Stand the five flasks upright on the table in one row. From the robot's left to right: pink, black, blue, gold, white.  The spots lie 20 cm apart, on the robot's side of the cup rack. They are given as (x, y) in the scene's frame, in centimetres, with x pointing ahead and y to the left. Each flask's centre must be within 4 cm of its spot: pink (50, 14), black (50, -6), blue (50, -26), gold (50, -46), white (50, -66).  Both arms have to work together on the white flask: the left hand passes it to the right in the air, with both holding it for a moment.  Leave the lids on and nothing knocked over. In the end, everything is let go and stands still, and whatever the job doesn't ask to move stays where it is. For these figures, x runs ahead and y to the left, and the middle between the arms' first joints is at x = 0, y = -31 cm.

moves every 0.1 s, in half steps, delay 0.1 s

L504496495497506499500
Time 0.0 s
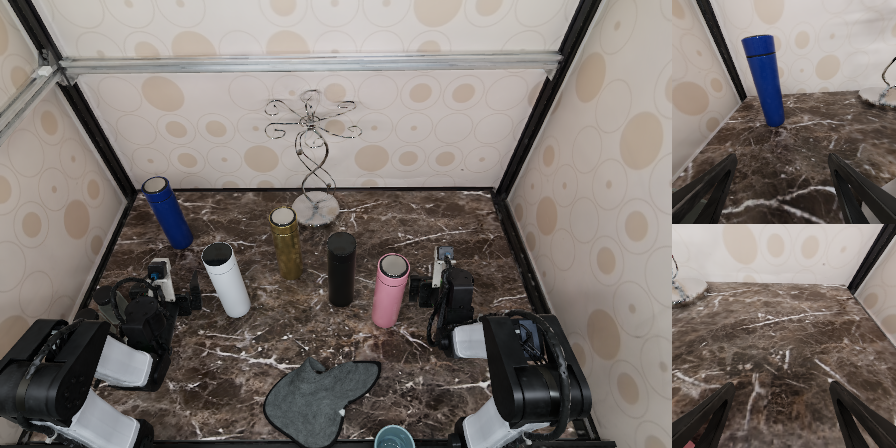C550 R560706382504547588600497497096 L405695376489518598599511509097

L507490488496510498500
L513480479493520497500
L515472473493528497500
L525474466488538496500
L535486459479546497500
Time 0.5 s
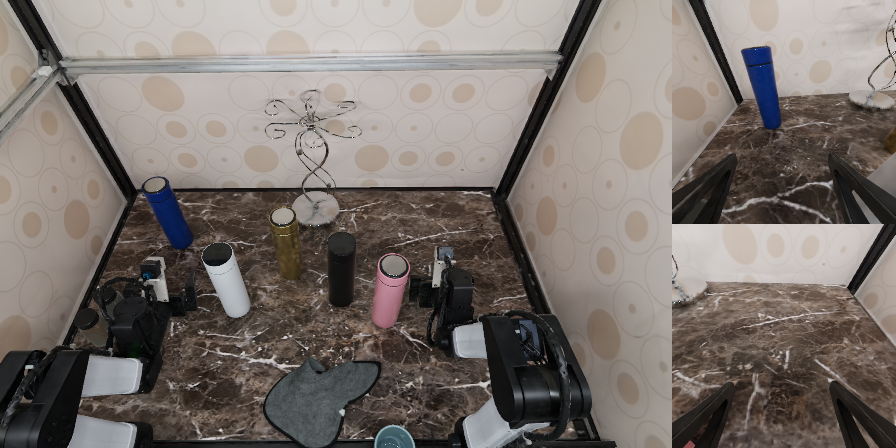C550 R560706382504547588600497497096 L406690373496518598600509502097

L543492456474552498500
L547492458473556499500
L551486461473558499500
L554484458473560499500
L560478457471560500500
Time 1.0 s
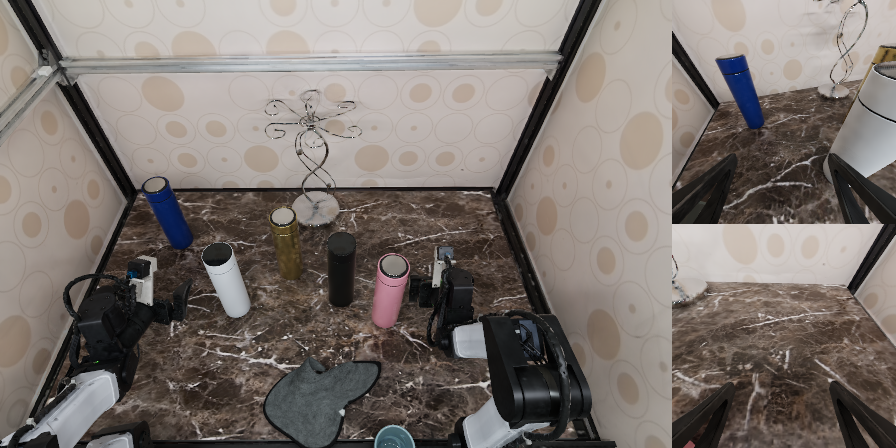C550 R560706382504547588600497497096 L410684367521527594597507476097

L563472454471558500500
L574462459468552503500
L581456462465546505500
L579456470469536504500
L574466474472530505500
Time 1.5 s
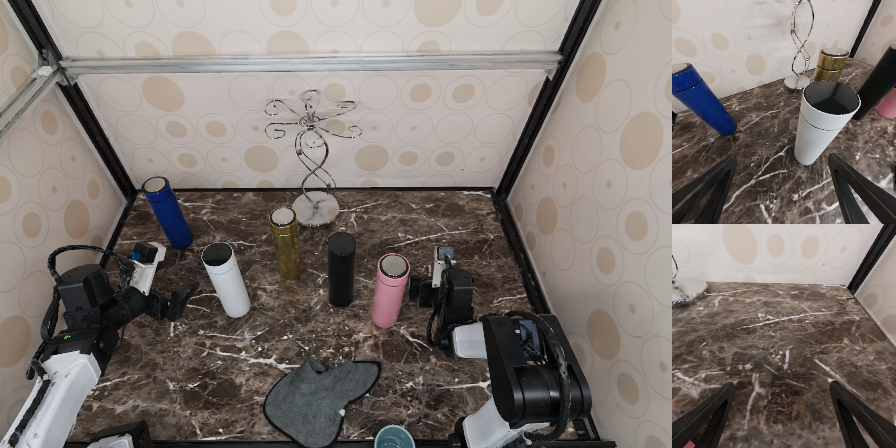C550 R560706382504547588600497497096 L420673363546540579585504448097

L553482478473522504500
L538484484479514505500
L519488489488508503500
L509492492495504503500
L501494494
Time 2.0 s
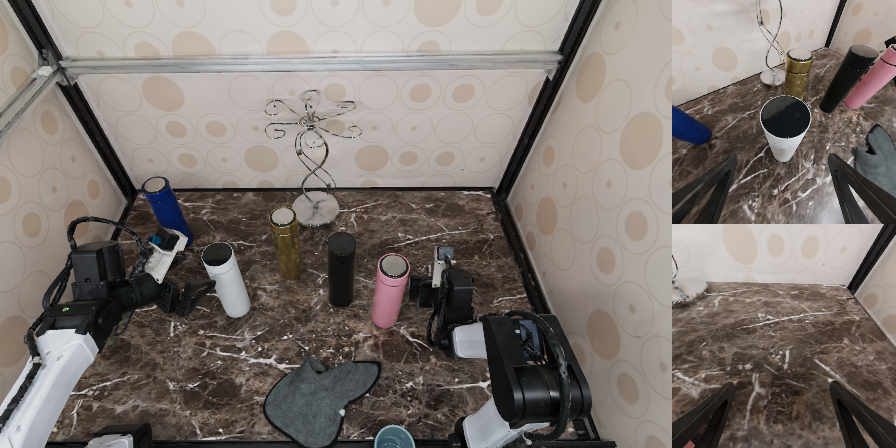C550 R560706382504547588600497497096 L430670360555550566578497437097

L502490499
L502488499
L501486502
L501486502
L501488502
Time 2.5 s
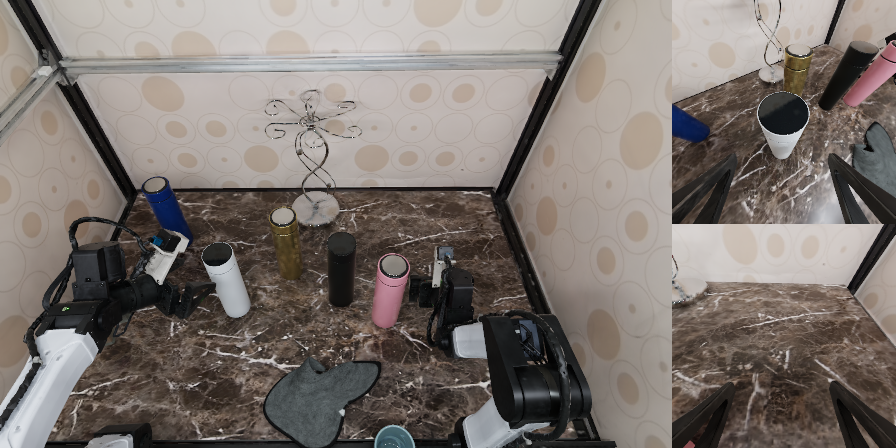C550 R560706382504547588600497497096 L430670360555552566578497437097

L500494500
hold
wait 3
L505506507
L510514510
L517528522
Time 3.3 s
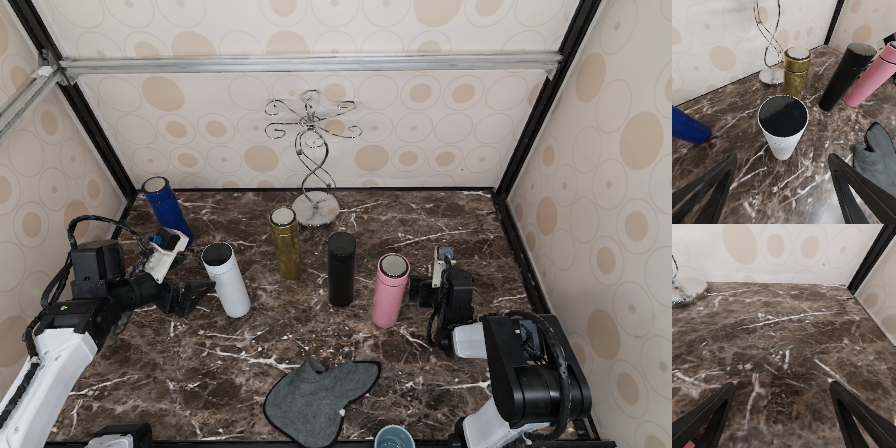C550 R560706382504547588600497497096 L431669360555551566577498436097

L520544530
L523560537
L521560539499494498500
L516548538501494497500
L513536533503494498500
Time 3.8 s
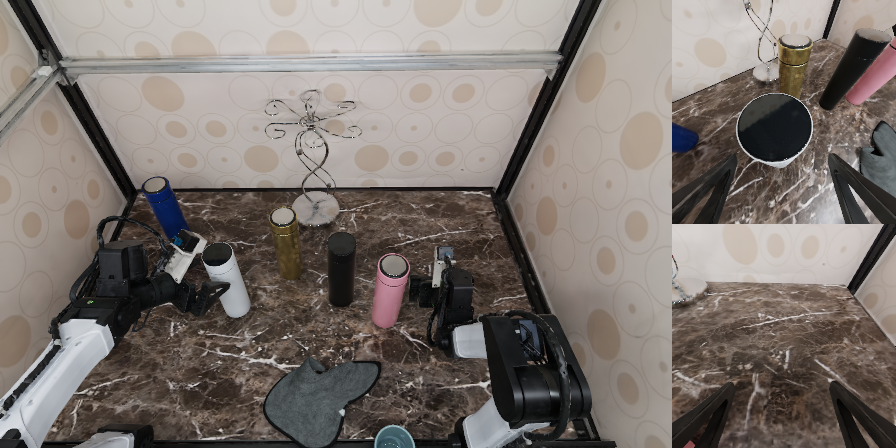C550 R560706382504547588600497497096 L436677364556553563576498435097

L510530529503494498500
L510528522503494498500
L508528519501494497500
L505524514
L503522512
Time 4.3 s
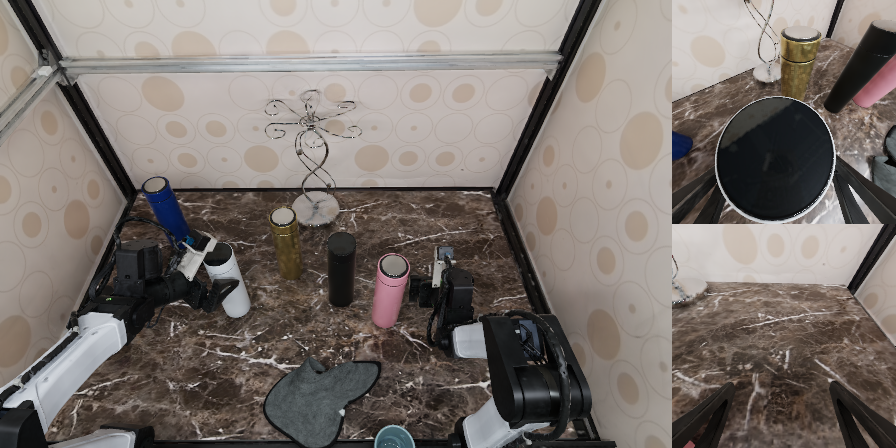C550 R560706382504547588600497497096 L438681369556552565576499435097

L504526509
L504528509
L504530509
L502526506
L501520502
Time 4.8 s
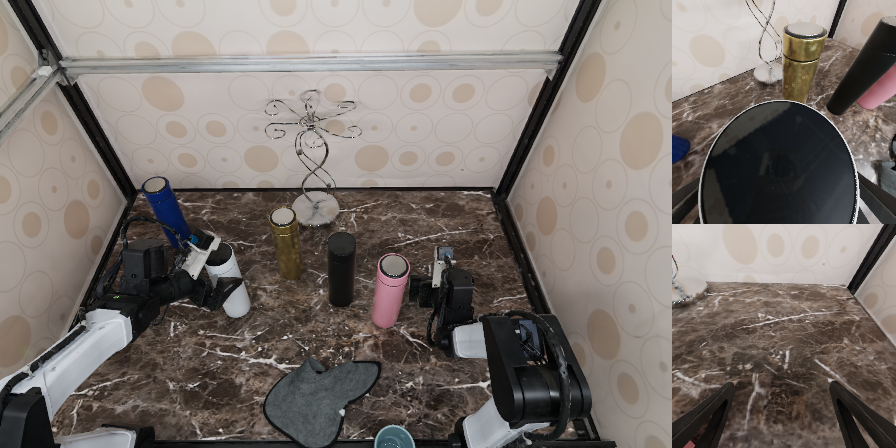C550 R560706382504547588600497497096 L439683371555552565577499436097

L500518500
L499518498
L499518498
L499520498
L499516498
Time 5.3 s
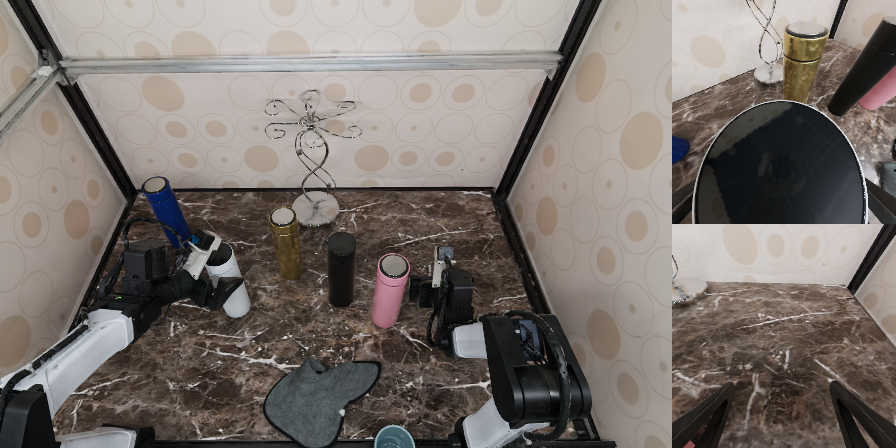C550 R560706382504547588600497497096 L440684371555551566577499436097

L500510500
hold
hold
hold
hold
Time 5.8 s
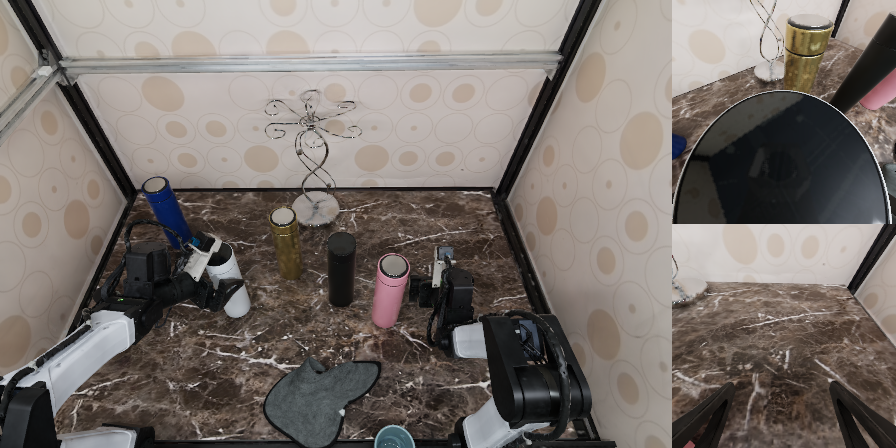C550 R560706382504547588600497497096 L439685371555552566578498437097

hold
L499500498500502500460
L499500498500502500460
L501500497500502500460
L503500498500502500460
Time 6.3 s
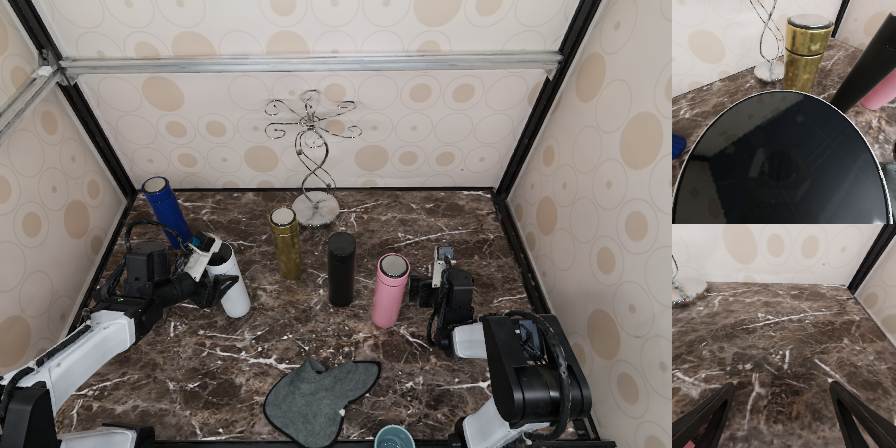C550 R560706382504547588600497497096 L439685371555552566578498437064

L503500498500502500460
L501500497500500500460
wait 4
R499494488502494499500 L499492498
R500488478503490501500 L499484498
R496474459506480501500 L499466498
R493460447510472500500 L502450499
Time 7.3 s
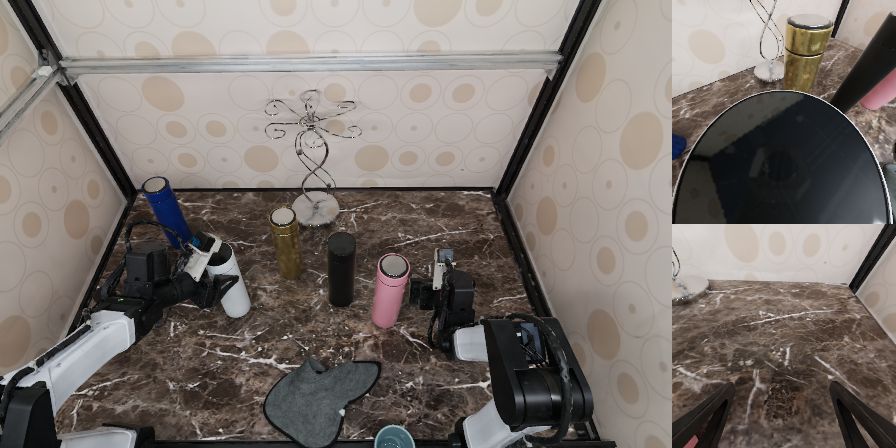C550 R560706380502547588600497499096 L439685371555552566578498437064

R485450432513462501500 L500428500
R475452420510452500500 L501406504
R461456415508448502500 L507388507512502499490
R449462411508444504500 L512378507516506499490
R433472415505446507500 L524384500516512499490
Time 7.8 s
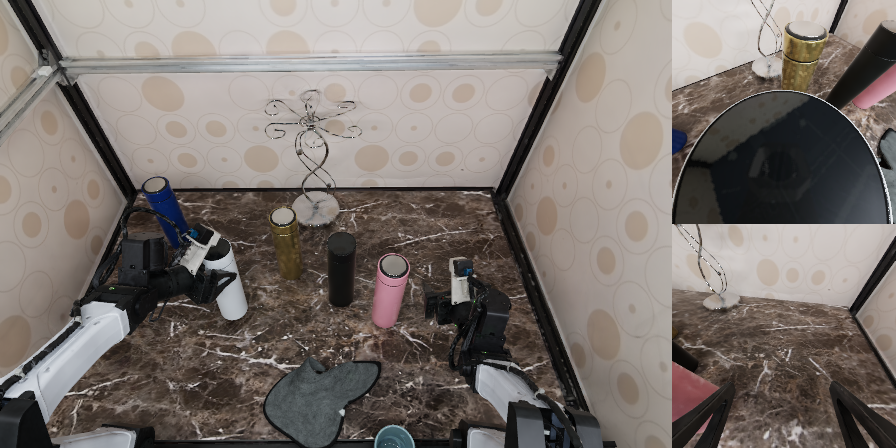C550 R561692367486535593599496516096 L440679370554557562577494437064

R423482419502450506500 L535398491515516497490
R432496440497462507500 L534416489515516497490
R431498445496466508500 L540422485514520495490
R428492448496468508500 L546418483515522494490
R438496455495472506500 L543418488518520495490
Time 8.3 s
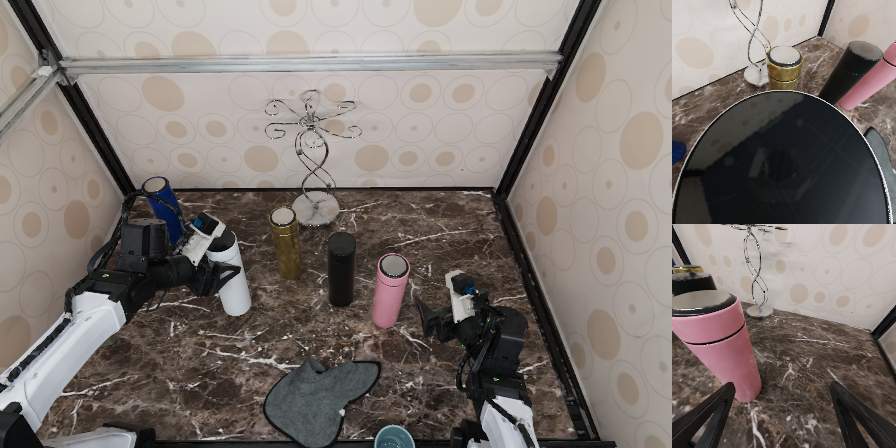C550 R552683356465526590593496537096 L445671367558558557573494432064

R438488455497474507500 L549416486520524494490
R435480455498474508500 L550420485518526495490
R442486462496478508500 L544424487517522493490
R442476462498480508500 L550426485517526493490
R442468462498480508500 L554432483514526493490
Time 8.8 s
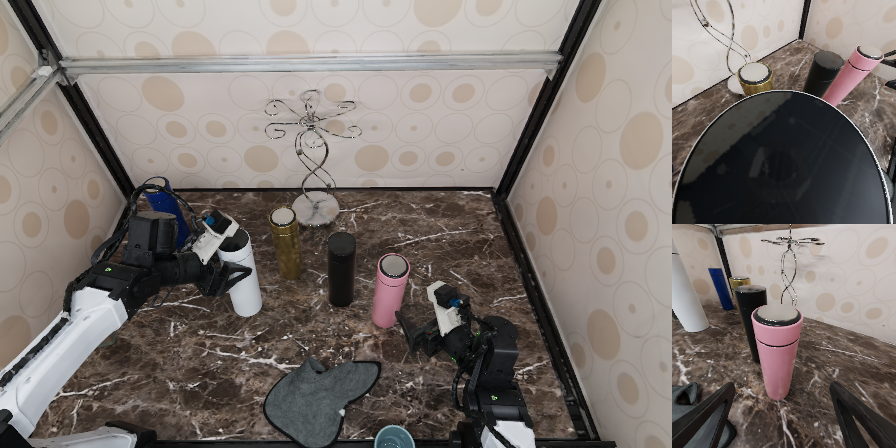C550 R539679348450522584585496552096 L453666363565557550564495423064

R454464468500484507500 L545436488514524493490
R454456471503486508500 L551436487514526493490
R450454469504486509500 L553436486514528493490
R455460473503488508500 L546438490514524493490
R454452478507488510500 L553438486515526490490
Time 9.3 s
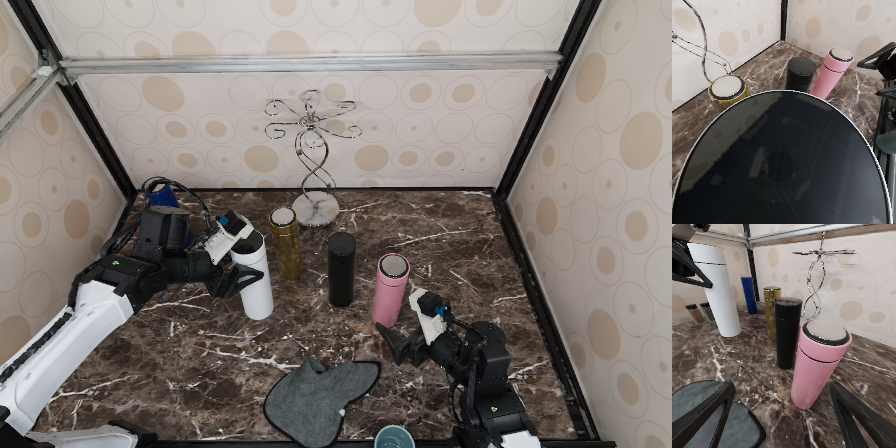C550 R527674341436519575576498565096 L461662359571557541553494416064

R451446485508488512500 L555438482513526491490
R458450488508490512500 L549440486513524491490
R451440499511486512500 L555438484515526490490
R446432510513484515500 L555440482515528490490
R454436510512484514500 L549444486513524491490
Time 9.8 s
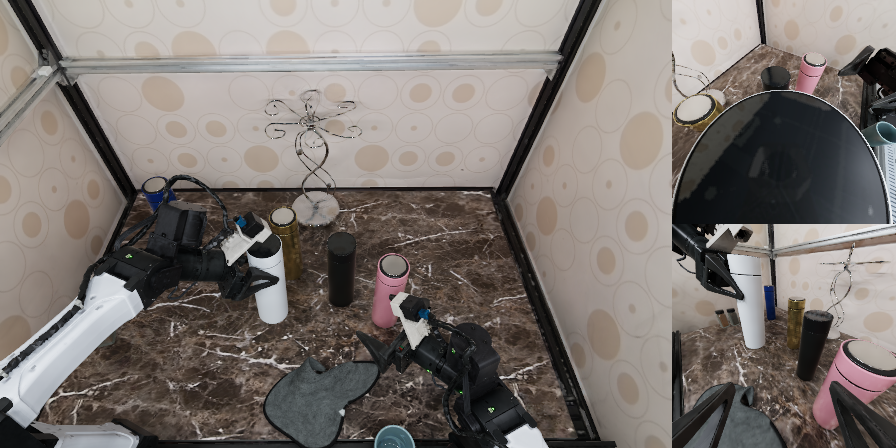C550 R517670337427516567567500574096 L469660355576557532542494409064

R446428510514478517500 L552442484512524489490
R447422512517476518500 L551442482512524489490
R444420509517474518500 L549442483512524489490
R446426506516474516500 L546444486512524489490
R454430500516476516500 L538446489511520488490
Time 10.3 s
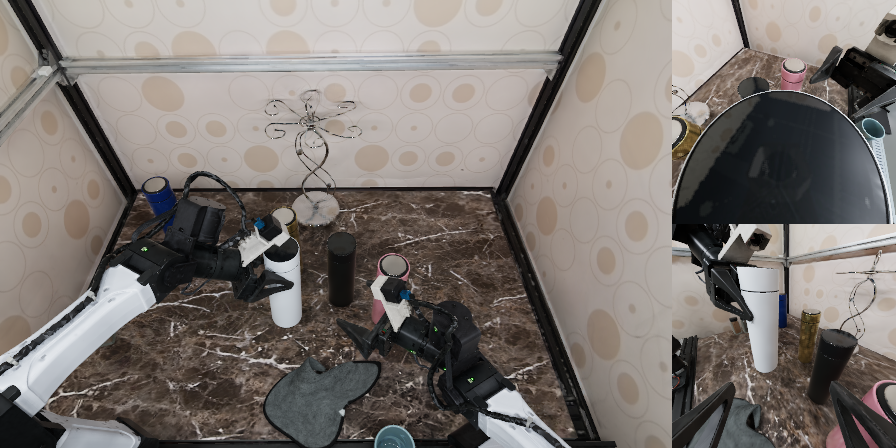C550 R507664341419512558558502581096 L477658352579557522530494405064

R462434497515478514500 L534448489511518488490
R468440495512480514500 L529448490511516488490
R474448494511484512500 L527448494511514488490
R477454494510484510500 L524448496511512488490
R479458495508486509500 L524448496512512489490
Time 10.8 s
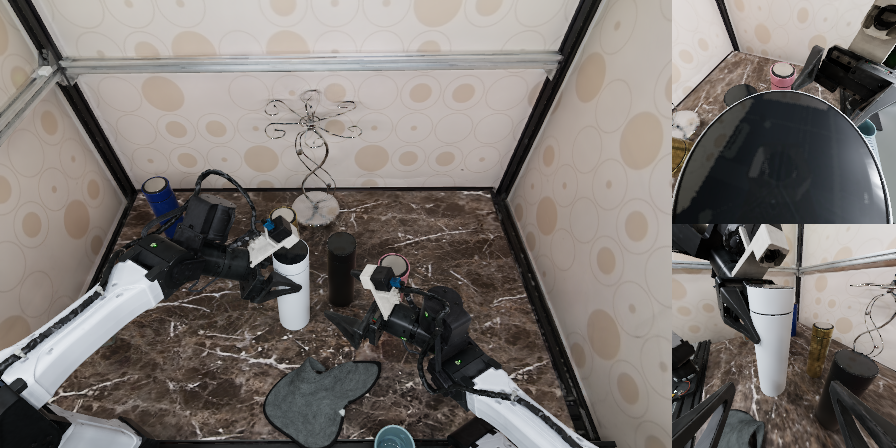C550 R501660343414507550550502586096 L481657350581556517524494403064

R478456496508486509500 L524448496512512489490
R479456497508486509500 L525448495511512488490
R481462496507488507500 L523450494511512488490
R486466493506490508500 L519452496511510488490
R490468492505492507500 L516452499511510488490
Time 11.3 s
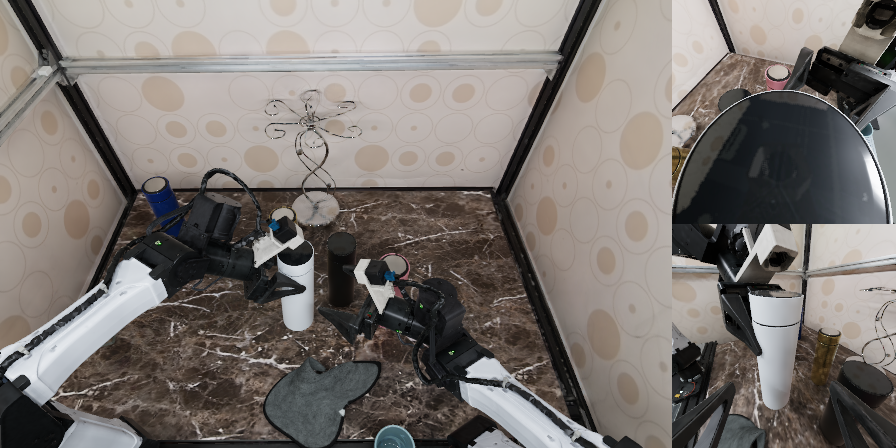C550 R498658344411505546546502589096 L483657349581556514521494403064

R492470491506494505500 L514452500511508488490
R493472493506494505500 L513452501511508488490
R493476493505496504500 L513452501511508488490
R494476495505496504500 L513458501509506489490
R495478496503496505500 L508472502507504493490
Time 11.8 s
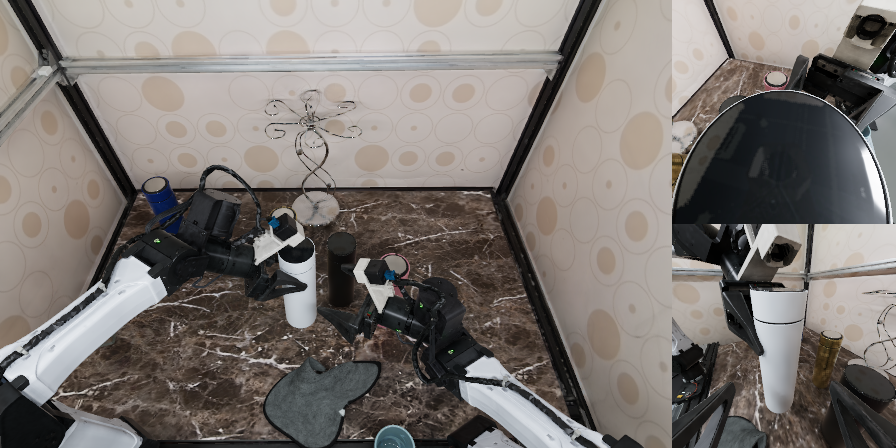C550 R498656343410504544544502590096 L484653349583554514519496402064

R498486497 L504486502504502495490
R499494498 L502494503
L502494503
L502496503
hold
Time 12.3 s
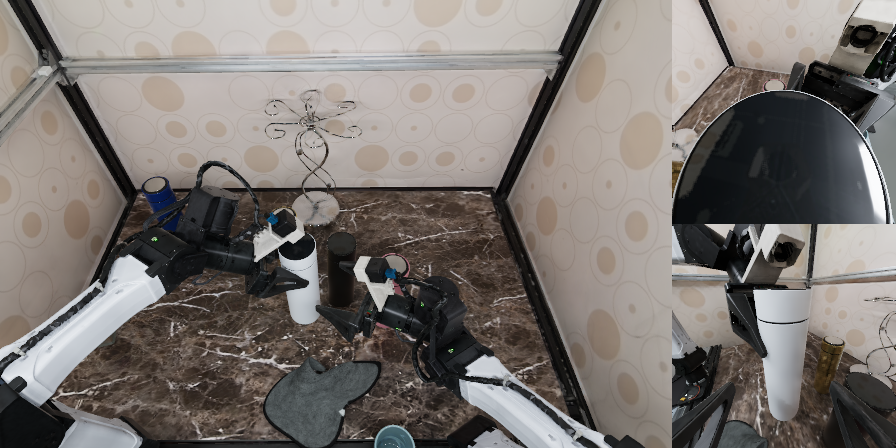C550 R497654343410501543543501590096 L485651349585551513517497402064

hold
hold
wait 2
R489506505
R481510511
R460516520
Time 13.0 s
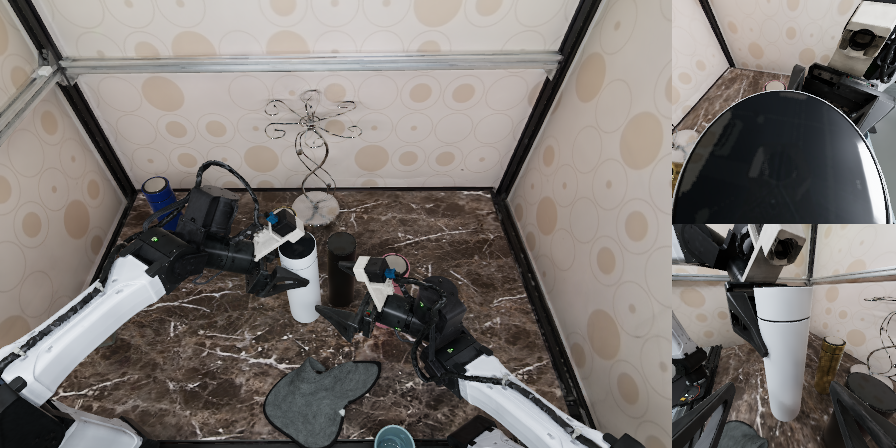C550 R496655343409502542542502591096 L485651349585551513517497402064

R455516526
R465506524504506502500
R474498525507508503500
R478492525508508504500
R477496523507506503500
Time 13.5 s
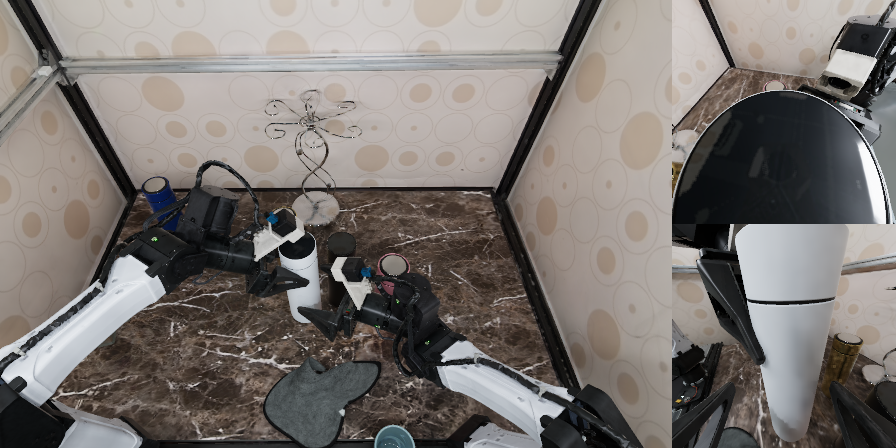C550 R488659345408504540540503592096 L485651349585551513517497402064

R480502521504506502500
R487500516504506502500
R489496515504506502500
R489496512504506502500
R487500513503506501500
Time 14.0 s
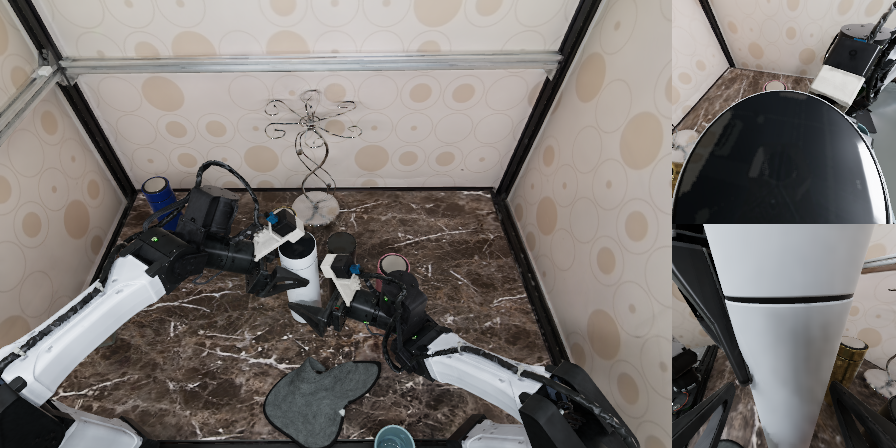C550 R484660348409503540540502591096 L485651349585551513517497402064

R487504513
R490504514
R495500511
R498498508
R500498507
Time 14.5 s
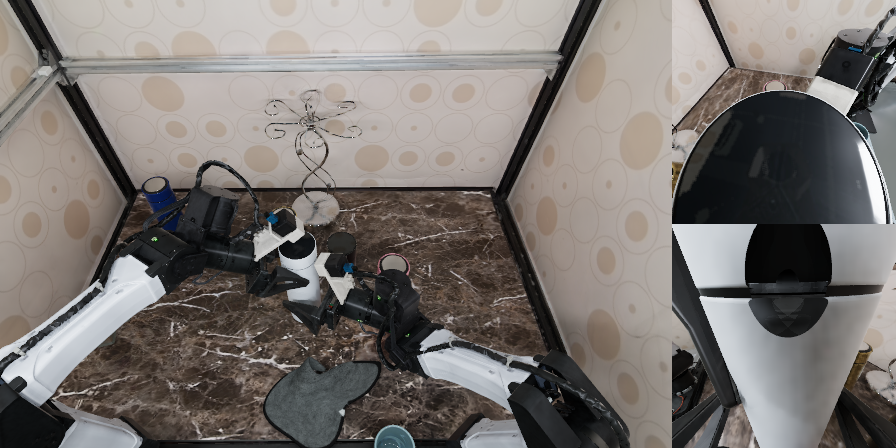C550 R481661349409503541541502591096 L485651349585551513517497402064

R502498506
R501500504
R501502504
R501502504
R501502504
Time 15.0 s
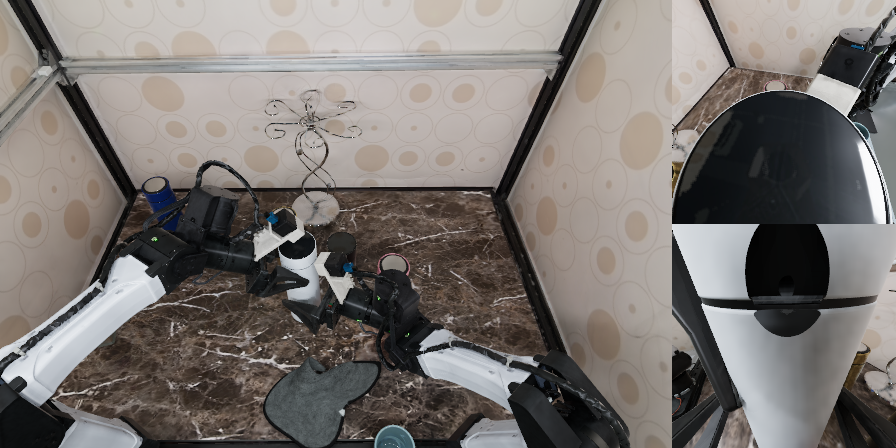C550 R481661349409502542542502591096 L485651349585551514517498402064

hold
hold
hold
hold
R500500500500498500460
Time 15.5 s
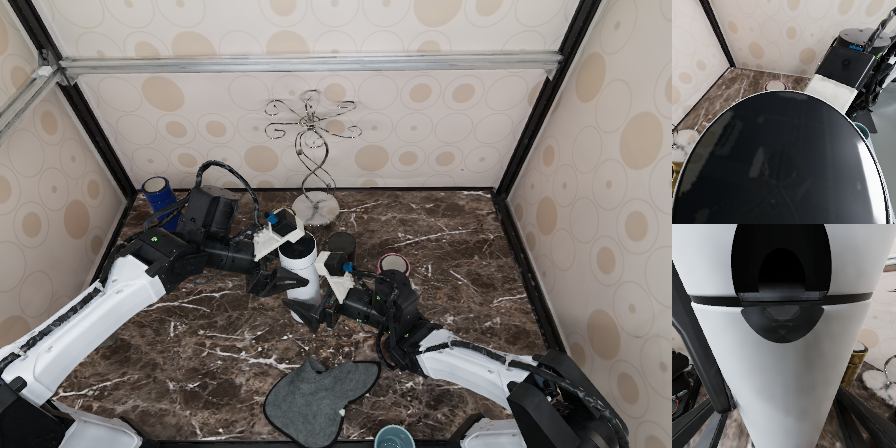C550 R482661350410502543543502590096 L485651349585551514517498402064

R500500500500498500460
R499500498500498500460
R499498496500498500460
R499500496500498500460
R499498496500498500460
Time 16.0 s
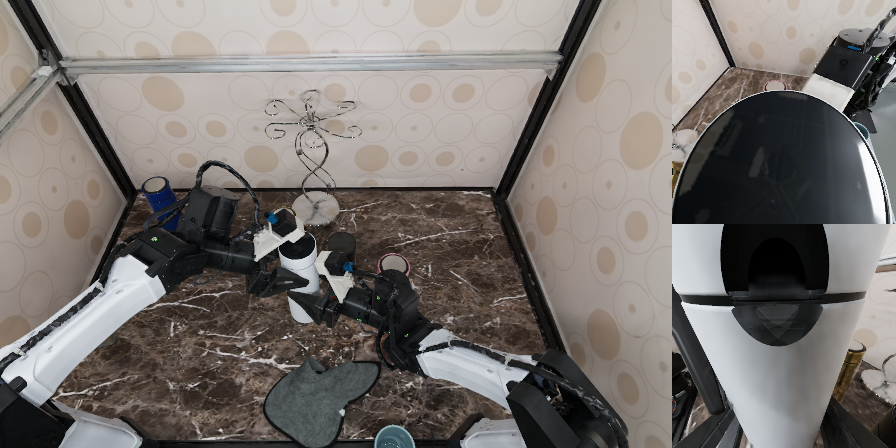C550 R482661350410502544544502590064 L485651349585551514517497402064

R499500496
R499500496
R499500498
R501500497
R501498497
R499500498
R499500498
hold
L500500500500500500533
L500500500500500500533
L500500500500500500528
R502490503505502504490 L497510495
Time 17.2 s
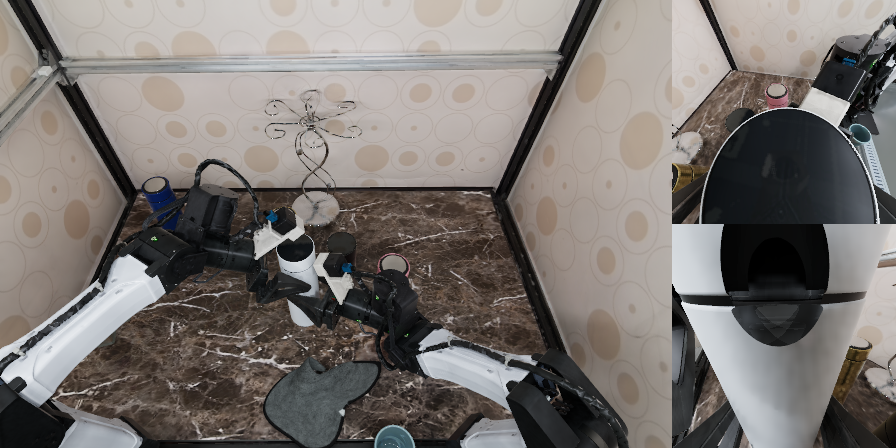C550 R481663349409505541542503591064 L486649350586549515517499402095

R503486505506504505490 L495514493493500505500
R505484507506504505490 L495514493493500505500
R503484505506504505490 L493512493493500505500
R503488505505504504490 L490510492495500503500
R502492503504504502490 L486504493
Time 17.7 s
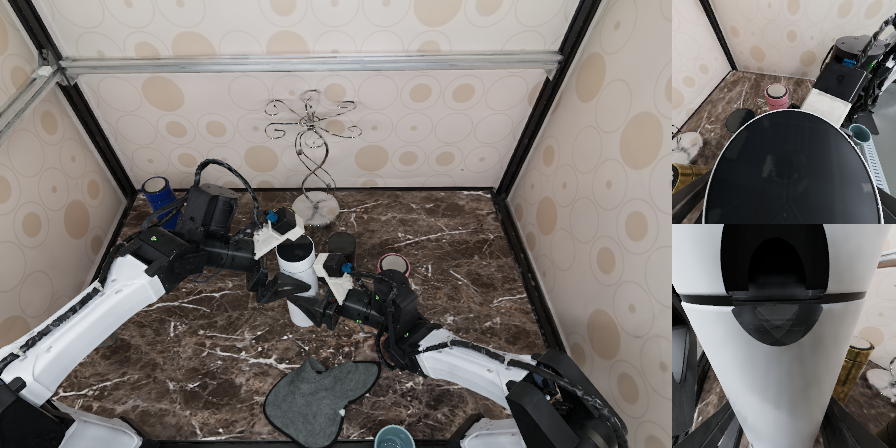C550 R481662349409504541541502591064 L486649350585550514517499402096

R502496503 L483498492
R514496500500508500490 L477490491
R526496492500510500490 L473482492498500501500
R548494482500518500490 L474472491500498500500
R562488474500522500490 L479466490502496499500
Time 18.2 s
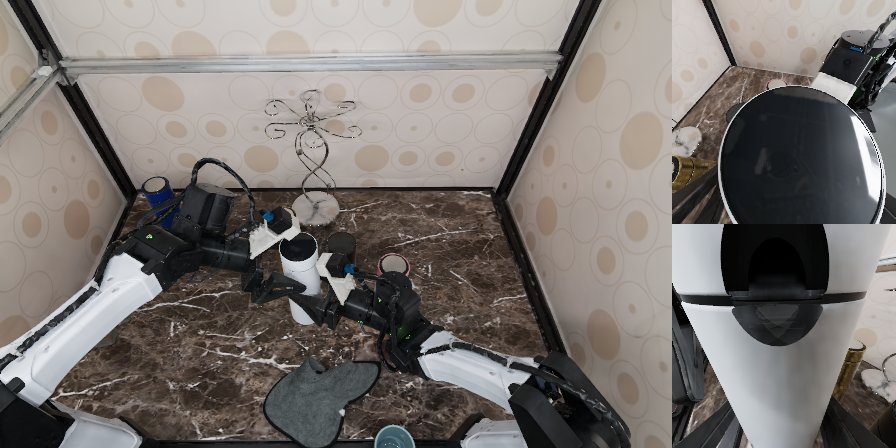C550 R483661349410502544544501590064 L483649350584552514518497402096

R578488473499528498490 L488468493502494499500
R585496476495530496490 L496472498500492500500
R566512484493526493490 L499480503498490501500
R570524489490526492490 L505488507497488502500
R574534491486528490490 L508494509497486502500
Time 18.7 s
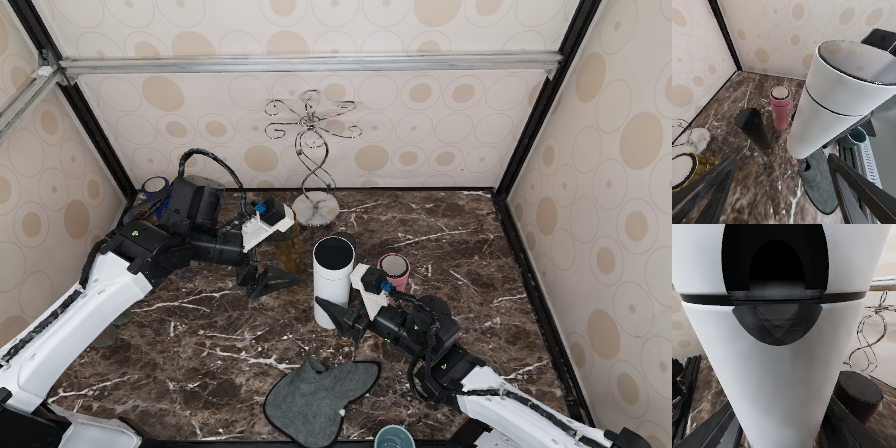C550 R497653343418495557557499582064 L482643350585550518521499402096

R566536494486524490490 L510498510498488504500
R572528492489524491490 L513500515499486503500
R575530493487524492490 L515500521499484503500
R564540495486520490490 L515504521499486503500
R569540494487520492490 L515508526500486500500
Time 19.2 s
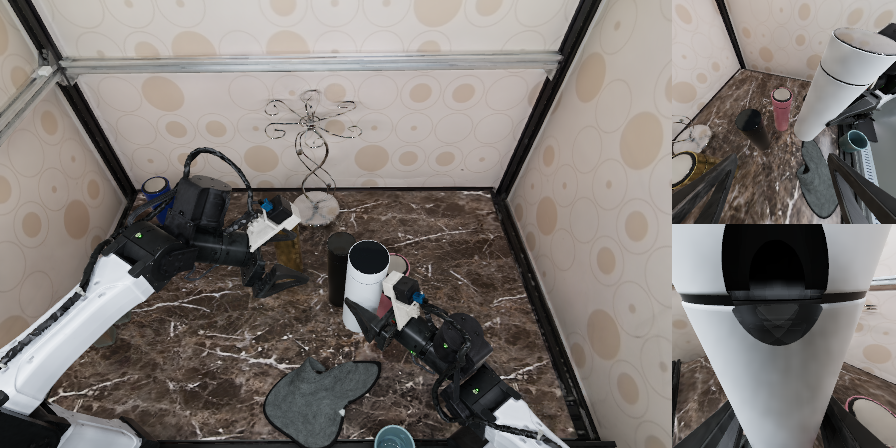C550 R512653340428495569570499572064 L485643349583551521526498403096

R573540496487518492490 L518512529500484500500
R560546500484514491490 L515512526500486500500
R556548501486510493490 L515522526499486503500
R556548503486506493490 L512530528499484503500
R544544501487502495490 L511532527498486504500
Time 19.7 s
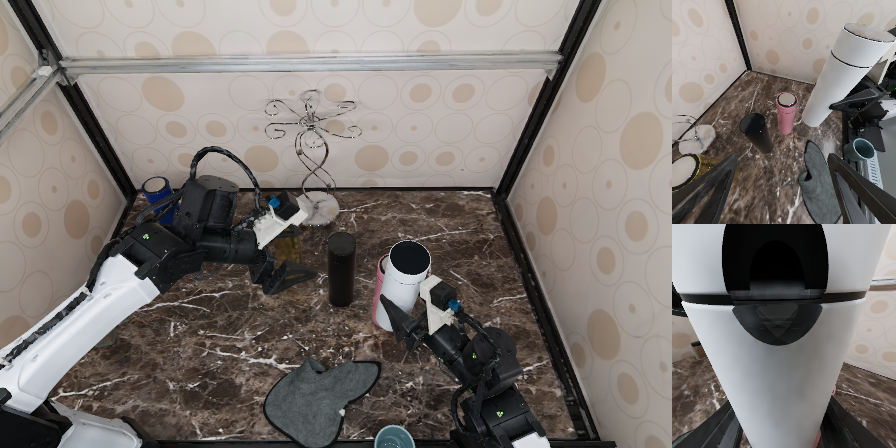C550 R528654342442495581581499558064 L487642352582550527532499405096

R546540507489504498490 L510538525498486504500
R540538509490500500490 L511536527498486504500
R530534509492498498490 L509536523497488502500
R537528523496502501490 L509536523498488501500
R536524531497500499490 L507538524499486503500
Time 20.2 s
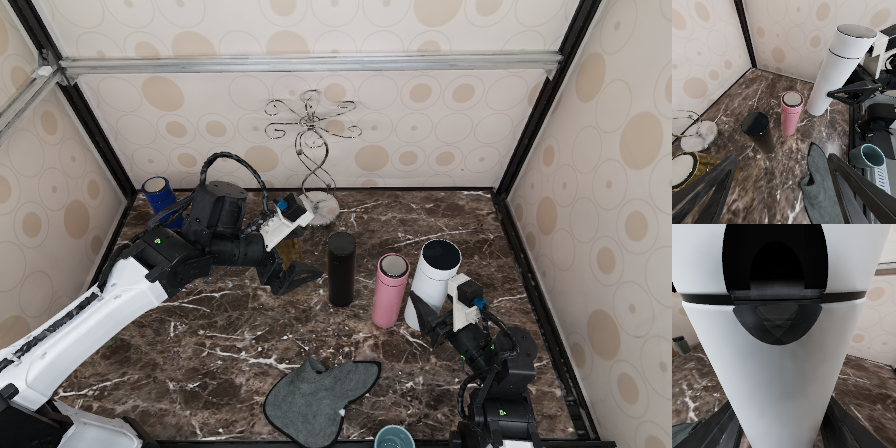C550 R542660346453500588588501547064 L489645354580551531537498407096

R528520527 L507536522499488503500
R535516537502502499490 L507534522499488503500
R531510542506502498490 L506536523499486503500
R525506536508500497490 L505536521498488501500
R530508545506508498490 L505538521498486501500
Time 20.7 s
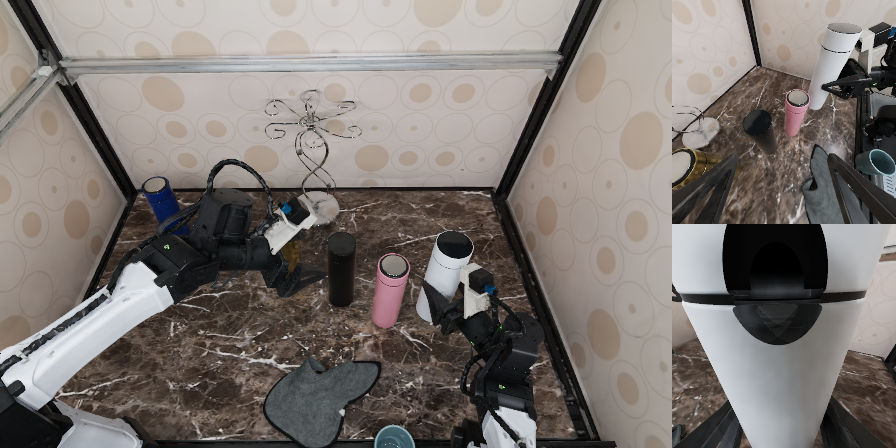C550 R551666355458504591591504542064 L490649355579551535541499409096

R532504551508510497490 L506536523498486501500
R528496544509510496490 L505532521499486503500
R532496553509516496490 L505532521501486502500
R534496564509522496490 L503538522499484503500
R529482557514520495490 L502538521499486503500
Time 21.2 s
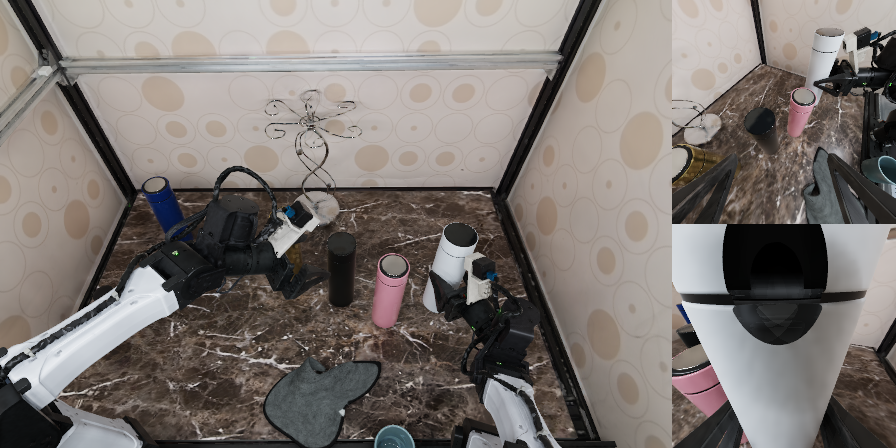C550 R557673365464507593593506535064 L491652357577551539546499411096

R529482567514522495490 L502534521499484503500
R531478573515524494490 L501534523501484502500
R528476566514522495490 L502534521498486501500
R529482567512524497490 L500536522498484501500
R532484572512526497490 L502534521498484501500
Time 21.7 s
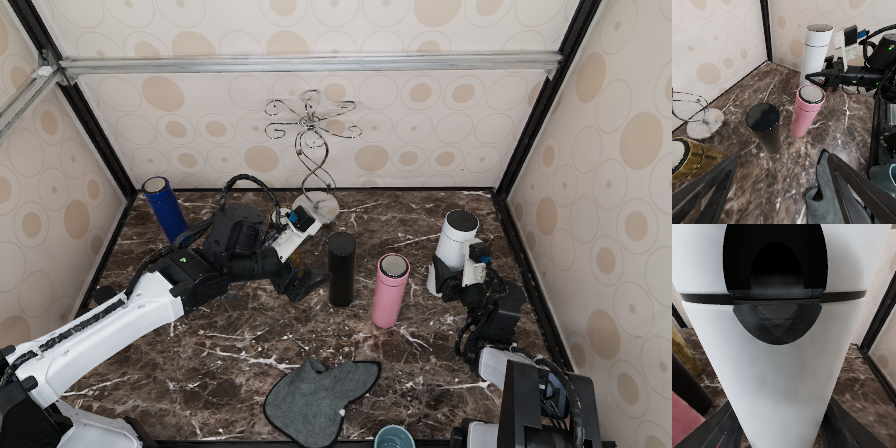C550 R562677377477507597597504523064 L491656358574551543551499414096

R527486564512520497490 L502532518499486503500
R529494567511522498490 L502534521499484503500
R528496570511524498490 L500536522499484503500
R521492563511520498490 L499536520499484503500
R523498566509522499490 L500536522499484503500
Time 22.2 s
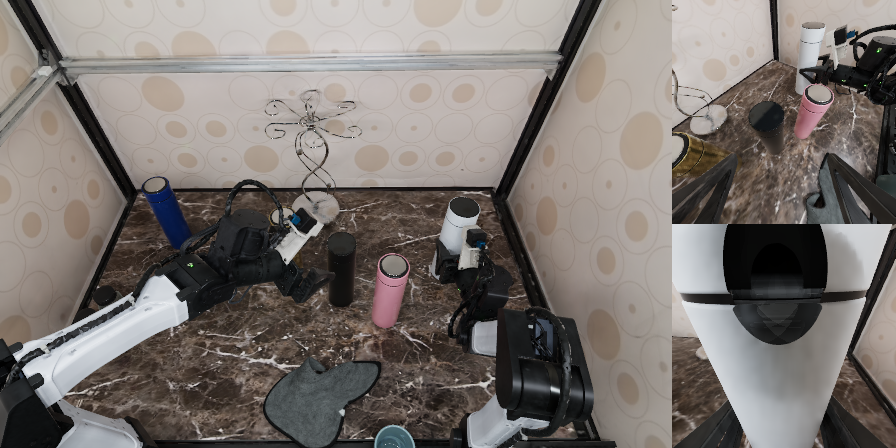C550 R567681390490506599599502510064 L491659360571551548556499417096

R527502569509524499490 L502536521499484503500
R524500561509520499490 L502532521499486503500
R522512560506520498490 L502536521499484503500
R520516554506518498490 L500534522498484501500
R517516554507516500490 L500536522498484501500
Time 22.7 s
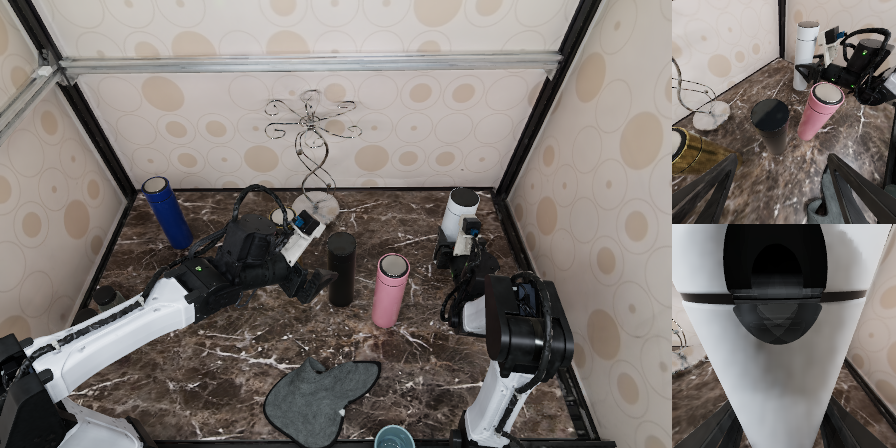C550 R571686402503505600600501497064 L492662362568552552561499421096

R513522540507512500490 L501536523499484503500
R508520526507510500490 L501534523501486502500
R505514521507508500490 L502532521501488502500
R500504517507504500490 L501530519499488503500
R497498514507502500490 L501528519499488503500
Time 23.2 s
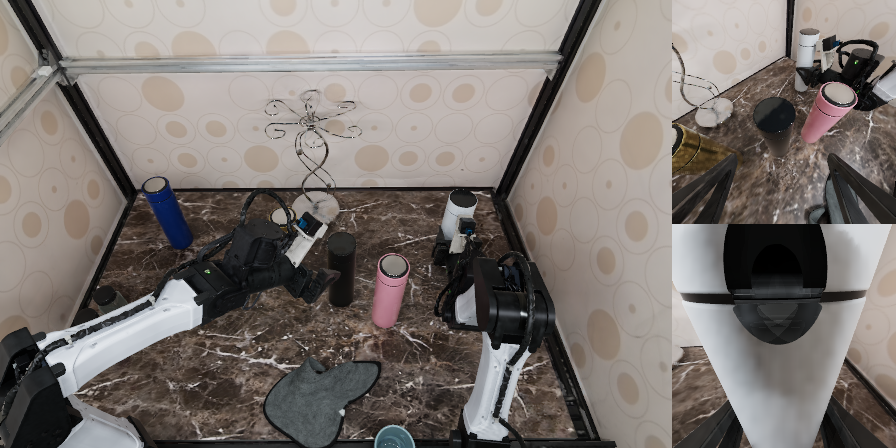C550 R574694408510506599600500490064 L493665364566551555565499424096

R497498509507500500490 L501526516499490503500
R496504508 L501524516501490502500
R496508508 L500524517501490502500
R496508508 L501524516501490502500
R495512506 L501528516499490503500
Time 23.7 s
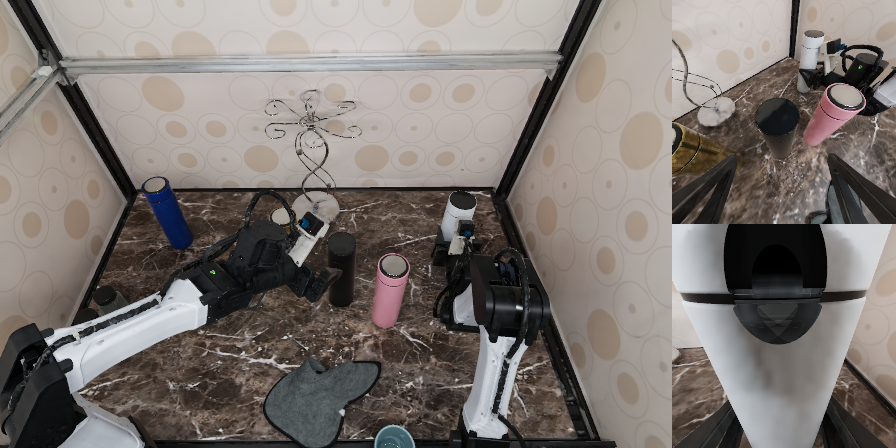C550 R574695409511503599599500489064 L493666365564551558567499426096

R495512506 L500528514499492503500
R495512506 L499526513499494503500
R495512506 L498522511499494503500
R495512506 L497520509499494503500
R495512506 L497522509499494503500
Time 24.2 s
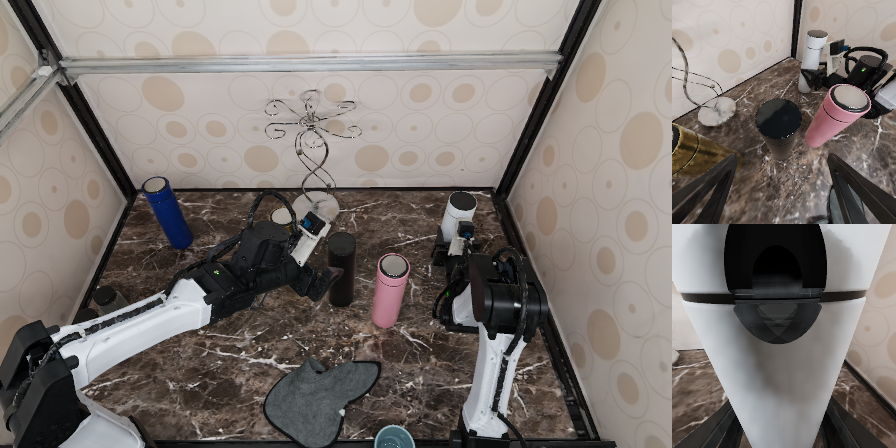C550 R574695409511501599599500489064 L494667366563551558568499427096

R495512503 L497522509499494503500
R497512502 L496520508497496502500
R497512499 L496514505
R497512499 L498504501
R497512499
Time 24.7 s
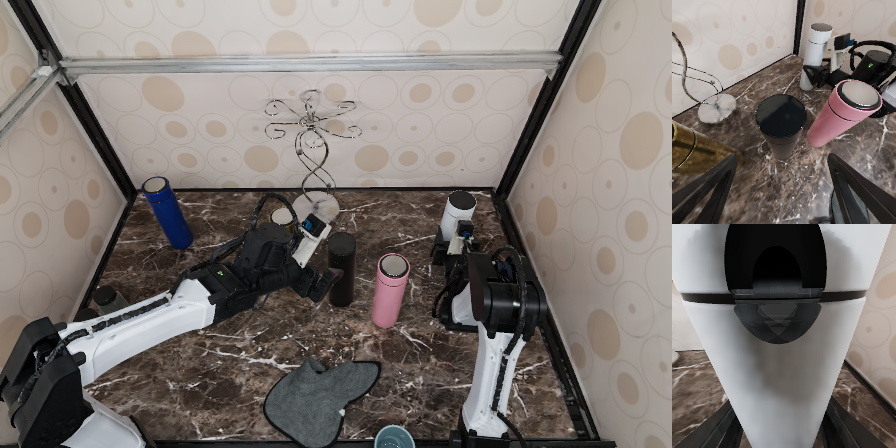C550 R574695410511500599599500489064 L494669367562552559569499428096

R497512499
R497512499
R497510499
R499510498
R499510498
R499510498
R500510500
R500510500
R500510500496500501533
R500510500496500501533
R500510500496500501528
R502504499
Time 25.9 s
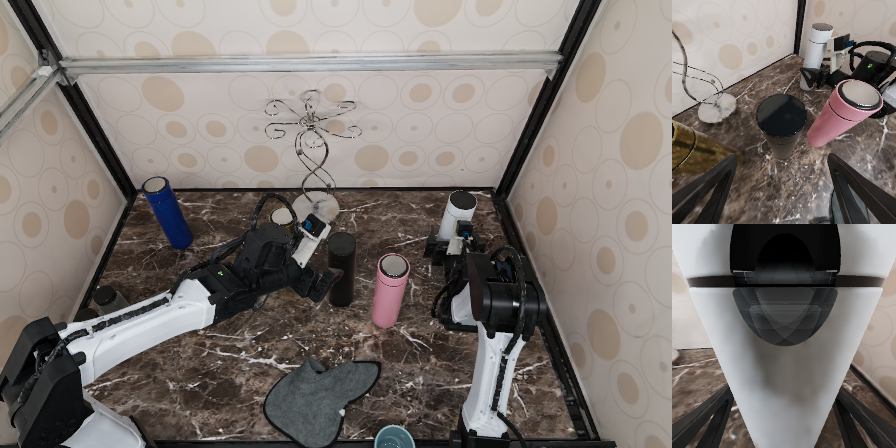C550 R574696410510502599599500490095 L494670367561552559570499428096

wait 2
R502496499
R500494490 L503508505
R501490480 L510514510
R498484462 L518530519
R497470449 L526542528
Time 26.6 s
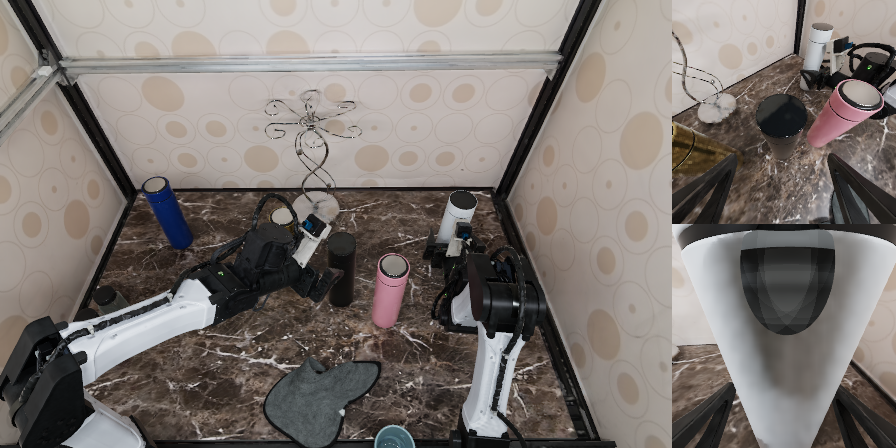C550 R573699408510505599599500490095 L494670368561552559570499428096

R498444443509502499500 L533550533
R500428447513502498500 L534544535
R501432456513502498500 L530530533505500497500
R500444461512502499500 L529516531507500495500
R500454468509502499500 L526506528508500494500
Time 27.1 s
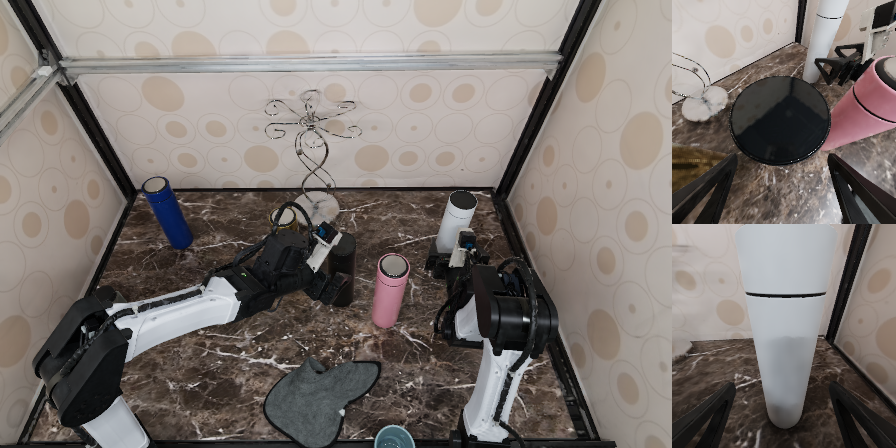C550 R572694398510506599599500490095 L499682372560556558570499428096

R501462470506502498500 L524500527508500494500
R502464474506502498500 L521496524507500495500
R501472480 L519490521507500495500
R502476482 L519488521505500494500
R501480480 L519488521505500494500
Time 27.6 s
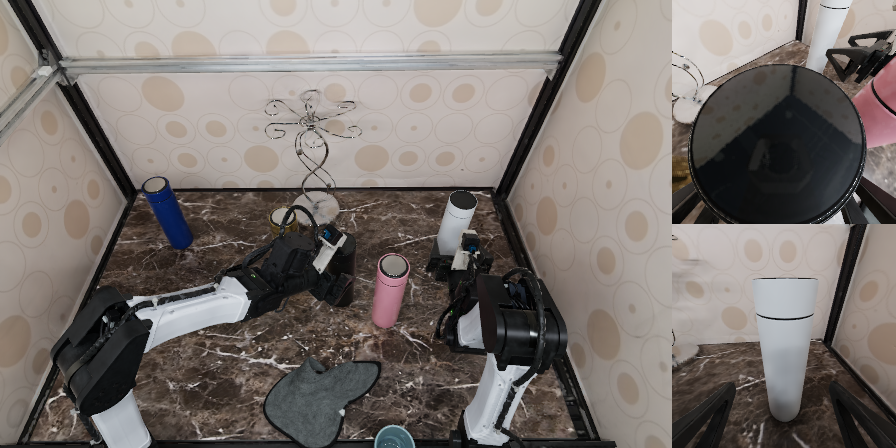C550 R572690394510503599599500490095 L501686374560555558570499428096

R499478477 L520492523507500495500
R500476478 L519494521505500497500
R499478484 L515492519505500497500
R499482488 L513486515505500497500
R499486491 L512482514507500495500
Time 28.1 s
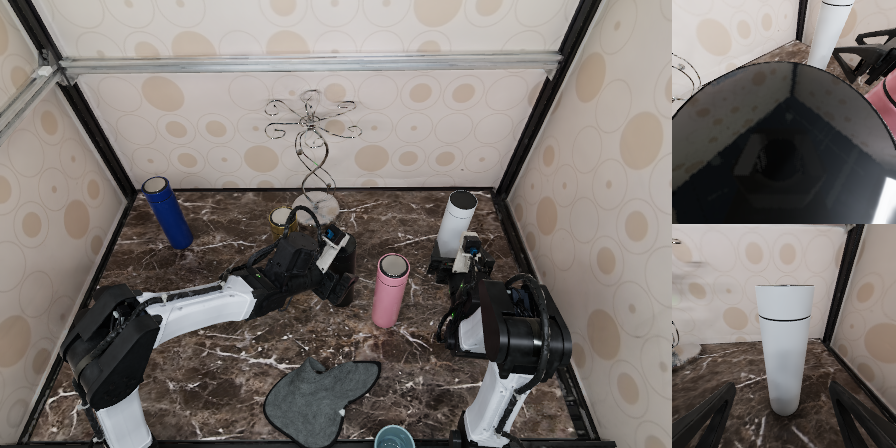C550 R572689392510504599599500490095 L502688376560555558570499428096

R502486492 L511482512507500495500
R502486492 L511484512505500497500
R502486492 L510486510
R501486494 L508488509
R501488497 L505494507
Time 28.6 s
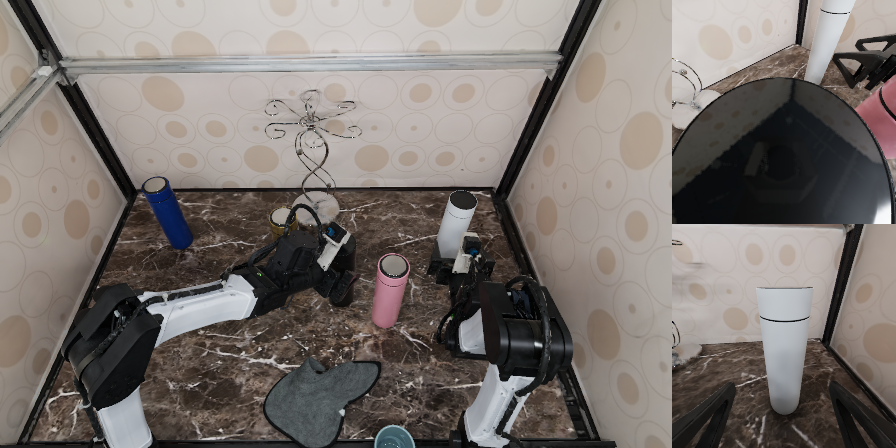C550 R572688391511503599599500489095 L503687377561553559570499428096

R501494497
hold
hold
hold
hold
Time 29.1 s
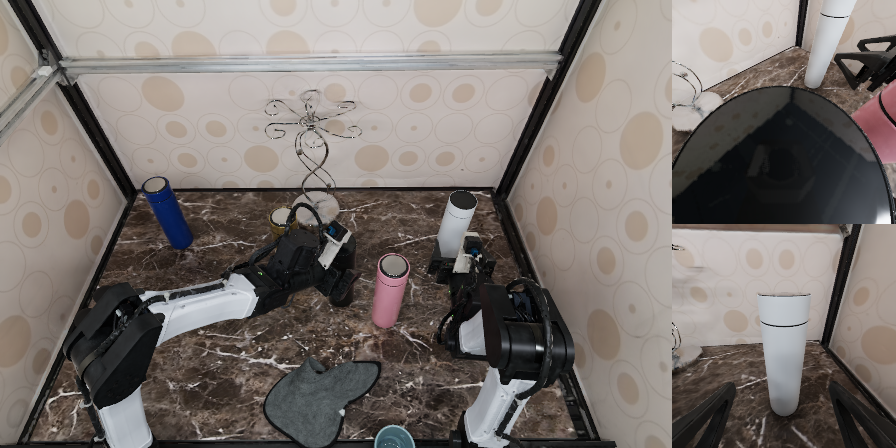C550 R572687391511502599599500489095 L504686377561553559570499428096

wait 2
L500500500500500500460
L500500500500500500460
L500500500500500500460
L500500500500500500460
L500500500500500500460
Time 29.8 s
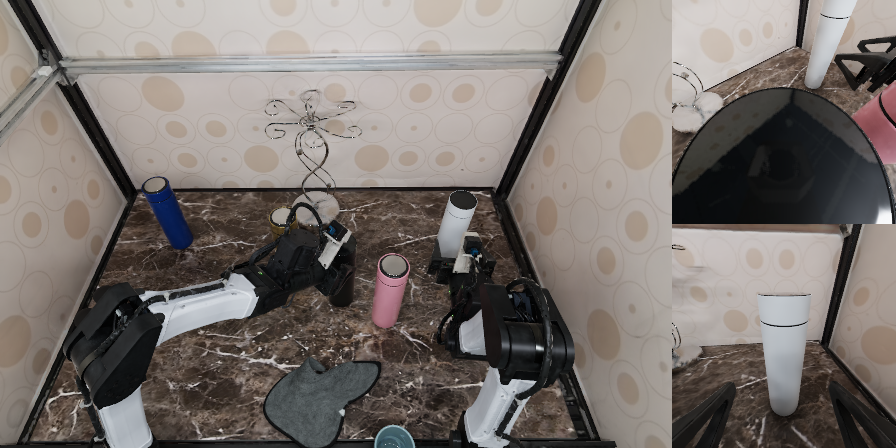C550 R572687391511502599599500489095 L504686378561552559570500428064

L500500500500500500460
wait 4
R496494501496496501500 L500486500
R493490500491494501500 L500474500
R483476500487486502500 L500450500
R475468502482480502500 L500426500
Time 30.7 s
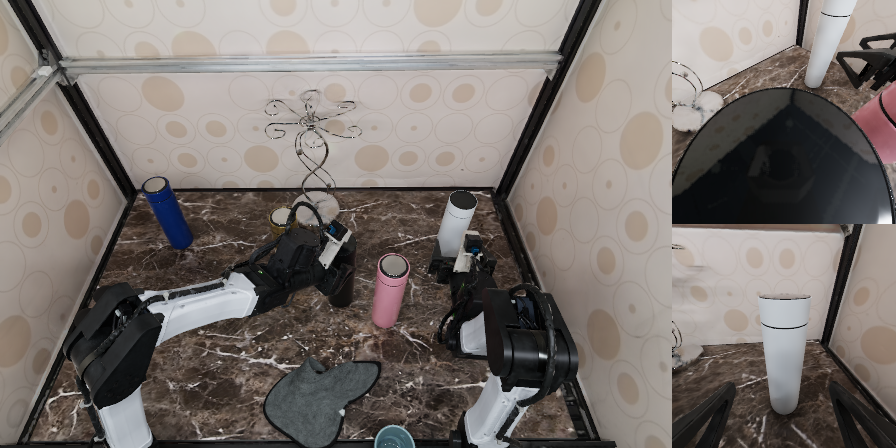C550 R571685390510504599599500490095 L504686377560554559570500428064

R463460503477470501500 L494396499504498495490
R453456503474464501500 L488370496507498493490
R450462498471460500500 L460370488509490492490
R446472496468458500500 L435374479510484490490
R457494498471466500500 L436392481511482488490
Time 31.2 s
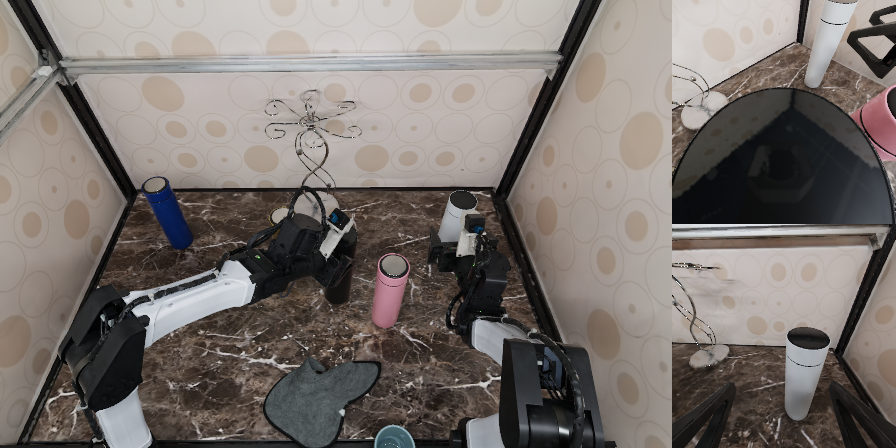C550 R565670390494510599600499506095 L502677377557558557571500429064

R453490495473466499500 L424416484511478488490
R452482494474464498500 L414446484506476491490
R458474495480468499500 L424466484504480495490
R452460494484468498500 L418462490507478493490
R447462493482468498500 L414454491510476490490
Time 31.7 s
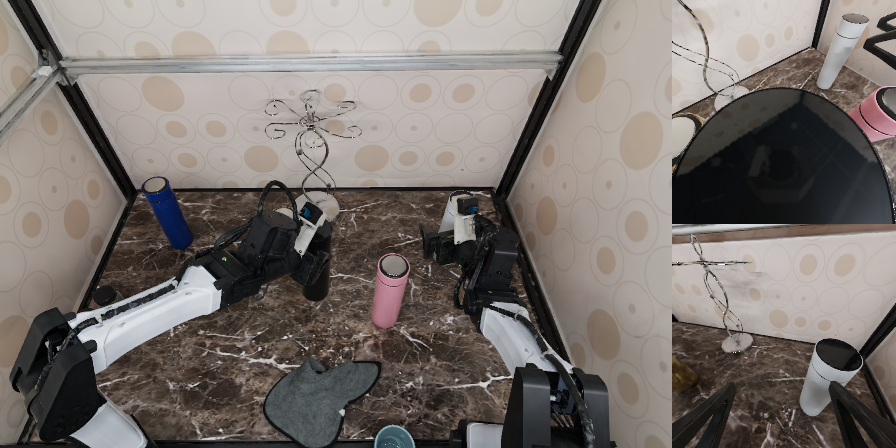C550 R557664389475522594597500525095 L489670374550558564578501438064

R452472494483472497500 L427452492509480489490
R441472495483474497500 L421450501511480488490
R428480494481474496500 L418454508511480488490
R436484495483480497500 L428464505510484490490
R436490498485484496500 L427464511512484489490
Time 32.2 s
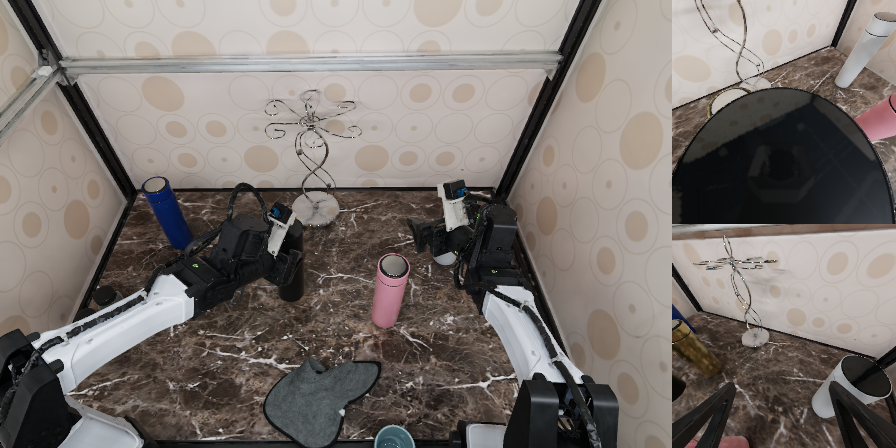C550 R548657389463530588592500539095 L474670374542558570585501448064

R431506499482486495500 L428464515512486489490
R443510502485490496500 L440464514512490489490
R443510505487494495500 L439460524514490488490
R441512506487496495500 L440458529515490490490
R450508508489496495500 L451458524515494490490
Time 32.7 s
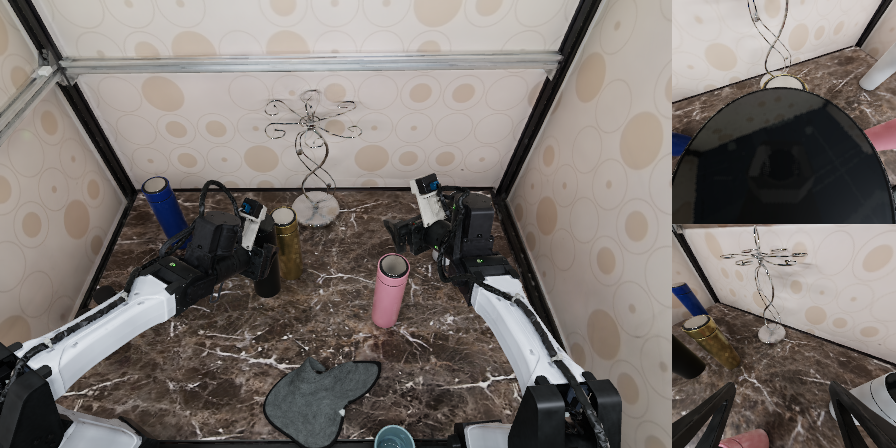C550 R535657387456538581588500547095 L460671379534559573591501458064

R445508508489496495500 L449458532516492492490
R444510509488498496500 L451460541516492492490
R448508509491498497500 L460460537516494492490
R442508508489498498500 L458466548517490493490
R442510508488500496500 L458468555517490493490
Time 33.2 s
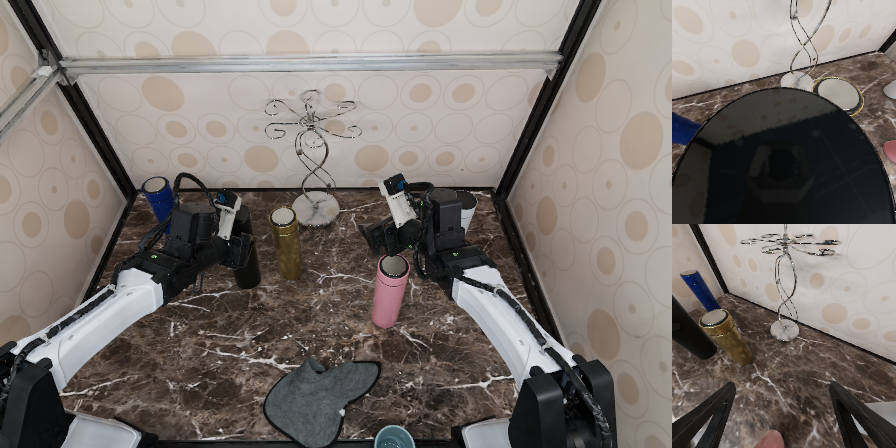C550 R522659386453544576585499553095 L447672385526559576594500467064

R449506511489500498500 L467464551517492493490
R444508509489500498500 L462460558519490492490
R441512509488500496500 L459454564522490493490
R447508507489500498500 L466450557522492493490
R441510506488500496500 L460458561523490494490
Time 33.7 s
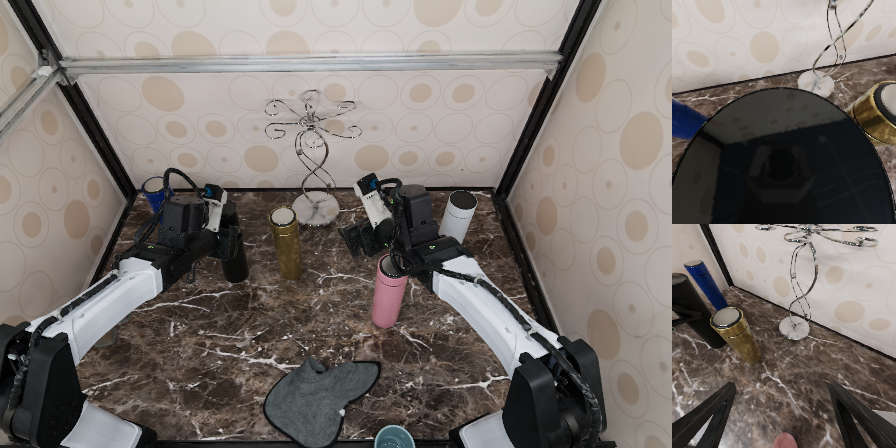C550 R510660386452550572583499556095 L437676393519560577597500476064

R440514507488500496500 L458464563521490495490
R446512510491500497500 L466462557521492495490
R441516509488500496500 L463472559521492495490
R439518510487500495500 L463478559521492495490
R446512510488500496500 L471472554523494494490
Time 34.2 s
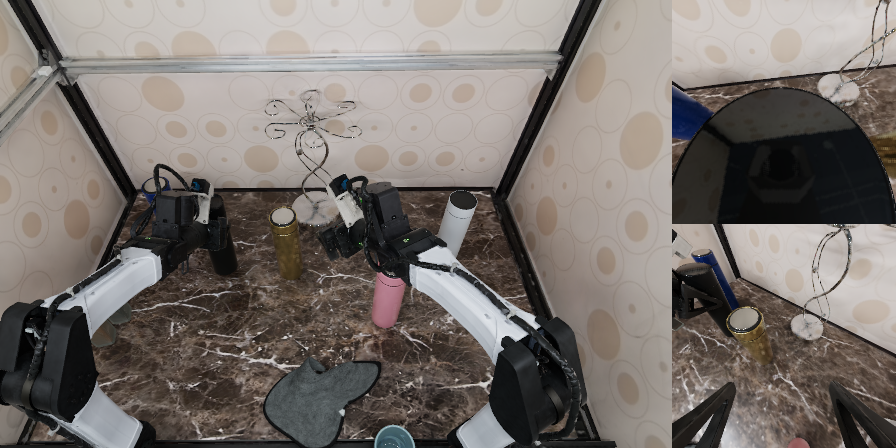C550 R499662385451555567580499559095 L428681402512561579599500485064

R442518508488500496500 L479478543522496497490
R446522506487502495500 L491476533524500496490
R445520508488502493500 L498476528524502496490
R450520508489500495500 L497486521519502496490
R461518507489502495500 L497492514515502497490
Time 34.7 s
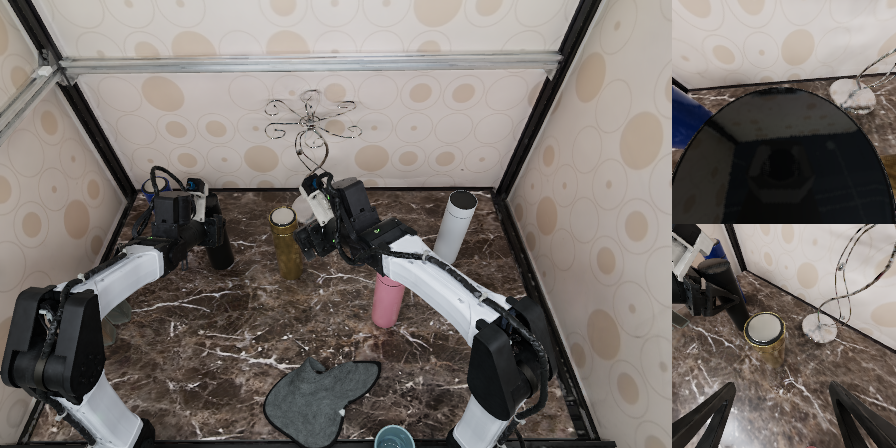C550 R487664385451561563578499562095 L424685407510558581599500488064

R467516508491502497500 L502492511515502497490
R468514507492502498500 L503490508513502498490
R476514507493502500500 L502492506512502497490
R477514506494504499500 L502494503511502498490
R478514507494504499500 L502496503508502497490
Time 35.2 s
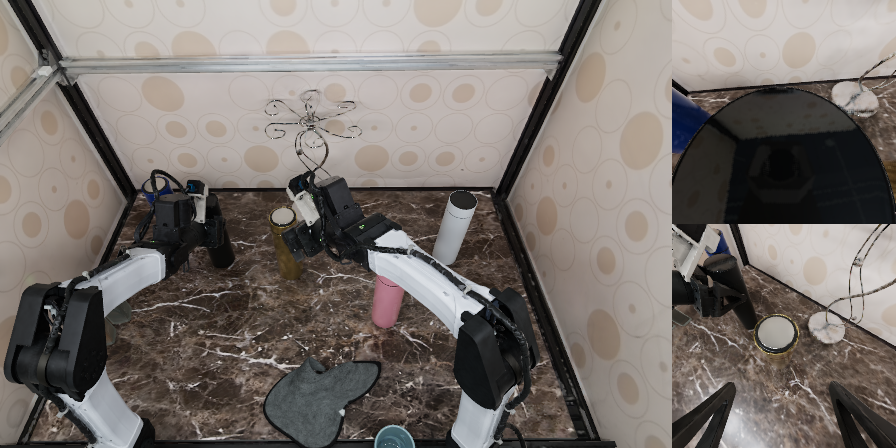C550 R483666385452564560578499563095 L423686408510555583599500488064

R474512508494502499500 L501498502506502498490
R472512509494502499500 L501500502506502498490
R478512507494502499500 L503500501506502498490
R485512506
R489510505
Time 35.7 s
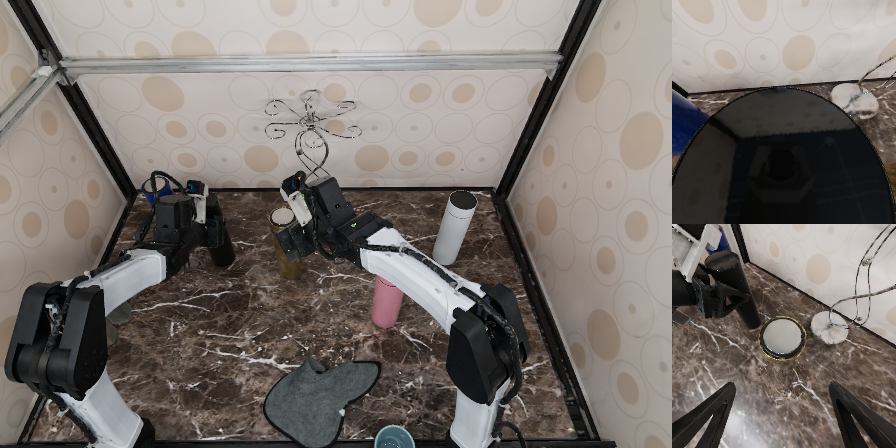C550 R480666385453565560578499563095 L423686409510554584599500488064

R490508507
R488508508
R488506508
R490508507
R495506503
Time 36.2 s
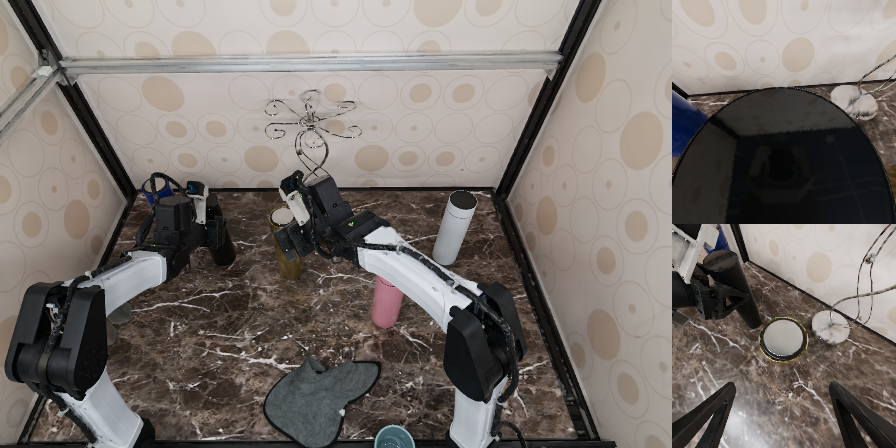C550 R479667386453566559578499562095 L424686409510552585599500488064

hold
hold
hold
hold
hold
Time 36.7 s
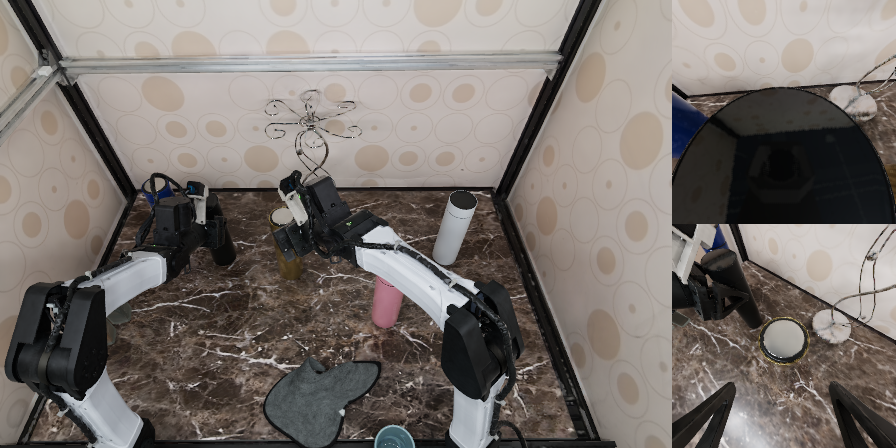C550 R478667386454566559579500562095 L424686409511552585599500488064

hold
L501500497498500501534
L501500497498500501534
L499500498500500500529
hold
hold
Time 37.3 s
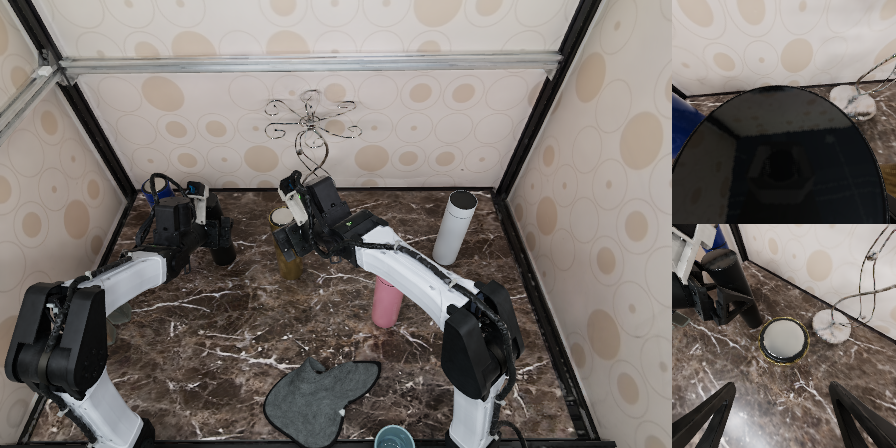C550 R478667386454566559579500562095 L424686409511552585599500487096

hold
R495508506 L496492491
R491516511 L495488482
R483528521 L494478466
R477534530 L494472456
R471536539 L493470444
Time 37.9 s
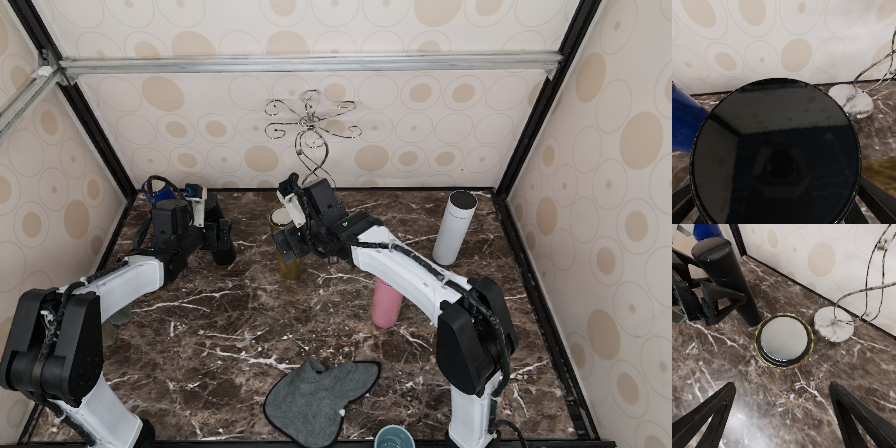C550 R477672388455568558579500562095 L424685406511551585599500487096

R469532540505500504500 L493476444
R473522538506500505500 L495486450494500502500
R476514533506500505500 L496496459493500500500
R480506528507500507500 L497504463491500501500
R484502526507500507500 L497508468491500501500
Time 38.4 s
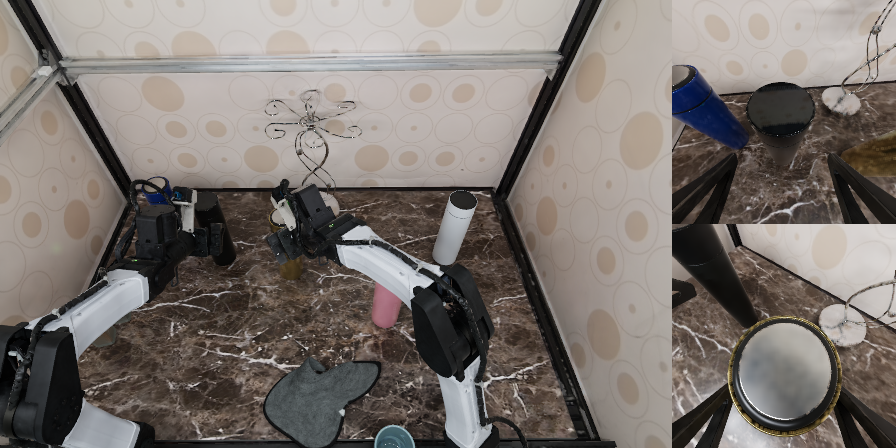C550 R473681393456569557579500562095 L423677397512549586599500487096

R486502522506500505500 L498506472493500500500
R488498518506500505500 L498504479494500502500
R491500518505500504500 L498504482494500502500
R490500517 L498504482
R489504520 L495504482
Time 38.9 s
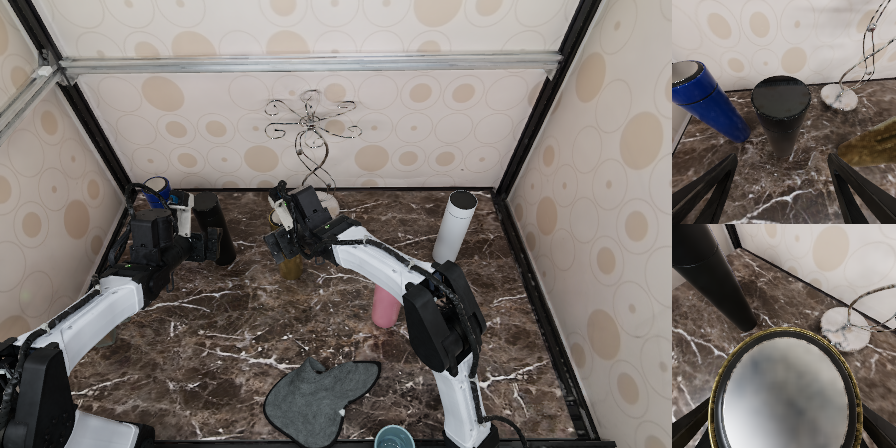C550 R471683396455568558579500562095 L422676393511550586599500487096

R491506518 L494502480
R493502514 L495504486
R495496511 L496508491
R497490509 L498512494
R497488509505500504500 L498512494
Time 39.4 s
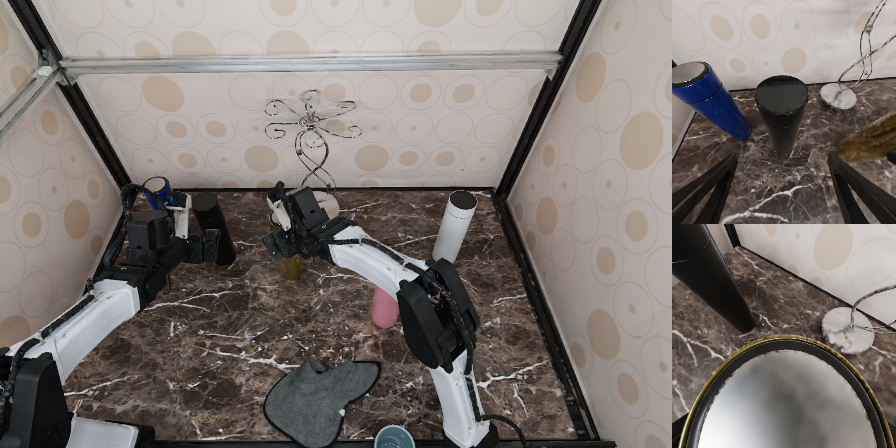C550 R470685397455568558579500562095 L422675391511550586599500487096

R498490508 L497512495
R498492508 L497510495
R499494506 L498508497
R501496504 L501506497
hold
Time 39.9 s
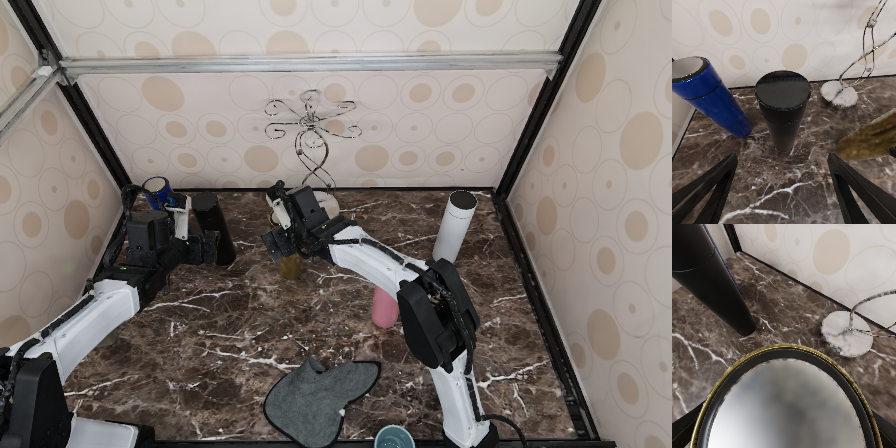C550 R469684398454566559579500562095 L421676390511552585599500487096

hold
hold
hold
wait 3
R502502499498500501460
R502502499497500499460
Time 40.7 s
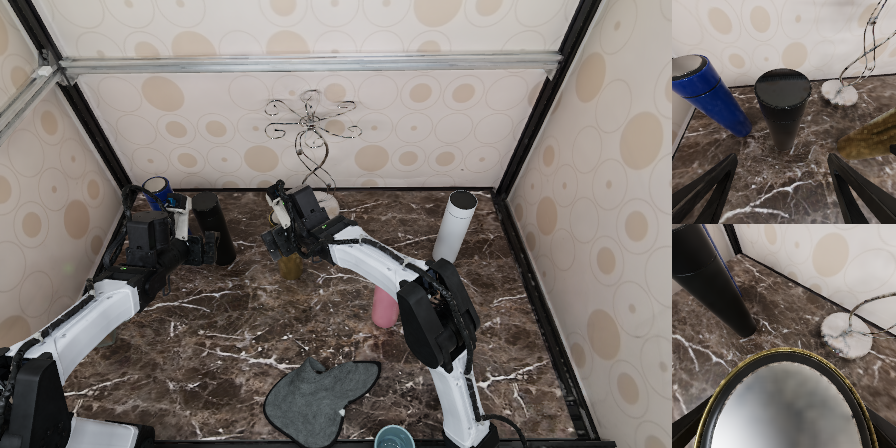C550 R469684398454566559579500562086 L421676390511552585599500487096

R501502497499500498460
R499502496499500498460
R501502497499500498460
R503502501497500499460
hold
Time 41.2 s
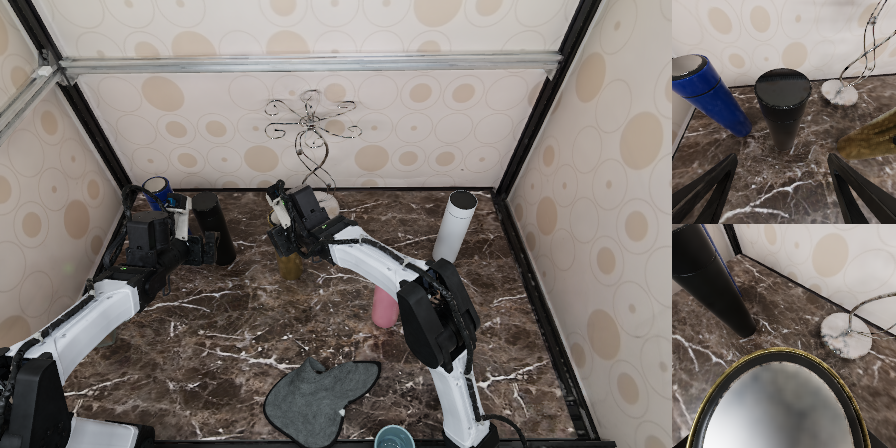C550 R469684398454566559579500562064 L421676390511552585599500487096

hold
R499502496
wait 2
R501490497 L494498502
R499478498 L488498503
R500456500 L480496506500504500500
R497434502 L472496509
R498406508506500505490 L466494511500508500500
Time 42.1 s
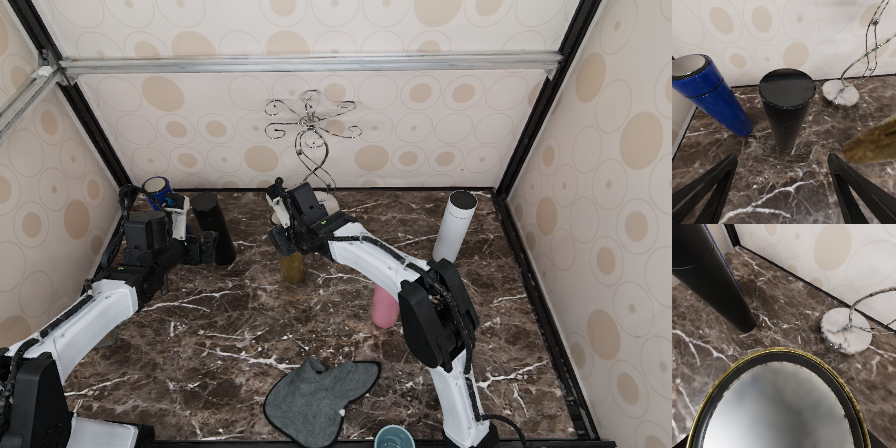C550 R470683397456570556579500562064 L419676390511552585599500487096

R499382513511500509490 L467492513500510500500
R497398514512500511490 L479492512500510500500
R524416517511500509490 L481488515500512500500
R552438520509500506490 L479488519500512500500
R548446518509500506490 L481490518500510500500
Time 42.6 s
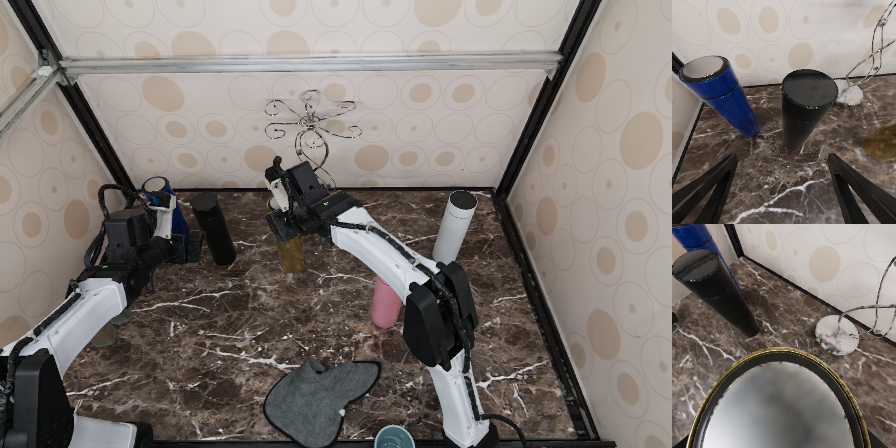C550 R472672397456571555579500562064 L413676391513552584599499485096

R559436523514500510490 L478492517500510500500
R563428518518498512490 L478492517500512500500
R546426510518496512490 L481490518500510500500
R549420512522496514490 L479488519500510500500
R558418518525496515490 L479490519500512500500
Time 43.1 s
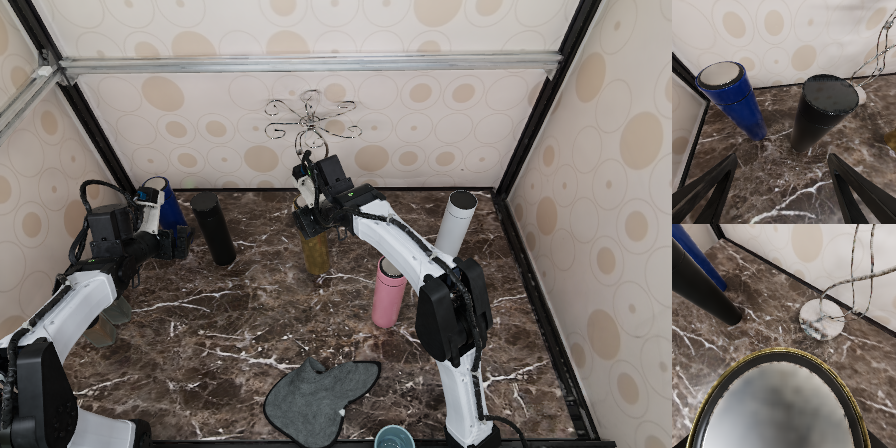C550 R486675401460575553581502559064 L407675393516552584598499482096

R545424513523496513490 L481492518500510500500
R552426523526496514490 L477492520500508500500
R556426525526494514490 L480492524499508498500
R540430519526494514490 L483490521499506498500
R545432520526494514490 L480490524
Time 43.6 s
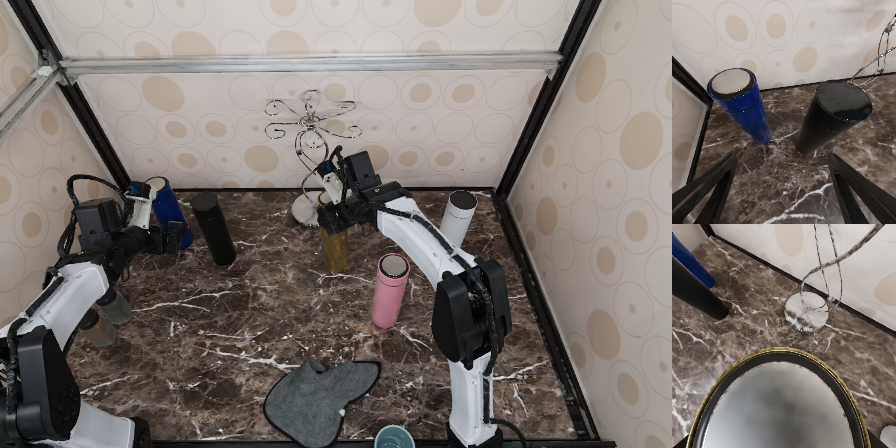C550 R499676403460576552582503558064 L402673396519552583598499479096

R553434522528494512490 L478492525
R538430517528492512490 L480494524
R545436520530492511490 L478494525
R550440524530492511490 L478494525
R537438518530492511490 L483492524
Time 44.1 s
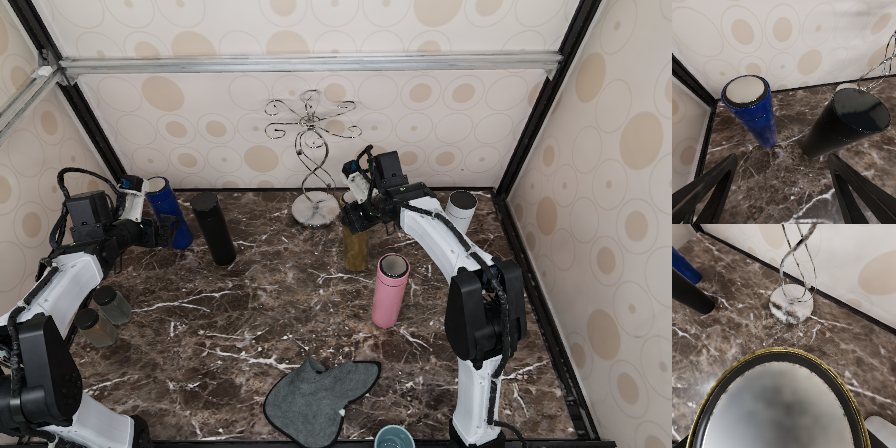C550 R511678405460576552582504557064 L398672400519552583598498479096

R536450521528494510490 L479494526
R532456522528494510490 L481496525
R528456520528492510490 L481496525
R511460517528492510490 L478496525
R504462517530492509490 L480496524
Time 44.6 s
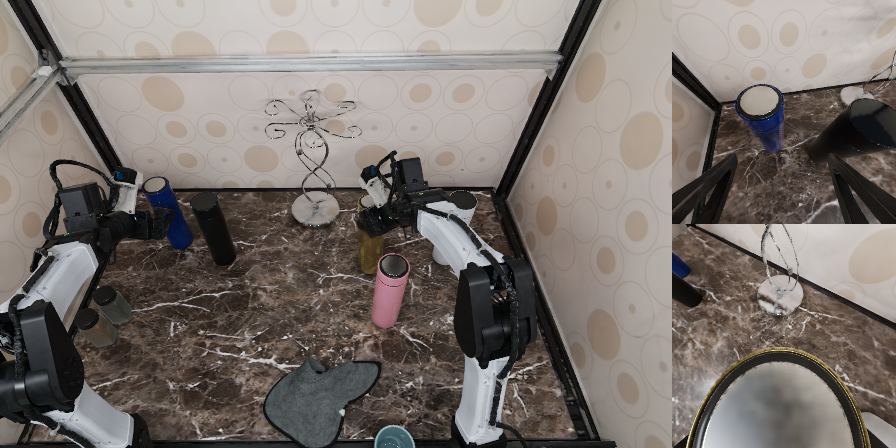C550 R521683407459575552582505557064 L394671404519552583598499479096

R499470513526494506490 L481494525
R498474511523494506490 L485498520
R498480511519496504490 L488500518
R498486508517496503490 L490500517
R499492506514498503490 L486498519
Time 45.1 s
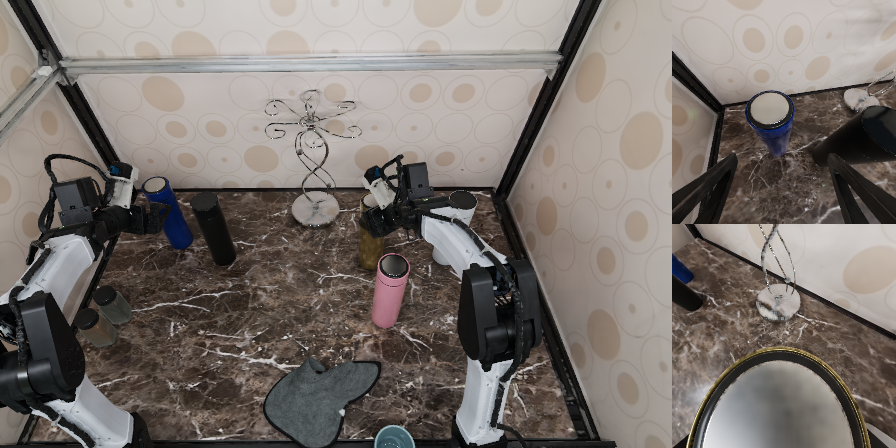C550 R522683408456570557581503558064 L392670407519552583598499478096

R499494503511498502490 L487498516
R500498500508498502490 L485498517
R501504497508498502490 L485500517
R501502497507498500490 L489502515
R502502496 L493504512
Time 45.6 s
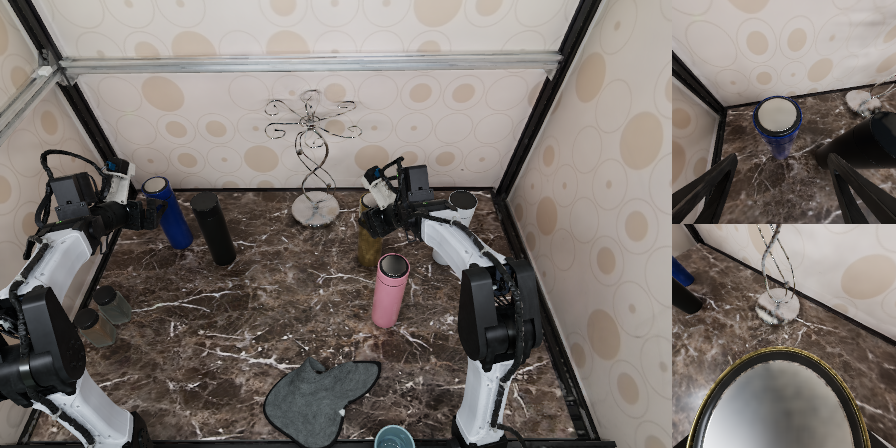C550 R521683409456567559581502559064 L390669409519552583598499478096

R502502496 L496504508
R502502496 L497502509
R502502496 L497502509
R502502496 L496502508
R504502495 L497502507
R502502496
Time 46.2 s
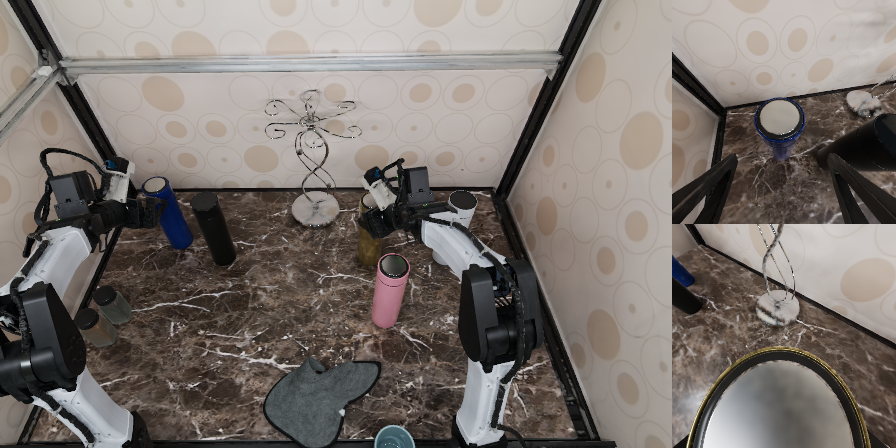C550 R521683409455566560580501559064 L389669410520552583597498478096

R502502496
R503502498
hold
hold
hold
R502502499498500501533
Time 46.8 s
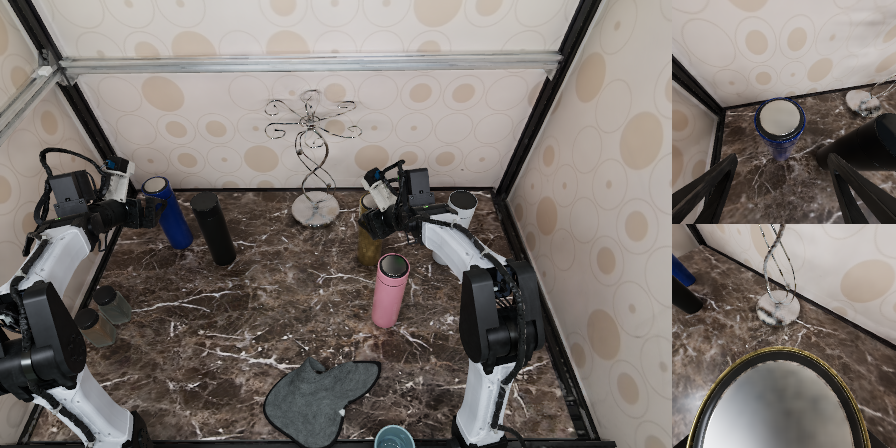C550 R521683409455566560580501560064 L389670410521552583597498477096

R502502499498500501533
R502500499498500501528
R497494502
R495490503
R495490503
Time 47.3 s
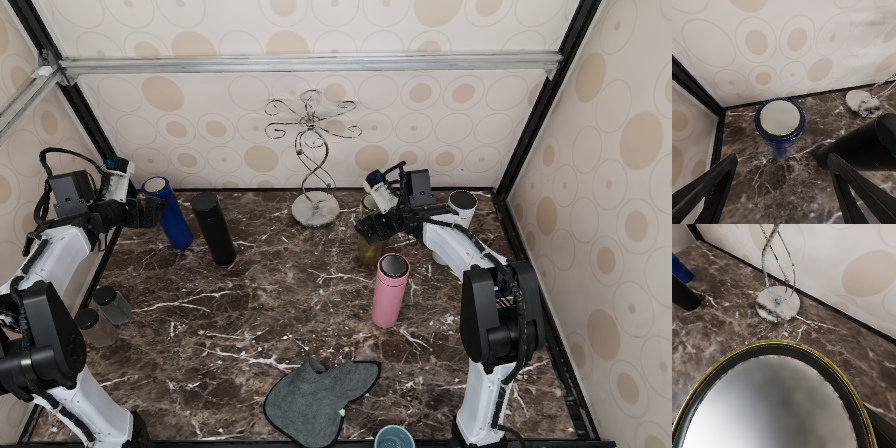C550 R522685408455567559581501559095 L389670410521552583597498477096

R501486497 L499508506
R505480489 L502516513
R516472477 L502530525
R526466463 L505534535
R532460451503500501500 L506538544
R532460451 L505534547507498503500
R526470456501500502500 L508524543509498503500
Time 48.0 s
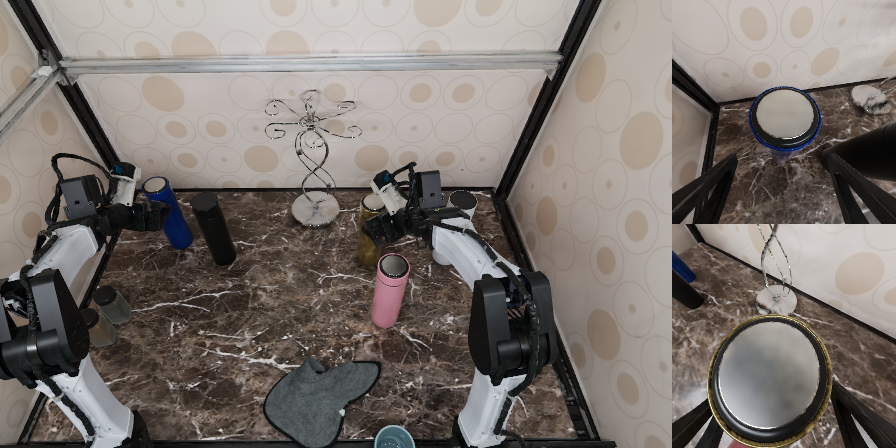C550 R527681404456567560581501558095 L389678414522555581597496476096

R520478462 L505514540509498503500
R515486465 L502506535509496503500
R511490470 L501504530508496502500
R509488474 L502504525506496501500
R506490481 L502500521506496501500
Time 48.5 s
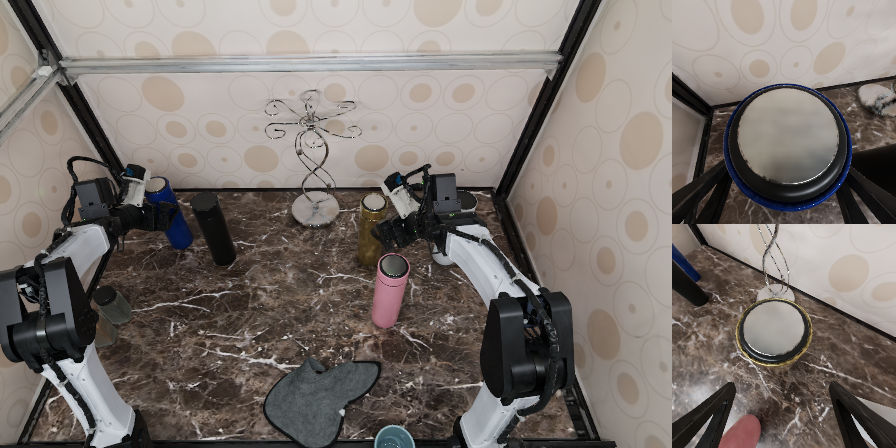C550 R531677398457567561582501557095 L390684419522554581597497476096

R505488482 L502500521506496501500
R505488482501496502500 L504502519506496501500
R504486481 L504506519
R505484482 L504508519
R502488484 L503502515
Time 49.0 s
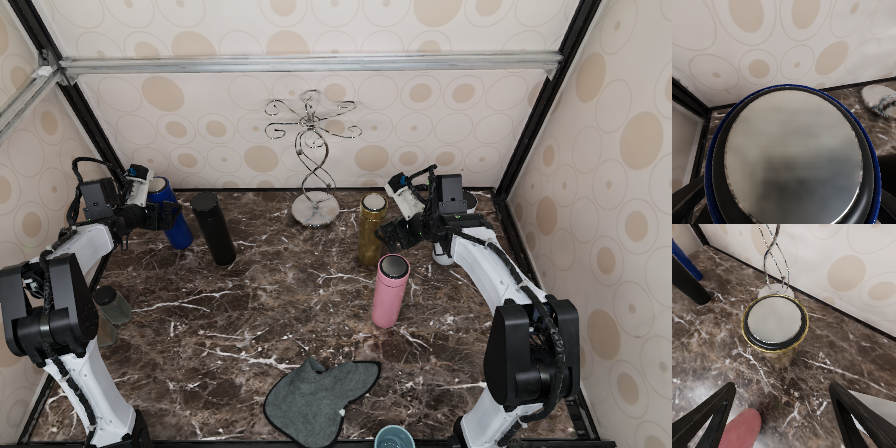C550 R533675396456566561582500558095 L390686422522553582597497476096

R499492488 L501496512
R498496489 L501492509
R496496491 L501490509
R497496492 L501492509
R497494492 L501492509
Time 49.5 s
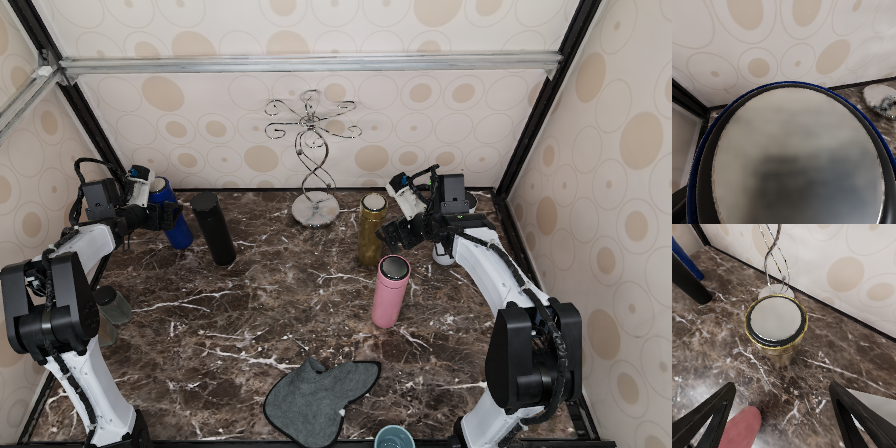C550 R533674395456566561581500558095 L390687423522553582597498476096

R497496492 L502494506
R498496494 L501496504
R499496498
hold
hold
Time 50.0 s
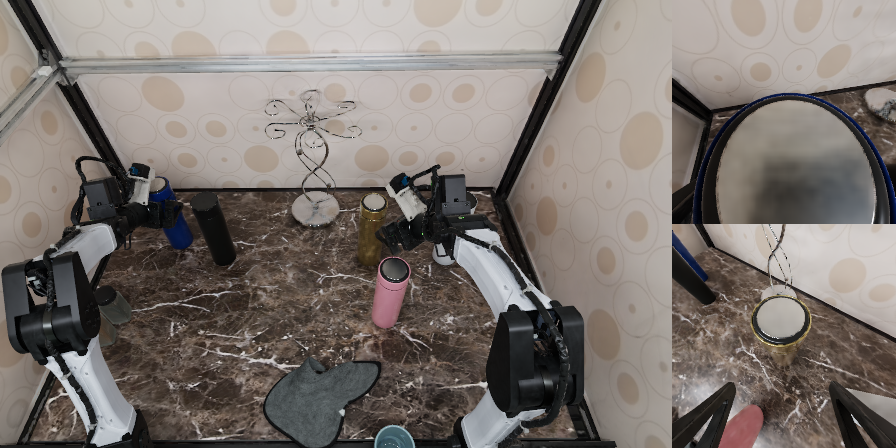C550 R533674394455566560581501559095 L390686424520552583597498477096

hold
hold
L502502499498502501460
L502502499498502501460
L502502499498500501460
L501504497498500501460
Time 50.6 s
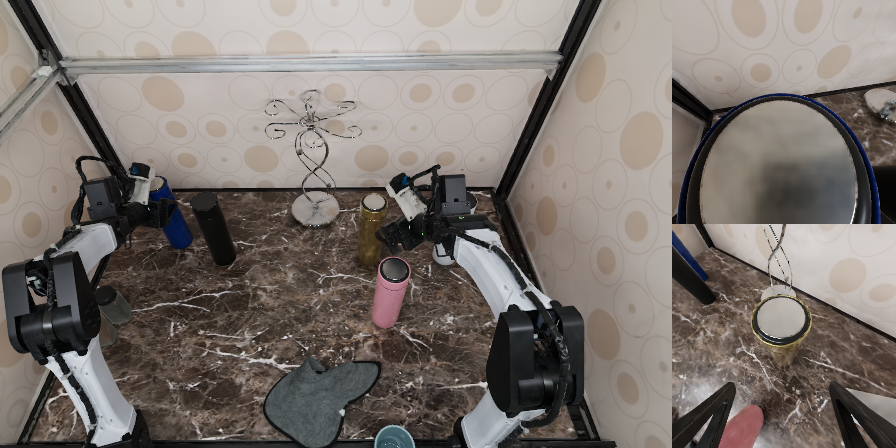C550 R533674394455566560581501559095 L390686424520551583597498478064

L499504498498500501460
L499504498500500500460
hold
L499504498
hold
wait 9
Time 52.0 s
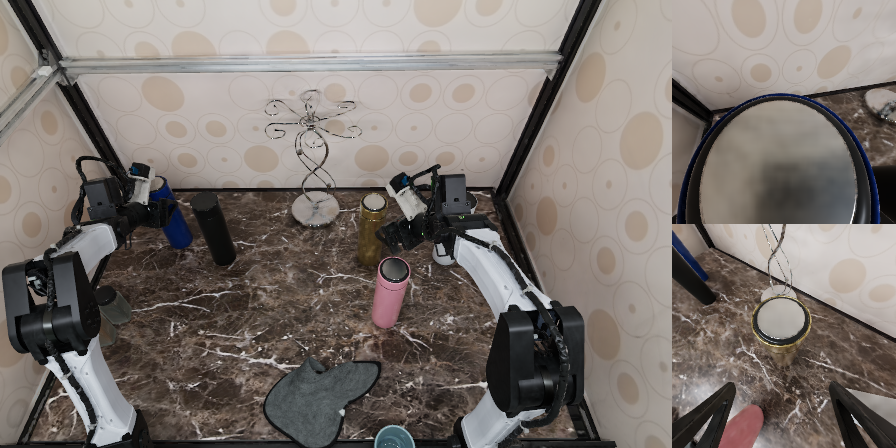C550 R533673394455566560581501559095 L390686424520551584597499478064

hold
L501490497
L501478497
L501452497
L502428499
L503398491499502498490
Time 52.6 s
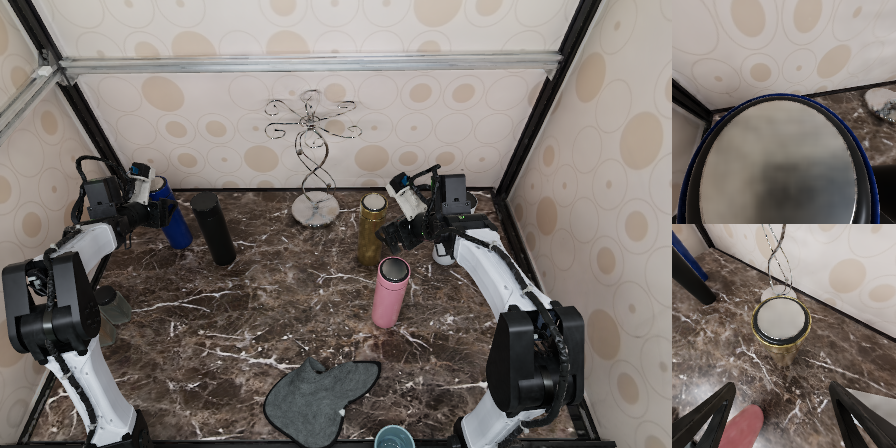C550 R533673394455566560581501559095 L390686424520553583597498477064

L504368485
L511360463511506502490
L519360439517510503490
L520368440519510504490
L524384433521512503490
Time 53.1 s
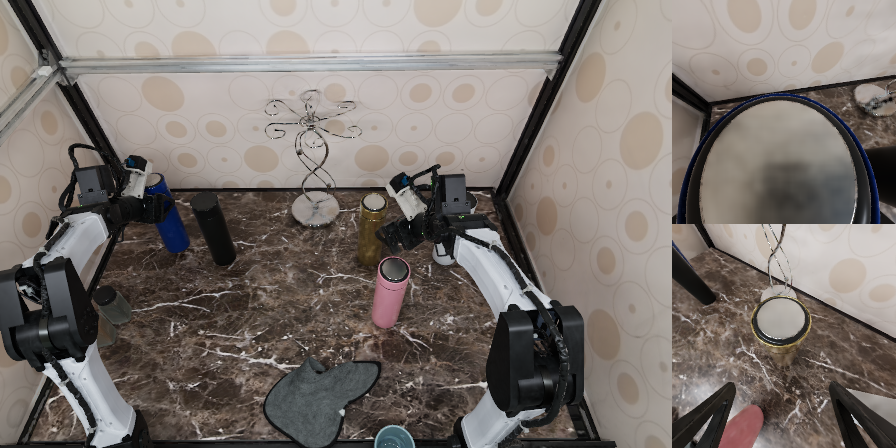C550 R533674394455566560581501559095 L392678418522559578597495476064

L528404428520514501490
L525424434517512500490
L531424433517512500490
L537418434520512501490
L535420442523510501490
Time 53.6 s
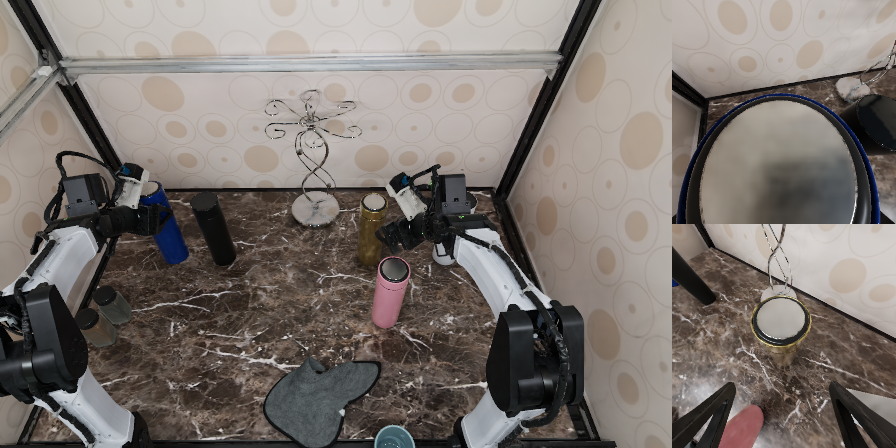C550 R533674394455566560581501559095 L396674405526559576596495472064

L549420445523510501490
L560426447523510501490
L556430457522510500490
L559430462523506501490
L561432468523502501490
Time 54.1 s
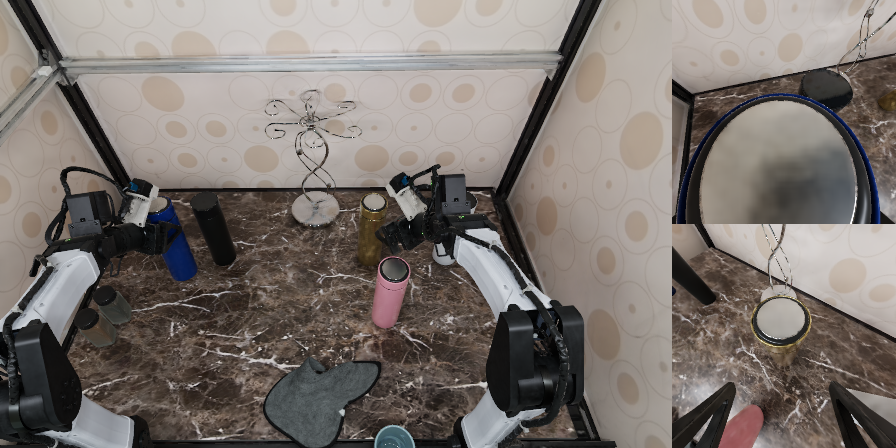C550 R533674394455566560581501559095 L406673392530559575594495466064

L550436473522498500490
L557436481522498500490
L561434487523496499490
L549436493523494499490
L557434498523492499490
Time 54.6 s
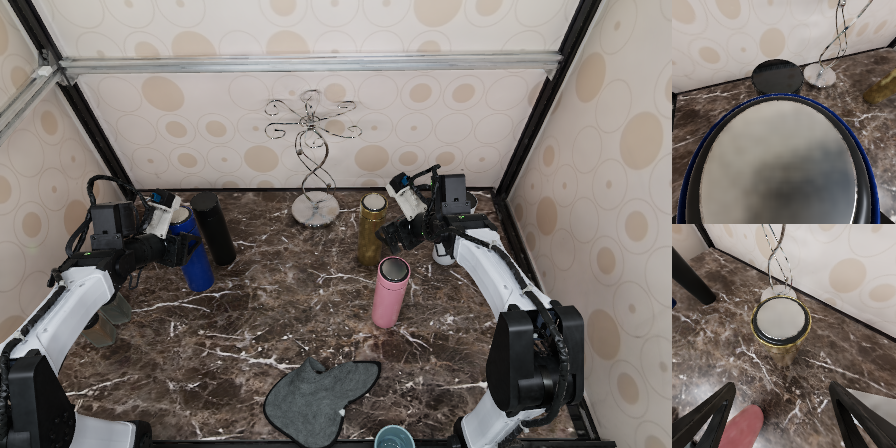C550 R533674394455566560581501559095 L419674386532561573593496463064

L563432503525492498490
L549432508525490498490
L556432515525492495490
L559430523525490495490
L547430526525490495490
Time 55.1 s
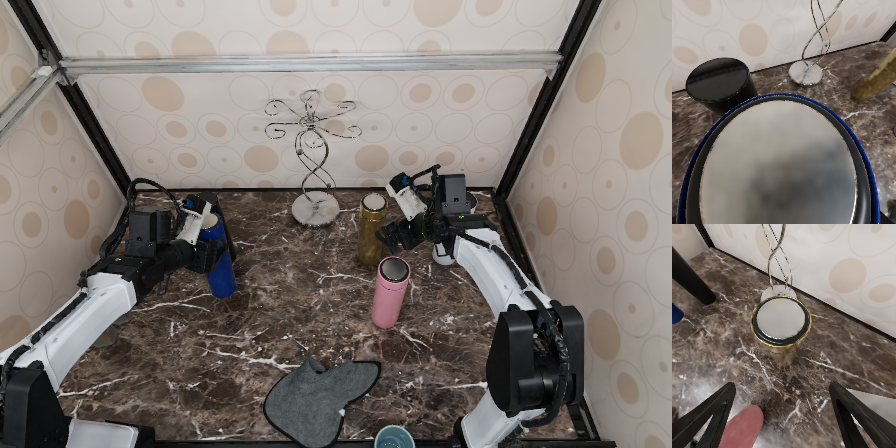C550 R533674394455566560581501559095 L433675383531562572593498462064

L555434538524494493490
L559436552523494491490
L549430554524494493490
L555422559528496491490
L563418564528498488490
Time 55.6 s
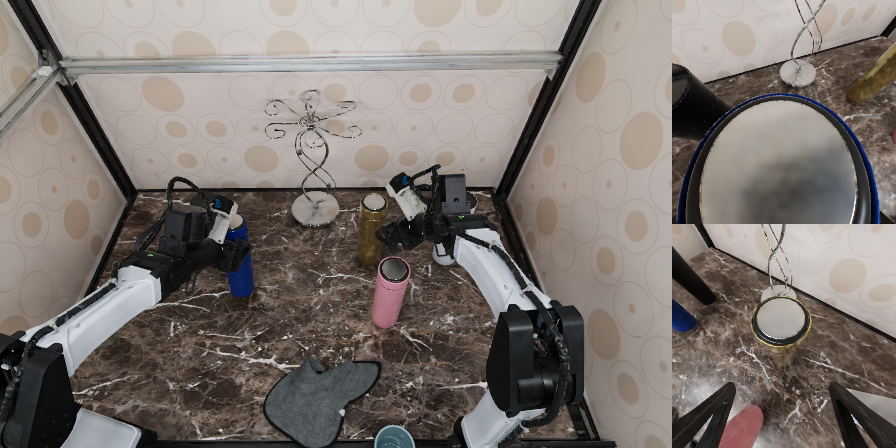C550 R533674394455566560581501559095 L445679386531563571592499461064

L554416562528498488490
L559424566527500489490
L562426566525500488490
L554424562525500488490
L560430563525500488490
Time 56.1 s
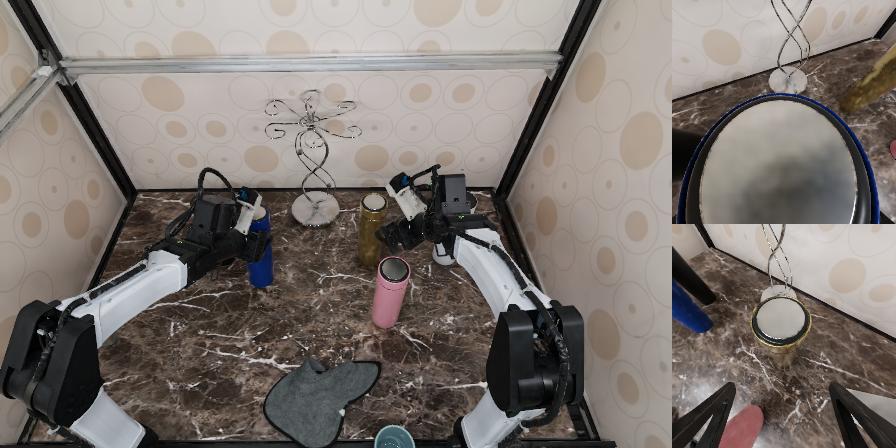C550 R533674394455566560581501559095 L456680394533563571590500457064

L564434565525502488490
L554430562525500488490
L557440563524502486490
L552444559524500486490
L551444560524500486490
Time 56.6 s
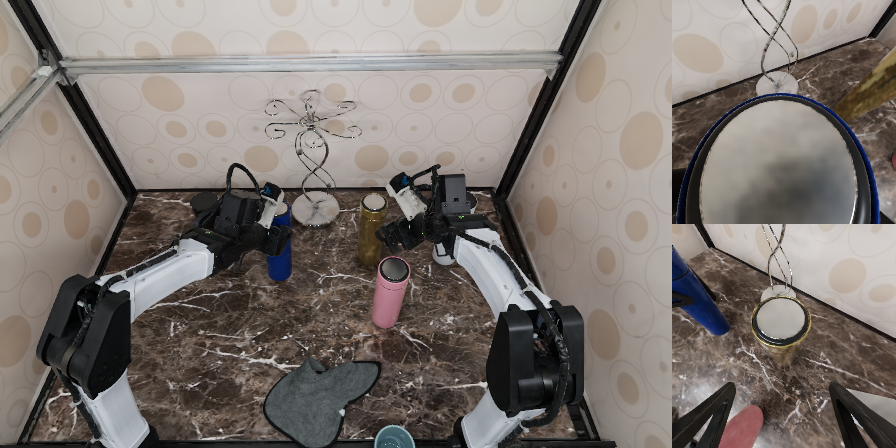C550 R533674394455566560581501559095 L467685401536563569589500454064

L542450551524500486490
L531460539520500486490
L521470531518498488490
L515474526515498490490
L514480520512498492490
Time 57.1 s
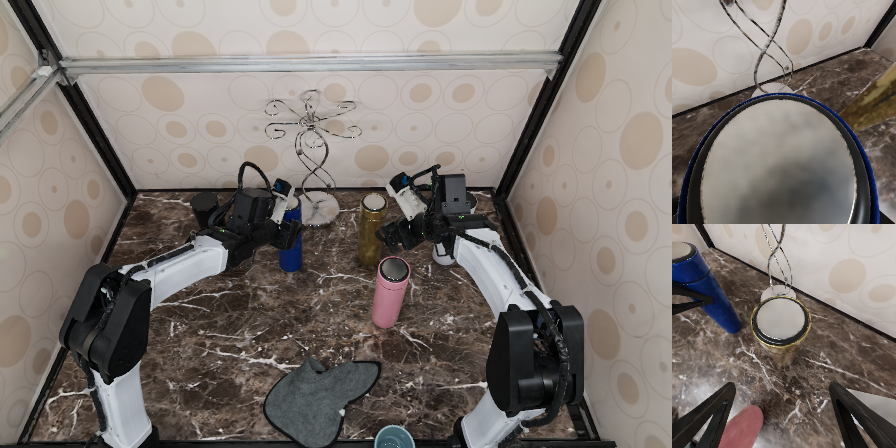C550 R533674394455566560581501559095 L472685407539557572588501453064

L509486513510498493490
L508492512508498494490
L506496508505498494490
L503502508504498495490
L502506506
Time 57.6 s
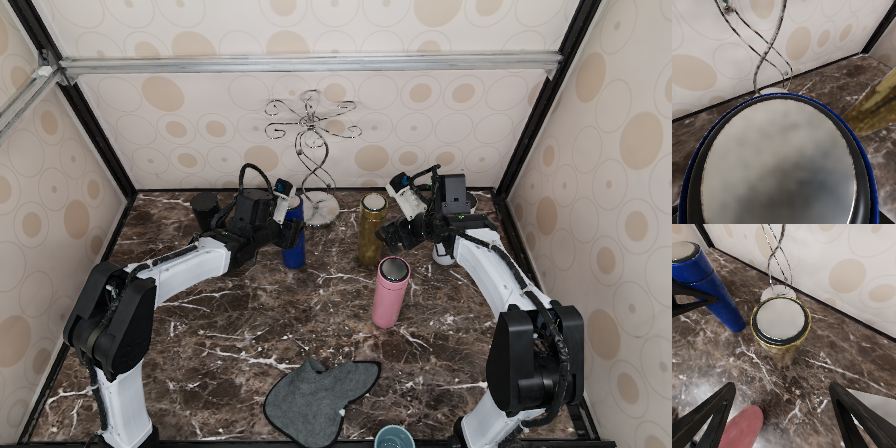C550 R533674394455566560581501559095 L473685408540554574588501452064

L502506506
L501504504
L501506504
L499506503
L499504503
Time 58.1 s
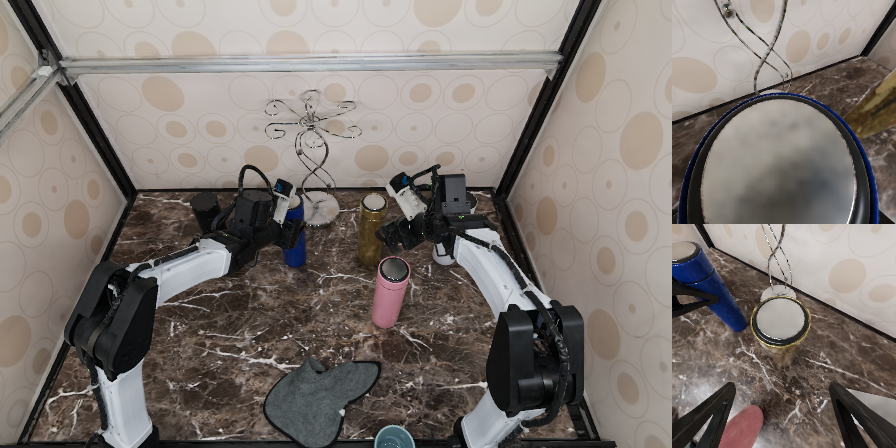C550 R533674394455566560581501559095 L473685409540552575588501452064

L499506503
L498506501
L500504500
L500504500
L500504500
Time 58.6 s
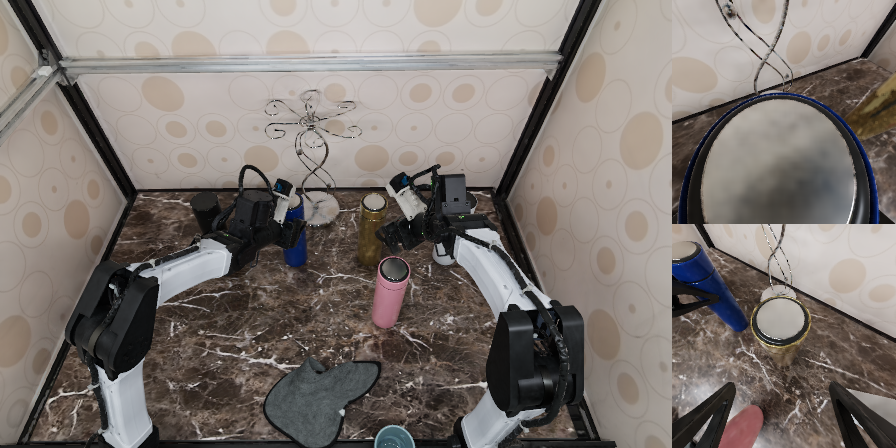C550 R533674394455566560581501559095 L473686409540552576588500453064

L499504498
L499504498
L499504498
L500504500498500501533
L499504498498500501533
L499504498498500501528
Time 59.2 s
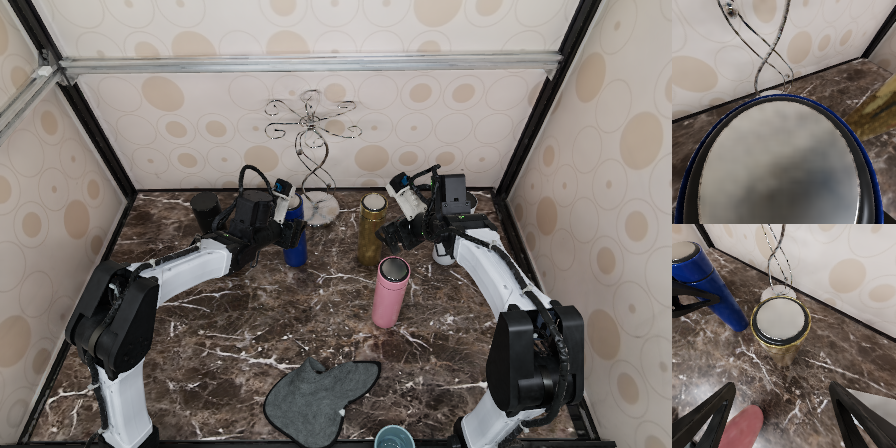C550 R533674394455566560581501559095 L473686409540553575588500453082

L500490500
L501482502
L501482502
R504498499 L498476489
R509494499500504500500 L494470480
R519488499501510502500 L491462458
R523480499504516502500 L489448442506502498500
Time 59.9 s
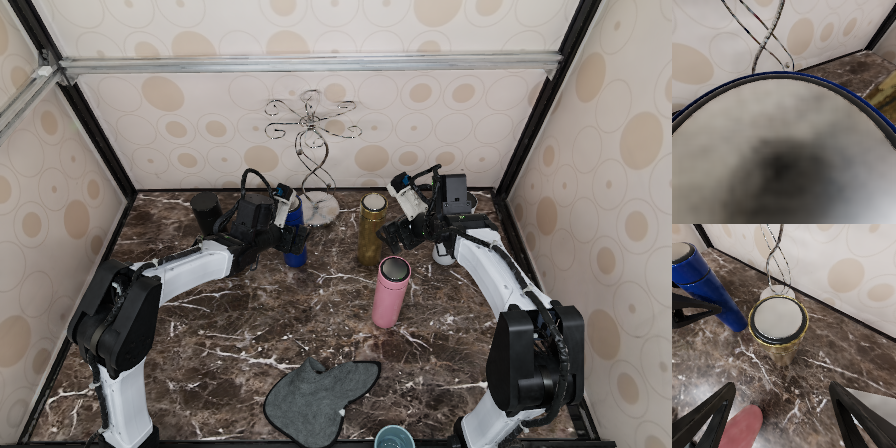C550 R533674394456566561581501558095 L473690407539555573588499453096

R529472497506520505500 L500438425508502497500
R533464495509524506500 L510438418509504496500
R525460495511520505500 L510456437507502495500
R525456498512520504500 L517468440503504498500
R526458499513522505500 L523474438502506499500
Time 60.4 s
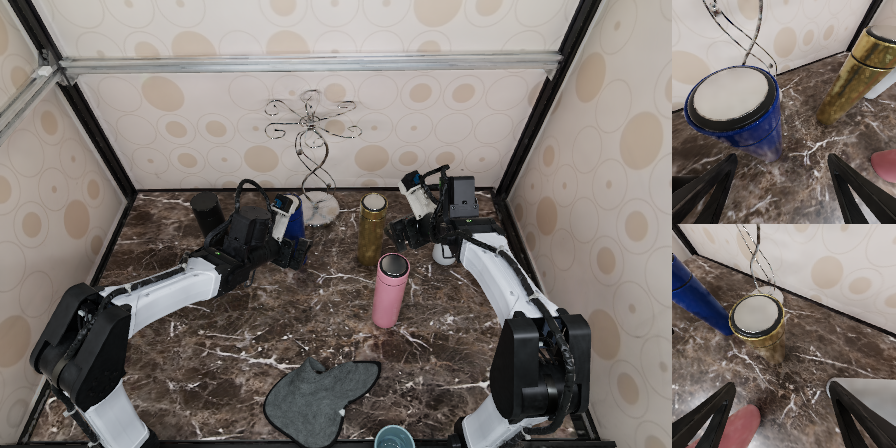C550 R538672395462565566587501549095 L476682393543553573586500449096

R523466499511520505500 L516480445
R525464498512520507500 L527470443503510498500
R526460499513522505500 L537466444505516497500
R523462499513518505500 L531470453503514498500
R524460500516520506500 L538472450503518498500
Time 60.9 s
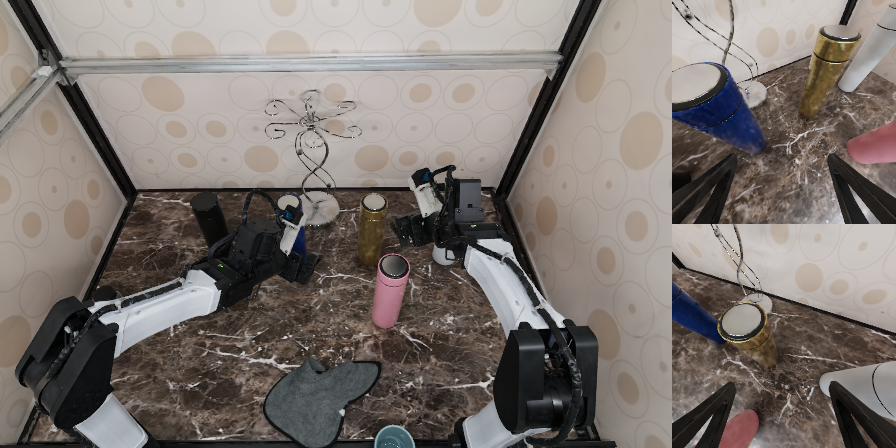C550 R543669395469561572592501539095 L482680382548553569582499443096

R526460502518522505500 L547470444502520499500
R520464501515518504500 L538472452502518499500
R524460503517520503500 L546466447503522498500
R528456505518522505500 L552458448505524497500
R524462503515520504500 L544456458507520495500
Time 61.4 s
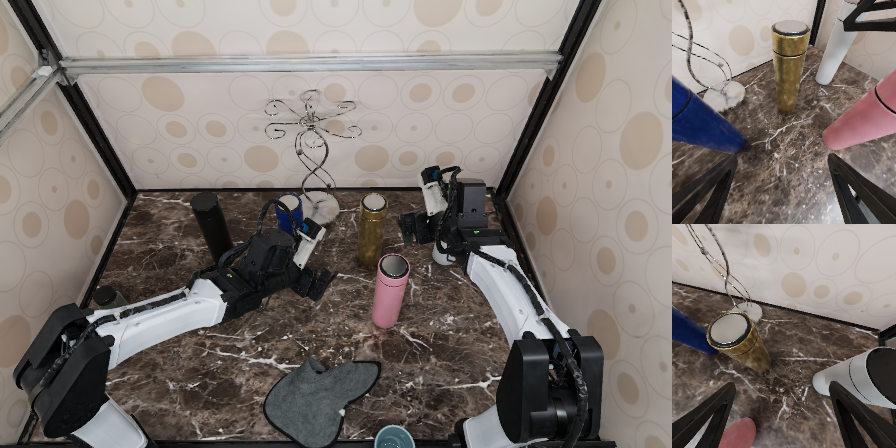C550 R546666395476557578596500529095 L491680373555555563575499434096

R529458504517522503500 L552448455507522495500
R532458507517524503500 L559444452508524494500
R529462504515520504500 L549446462508520494500
R533460506515522504500 L555450460507520495500
R533462506514522503500 L553458464505520497500
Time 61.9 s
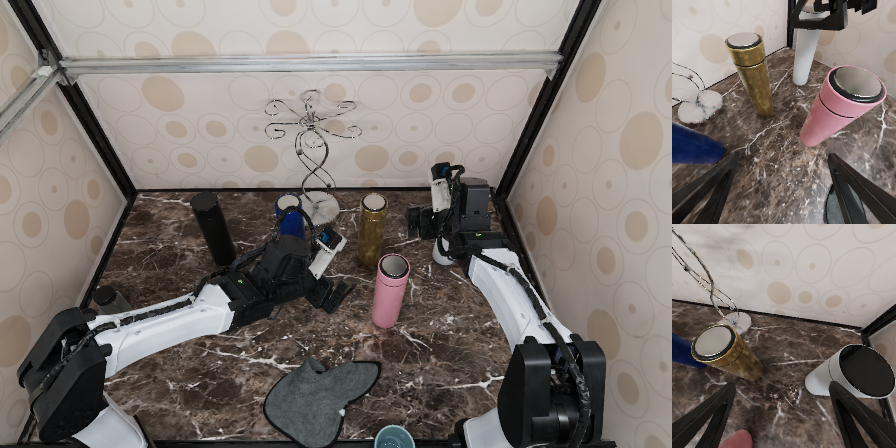C550 R551664397484553583598500518095 L502676364563554555566499425096

R531462506516520502500 L552462467505518497500
R529462507516518502500 L550474473503516498500
R528464505514516503500 L543488478501514502500
R524468503513514501500 L538492484501512502500
R521470503511512502500 L530490487501510502500
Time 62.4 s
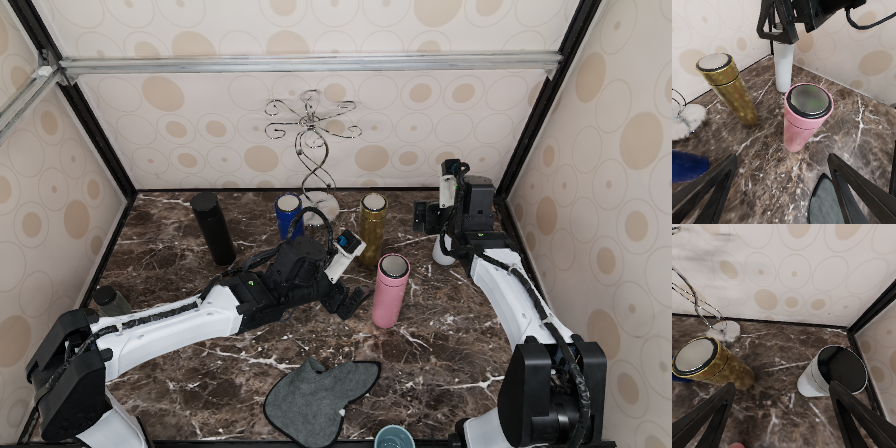C550 R556662399493550586600500509095 L510671358569552550560499420096

R516472502511510502500 L524488489502508499500
R513472501511510502500 L523488491502506499500
R513472501510508500500 L523488494502506499500
R513474501508508502500 L525488495502506499500
R513474501508508502500 L523486494
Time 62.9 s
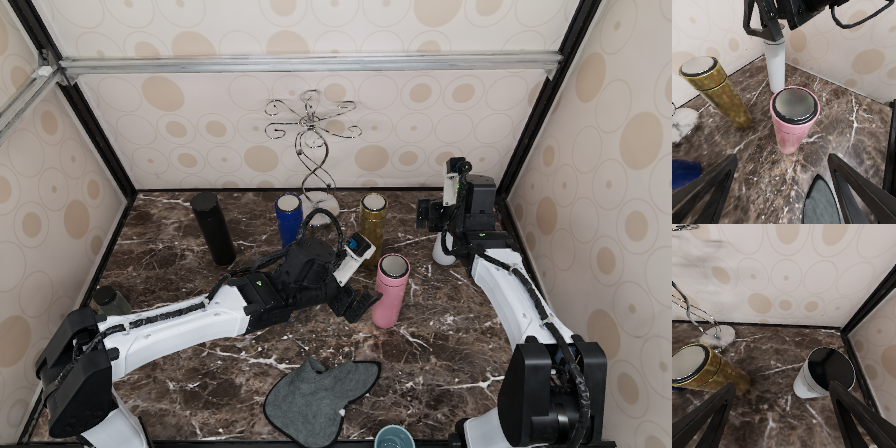C550 R558661399496548588600499504095 L514671356570553548557499418096

R511474502508508502500 L520488494
R508474502508506502500 L515490497
R507474503508506502500 L510490500
R506474501508504502500 L507492503
R506474501508504502500 L505490504
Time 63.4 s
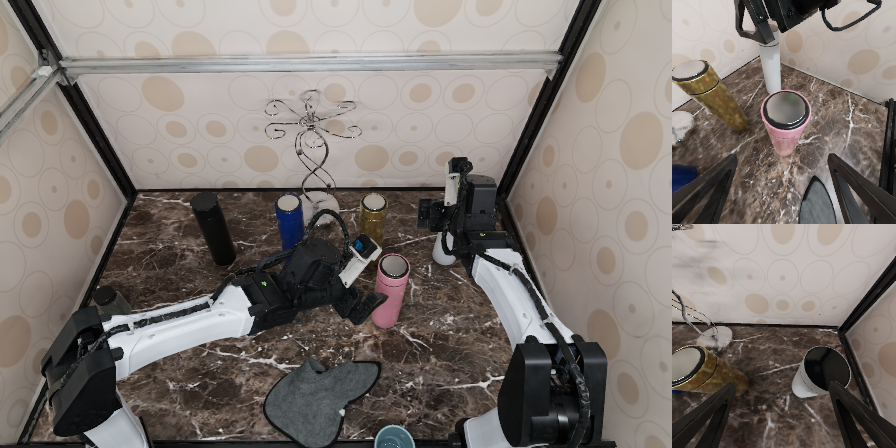C550 R559661400498548588600499502095 L516670355571553547556499417096

R504474502508504502500 L505490504
R504474502508504502500 L505490504
R503476501508502502500 L505492504
R502478499507500500500 L504496502
R500482500
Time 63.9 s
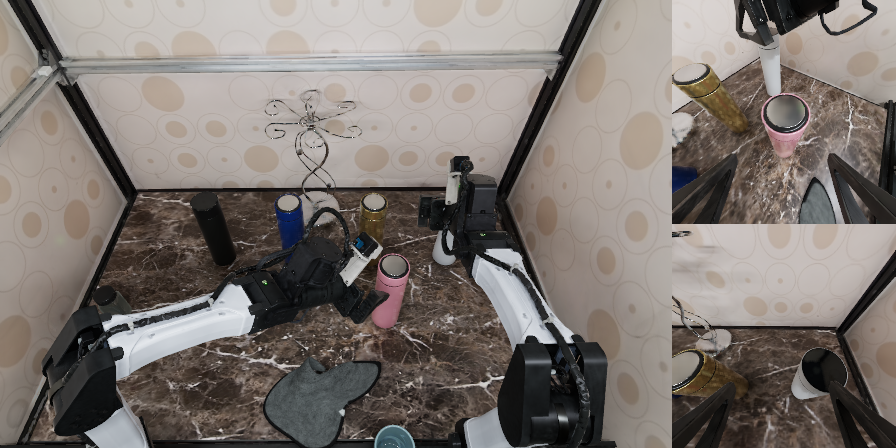C550 R560659400500546589600500500095 L517669355571552547556499417096

R499488498
R500496500
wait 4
L507508503
L513516508
L523530513
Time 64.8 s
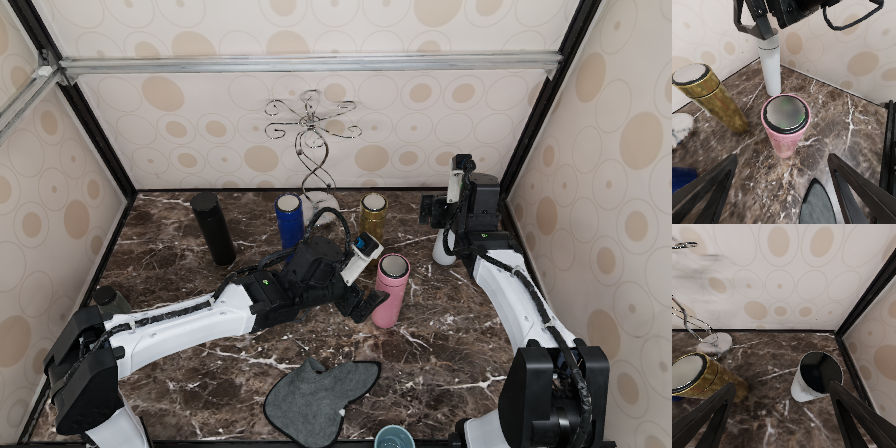C550 R560657400500544590600500500095 L517670356571553547556499417096

L532536519
L540538523
L543532524504502495500
L539522522505502494500
L535514520505502494500
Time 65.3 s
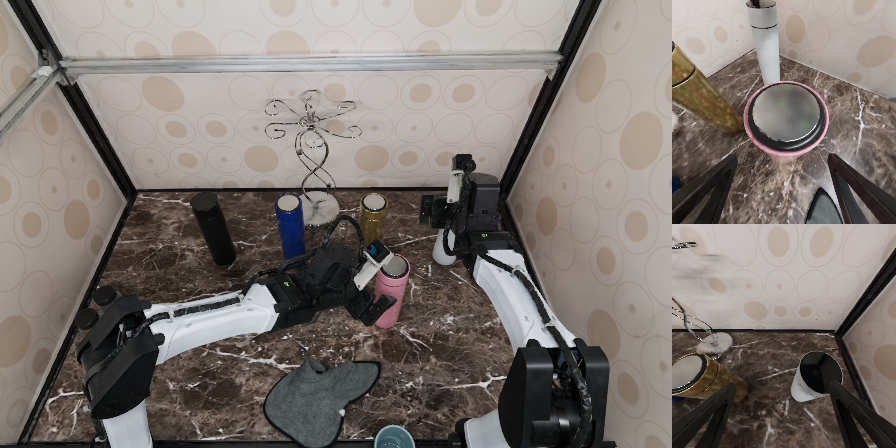C550 R560657400500544590600500500095 L523681359569556546556499417096

L528506517506500491500
L526504514504500492500
L521504510504500492500
L517500508504500495500
L516500509504500495500
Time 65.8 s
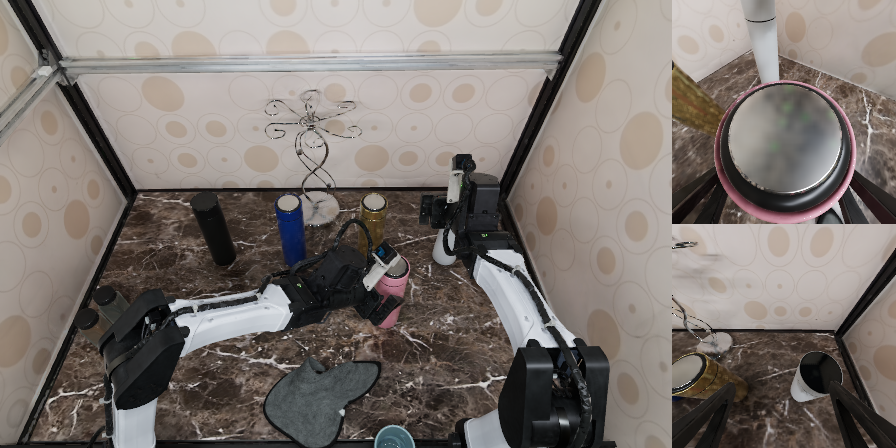C550 R560657400500544590600500500095 L527685361570555546555500417096

L516500509504500495500
L516502509504500495500
L516506509
L513502505
L509496503
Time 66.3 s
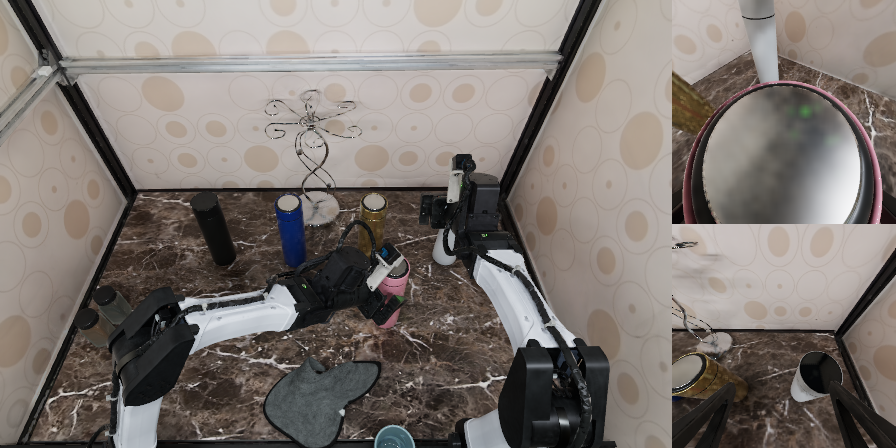C550 R560657400500544590600500500095 L529687363570554546555500417096

L507494503
L505492504
L505492504
L504492502
L504494502
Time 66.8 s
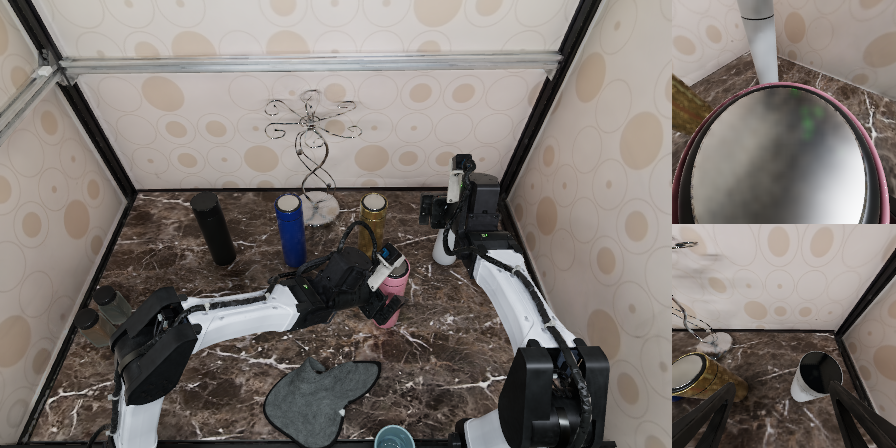C550 R560657400500544590600500500095 L530687363571554546555500416096

L503498501
hold
hold
hold
L499504498
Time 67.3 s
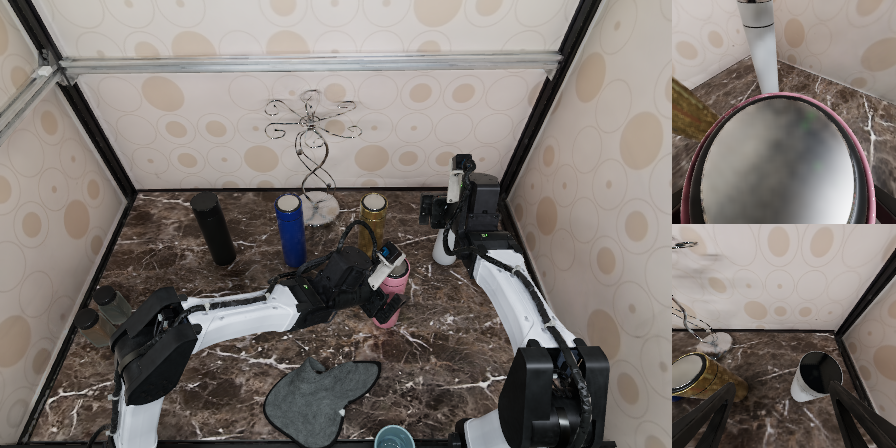C550 R560657400500544590600500500095 L530686363572552547555500416096

L497504499
L497504499
L498506501
L498504501
L497504499
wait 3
L499502498498500501460
L499502498498500501460
L499502498498500501460
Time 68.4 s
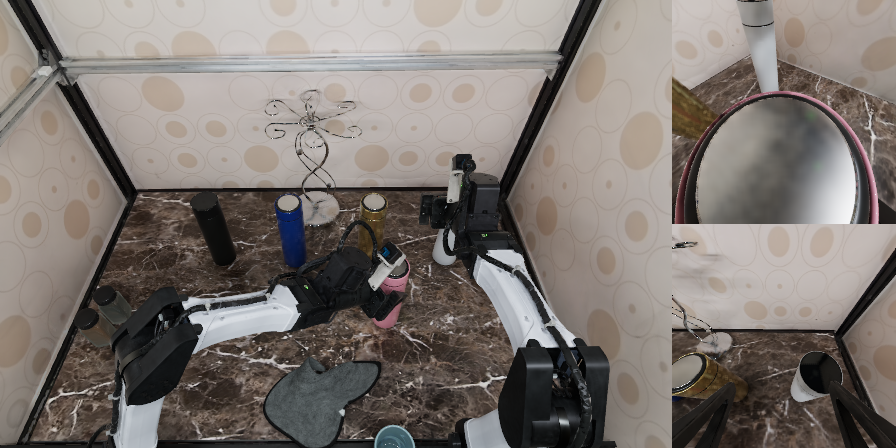C550 R560657400500544590600500500095 L530686363571552547555500416071

L499502498498500501460
L499502498498500501460
L499502498498500501460
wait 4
L499490498
L500476500
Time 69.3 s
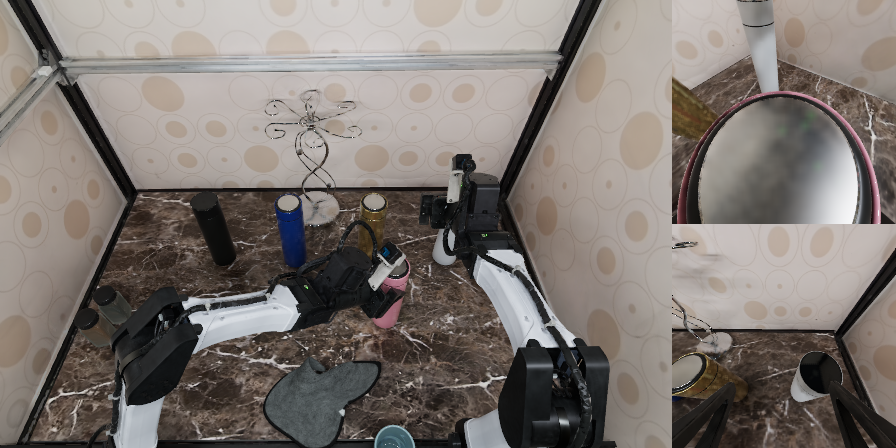C550 R560657400500544590600500500095 L530686363571552547555500416065

L500452500
L500428500
L488404503504498495490
L480378509507496488490
L455374516509492484490
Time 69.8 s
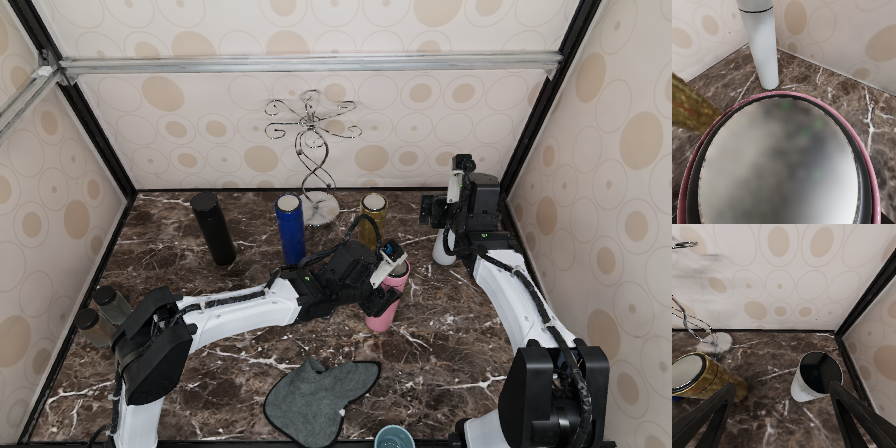C550 R560657400500544590600500500095 L529685362567560544555500417065

L434368521514490481490
L439370524516490477490
L432386525517488476490
L431406523517486479490
L442422518514490481490
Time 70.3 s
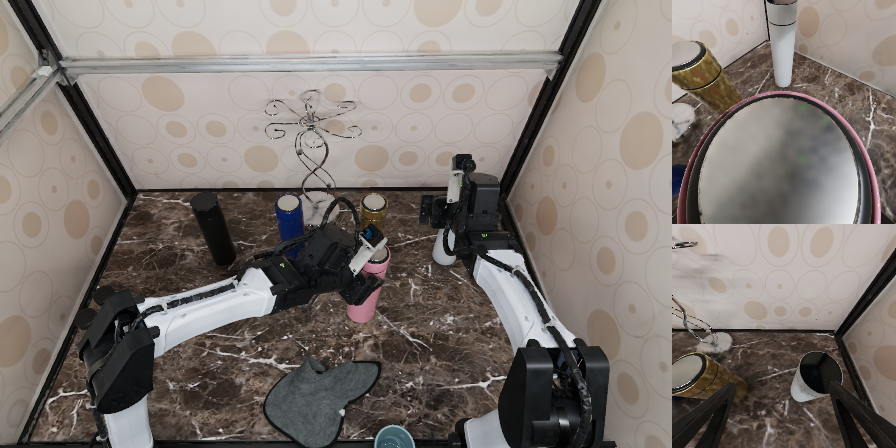C550 R560657400500544590600500500095 L516677364563562547560500420065

L439418524515488480490
L433410526519486478490
L441412521519488478490
L438410523521486478490
L435410525521484478490
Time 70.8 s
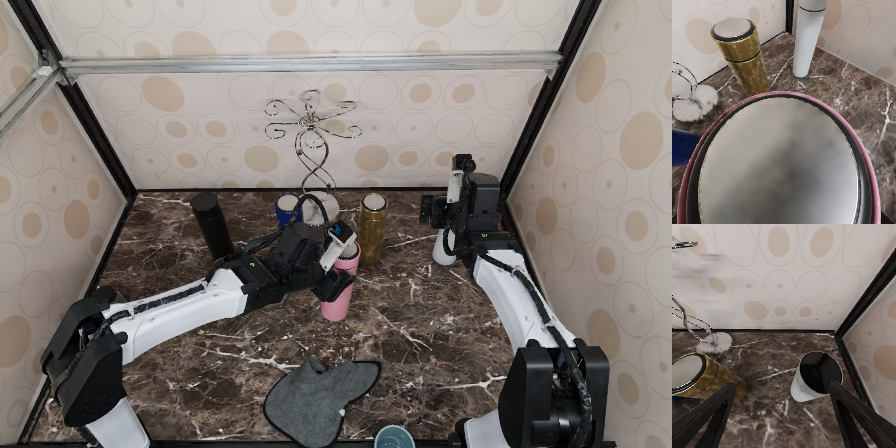C550 R560657400500544590600500500095 L502677367558563552567500426065

L445418523520486479490
L439418527520484479490
L433420529521482481490
L441426523521486481490
L435426525521484481490
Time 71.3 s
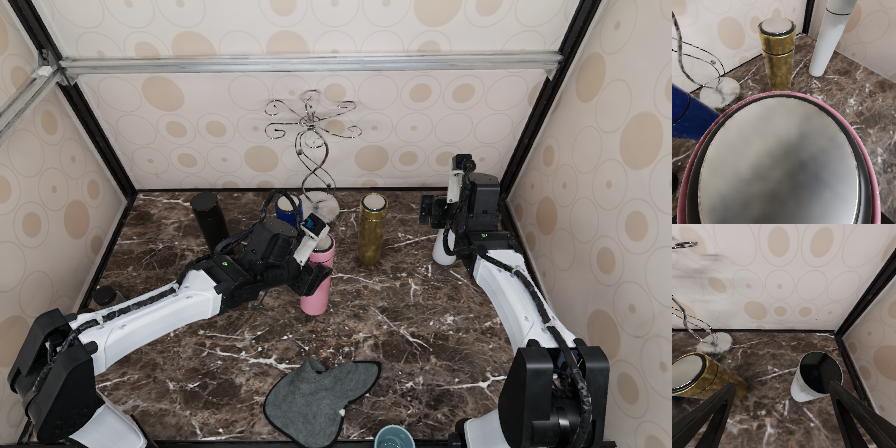C550 R560657400500544590600500500095 L489675370553562557573500432065

L430426526522482483490
L443428522522484483490
L436426524522482483490
L429428524520480484490
L440434522520482484490
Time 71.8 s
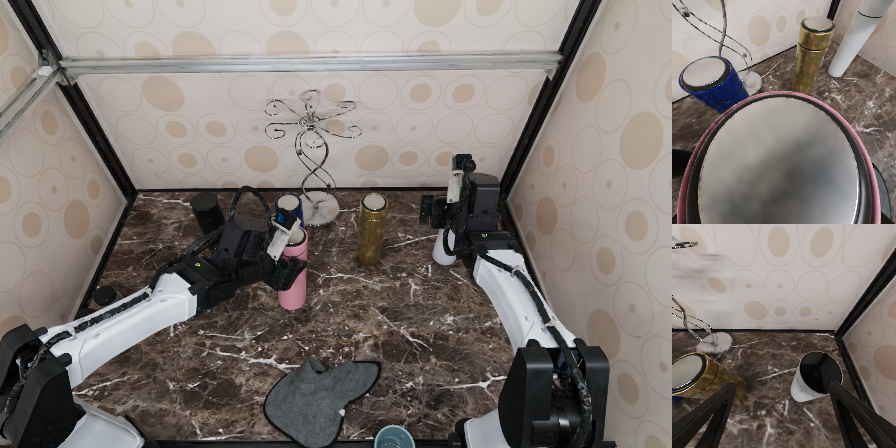C550 R560657400500544590600500500095 L475674373547562563580500440065

L434434523521480485490
L431438523521480485490
L440438522520482486490
L433438522520480486490
L431436523523478487490
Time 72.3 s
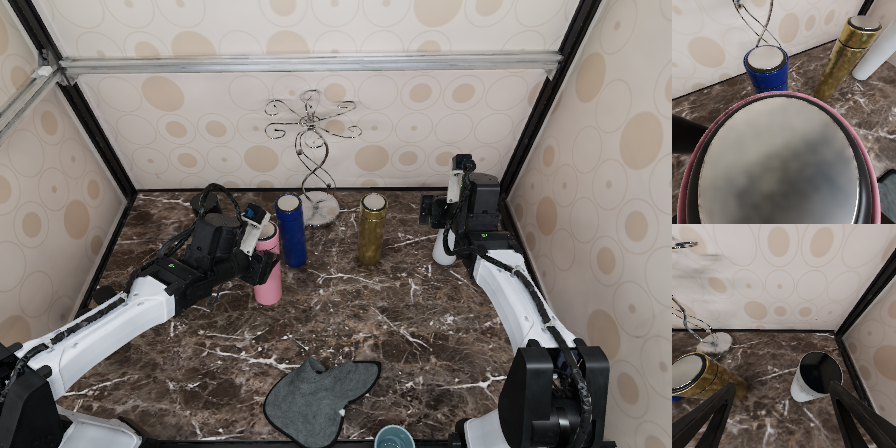C550 R560657400500544590600500500095 L461673376538561569587501452065

L439440520521482488490
L433442522521478488490
L428442522522476490490
L439442520522478490490
L430442521523478491490
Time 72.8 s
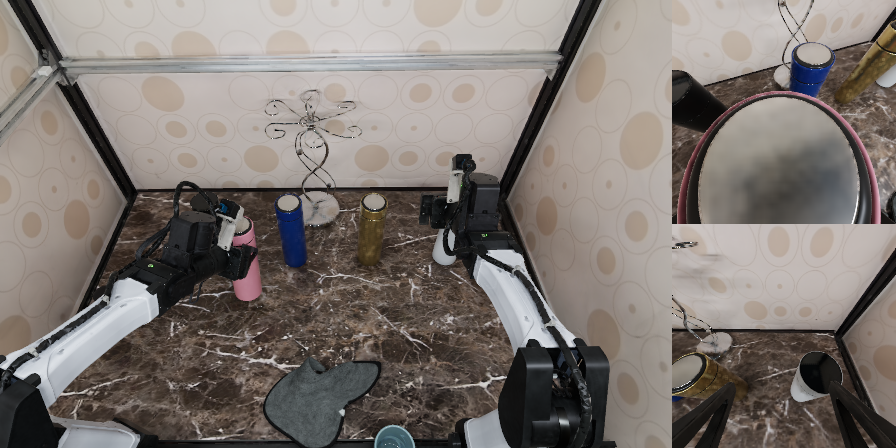C550 R560657400500544590600500500095 L447673379528561574593500464065

L425440525523478491490
L435442522523480491490
L432442525523482491490
L432444525524484493490
L438444523524486493490
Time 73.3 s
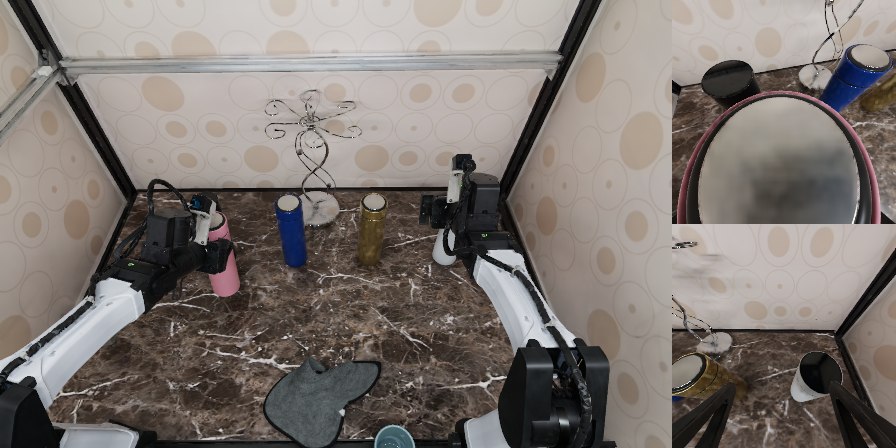C550 R560657400500544590600500500095 L433673382518562577597501477065

L436444527525486495490
L435442530525486495490
L444440528527488496490
L439442534527488496490
L436444541526488499490
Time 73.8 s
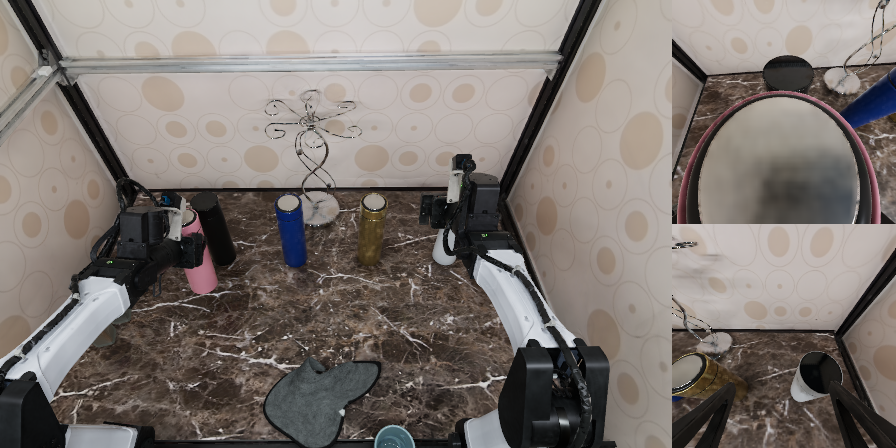C550 R560657400500544590600500500095 L419674384508562578600500490065

L445444540526490499490
L439444549527488501490
L436434556532488500490
L445428554532490500490
L440426561533488502490
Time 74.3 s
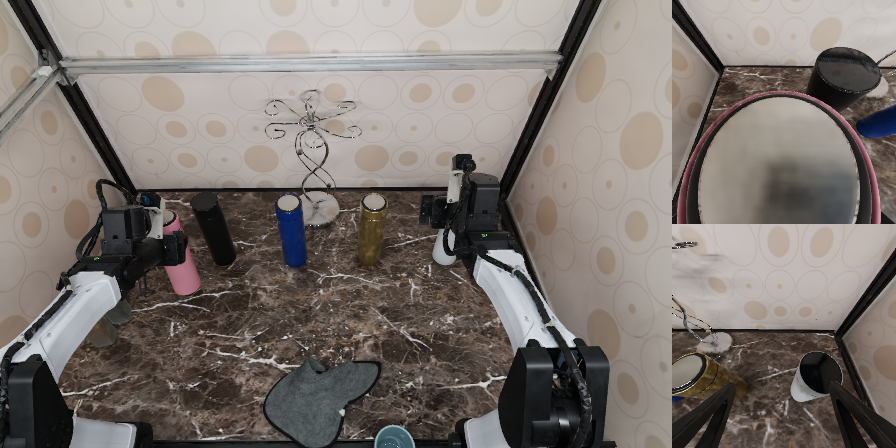C550 R560657400500544590600500500095 L406678387499564576600499501065

L435426564534488504490
L442426561534490504490
L436432563532488505490
L434432567532488505490
L442430564533490506490
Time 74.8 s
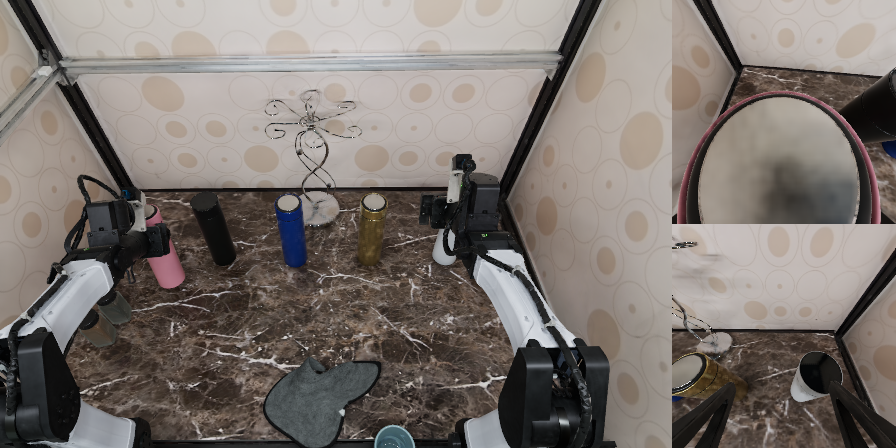C550 R560657400500544590600500500095 L394679393492564576599499511065

L434434567533488506490
L431438566533486506490
L439434563532488507490
L436444566532488507490
L439448563532488507490
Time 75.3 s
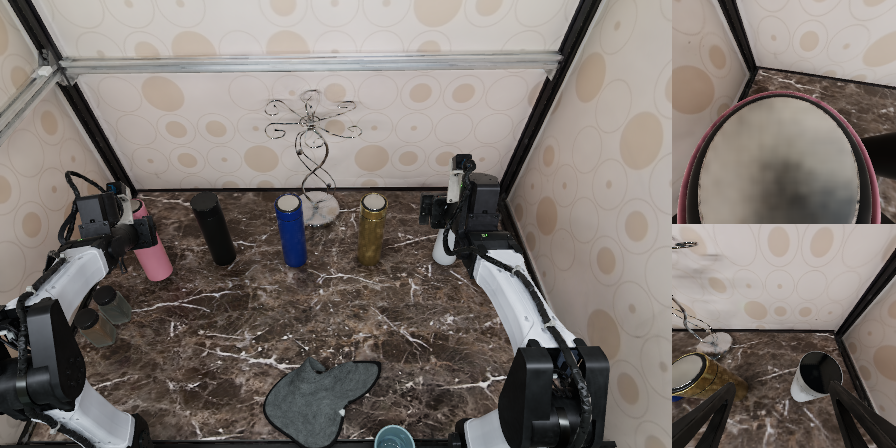C550 R560657400500544590600500500095 L383683400486564575598499519065

L441450562533488509490
L451456553532490507490
L463454545532494507490
L470464537527494508490
L475468531524496508490
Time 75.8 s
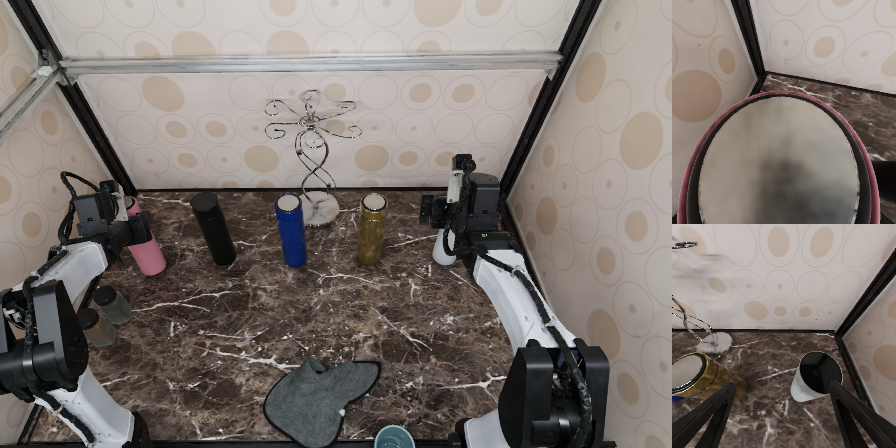C550 R560657400500544590600500500095 L376686405481561577597499524065

L479474526522496507490
L482480520521496505490
L484486516518496505490
L485492513515496504490
L486496512514496503490
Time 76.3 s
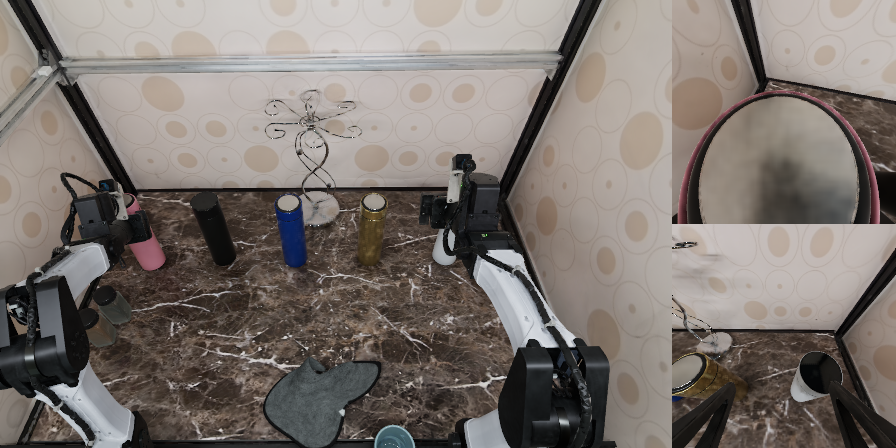C550 R560657400500544590600500500095 L375686408480557580597500524065

L487500509512496504490
L487500506511496502490
L487500506508496502490
L488500503507496503490
L488500503507498503490
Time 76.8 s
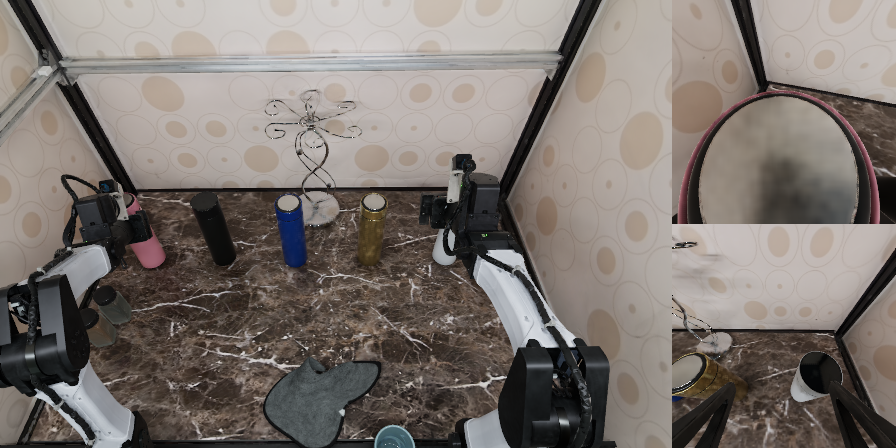C550 R560657400500544590600500500095 L375686409480555581597500524065

L488500503506496501490
L488500503506496501490
L489500502506498501490
L493500500
L496500501
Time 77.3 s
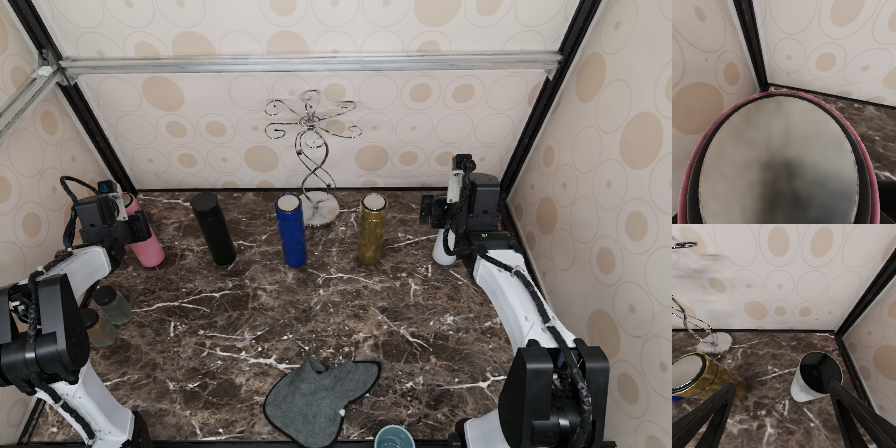C550 R560657400500544590600500500095 L374686409479553582597499525065

hold
hold
hold
hold
L500498500500500500533
L500498500500500500533
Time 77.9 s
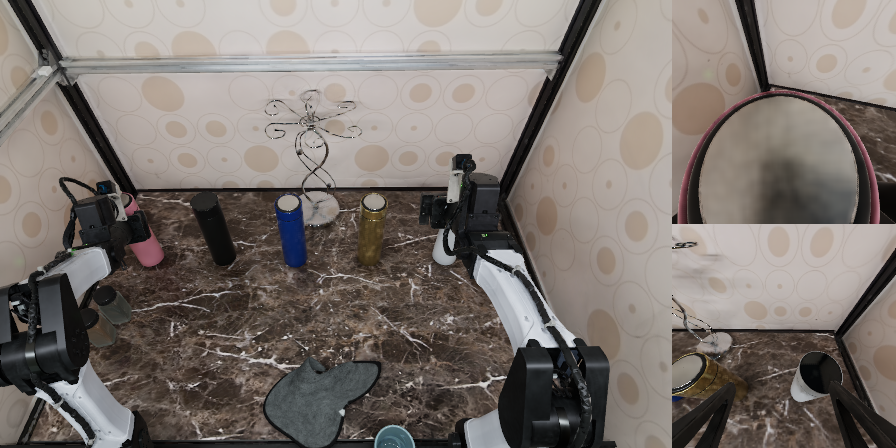C550 R560657400500544590600500500095 L373686409479552583597499526066

L500498500500500500528
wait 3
L505494489
L506488481
L511480463
L517462450
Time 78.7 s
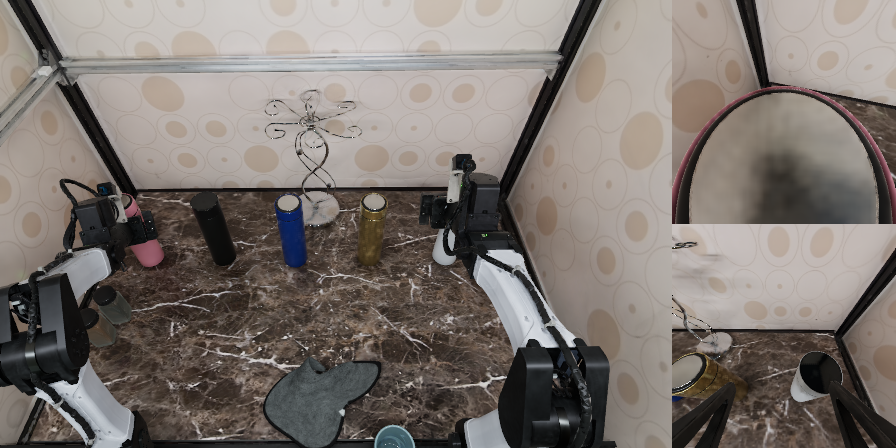C550 R560657400500544590600500500095 L373688408479554582597499526096

L522440439
L522432439507502503500
L522444447
L522458447
L521466445
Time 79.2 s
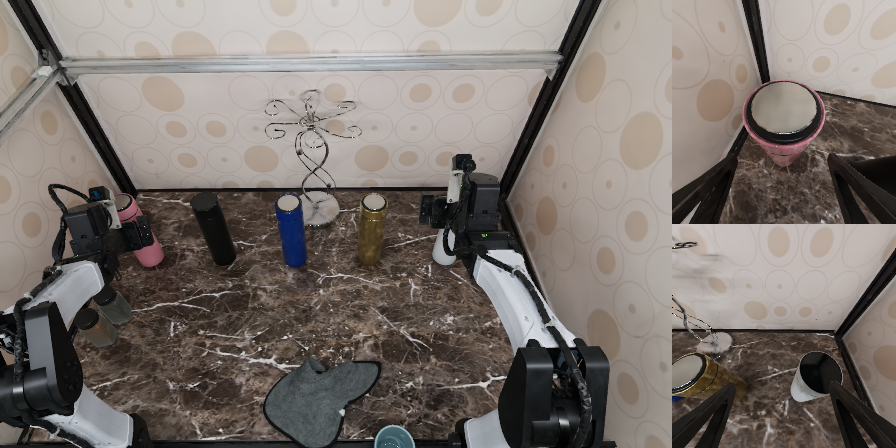C550 R560657400500544590600500500095 L376680398478551583597499526096

L517470447
L513466452498500501500
L509476467
L507488478
L506496484
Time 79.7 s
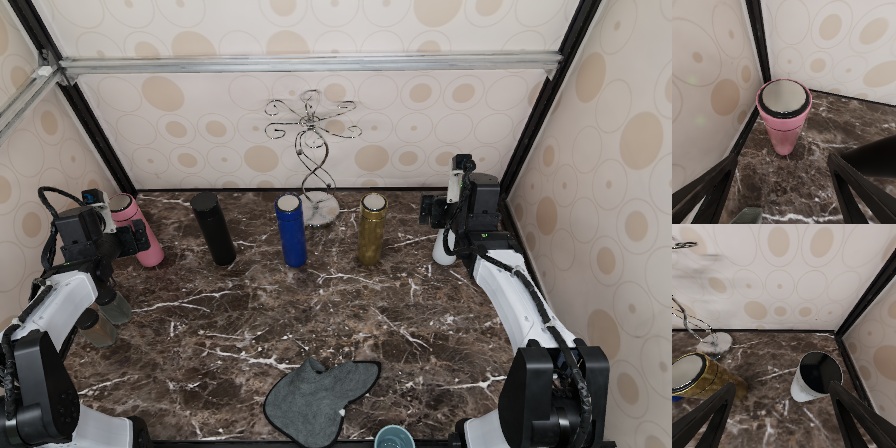C550 R560657400500544590600500500095 L378675392478551583597499526096

L505496487
L505494487
L505492489
L505490489
L504488495
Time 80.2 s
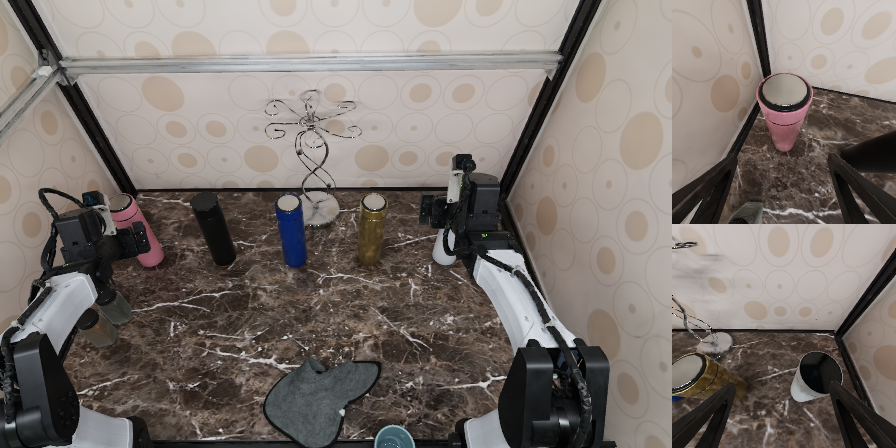C550 R560657400500544590600500500095 L378676390478553582597500526096

L503494498
hold
hold
hold
hold
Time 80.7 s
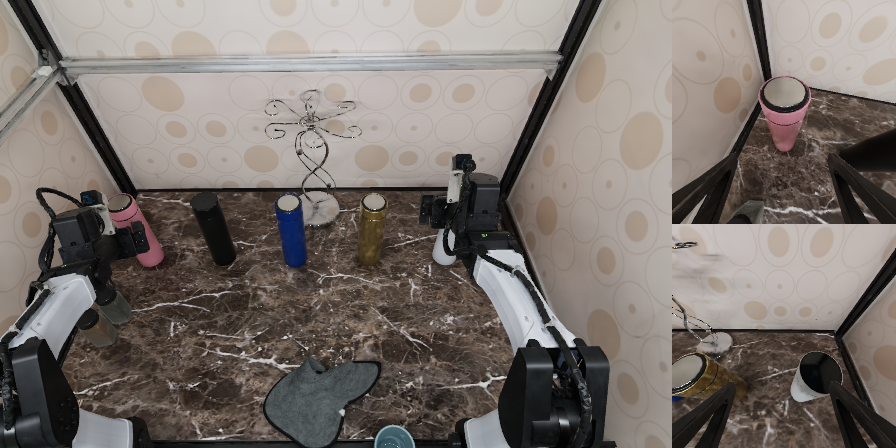C550 R560657400500544590600500500095 L378674390478552582597500526096

hold
hold
hold
hold
hold
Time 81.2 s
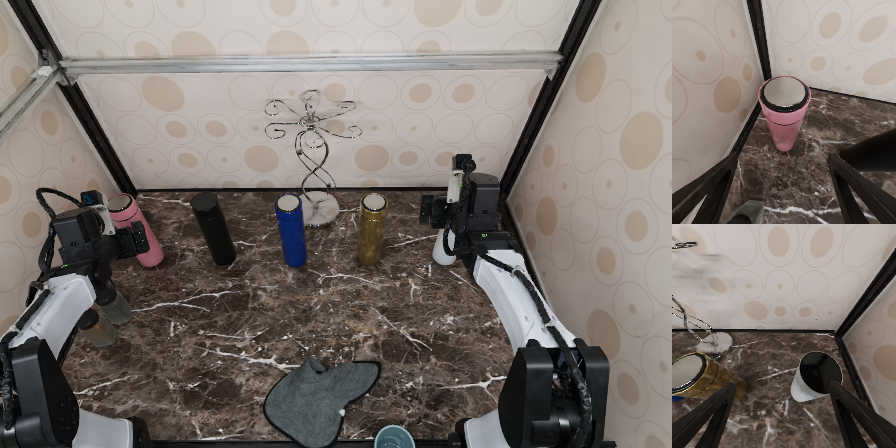C550 R560657400500544590600500500095 L378674390478552582597500526096

hold
hold
hold
hold
hold
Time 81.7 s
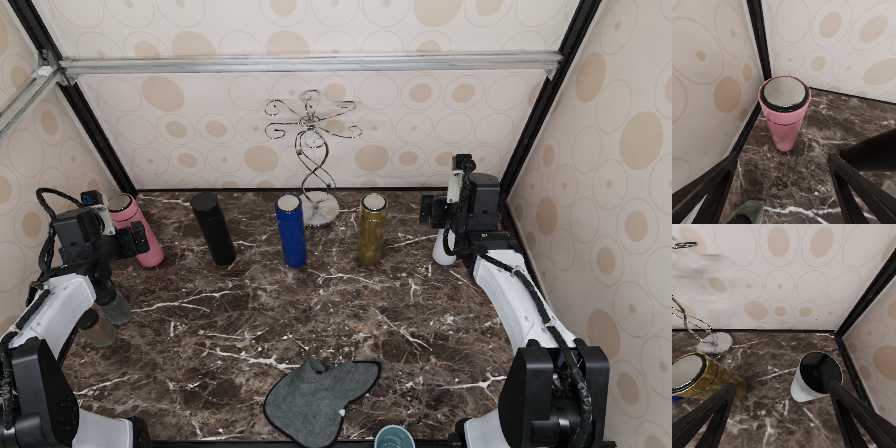C550 R560657400500544590600500500095 L378674390478552582597500526096

done
